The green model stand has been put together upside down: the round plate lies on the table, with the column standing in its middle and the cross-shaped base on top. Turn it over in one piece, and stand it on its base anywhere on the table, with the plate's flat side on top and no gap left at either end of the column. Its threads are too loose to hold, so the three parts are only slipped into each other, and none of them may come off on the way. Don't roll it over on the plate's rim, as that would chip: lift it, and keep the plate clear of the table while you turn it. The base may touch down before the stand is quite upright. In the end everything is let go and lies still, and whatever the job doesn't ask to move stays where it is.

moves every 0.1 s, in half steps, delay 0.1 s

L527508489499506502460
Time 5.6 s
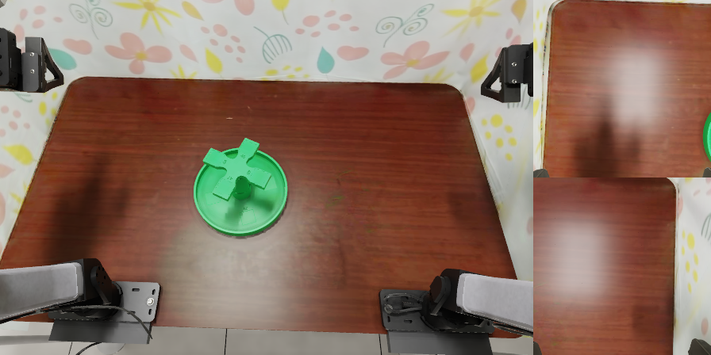C564 R589590330501589546600500499092 L411588334500587549600501499092

L555516478497512503460
L577520468497516503478
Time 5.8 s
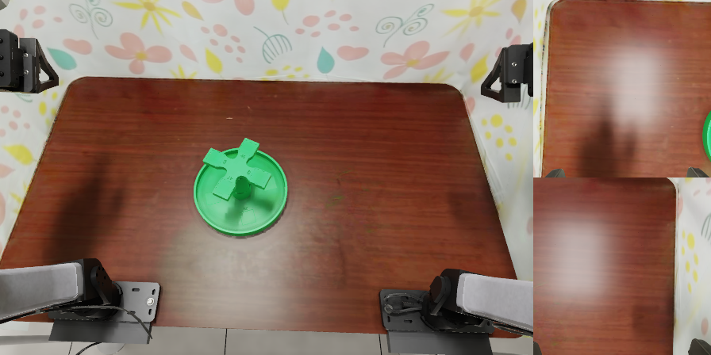C564 R589590330501589546600500499092 L413590334501588547600501497063

L552504473503508503500
L546498473507506504500
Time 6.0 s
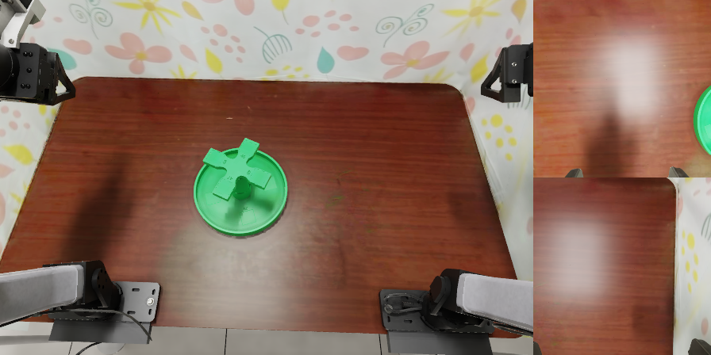C564 R589590330501589546600500499092 L421593332504590544599501490052

L552504473506508505500
L570512470503514505500
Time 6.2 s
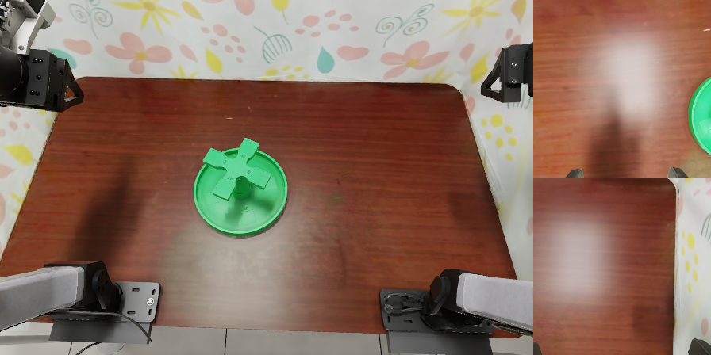C564 R589590330501589546600500499092 L424593329504590544599502487051

L548504480506508502500
L544504482507506504500
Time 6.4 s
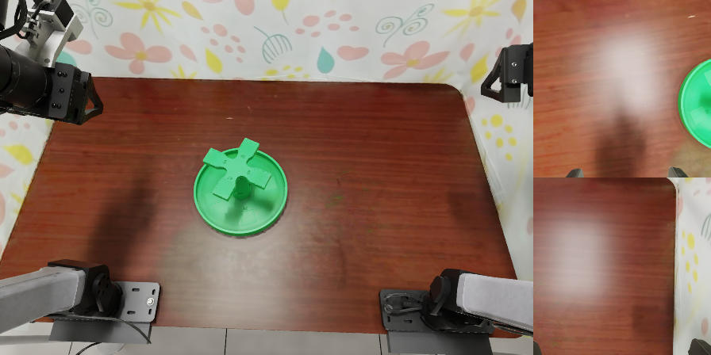C564 R589590330501589546600500499092 L430595327506590543598503481051

L551506480507508504500
L569510472507516504500
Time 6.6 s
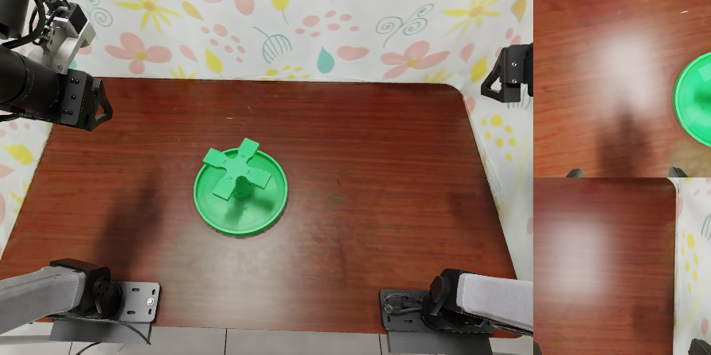C564 R589590330501589546600500499092 L435596325506590542597504477051

L545502481509508502500
L543504484509506502500
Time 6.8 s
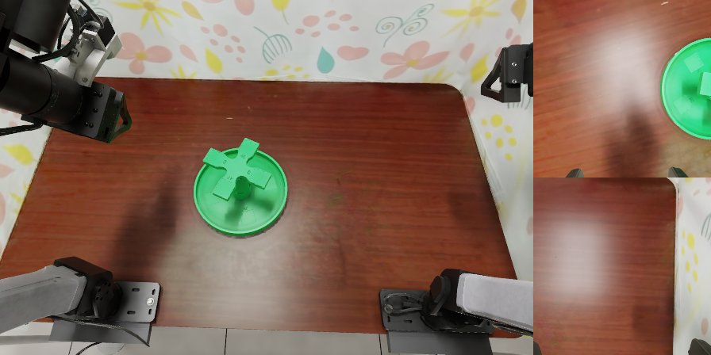C564 R589590330501589546600500499092 L440598323508591541595505471051

L551504483510508503500
L568510476509514505500
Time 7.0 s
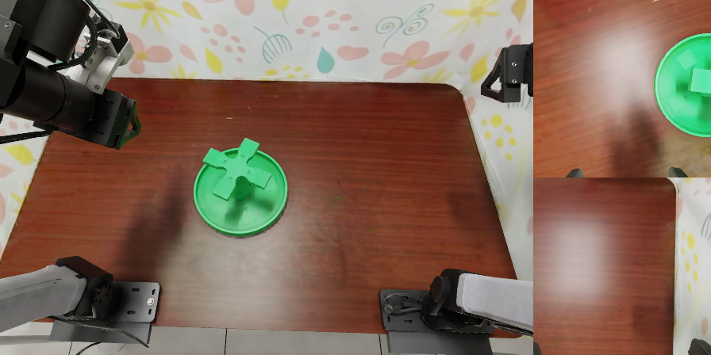C564 R589590330501589546600500499092 L444599321509591541594506468051

L544504485509508502500
L543506489510504503500
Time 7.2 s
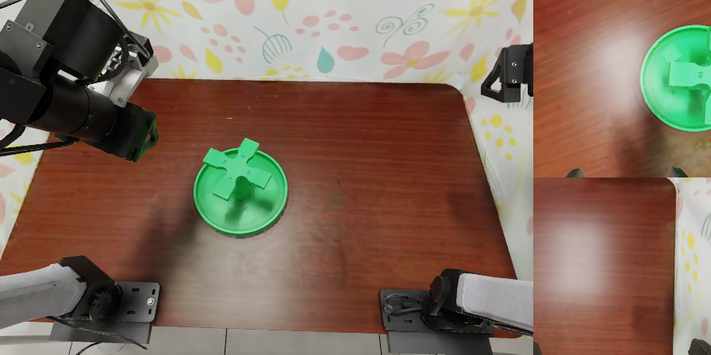C564 R589590330501589546600500499092 L450600318510591541591508460051

L552512489510504503500
L571518479510510506500
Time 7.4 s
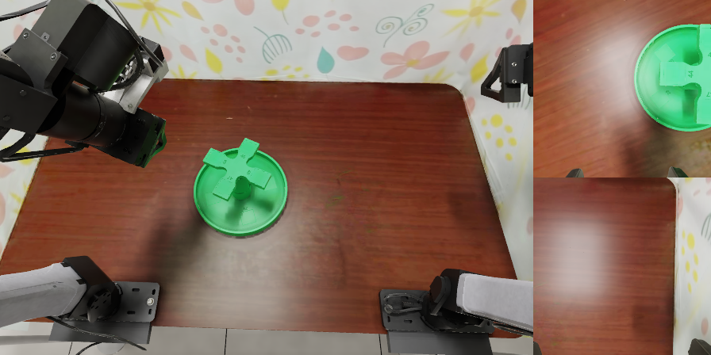C564 R589590330501589546600500499092 L455601316511590542590509457051

L549514492507504504500
L548516496509500505500
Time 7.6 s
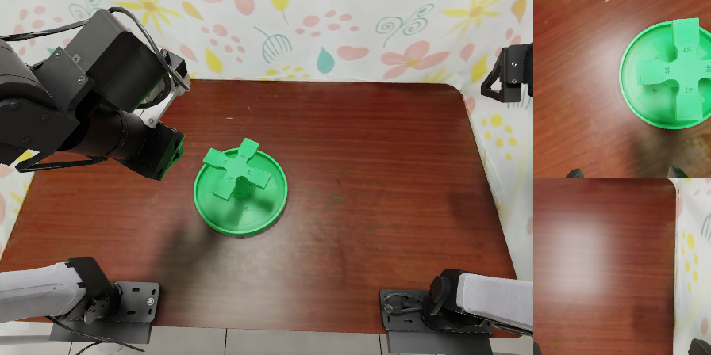C564 R589590330501589546600500499092 L461603313513590542586511451051

L555516494512498505500
L572522483513504506500
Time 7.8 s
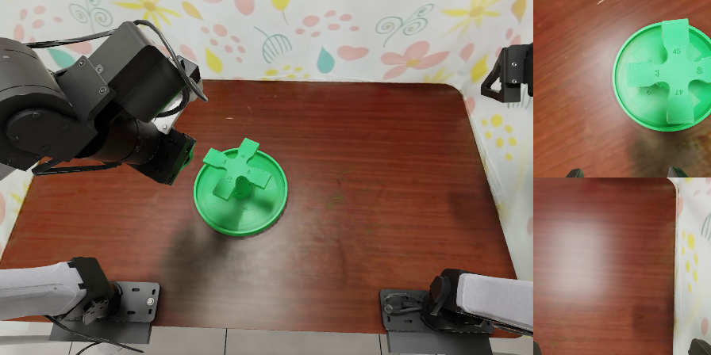C564 R589590330501589546600500499092 L465604312512590543586512450051

L552518491510500503500
L549516497513494503500
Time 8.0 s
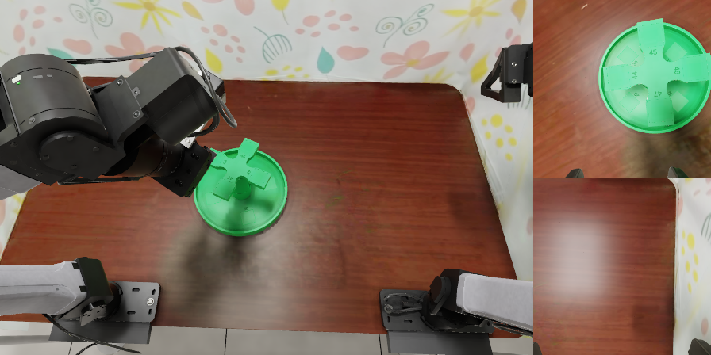C564 R589590330501589546600500499092 L471606309512589543583515446051

L556516495516494500500
L574522487517496501500
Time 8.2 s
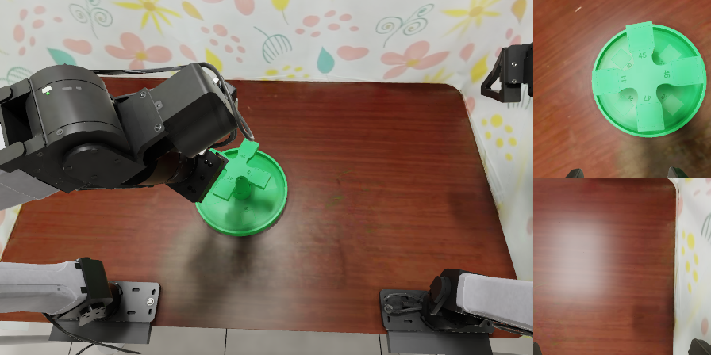C564 R589590330501589546600500499092 L475608308512589545583517446051

L556514493516496500500
L552516497517490499500
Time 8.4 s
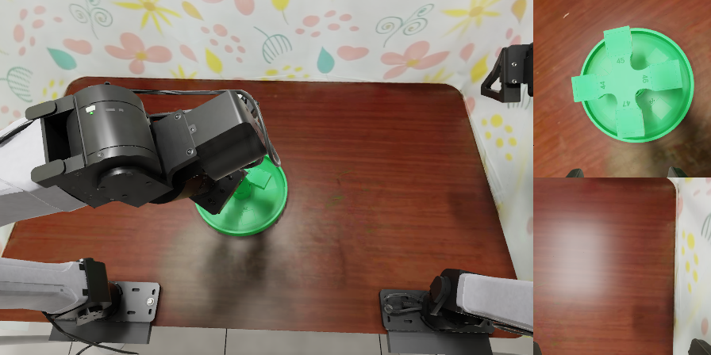C564 R589590330501589546600500499092 L481610306512588547581519444051

L558514497519488496500
L573522488522490495500
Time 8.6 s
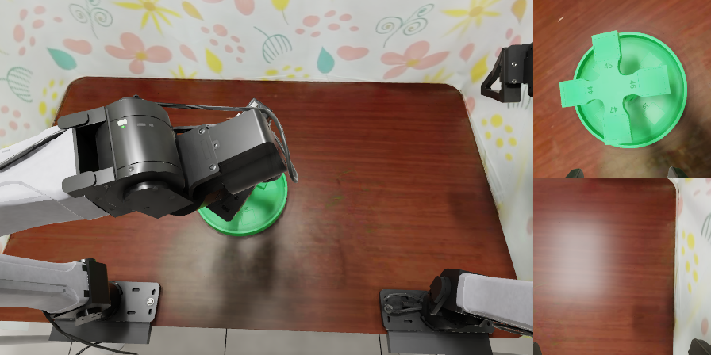C564 R589590330501589546600500499092 L485612305511586549581520446051

L556514495519490496500
L555512500522486490500
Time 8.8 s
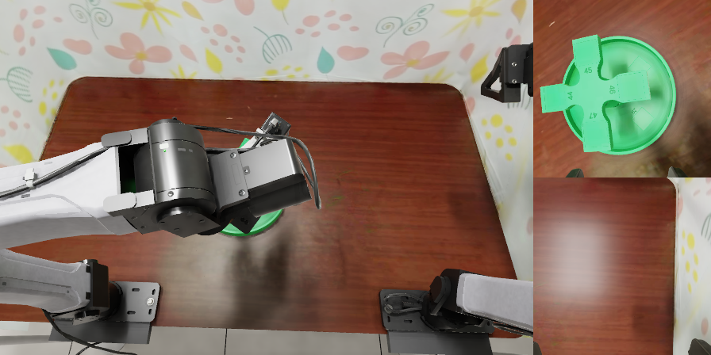C564 R589590330501589546600500499092 L489614303511585551581522446051

L561514502526482485500
L576524494528482482500
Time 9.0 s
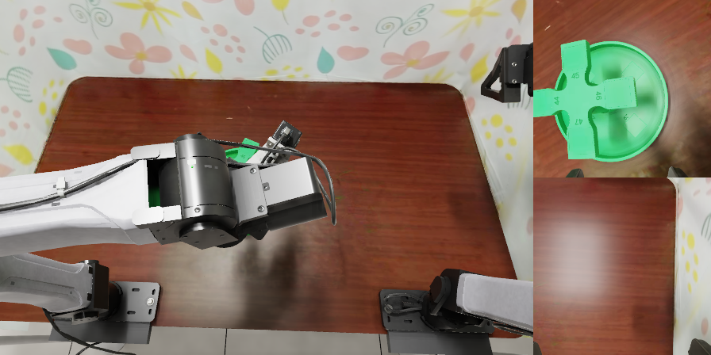C564 R589590330501589546600500499092 L494617302511583555583523449051

L559518498523484485500
L552524507525480482500
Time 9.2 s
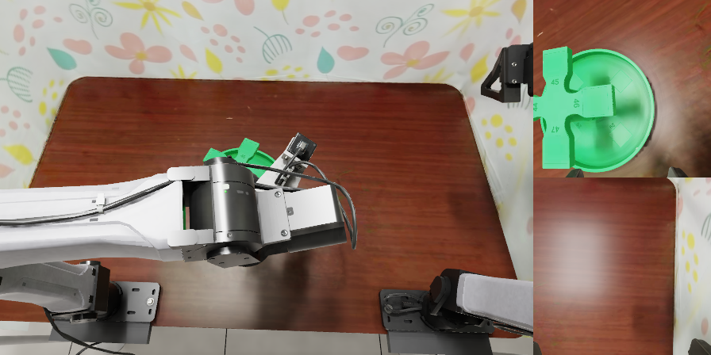C564 R589590330501589546600500499092 L500620300511580559584524451051

L548532514527476478500
L552546513528476479500
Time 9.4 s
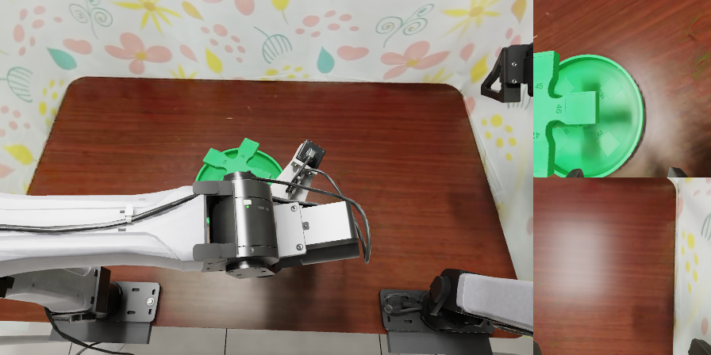C564 R589590330501589546600500499092 L504622300512577563587522456051

L541566519525476482500
L529570530524474484500
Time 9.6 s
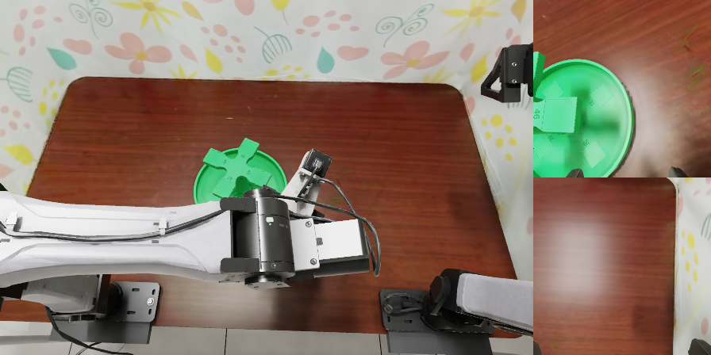C564 R589590330501589546600500499092 L508627300512574567589521461051

L519568537523474485500
L515546531519480487500
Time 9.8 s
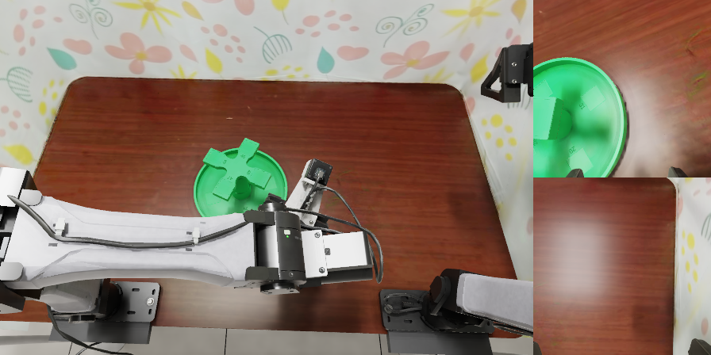C564 R589590330501589546600500499092 L509632301511571569591521465051

L508538531516484490500
L503530531514486493500
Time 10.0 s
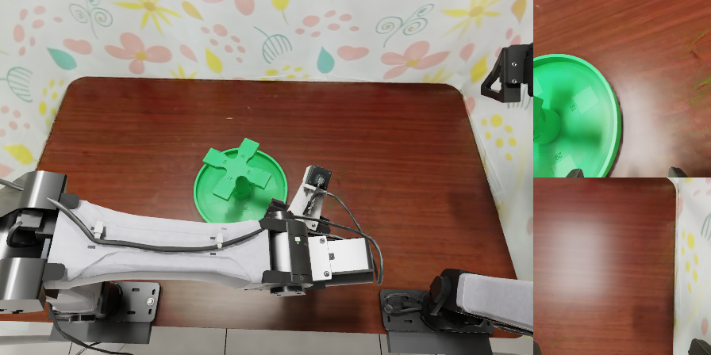C564 R589590330501589546600500499092 L511638302509569572593520469051

L497532531513488498500
L493534530510488501500
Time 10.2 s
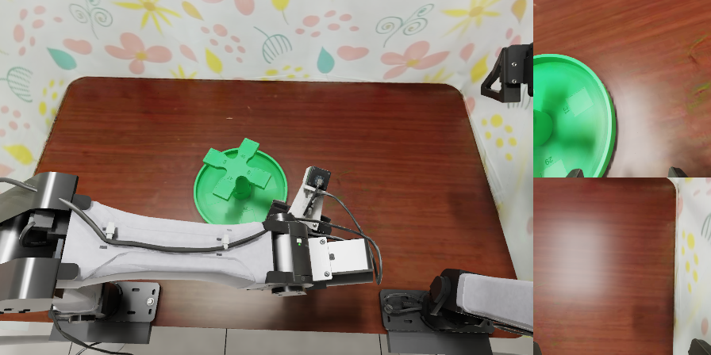C564 R589590330501589546600500499092 L512641304510568573594517472051

L491528526509490502500
L491522523509490502500
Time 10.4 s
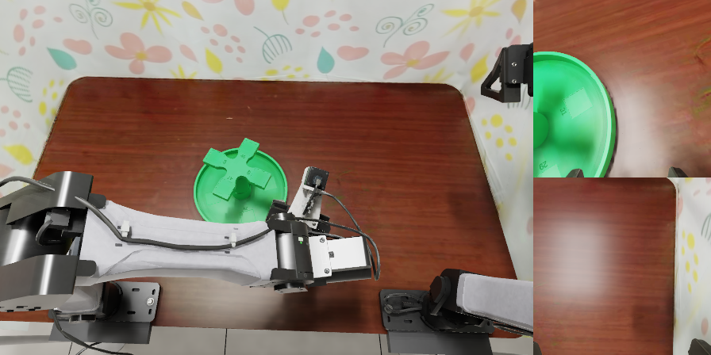C564 R589590330501589546600500499092 L512643305509568573595517473051

L491520523510492503500
L489522522509492505500
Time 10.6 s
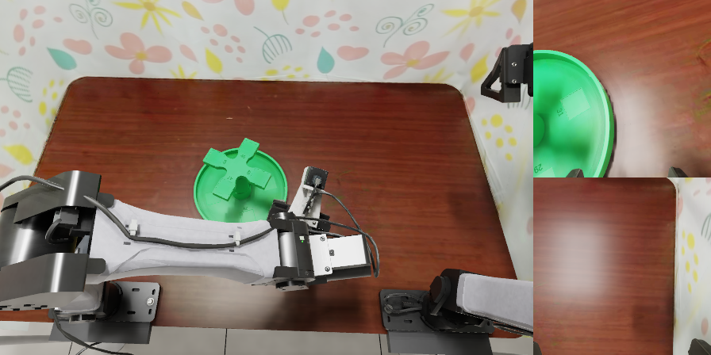C564 R589590330501589546600500499092 L512645306508567573595516475051

L486522522509492505500
L486522522509492505500
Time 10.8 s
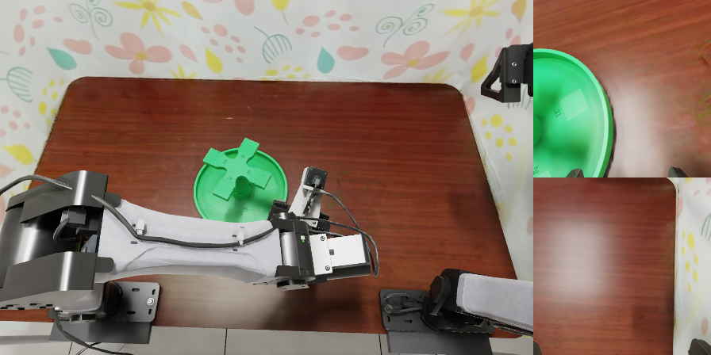C564 R589590330501589546600500499092 L512646306508567574596516475051

L486516520509492505500
L489510517509494505500
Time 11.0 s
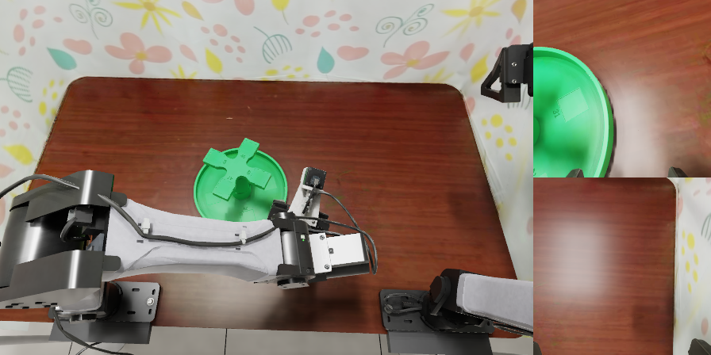C564 R589590330501589546600500499092 L512647307507567574596516476051

L487506515509494505500
L487504515509494505500
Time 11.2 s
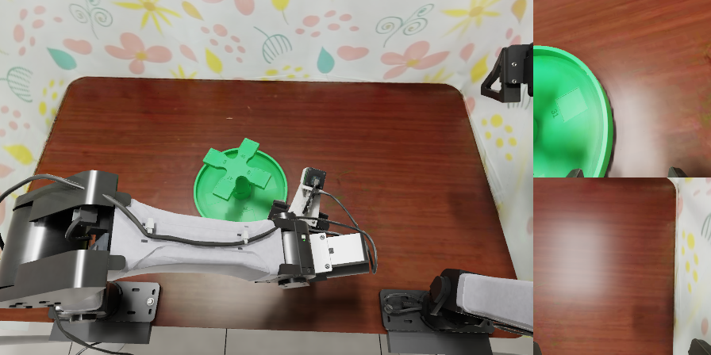C564 R589590330501589546600500499092 L512648307507567574596516476051

L486504514509494505500
L486504514509494505500
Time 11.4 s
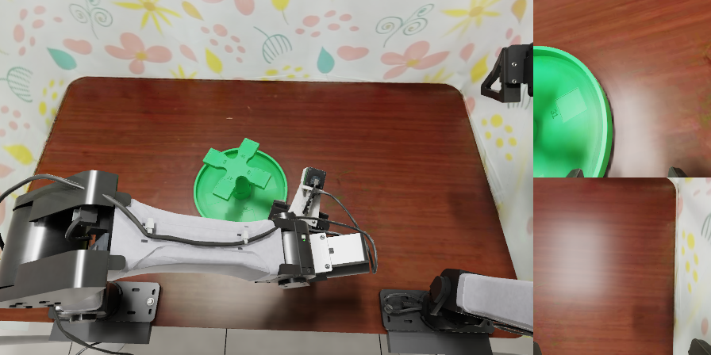C564 R589590330501589546600500499092 L512648307507567574596515476051

L486504514508494506500
L486504514508494506500
L486504514509494508500
L486504514509496508500
L486504514509496508500
L486504514508496506500
L486504514508496506500
L486504514508496506500
L486504514508496506500
L486502514508496506500
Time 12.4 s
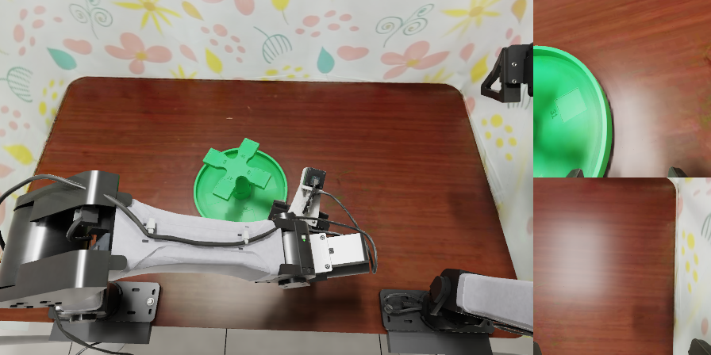C564 R589590330501589546600500499092 L512648307507567574596515477051

L487502512508496506500
L489502509508496506500
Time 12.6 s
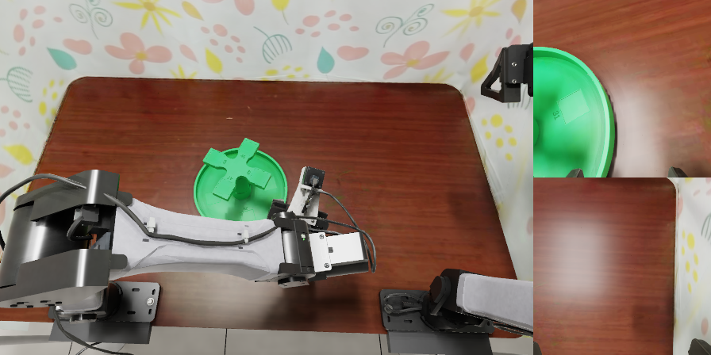C564 R589590330501589546600500499092 L512648308507566574596516477051

L489504509506496505500
L491504508505496507500
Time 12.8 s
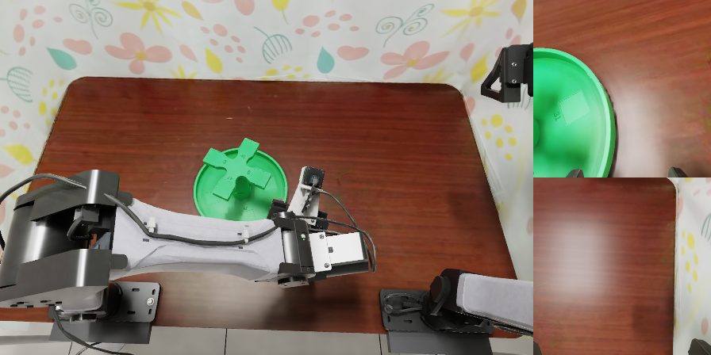C564 R589590330501589546600500499092 L512648308506566575596516478051

L491502508506498505500
L491502508506498505500
L491502508506498505500
L491502508506498505500
L491502508506498505500
L488506511505498504500
L488512514504498501500
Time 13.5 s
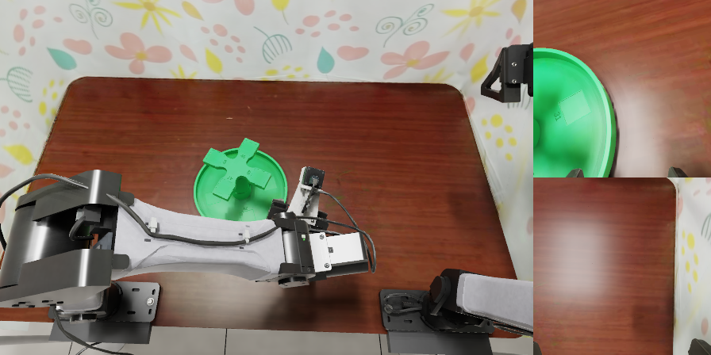C564 R589590330501589546600500499092 L512648308506566575596516478051

L487516515504498498500
L490514518504498495500
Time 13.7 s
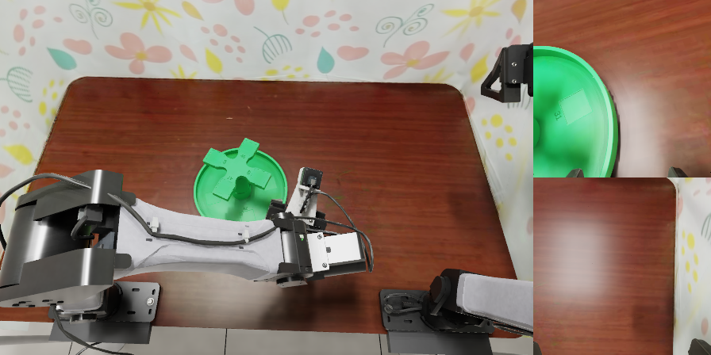C564 R589590330501589546600500499092 L511650308506566575596516478051

L494510516504498493500
L497506516504500493500
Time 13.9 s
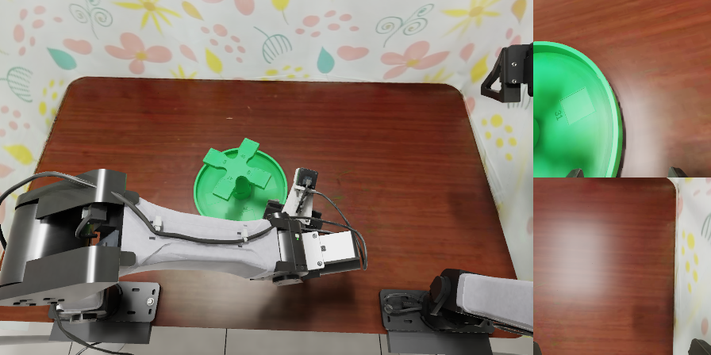C564 R589590330501589546600500499092 L510652309506566575597515479051

L500502513504500493500
L501500514502502494500
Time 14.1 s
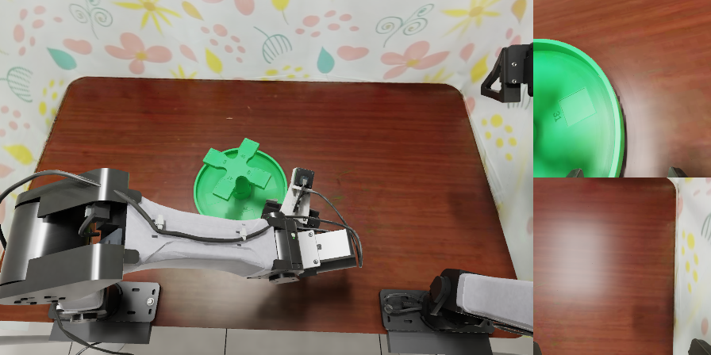C564 R589590330501589546600500499092 L509653310506566575597514480051

L504498517501502493500
L503500518501502493500
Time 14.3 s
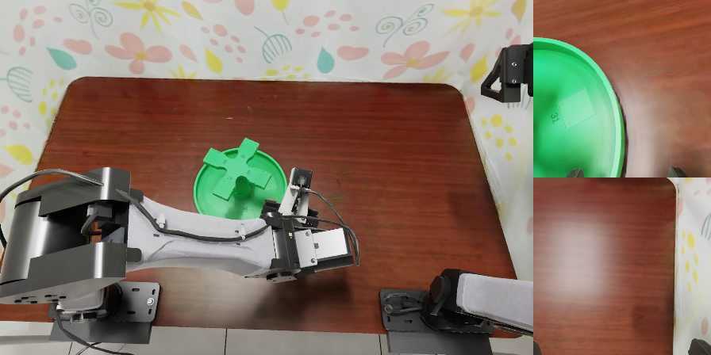C564 R589590330501589546600500499092 L509654311507565576597513480051

L504500517501502493500
L506502515499502492500
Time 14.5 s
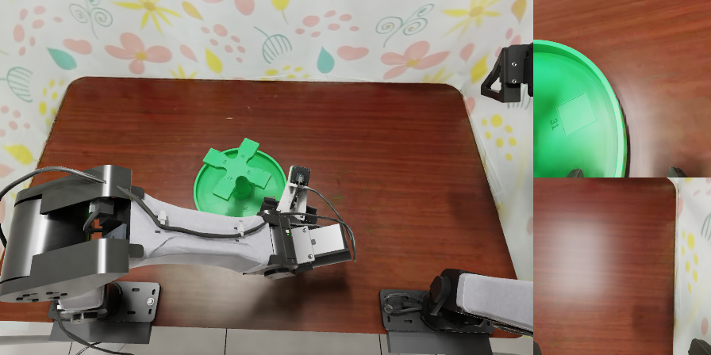C564 R589590330501589546600500499092 L509655313507565576597512480051

L507502514499502492500
L507504514499502492500
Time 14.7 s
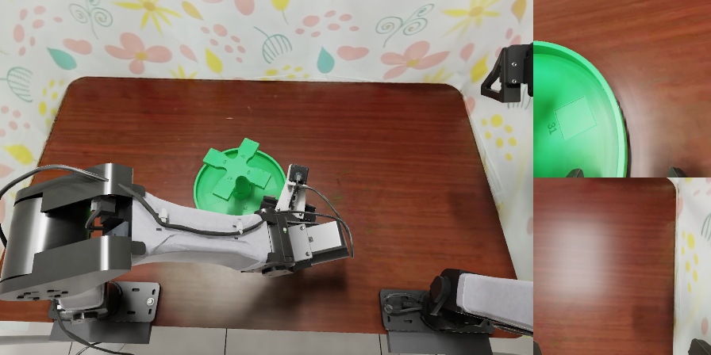C564 R589590330501589546600500499092 L509655313508564576598511481051

L507504514498504493500
L507504514498504493500
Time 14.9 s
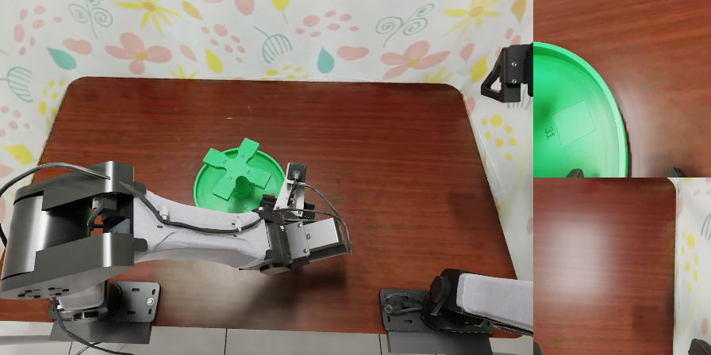C564 R589590330501589546600500499092 L509656315509564576598508481051

L505506512500504494500
L507508511500504494500
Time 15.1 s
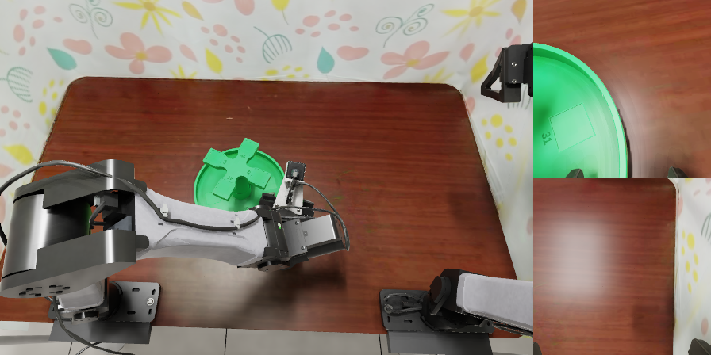C564 R589590330501589546600500499092 L509657316510564576598507481051

L507508511498504496500
L507510514498504496500
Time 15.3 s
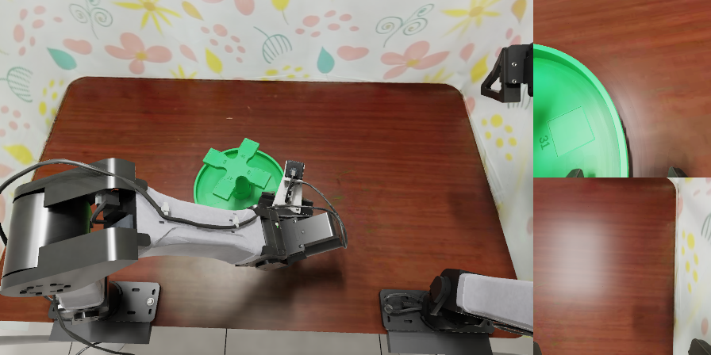C564 R589590330501589546600500499092 L509658317511564576598506481051

L507514514498502496500
L505518512498504496500
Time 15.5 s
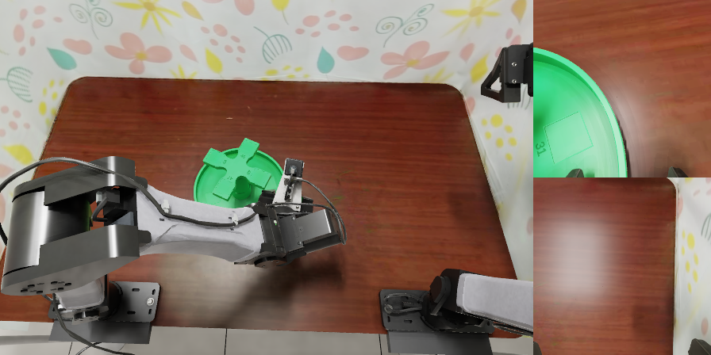C564 R589590330501589546600500499092 L509658318512564576598504481051

L504522511
L502522510497504497500
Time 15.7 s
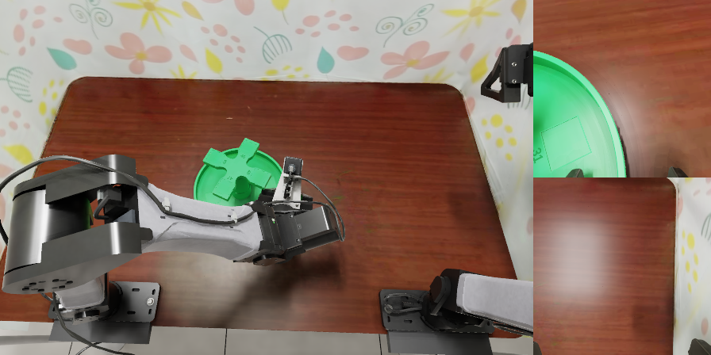C564 R589590330501589546600500499092 L509658319513563576598502481051

L505524507
L506524502
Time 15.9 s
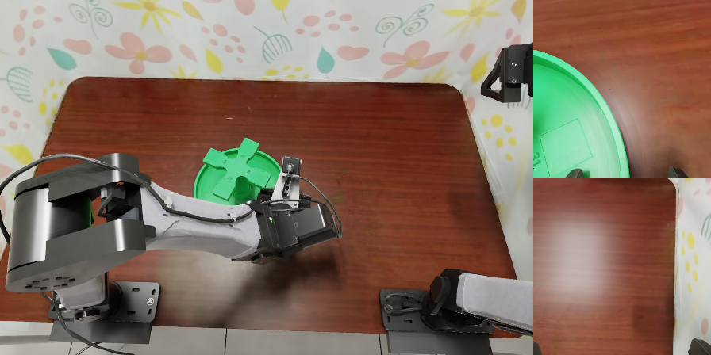C564 R589590330501589546600500499092 L509659320514563576598502481051

L506528500
L503530500
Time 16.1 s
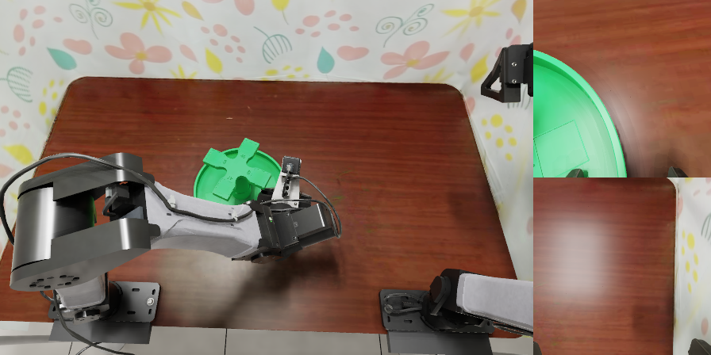C564 R589590330501589546600500499092 L509660320515563576598501481051

L501532498
L498538496496502505500
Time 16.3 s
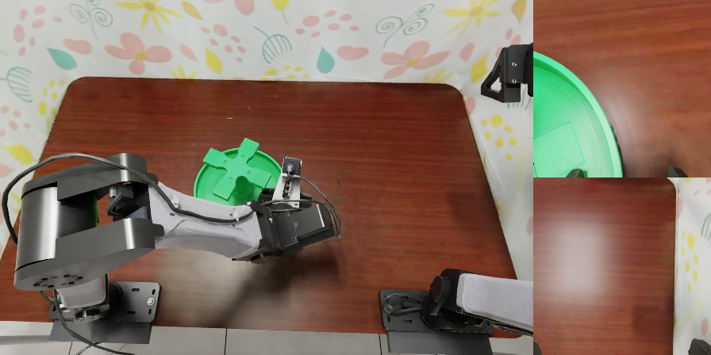C564 R589590330501589546600500499092 L510661320515563576598500481051

L500500500500500500500
L500500500500500500500
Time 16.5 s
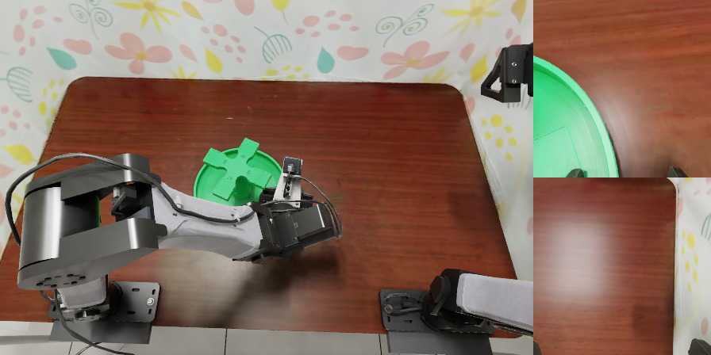C564 R589590330501589546600500499092 L511660321516561577598499481051

hold
hold
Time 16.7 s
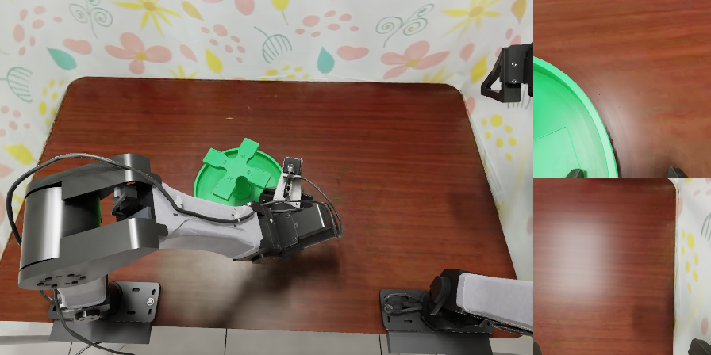C564 R589590330501589546600500499092 L511660321516561578598499481051

L498502499499500502460
L498502499499500502460
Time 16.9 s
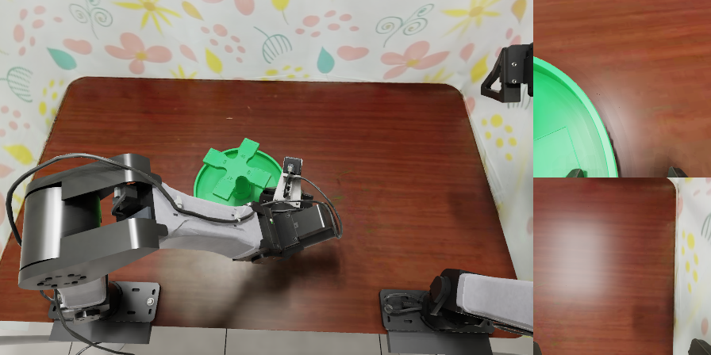C564 R589590330501589546600500499092 L511660321516561578598499481041

L498502499499500502470
L500502497497502500489
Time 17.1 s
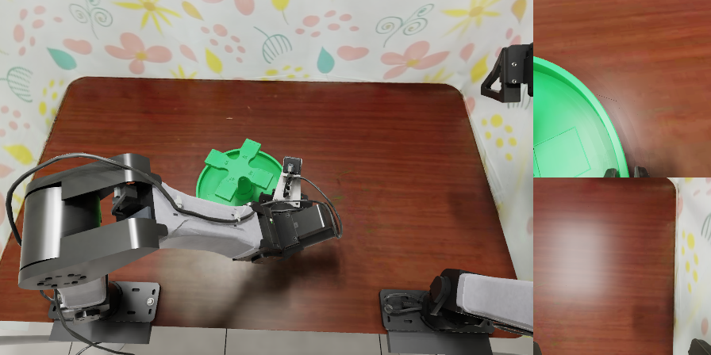C564 R589590330501589546600500499092 L510660321515561578598499481010

L501504496497502500493
L501504496497502500493
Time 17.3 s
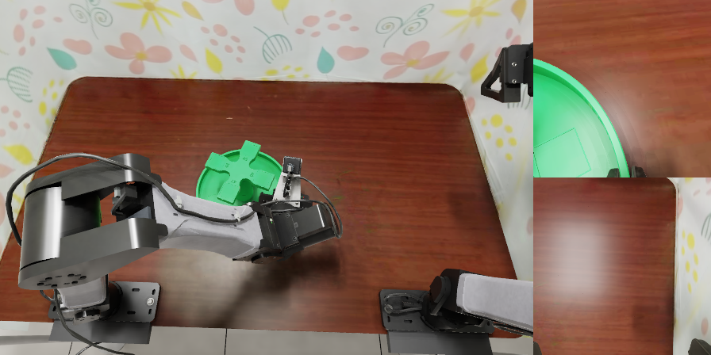C564 R589590330501589546600500499092 L510660321515561578598499481009

L501504496497502500493
R484506500506498505474 L501474496
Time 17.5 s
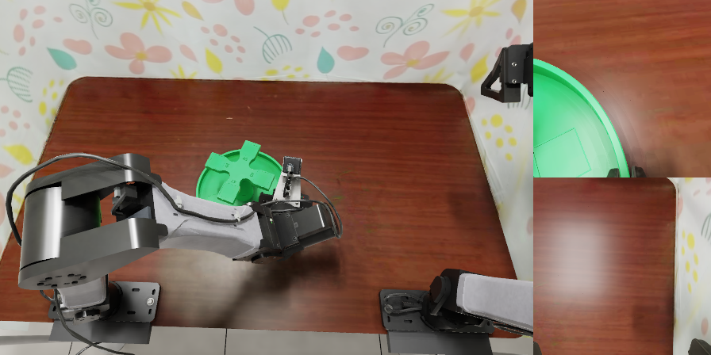C564 R589590330501589546600500499092 L510660321515561578598499481009

R467510501515498510474 L501444496
R453512502522498514487 L501414496
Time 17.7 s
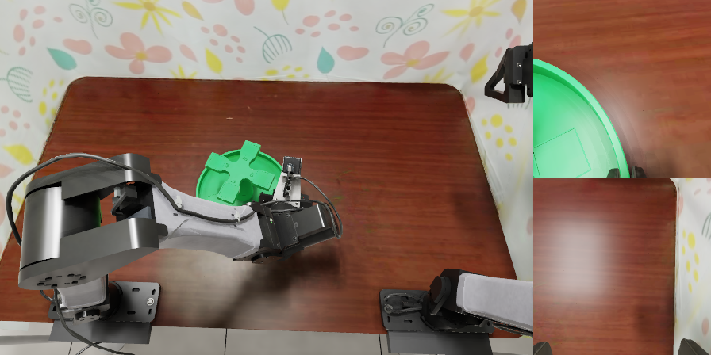C564 R589592330500589545600500498073 L510660321515561578598499481009

R456496505525496514500 L504412498
R454488511531496516500 L510394519503494487493
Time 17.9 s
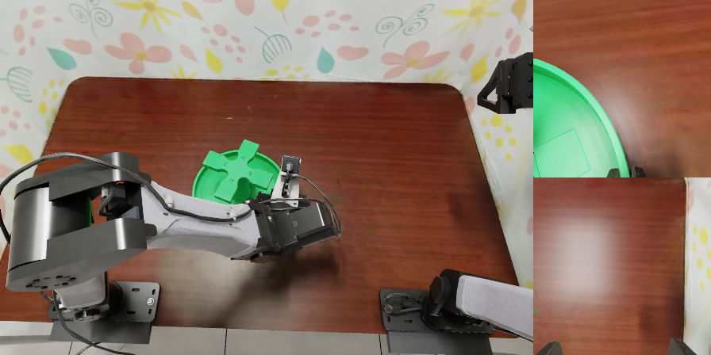C564 R586595329498588547600503499067 L509658320514563576598501481009

R450492518533496517500 L507390538503490481493
R440500515533496520500 L503386549504484477493
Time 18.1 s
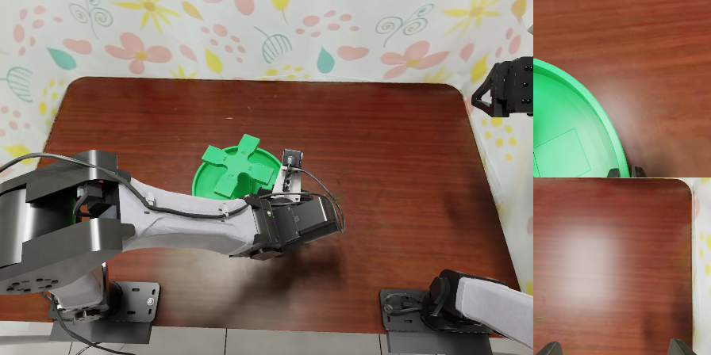C564 R583595329496585552600505499067 L510653321515564576598499481009

R432496518536496523500 L500382562503480469493
R428494520542496525500 L501384567504478464493
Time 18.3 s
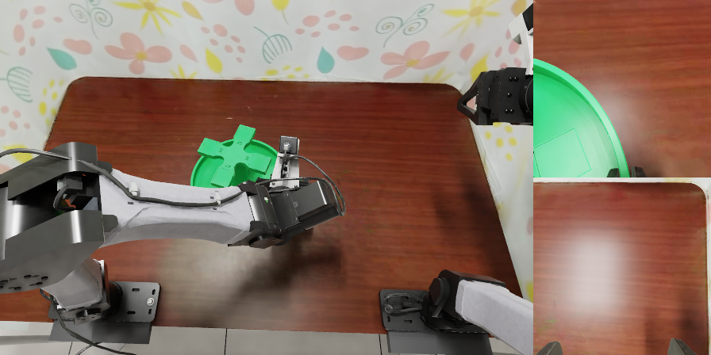C564 R580597329493583555600508501067 L509650324515564576599496485009

R438490521539496522500 L501400558503482469493
R437488522540498524500 L499400560503482466493
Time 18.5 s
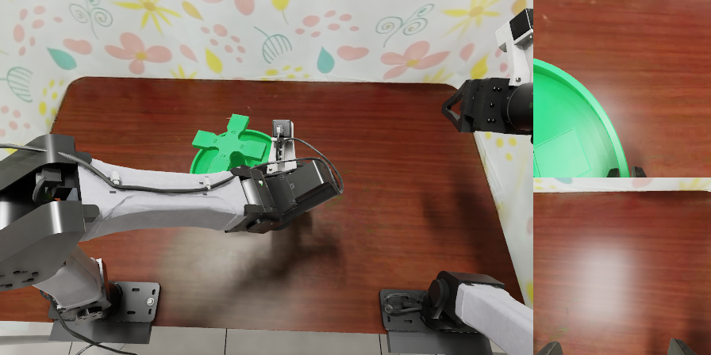C564 R574600328488578561599513503067 L509643330514563577599487492009

R431486526542498525500 L498396561504480461493
R437486522537498524500 L500398555504482461493
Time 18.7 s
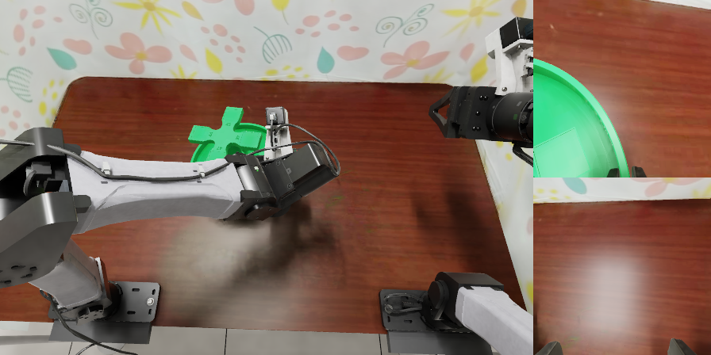C564 R571601329485574565599516504067 L508641333514563577598483496009

R438484524539500522500 L501390561505480460493
R436482527543502523500 L500386562505480457493
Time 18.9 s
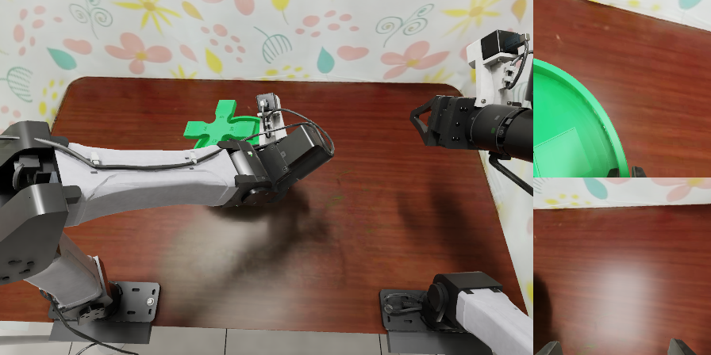C564 R563603328477568570597523509067 L506637339514562577597475503009

R444484523540504521500 L500394555505482460493
R442482525542506522500 L495392556506482458493
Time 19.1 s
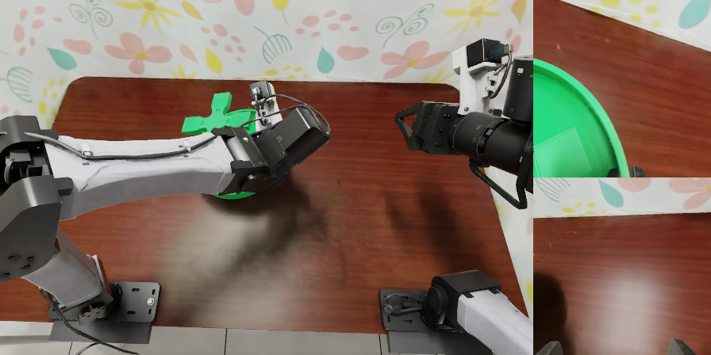C564 R558605329474563573596526512067 L506635342514562577595469508009

R439476529545508525500 L492390559506480458493
R443476527540506524500 L496392551507484461493
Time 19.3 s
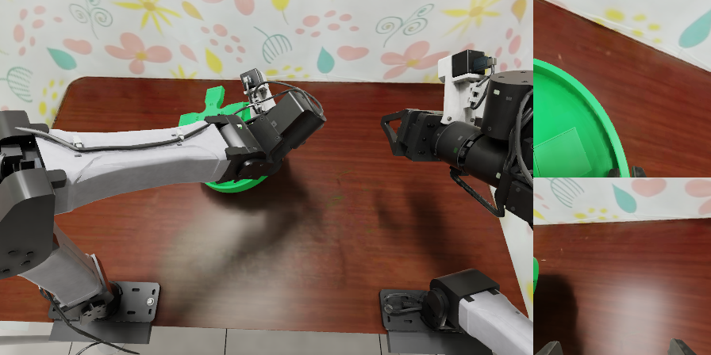C564 R552608329470557577594529516067 L504631348514562577591461515009

R440474528542508525500 L495388556508482460493
R439468529543510526500 L492392553506482458493
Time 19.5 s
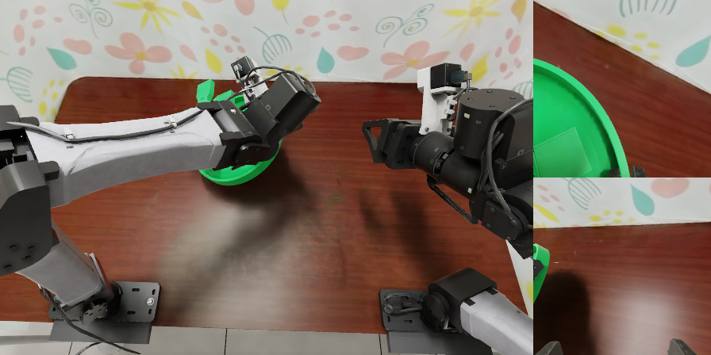C564 R546611329466551579593532519067 L503627352514561578587455520009

R434472525543508526500 L490396552508482460493
R433474527541510526500 L488398555508482457493
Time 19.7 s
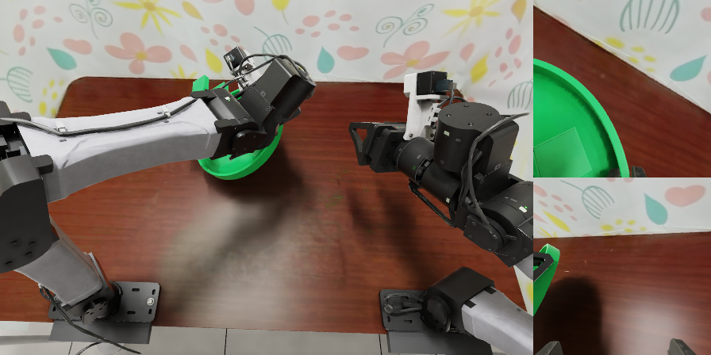C564 R541612330464546581592533522067 L502625355514561578584451523009

R433472530541512529500 L488400555508482457493
R436470527539510528500 L490402552508484460493
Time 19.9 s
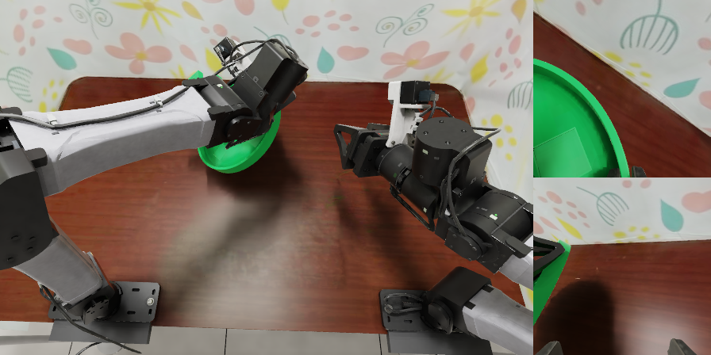C564 R535613330462539584590535525067 L500622359514560579578445528009

R436470527536510528500 L489400553509482458493
R432464524537510531500 L488406555508482457493
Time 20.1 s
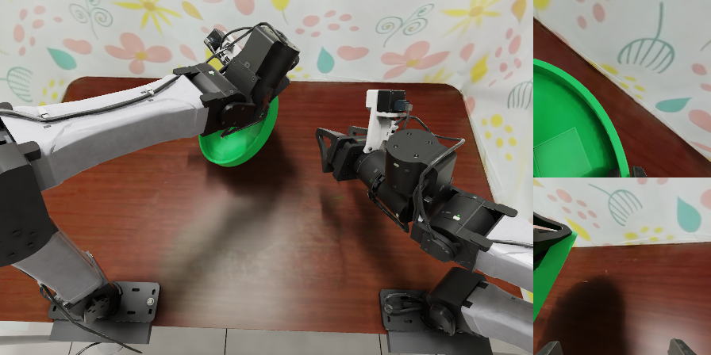C564 R527618331460534585589535528067 L498618364514559580570437534009

R434460523535510530500 L489416551507482461493
R434466520532510530500 L487422552507482461493
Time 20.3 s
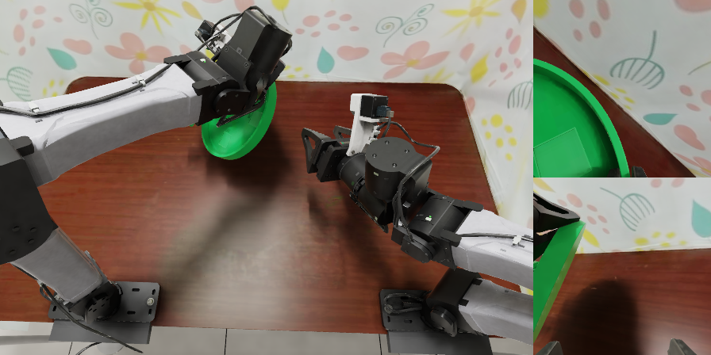C564 R522619332460529587589536529067 L496615367514558580565433536009

R436466519529510527500 L490428552507484461493
R440468518526508528500 L491438550505484463493
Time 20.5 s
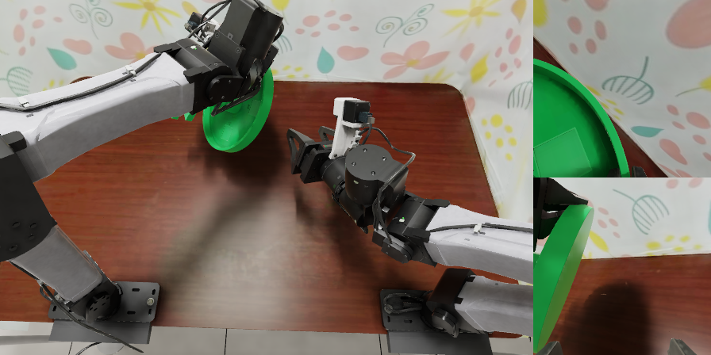C564 R515622334459523588587537531067 L493611372514556582555427541009

R461456515523508525500 L499448538505490470493
R466446516521508525500 L503450534506492474493
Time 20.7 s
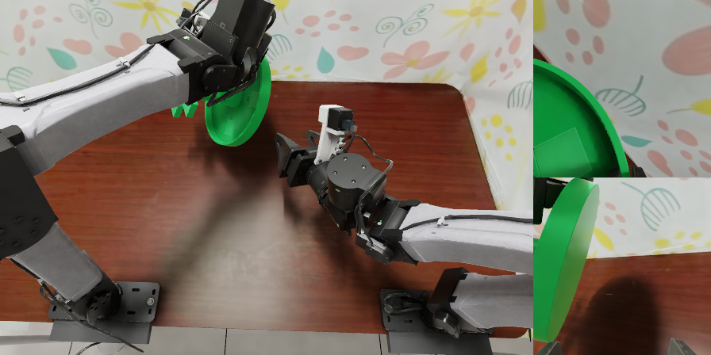C564 R510625334459521589587537532067 L491609375513555582548424544009

R464444514519506524500 L507450529507494477493
R460458513516506519500 L505448531507494477493
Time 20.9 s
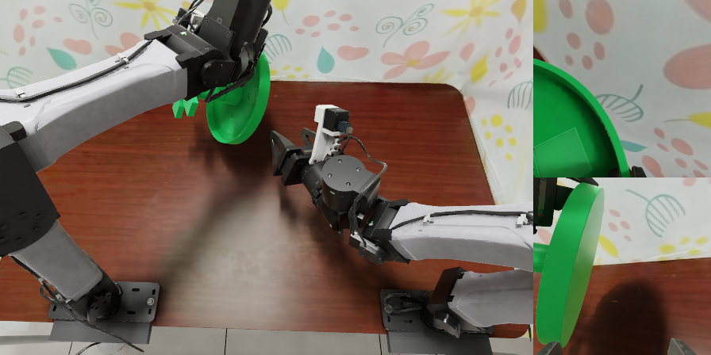C564 R508623335459516590586539532067 L490609377513556582544423546009

R467470511512504513500 L503448531508494478493
R474470509511504512500 L504448527510494479493
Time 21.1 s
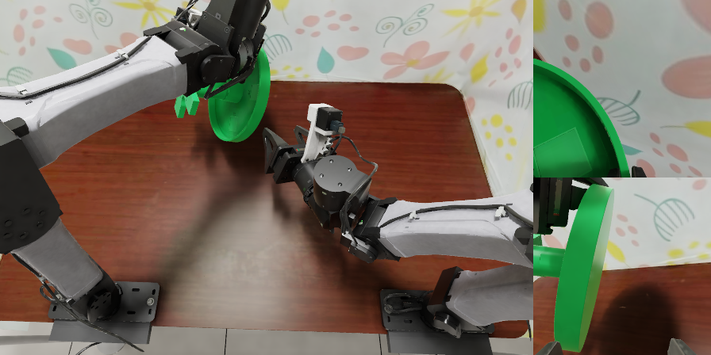C564 R505623335459514590585540533067 L490609378513556582541422547008

R477470509511504512500 L506450524508496481493
R478472508509504511500 L509448523510498482493
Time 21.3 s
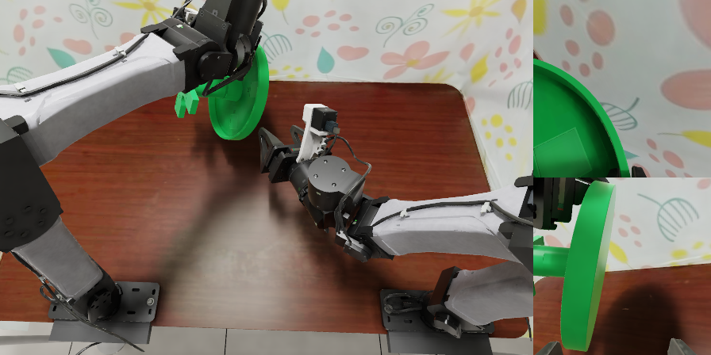C564 R503623336459513590585541533067 L489609379513556582537421548008

R476476506509504511500 L508448525510498482493
R476476506508504509500 L506448524510498482493
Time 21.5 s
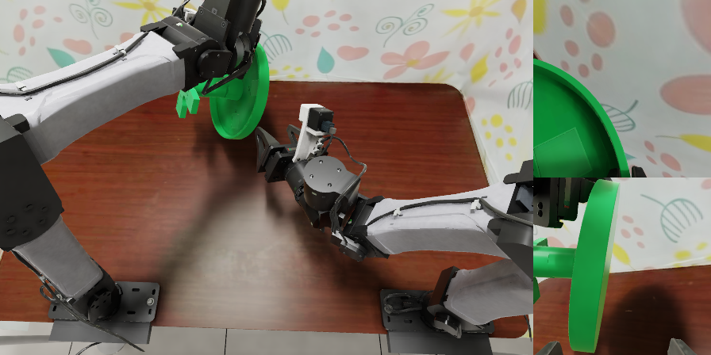C564 R501623336459512590585541533067 L488608380513556582535420549008

R481478504508502509500 L509448523510498485493
R488476505508502509500 L512448520510500485493
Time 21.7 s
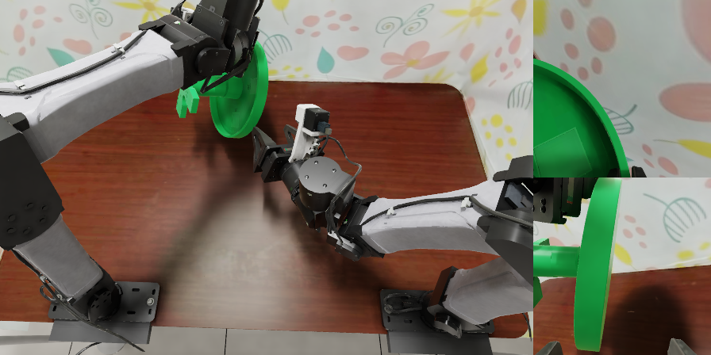C564 R500623336459512591585541533067 L488608381512556582533420549008

R492476504508502509500 L514448517510500488493
R493476505506502508500 L511452515510502488493
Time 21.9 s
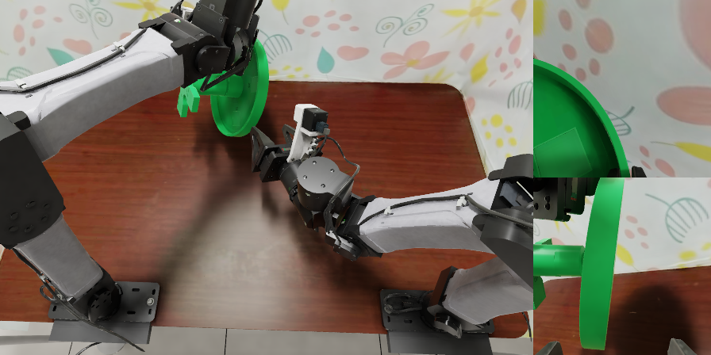C564 R499623336459511591585542533067 L488608381513556582532419550008

R495476503506502508500 L511452515511502491493
R495478503506502508500 L511452515511502491493
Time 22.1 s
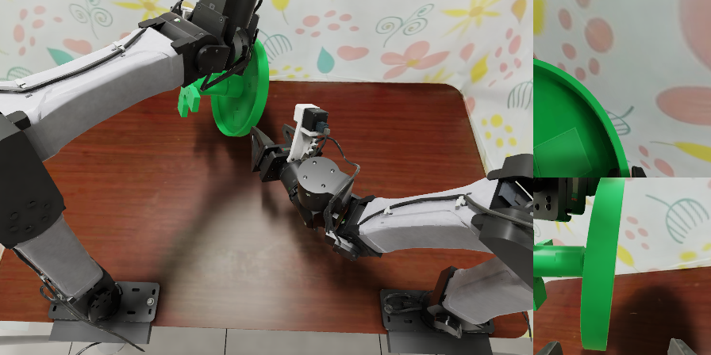C564 R499623337459511591584542533067 L488608381513556582532419550008

R495478503506502508500 L511452515511502491493
R495478503506502508500 L511452515511502491493
R495480503506502505500 L511452515511502491493
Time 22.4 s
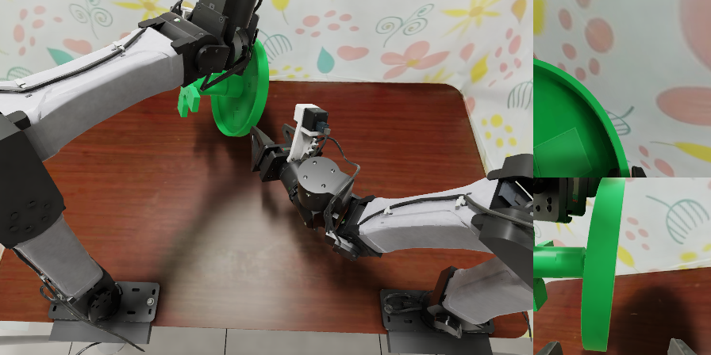C564 R499623337459510591584542533067 L488608381513556582532419550008

R495480503506502505500 L511452515511502491493
R495482503505502504500 L511452515511502491493
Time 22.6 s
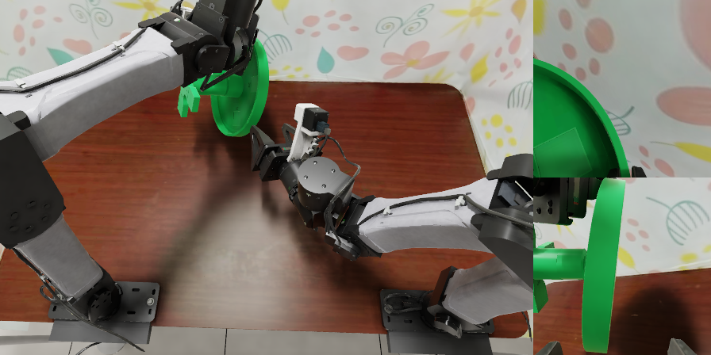C564 R499623337459510591584542533067 L488608381513556582532419550008

R493484502505502504500 L511456512511502491493
R493484502505502504500 L506472508508502494493
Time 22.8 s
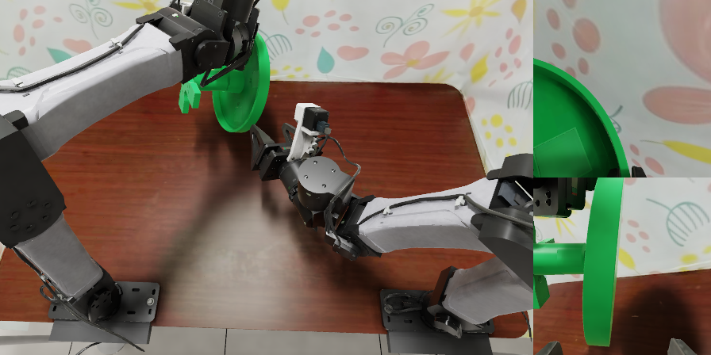C564 R499622337459509591584543533067 L488605382514554583530418548008

R494486500 L505486504504502495493
R494486500 L505486504
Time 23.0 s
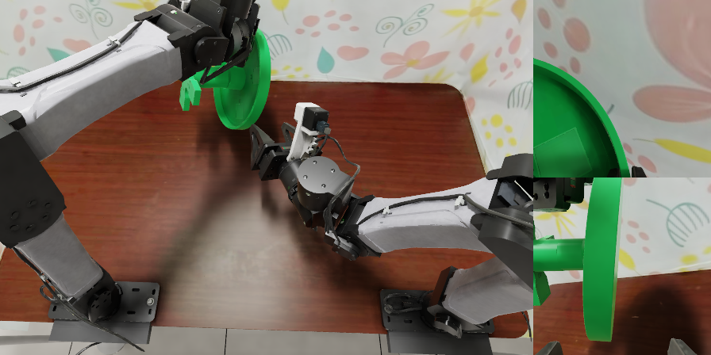C564 R499622337460509591584543533067 L489604383515553583530417548008

R496486502 L505486504
R496486502 L505486504
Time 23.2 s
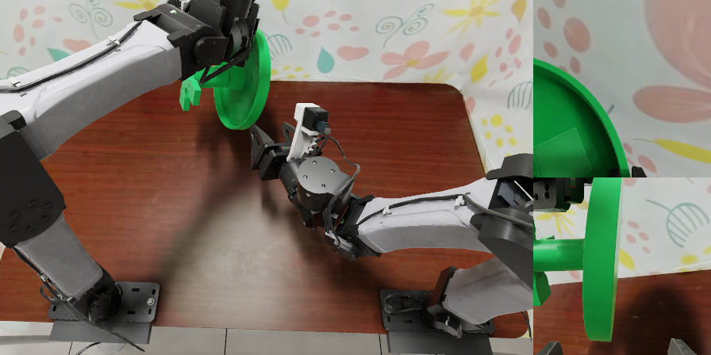C564 R499622337460509591584543533067 L489604383515553583530417548008

R494486500 L505486504
R494486500 L505486504
R496486502 L503488503
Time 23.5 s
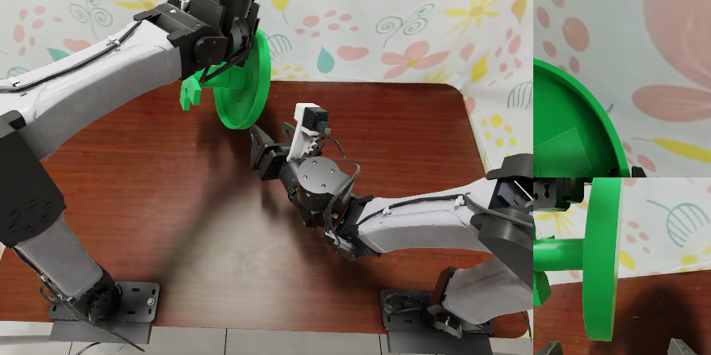C564 R499622337460509591584543533067 L489603383515553583529417547008

R495486503 L503490503
R496486502 L503492503
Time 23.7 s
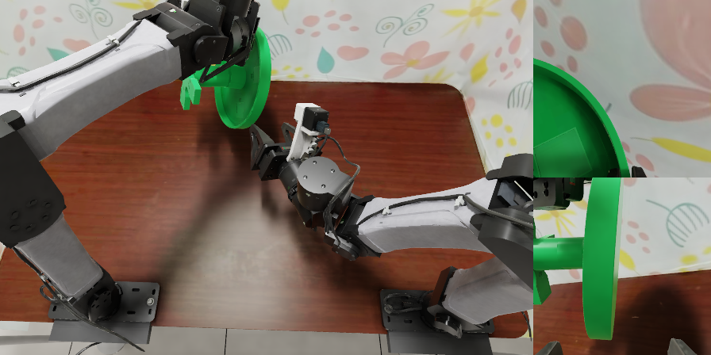C564 R499622337460509591584543533067 L489603383515553583529417547008

R496486502 L503492503
R496486502 L503492503
R496486502 L503492503
R496486502 L503492503
R496488502 L502492501
R494492500 L502494501
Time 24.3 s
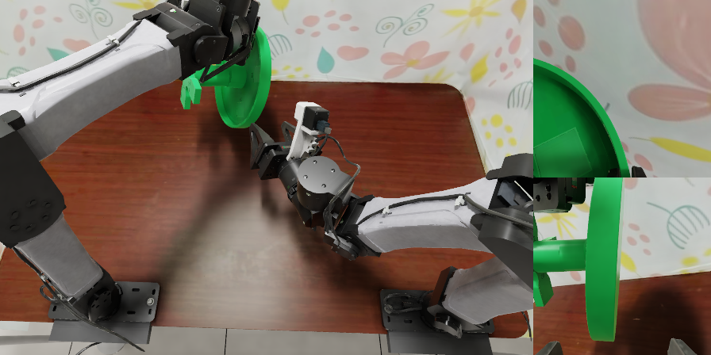C564 R499621337460508591584544533067 L489603383516552584529416547008

R497498500 L500496500
hold
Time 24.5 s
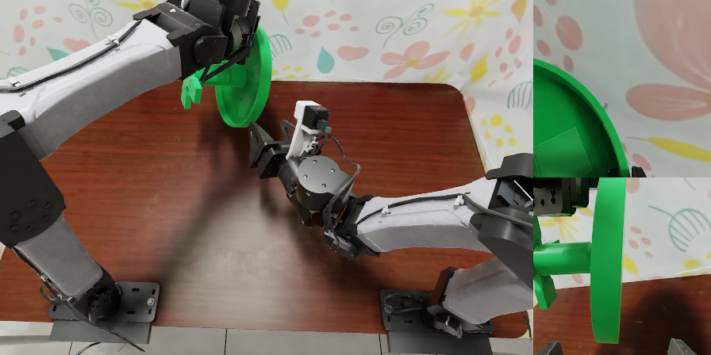C564 R499620337460507591583544533067 L489602383516552584529416546008

hold
hold
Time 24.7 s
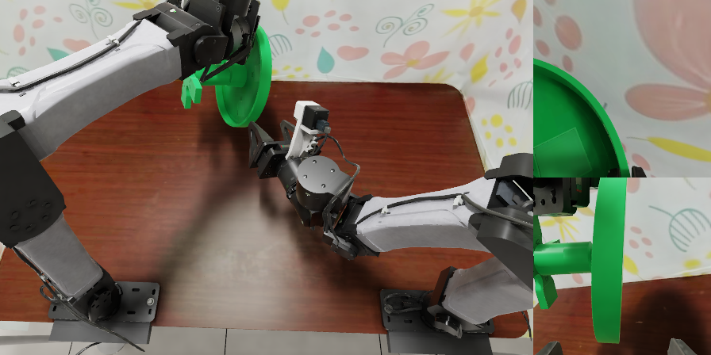C564 R499620337460507591583544533067 L489602383516552584529416546008

R480492520499504504500
R461484537495506509500
R455488562496506507500
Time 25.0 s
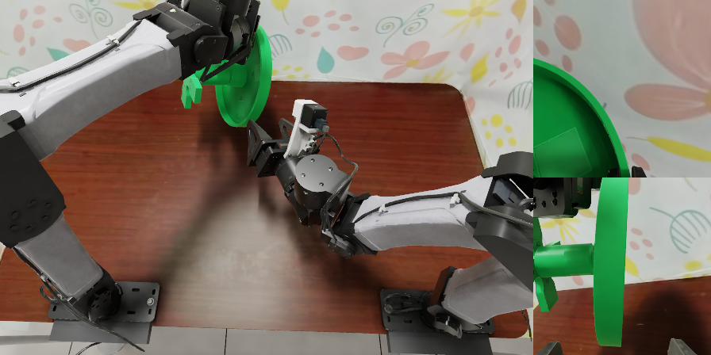C564 R497619339461506592583545533067 L489602383516552584529416546008

R464504574495504503500
R481526557491502495500
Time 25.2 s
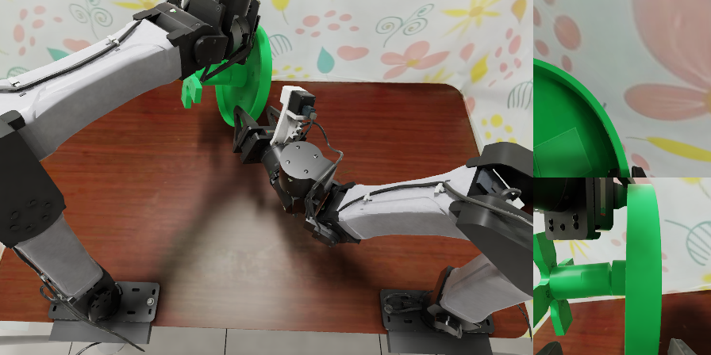C564 R492615343461502592581548533067 L489602383516552584529416546008

R493532549490500494500
R490526533491496495500
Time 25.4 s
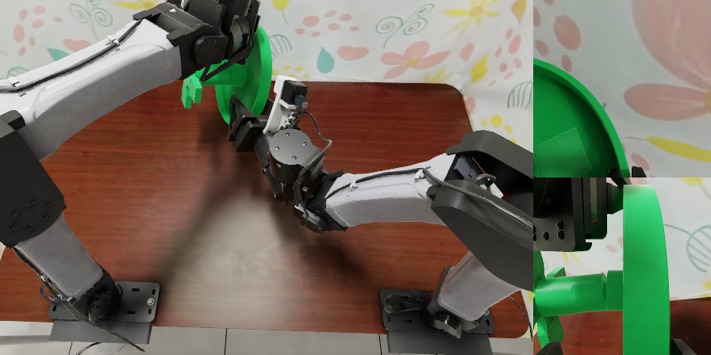C564 R490616348464502593582548531067 L489602383516552584528416546008

R489522525493494496478
R493524515493494496478
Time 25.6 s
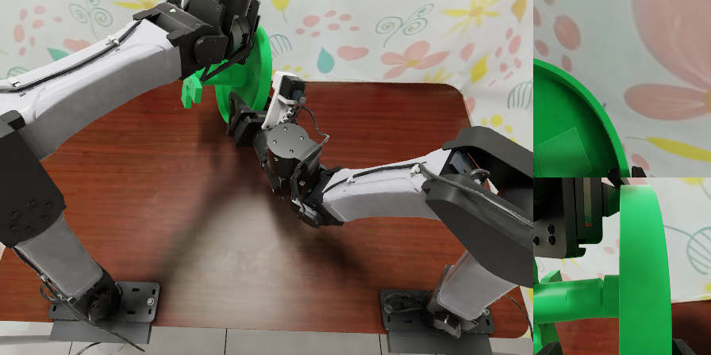C564 R490616350464503593583548530067 L489602383516552584528416546008

R498522506493494496489
R497520503493494496500
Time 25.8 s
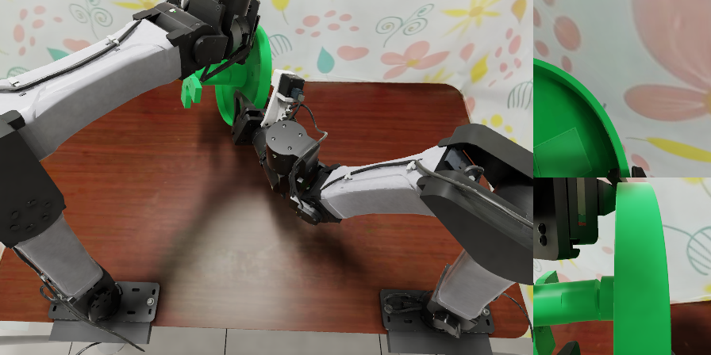C564 R490617351465503593583548530045 L489602383516552584529416546008

R496518505493494496500
R497518503493494496500
R497518503493494496460
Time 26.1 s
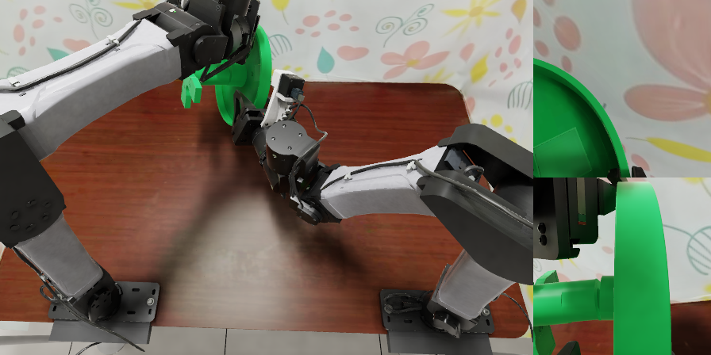C564 R490617351464503593583547530045 L489602383516552584529416546008

R497518503491494498460
R490510499496492502477
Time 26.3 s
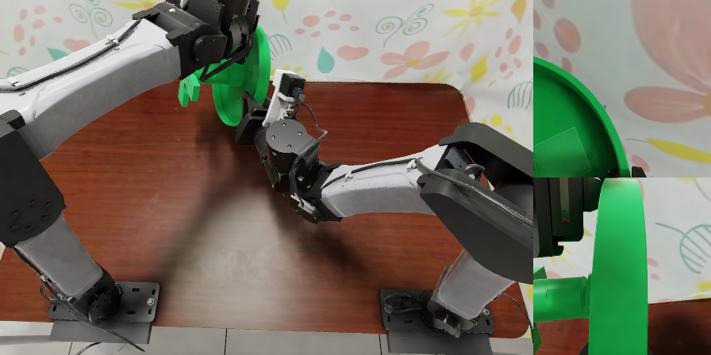C564 R491618353467506594584546527022 L489602384516551584528416546008

R484504494496490502480
R484504494496490502480
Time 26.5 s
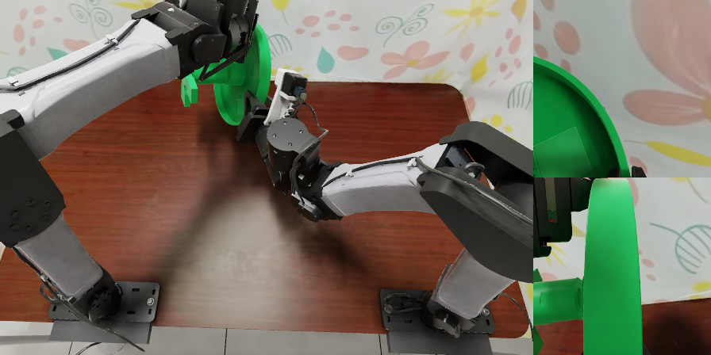C564 R492619353467506594584546527021 L488602384515551584528416546008

R484504494496490502480
R484504494496490502490 L500502497500500503537
R484504494496490502490 L500502497500500503537
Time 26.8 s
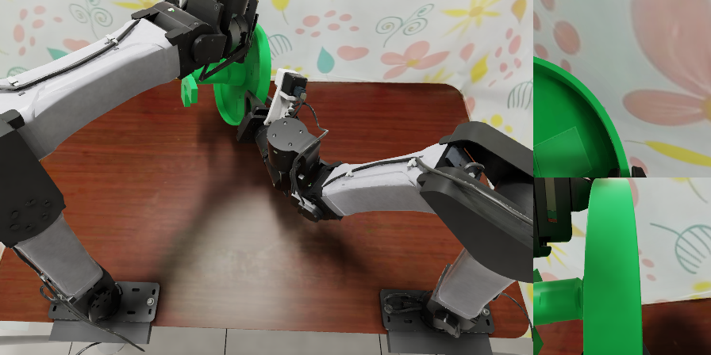C564 R492619353467506594584546527021 L488602384515551584528416546008

R487500494497490503490 L500502497499500502524
R493486496502496507490 L498506496
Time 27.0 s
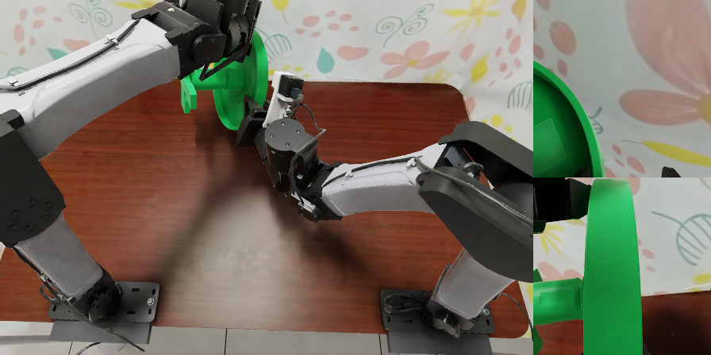C564 R491621353465509593585545527021 L489601384516550585527415545044

R493484496502496507490 L498506496
R494484498503496505490 L498506496
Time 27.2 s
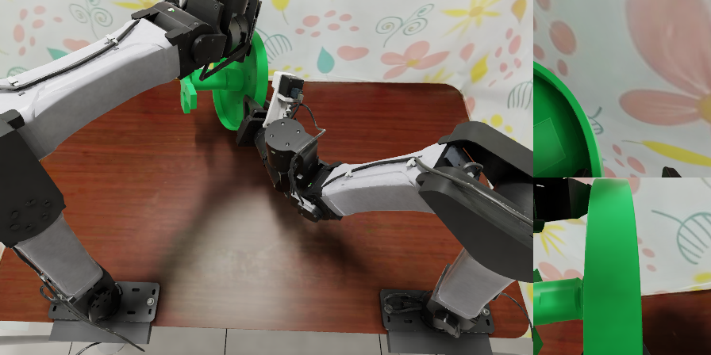C564 R491621353465509593585546527021 L489601384516550585527415545044

R494480498503496505490 L492488478
R494474498503496505490 L487470457
R494474498503496505490 L463452453499504502481
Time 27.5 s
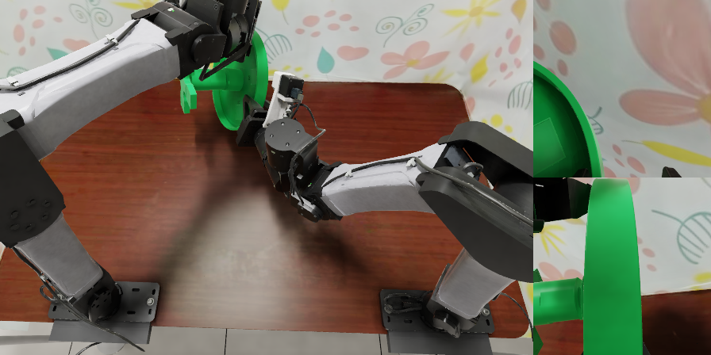C564 R491621353465510593585546527021 L488601384516551585528415545044

R494474498503496505490 L442444457497506500481
R497480497503496505490 L431440467497510497490
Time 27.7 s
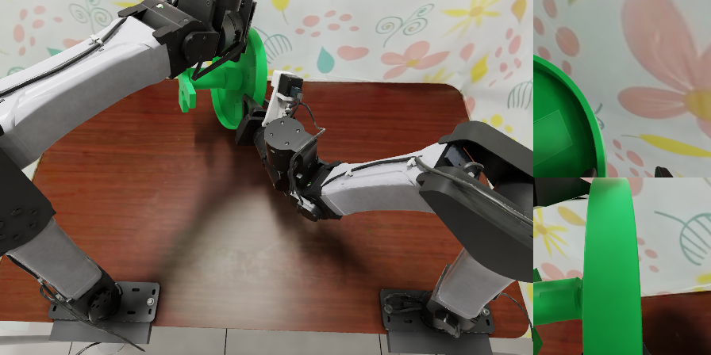C564 R490621353464509593584546528021 L487599381516551585528416546036

R501486496 L443456478498508499500
R504476498505502507490 L435498474490516502487
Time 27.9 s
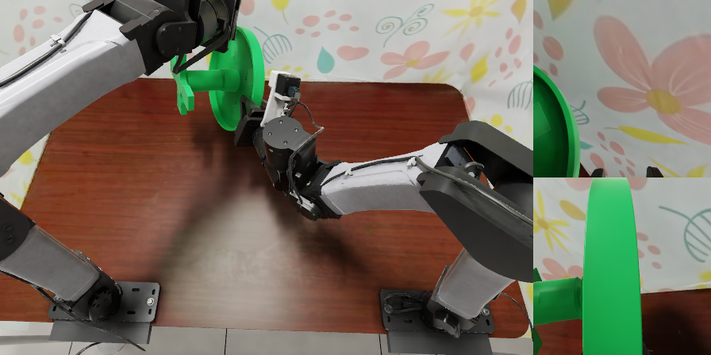C564 R489621353462511592584545529021 L481588379520546587525412541026

R506472500506502508490 L439530464483528504487
R507470501506504508490 L427542456481534504493
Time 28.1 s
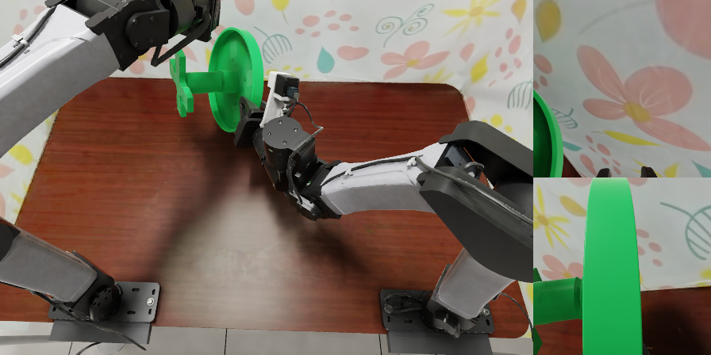C564 R489622352462512592584545529021 L476584378522544587524411539016

R507468501508504509490 L449536465483528504500
R507468501508504509490 L461540454484534500494
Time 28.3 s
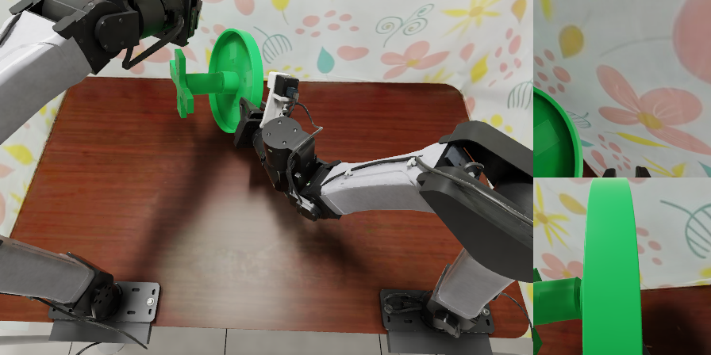C564 R489622352462512592585544529021 L468584376526546585526412539013

R507466501508504512490 L463558448484542497494
R507466501508504512490 L458570444483544496500
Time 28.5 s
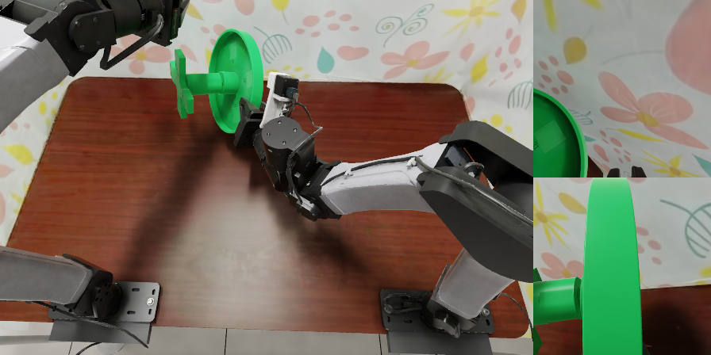C564 R489622352462512592585544529021 L465584373533546583527412538006

R507466501508504512490 L457570445487540494500
R507466501509504511490 L477568441491544492500
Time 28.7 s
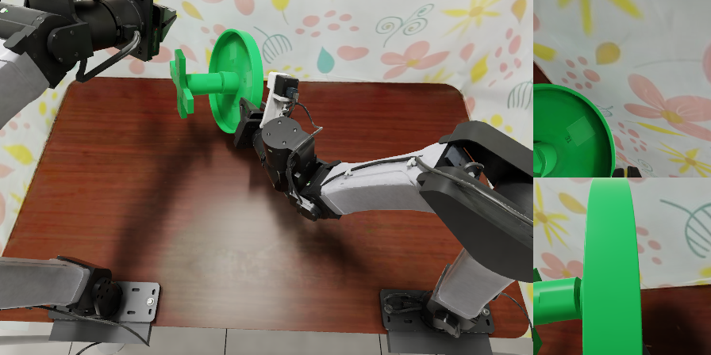C564 R489622352462512592585544529021 L458589370538549579529413540003

R507466501509504511490 L485572440492544491500
R507466501507504511490 L493556455494536492500
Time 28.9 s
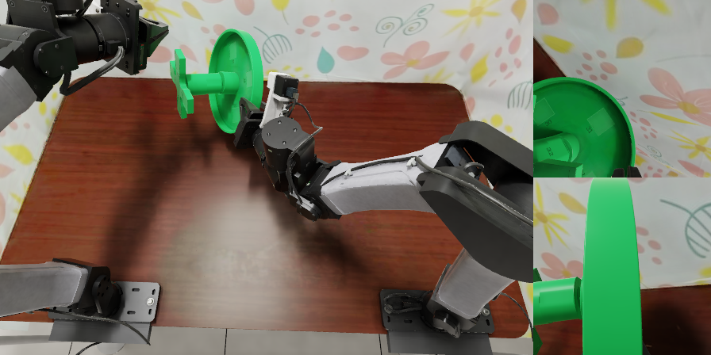C564 R489622352462512592585544529021 L455594366545550574530413540003

R507466501507504511490 L505550463498530493500
R507466501508504509490 L513546466500524494500
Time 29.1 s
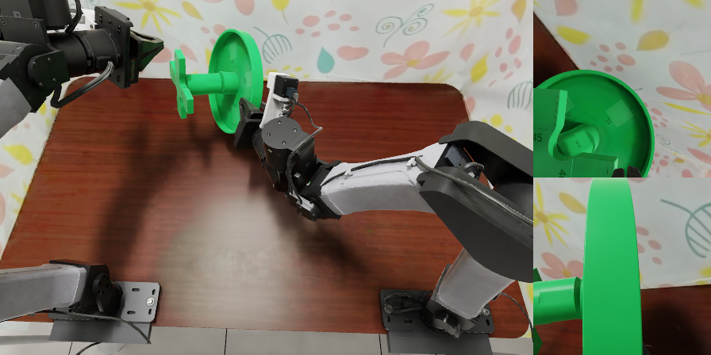C564 R489622352462512592585544529021 L453597364550550571531414539003

R507466501508504509490 L510550467498518496500
R507466501508504509490 L505544473498514496500
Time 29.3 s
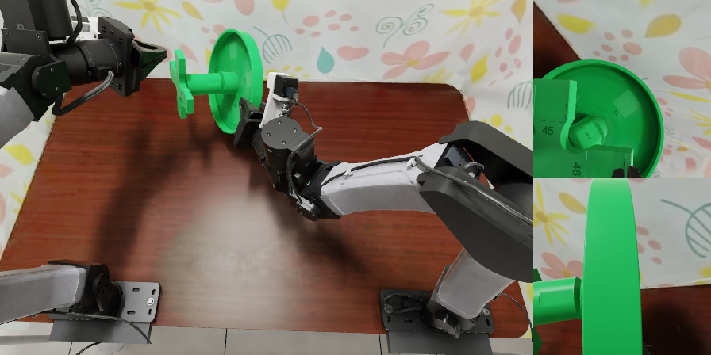C564 R489622352462512592585544529021 L454601361555549568532413537003

R509466502508504509490 L502536479498512496500
R509466502508504509490 L501532483497510497500
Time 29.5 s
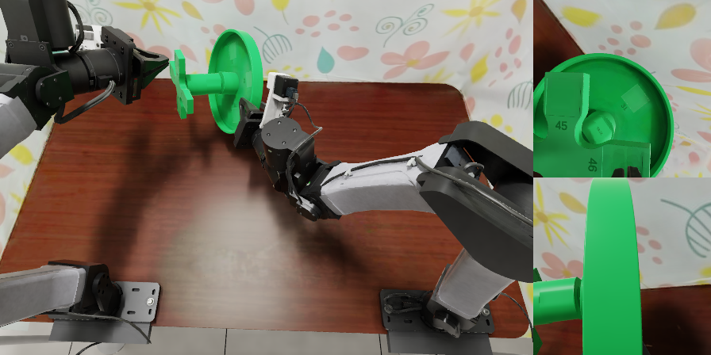C564 R489622352462512592585544529021 L454603360556549567533413536003

R507468501507502511490 L501530483497508497500
R507468501508502509490 L501532483497508497500
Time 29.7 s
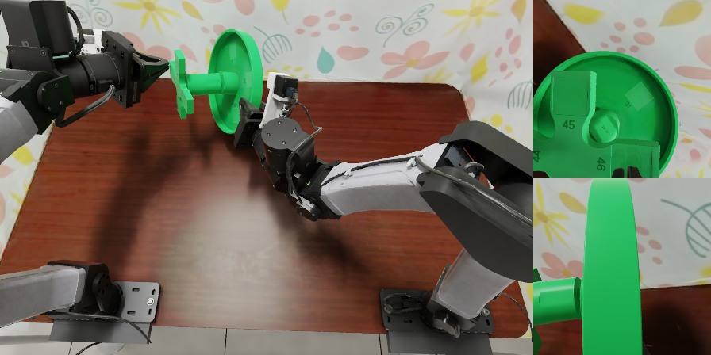C564 R489622352462512592585544529021 L454605359558548566533412535003

R507468501508502509490 L500534482496506499500
R507466501508504509490 L499534483496506499500
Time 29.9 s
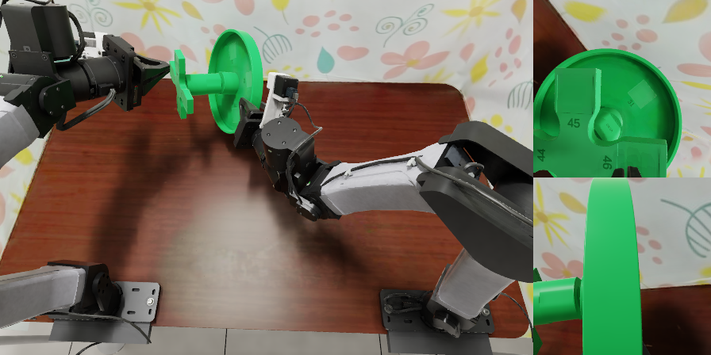C564 R489622352462512592585544529021 L454606358558548566533412535003

R507468501507504511490 L500528484496506499500
R507468501507504511490 L500522487496506499500
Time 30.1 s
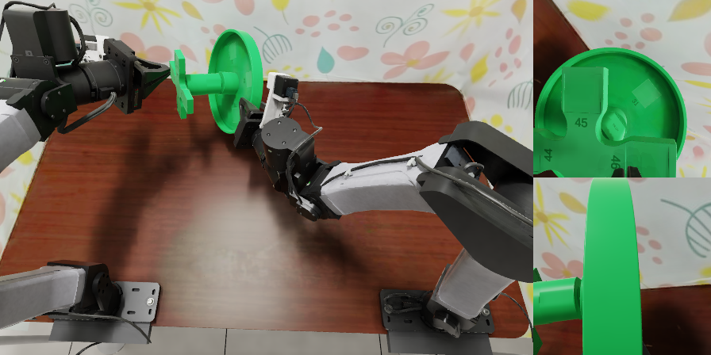C564 R489622352462512592585544529021 L454607357559548565533412535003

R507468501508502509490 L502518488496504499500
R507468501508502509490 L502518488494504498500
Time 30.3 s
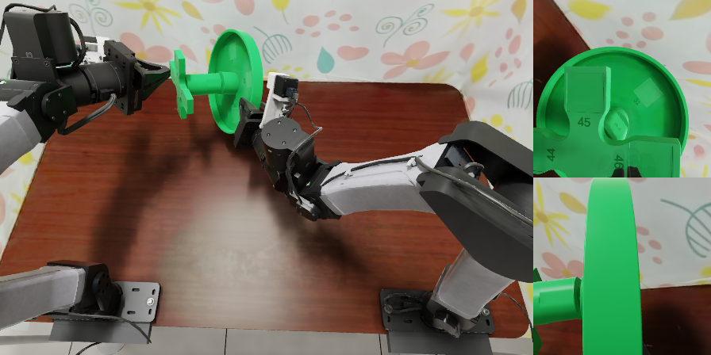C564 R489622352462512592585544529021 L454608357559548565533412534003

R507468501508502509490 L499520489494504498500
R507468501508504509490 L500520487494504498500
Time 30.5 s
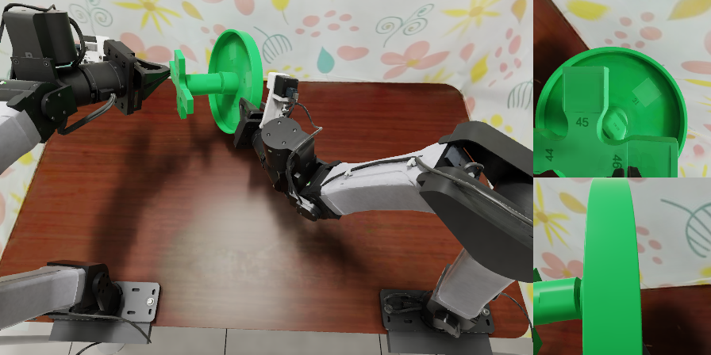C564 R489622352462512592585544529021 L454607357559547565533412534003

R509468502507504511490 L499522489494504498500
R507468501507502511490 L502522488493504499500
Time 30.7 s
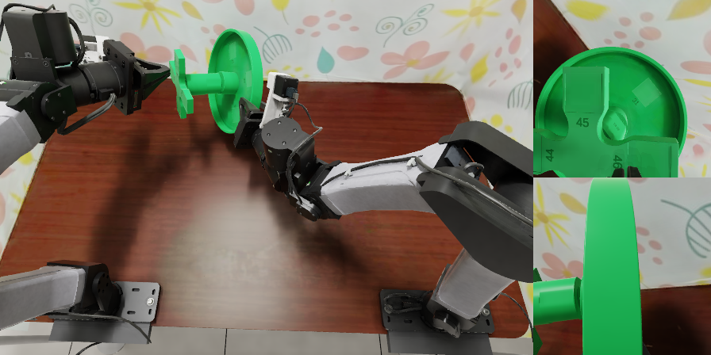C564 R489622352462512592585545529021 L454607357559547565533412533003

R507470501508502509490 L502522488493504499500
R507470501508502509490 L502522488493504499500
R507470501508502509490 L502522488493504499500
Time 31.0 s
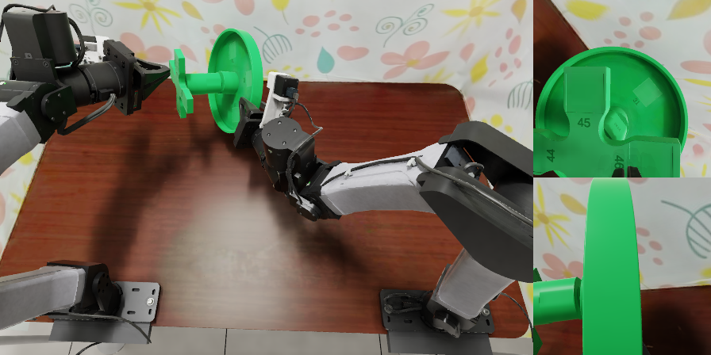C564 R489622352462512592584545529021 L454607357559547565533412533003

R507472501506502508490 L501522490493504499500
R507474501506502508490 L501522490493504499500
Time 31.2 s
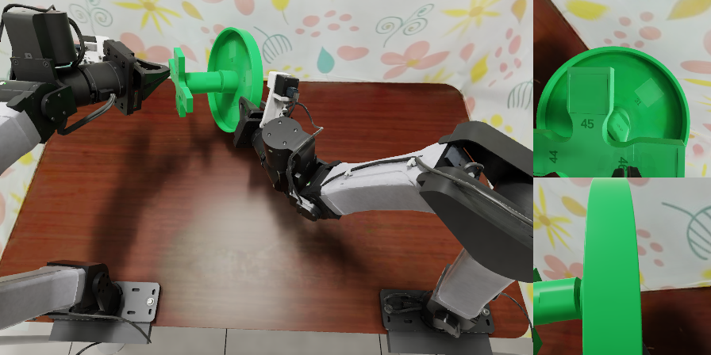C564 R489622352462511592584545530021 L454607357559547565533412533003

R507474501506504508490 L501520490493502499500
R507474501506504508490 L501520490493502499500
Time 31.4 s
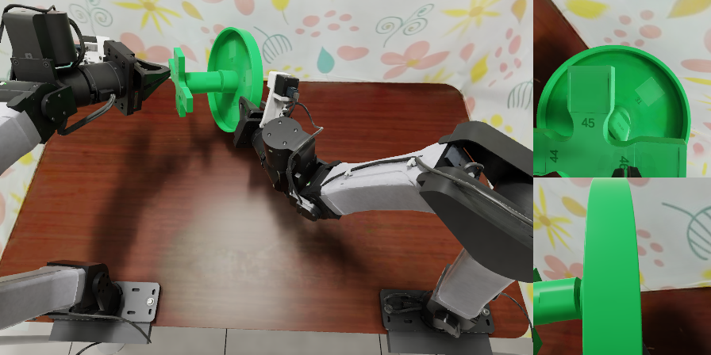C564 R489622352462511592584545530021 L454607357560547565533412533003

R507474501506502508490 L499520492493502499500
R507474501506502508490 L499520492493502499500
R507474501506502508490 L499520492493502499500
R507474501506502508490 L499520492493502499500
R507476501505502507490 L499520492493502499500
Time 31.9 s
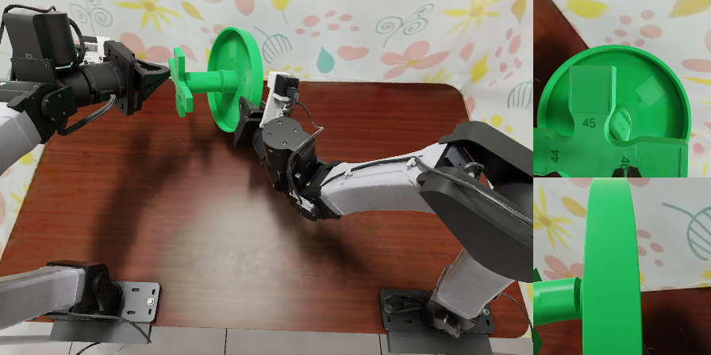C564 R489621352462511592584545530021 L454608357560547565533412533003

R507478501505502507490 L499516492493502499500
R507480501503502505490 L501512493
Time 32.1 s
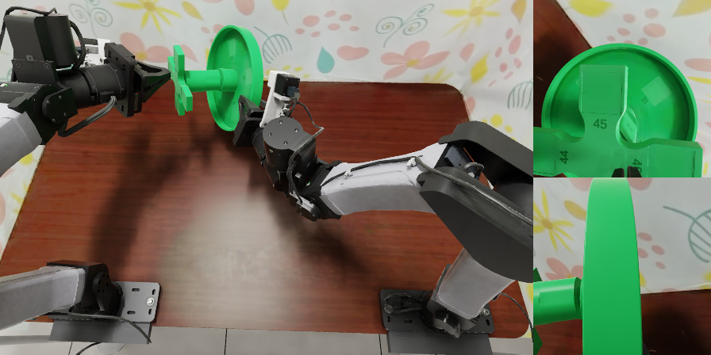C564 R489621352462510592584546530021 L454608357560548564533412534003

R507482501503502505490 L500510494
R507484501 L500510494
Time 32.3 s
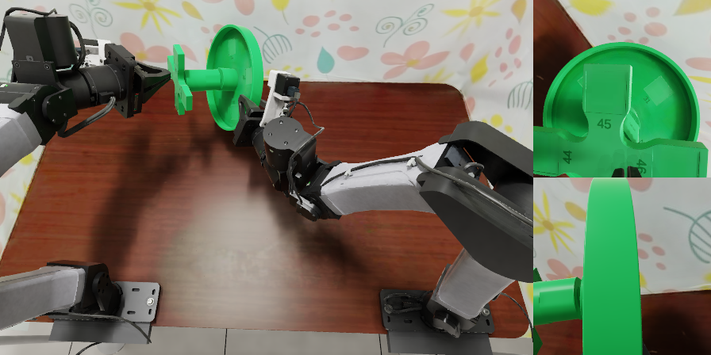C564 R489620352462509592583546530021 L454609356560547564533412534003

R507484501 L500510494
R507484501 L501510496
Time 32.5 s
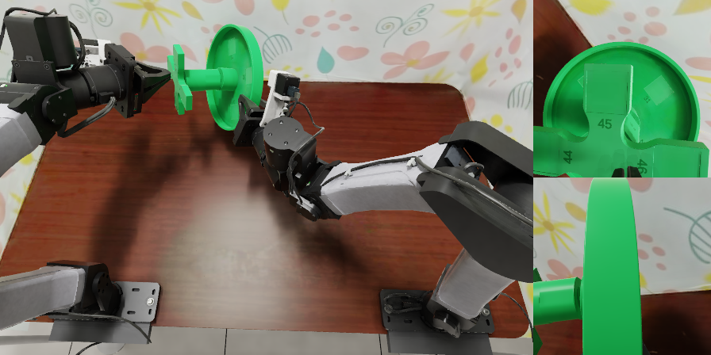C564 R489620352462509592583546530021 L454608356561547564533412534003

R507486501 L501510496
R507486501 L500510497
R507488501508504488490 L503530497497504500500
R509490502515504473490 L506548500498508499500
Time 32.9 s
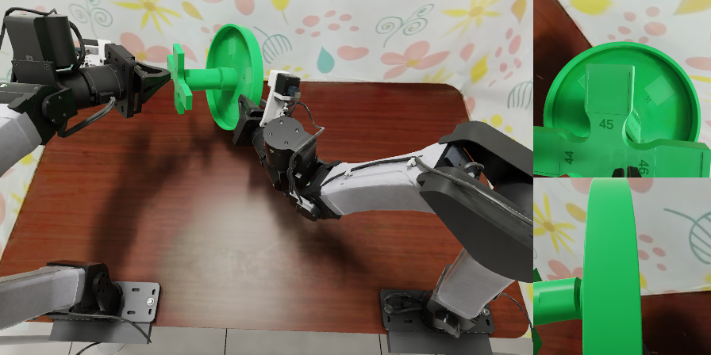C564 R489620352461509592583546530021 L454609356561548564533412534003

R510492503521504460490 L512562505500512497500
R509494505523504454490 L515562513504514495500
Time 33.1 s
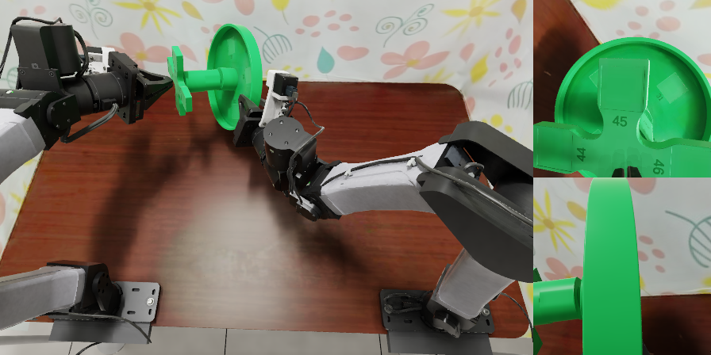C564 R489620352462509592586540532021 L454613355562549562534413535003

R509500505524506450490 L522560521508516494500
R509506505524506447490 L523560522511518493500
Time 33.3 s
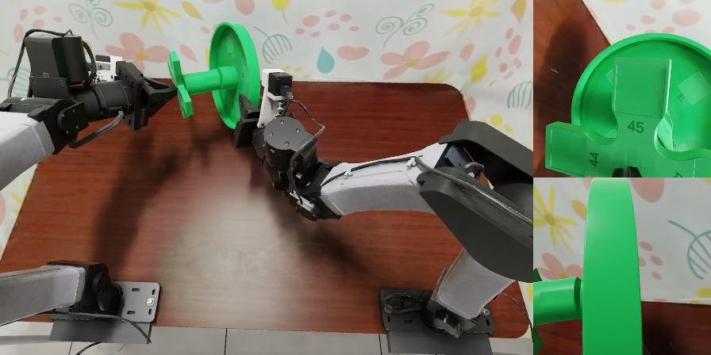C564 R489619352462508592589529534021 L455619355564548559534412535003

R509510505524506444490 L523552522511518493500
R505516504522504443490 L522548521512518492500
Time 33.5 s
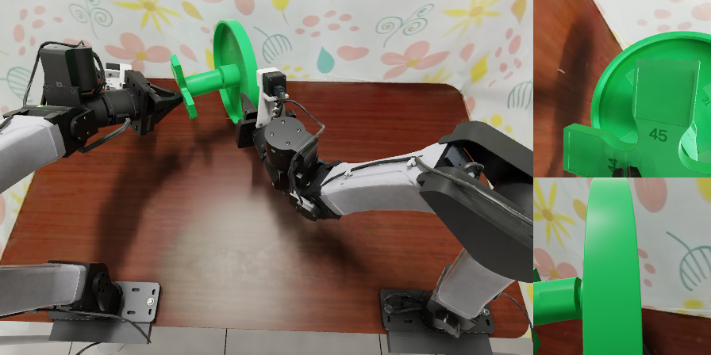C564 R490618353464506593592517535021 L456624356567547557534412533003

R503524505521504442490 L522546521512520492500
R503530505519504440490 L520548520512520492500
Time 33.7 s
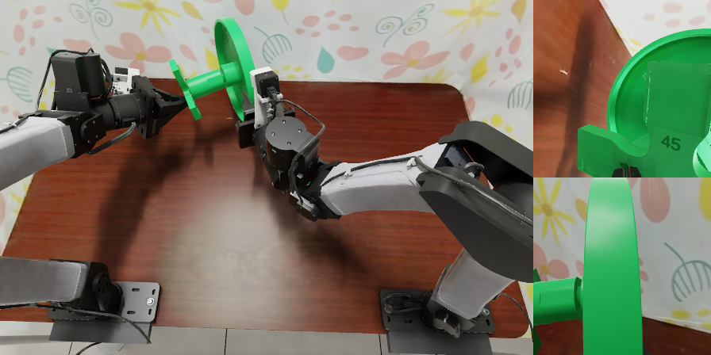C564 R490617353465505593594503535021 L458629357570545555534411531003

R503536505519504440490 L523550519511520493500
R503536505519506440490 L523550517511520493500
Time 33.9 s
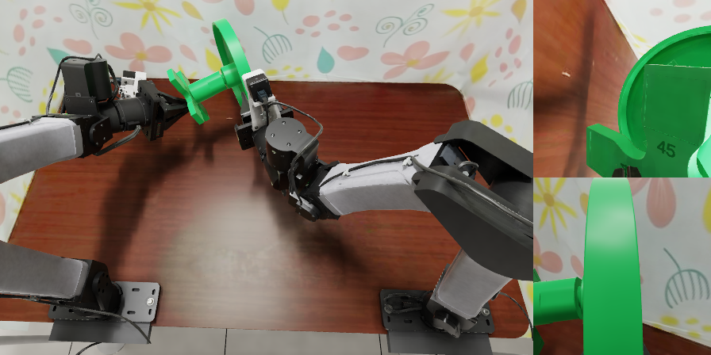C564 R490618353465505594593489535021 L459633358573543552533410528003

R496548502521506442490 L520560514511520493500
R491558498520506439490 L515570510509520492500
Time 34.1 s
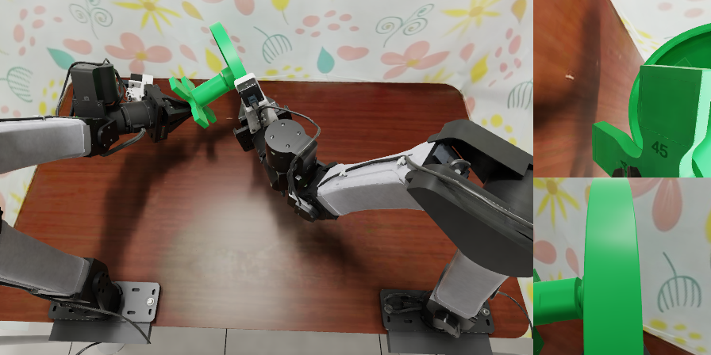C564 R490619354466504594591476534021 L460637359576542549533409525003

R477568491520504439490 L506580502509518492500
R468568486521504442490 L497580500509518492500
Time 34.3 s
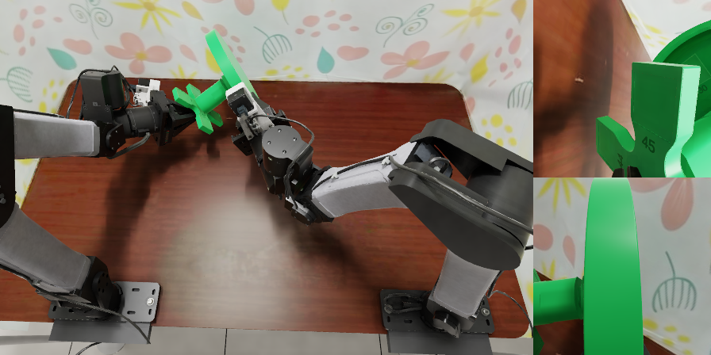C564 R489623353467504594587462532021 L461643360579540546533408523003

R457556482522504443490 L491554498512520492500
R450544484525504445490 L490530497512522492500
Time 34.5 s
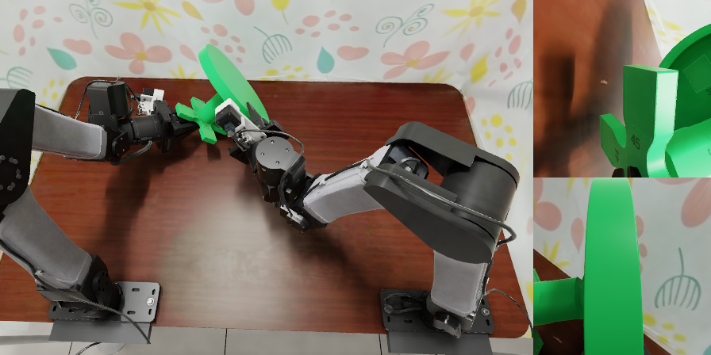C564 R486629351467505594580448531021 L460651359581539544532408523003

R455524488522504456490 L472496487512512495500
R468526491515504458490 L454476480510504498500
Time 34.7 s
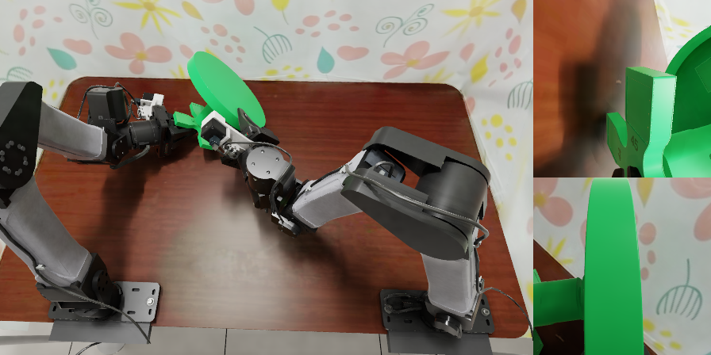C564 R483630350467503594575441528021 L459653359583538542532407521003

R477528493508504462490 L442468469504498498500
R477530496508506462490 L439458461502494501500
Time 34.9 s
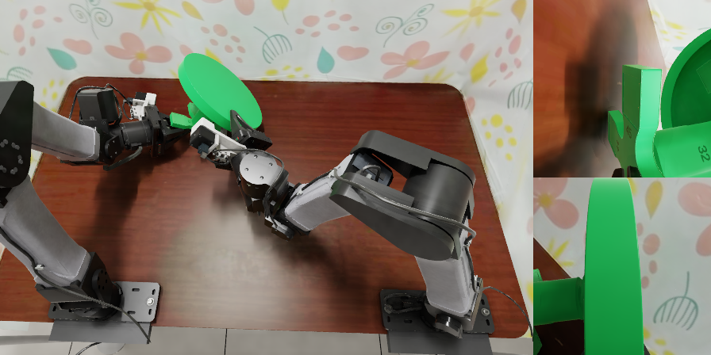C564 R479630349466500594569432525021 L453652358582536544531407517003

R473532495508506462490 L441456455500492503500
R471536494510504461490 L445462453495492503500
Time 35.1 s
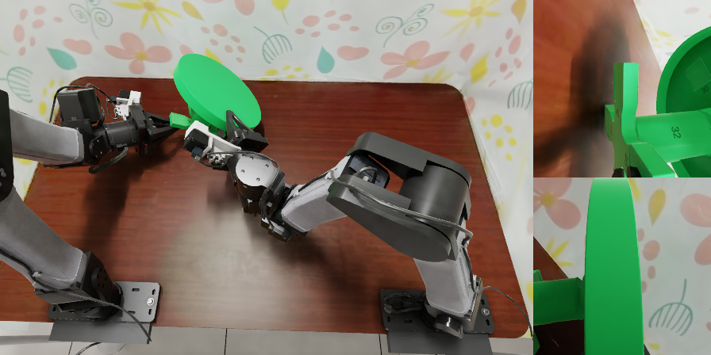C564 R477629348467499594565427522021 L447647357580535549532406515003

R468538488509504458490 L448462450493490505500
R465538489509504455490 L450460450492490506500
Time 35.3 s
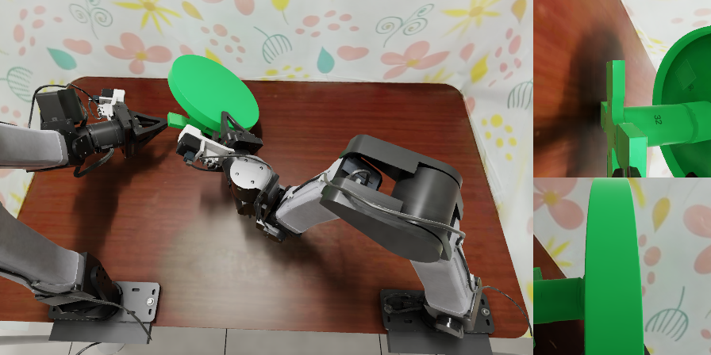C564 R475629347467498594560423519021 L441643355577536553533407515003

R467540490510506454490 L453460450489488507500
R465542492510506454490 L458458451488488508500
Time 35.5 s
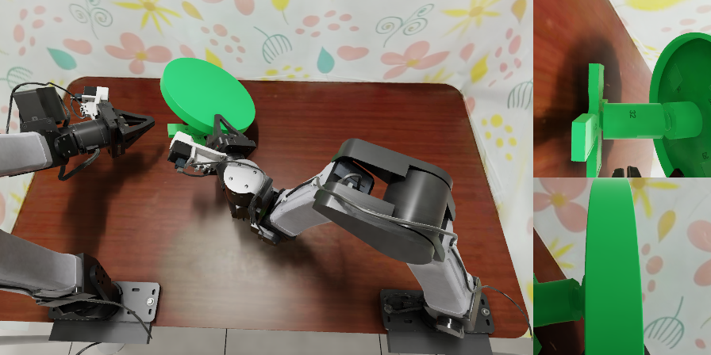C564 R473630346467497594555419518021 L437639353575536556535407514003

R465542492512506452490 L459454455487486512500
R468542491512506452490 L460448464490484515500
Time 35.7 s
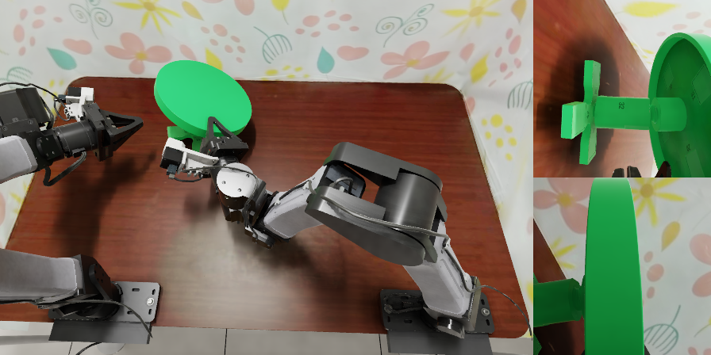C564 R469630345466497594546412514021 L432634348571539559537408516003

R468542491512506452490 L459436474493482520537
R468544491512506452490 L461434475493480523537
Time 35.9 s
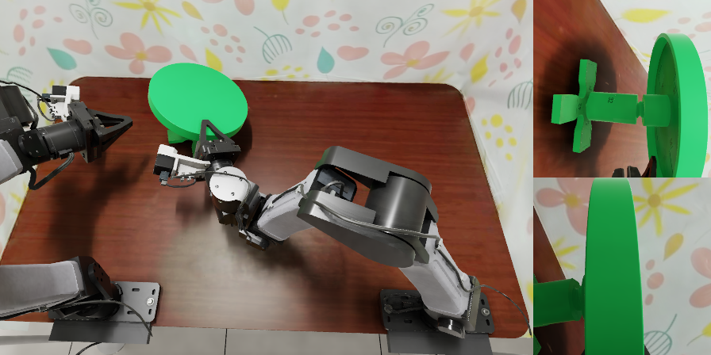C564 R466631344466496594538408510021 L429628346566541563540410517012

R470544493510506454490 L463436476491480523519
R471546491510506454490 L467432477491478526531
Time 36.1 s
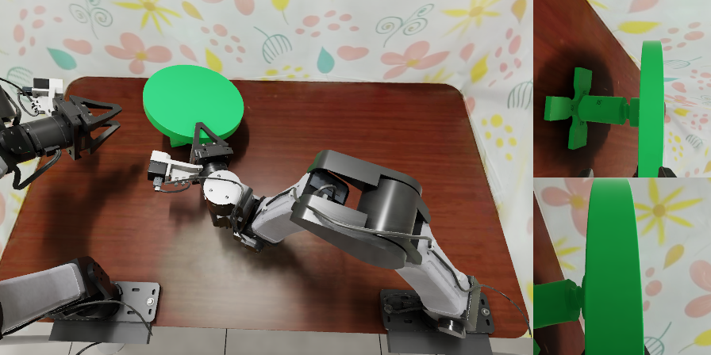C564 R463632343466496594530405507021 L426622344561543566544412517040

R472548492510504454490 L471430478491478526530
R475550492509504458490 L476438479489478525515
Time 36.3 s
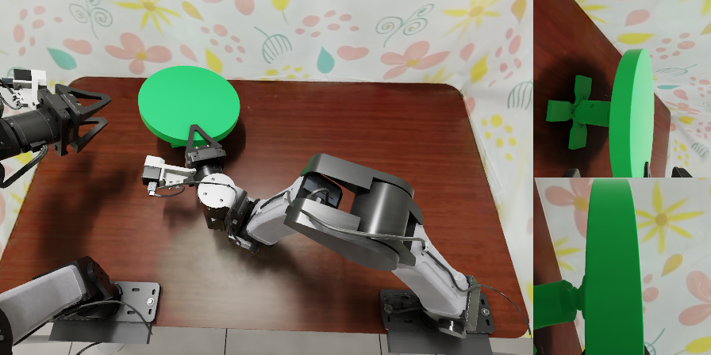C564 R461632342466495594523403503021 L424616343555546570549415518062

R477554493506504458490 L482464484490484518500
R475554492506504458490 L489490488487490510500
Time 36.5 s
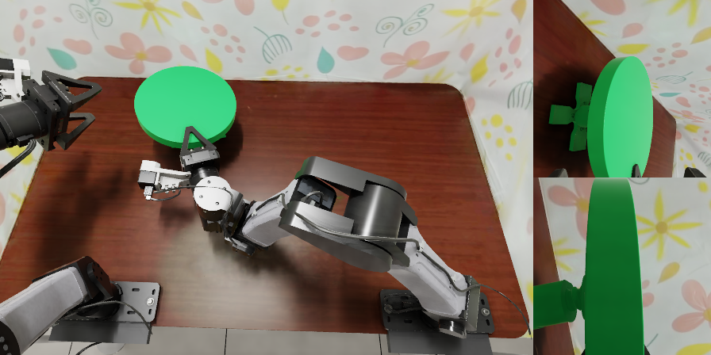C564 R459633341466494594516401500021 L422610342549549573554418519070

R481550494504504467490 L494508492486494504500
R487548497502502473490 L495504496490496502500
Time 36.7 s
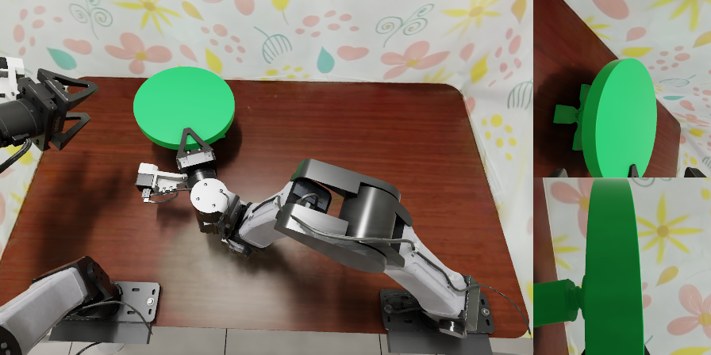C564 R458634341467494594512401498021 L422609342546551573555419521070

R494544498498502477520 L494496500495496503500
R496538499497502482520 L496494502495496503500
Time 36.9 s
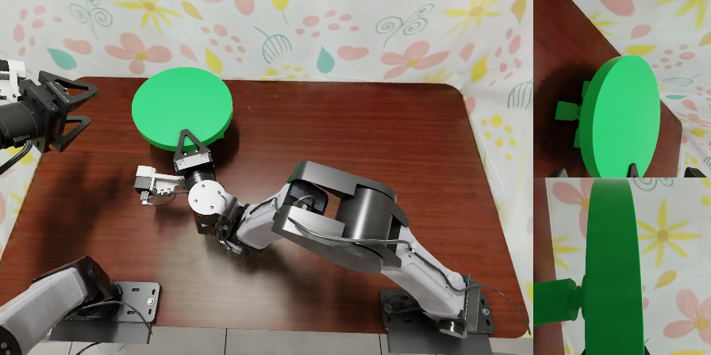C564 R457634340467494594508400496021 L422610341546552572555420524070

R499538489496502483535 L496494502
R502542476494500482519 L496494502
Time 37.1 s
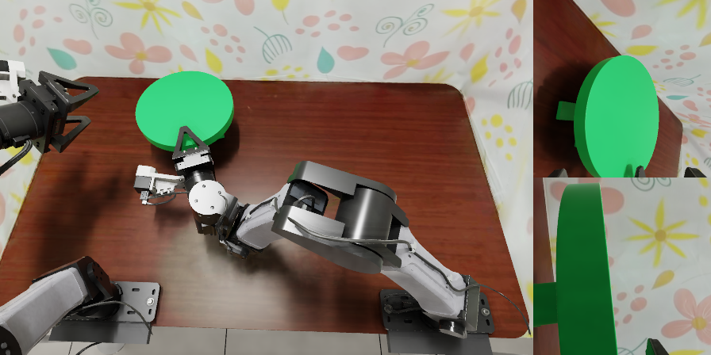C564 R457633340467493594508400495044 L422610341546553572555420524070

R512548452491500479527 L496492502
R523552438487502476519 L497492503
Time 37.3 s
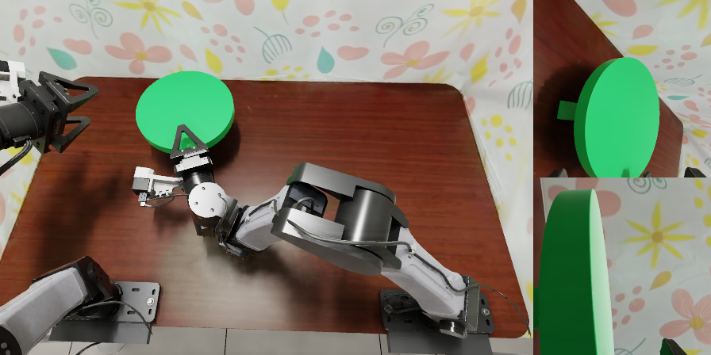C564 R457633338466492594509401495062 L421611341545553572555420524070

R527546437485504477509 L497492503
R525530455487504481500 L497492503
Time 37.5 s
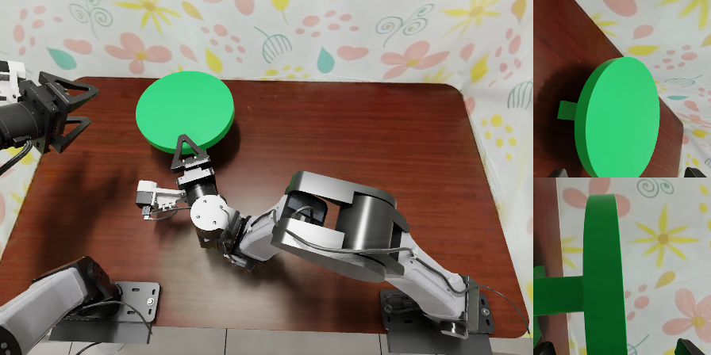C564 R458636334465495594506400497075 L421611341545553572555420525070

R524526468484506481500 L496492502
R525534477483506477500 L496492502
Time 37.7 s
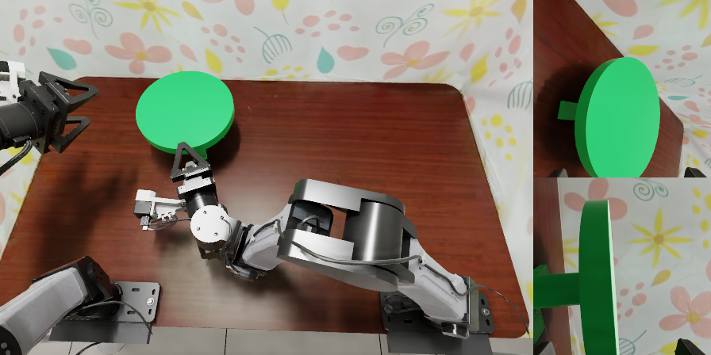C564 R459634328464496593507400498076 L421611341545553572555420525070

R522540477482506475500 L496492502
R519546477484504473500 L497492503
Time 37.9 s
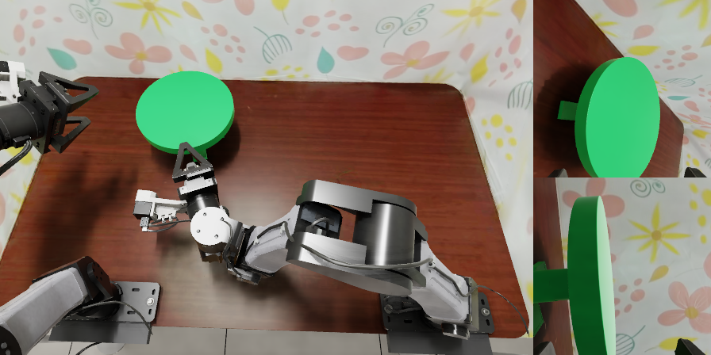C564 R460632327465497594509400500076 L421611341545553572555420525070

R518552479483504470500 L497492503
R520554483485504469500 L497492503
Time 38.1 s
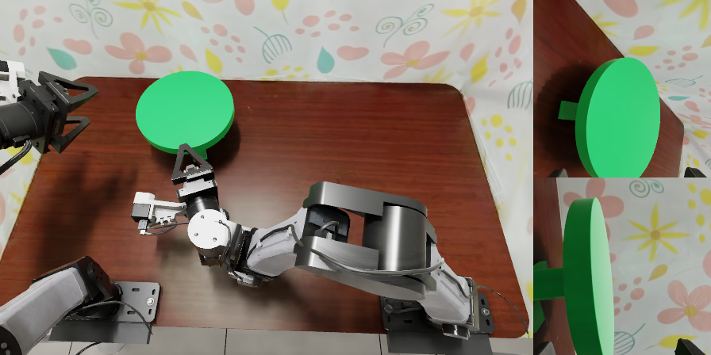C564 R460631325465499594509400502076 L421610341545553572555420525070

R520550483486504470500 L497494503
R520548483486504470500 L497494503
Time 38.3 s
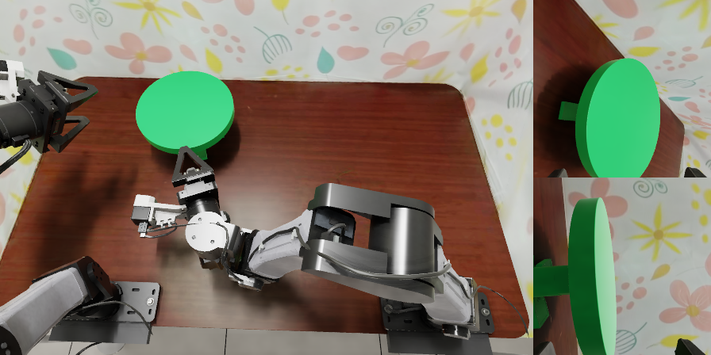C564 R461631324465501594508400504076 L421610341545553572555420525070

R520550486488504471500 L497494503
R519552490489504473500 L497494503
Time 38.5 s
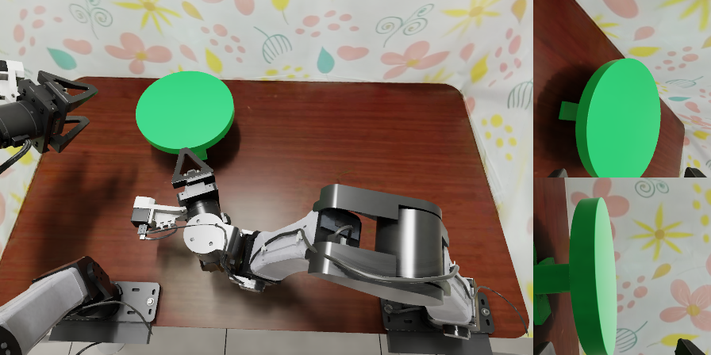C564 R461630322465503594507400506076 L421610341545554572555420525070

R518554494489504473500 L497494503
R518554497492504472500 L499496502
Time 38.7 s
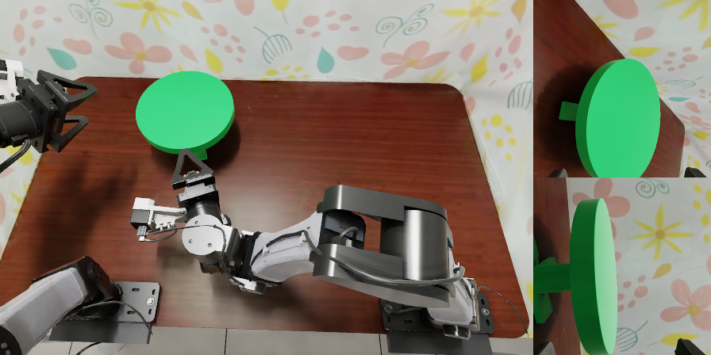C564 R461630322465504594507400507076 L421610341544554572555421525070

R517550496492504472500
R515548497494504474500 L502504501
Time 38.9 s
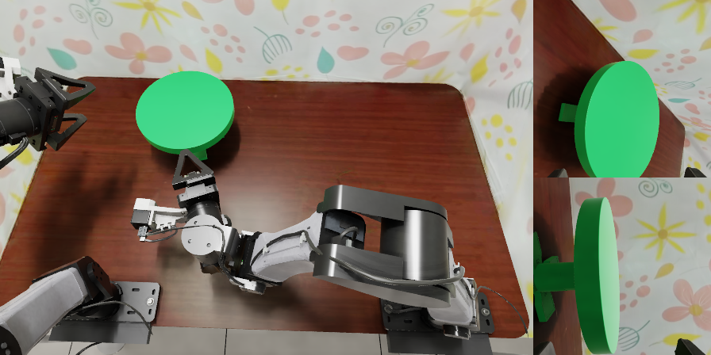C564 R461631322465504594507400507076 L421609341543554572556421525070

R515546497494504474500 L502504501
R515546497494504474500
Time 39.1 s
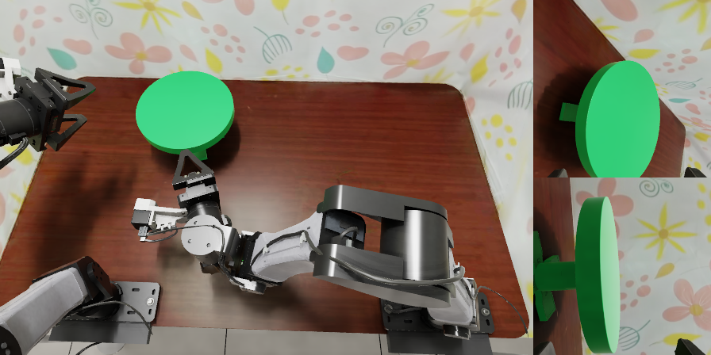C564 R461631322465505594506400507076 L421609341543554572556421526070

R515546497494504474500
R515546497494504474500 L502504501
R515546497492504475500
R515546497492504475500
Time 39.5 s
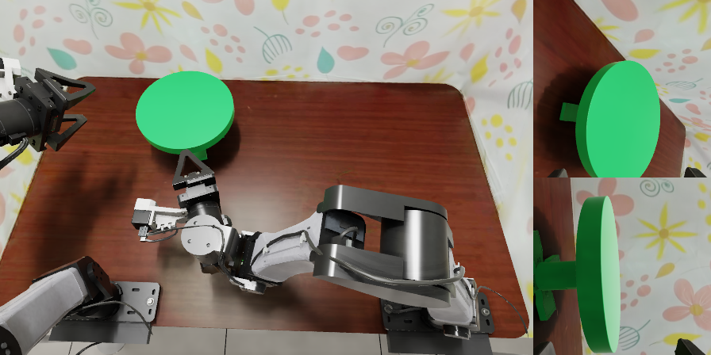C564 R461631322465505594506400507076 L421609341543554572556421526070

R514542496494502476500
R513538498495502478500
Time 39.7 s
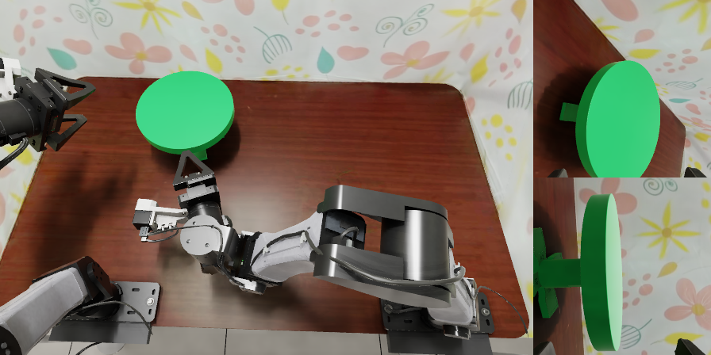C564 R462632322466506594505400508076 L421609341543554572556421526070

R513538498495502478500
R511536496495502478500
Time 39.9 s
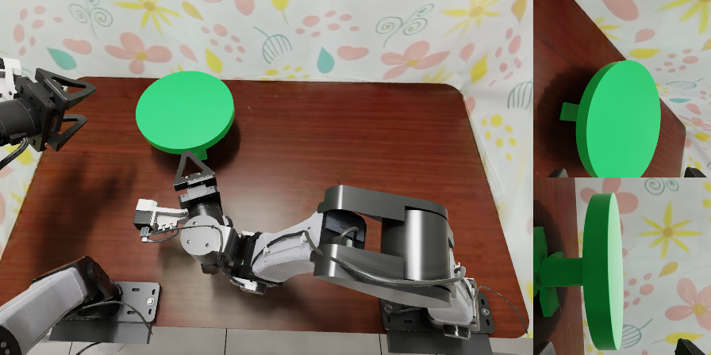C564 R462632322466506594505400508076 L421609341543554572556421526070

R511536496495502478500
R511536496495502478500
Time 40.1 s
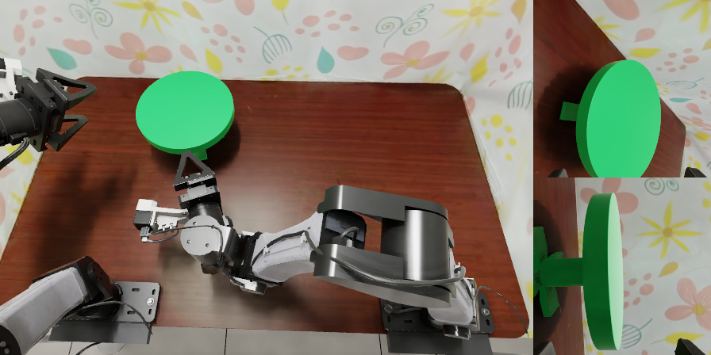C564 R462632322466506594505400508076 L421610341544555572555421526070

R513536498497502479500
R513536498497502479500
R510532498496502481500
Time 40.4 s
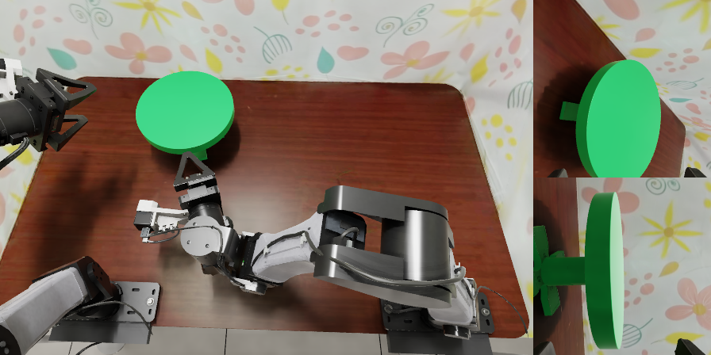C564 R462633322466507594504400508076 L421610341544555572555421527070

R507530498497502482500
R507528498497500482500
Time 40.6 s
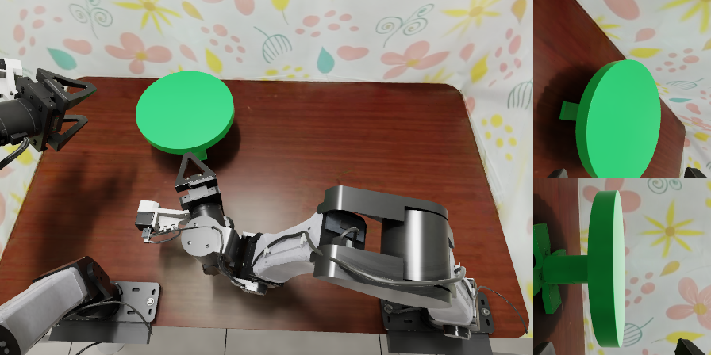C564 R462633322466507594503400508076 L421610341544555572555421527070

R507528498496500483500
R506528500496500483500
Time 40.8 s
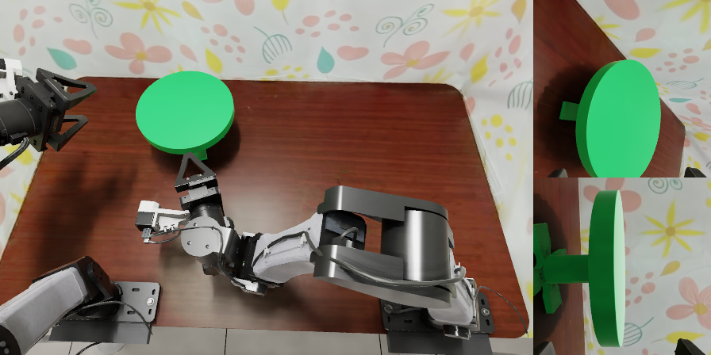C564 R463633322466507594503400508076 L421610341544555572555421527070

R506528500496500483500
R506528500496500483500
R506528500496500483500
R506526500496500483500
R506526500496500483500
R506526500497500485500
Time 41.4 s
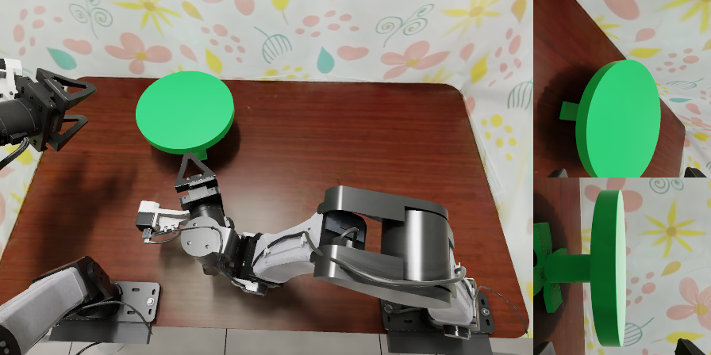C564 R463633322466507594502400509076 L421610341544555572555421527070

R506526500497500485500
R506526500497500485500
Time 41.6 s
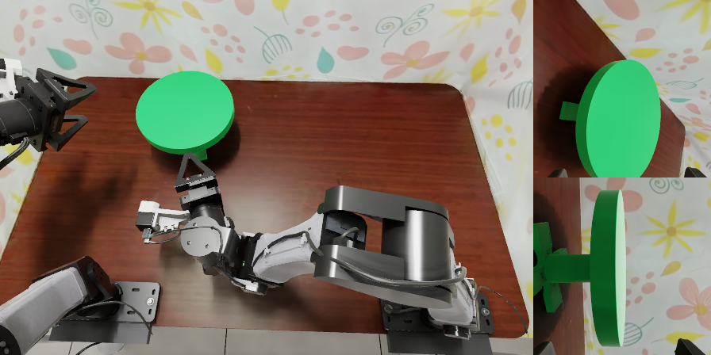C564 R463633322466507594502400509076 L421610341544555572555421527070

R506526500497500485500
R506526500497500485500
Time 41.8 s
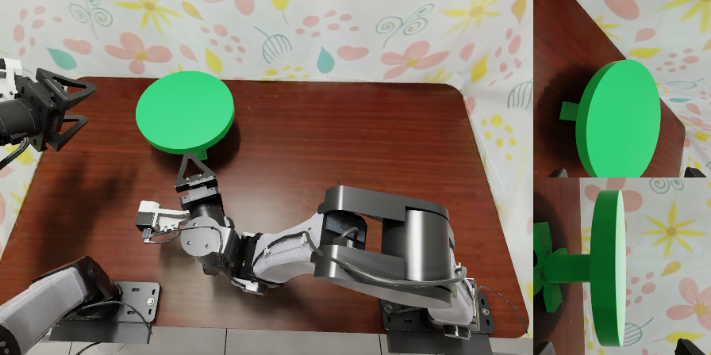C564 R463633322466507594502400509076 L421610341544555572555421527070

R506526500497500485500
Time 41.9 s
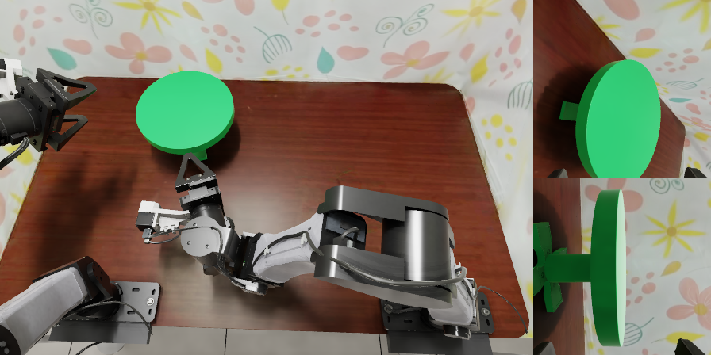C564 R463633322466507594502400509076 L421610341544555572555421527070

done
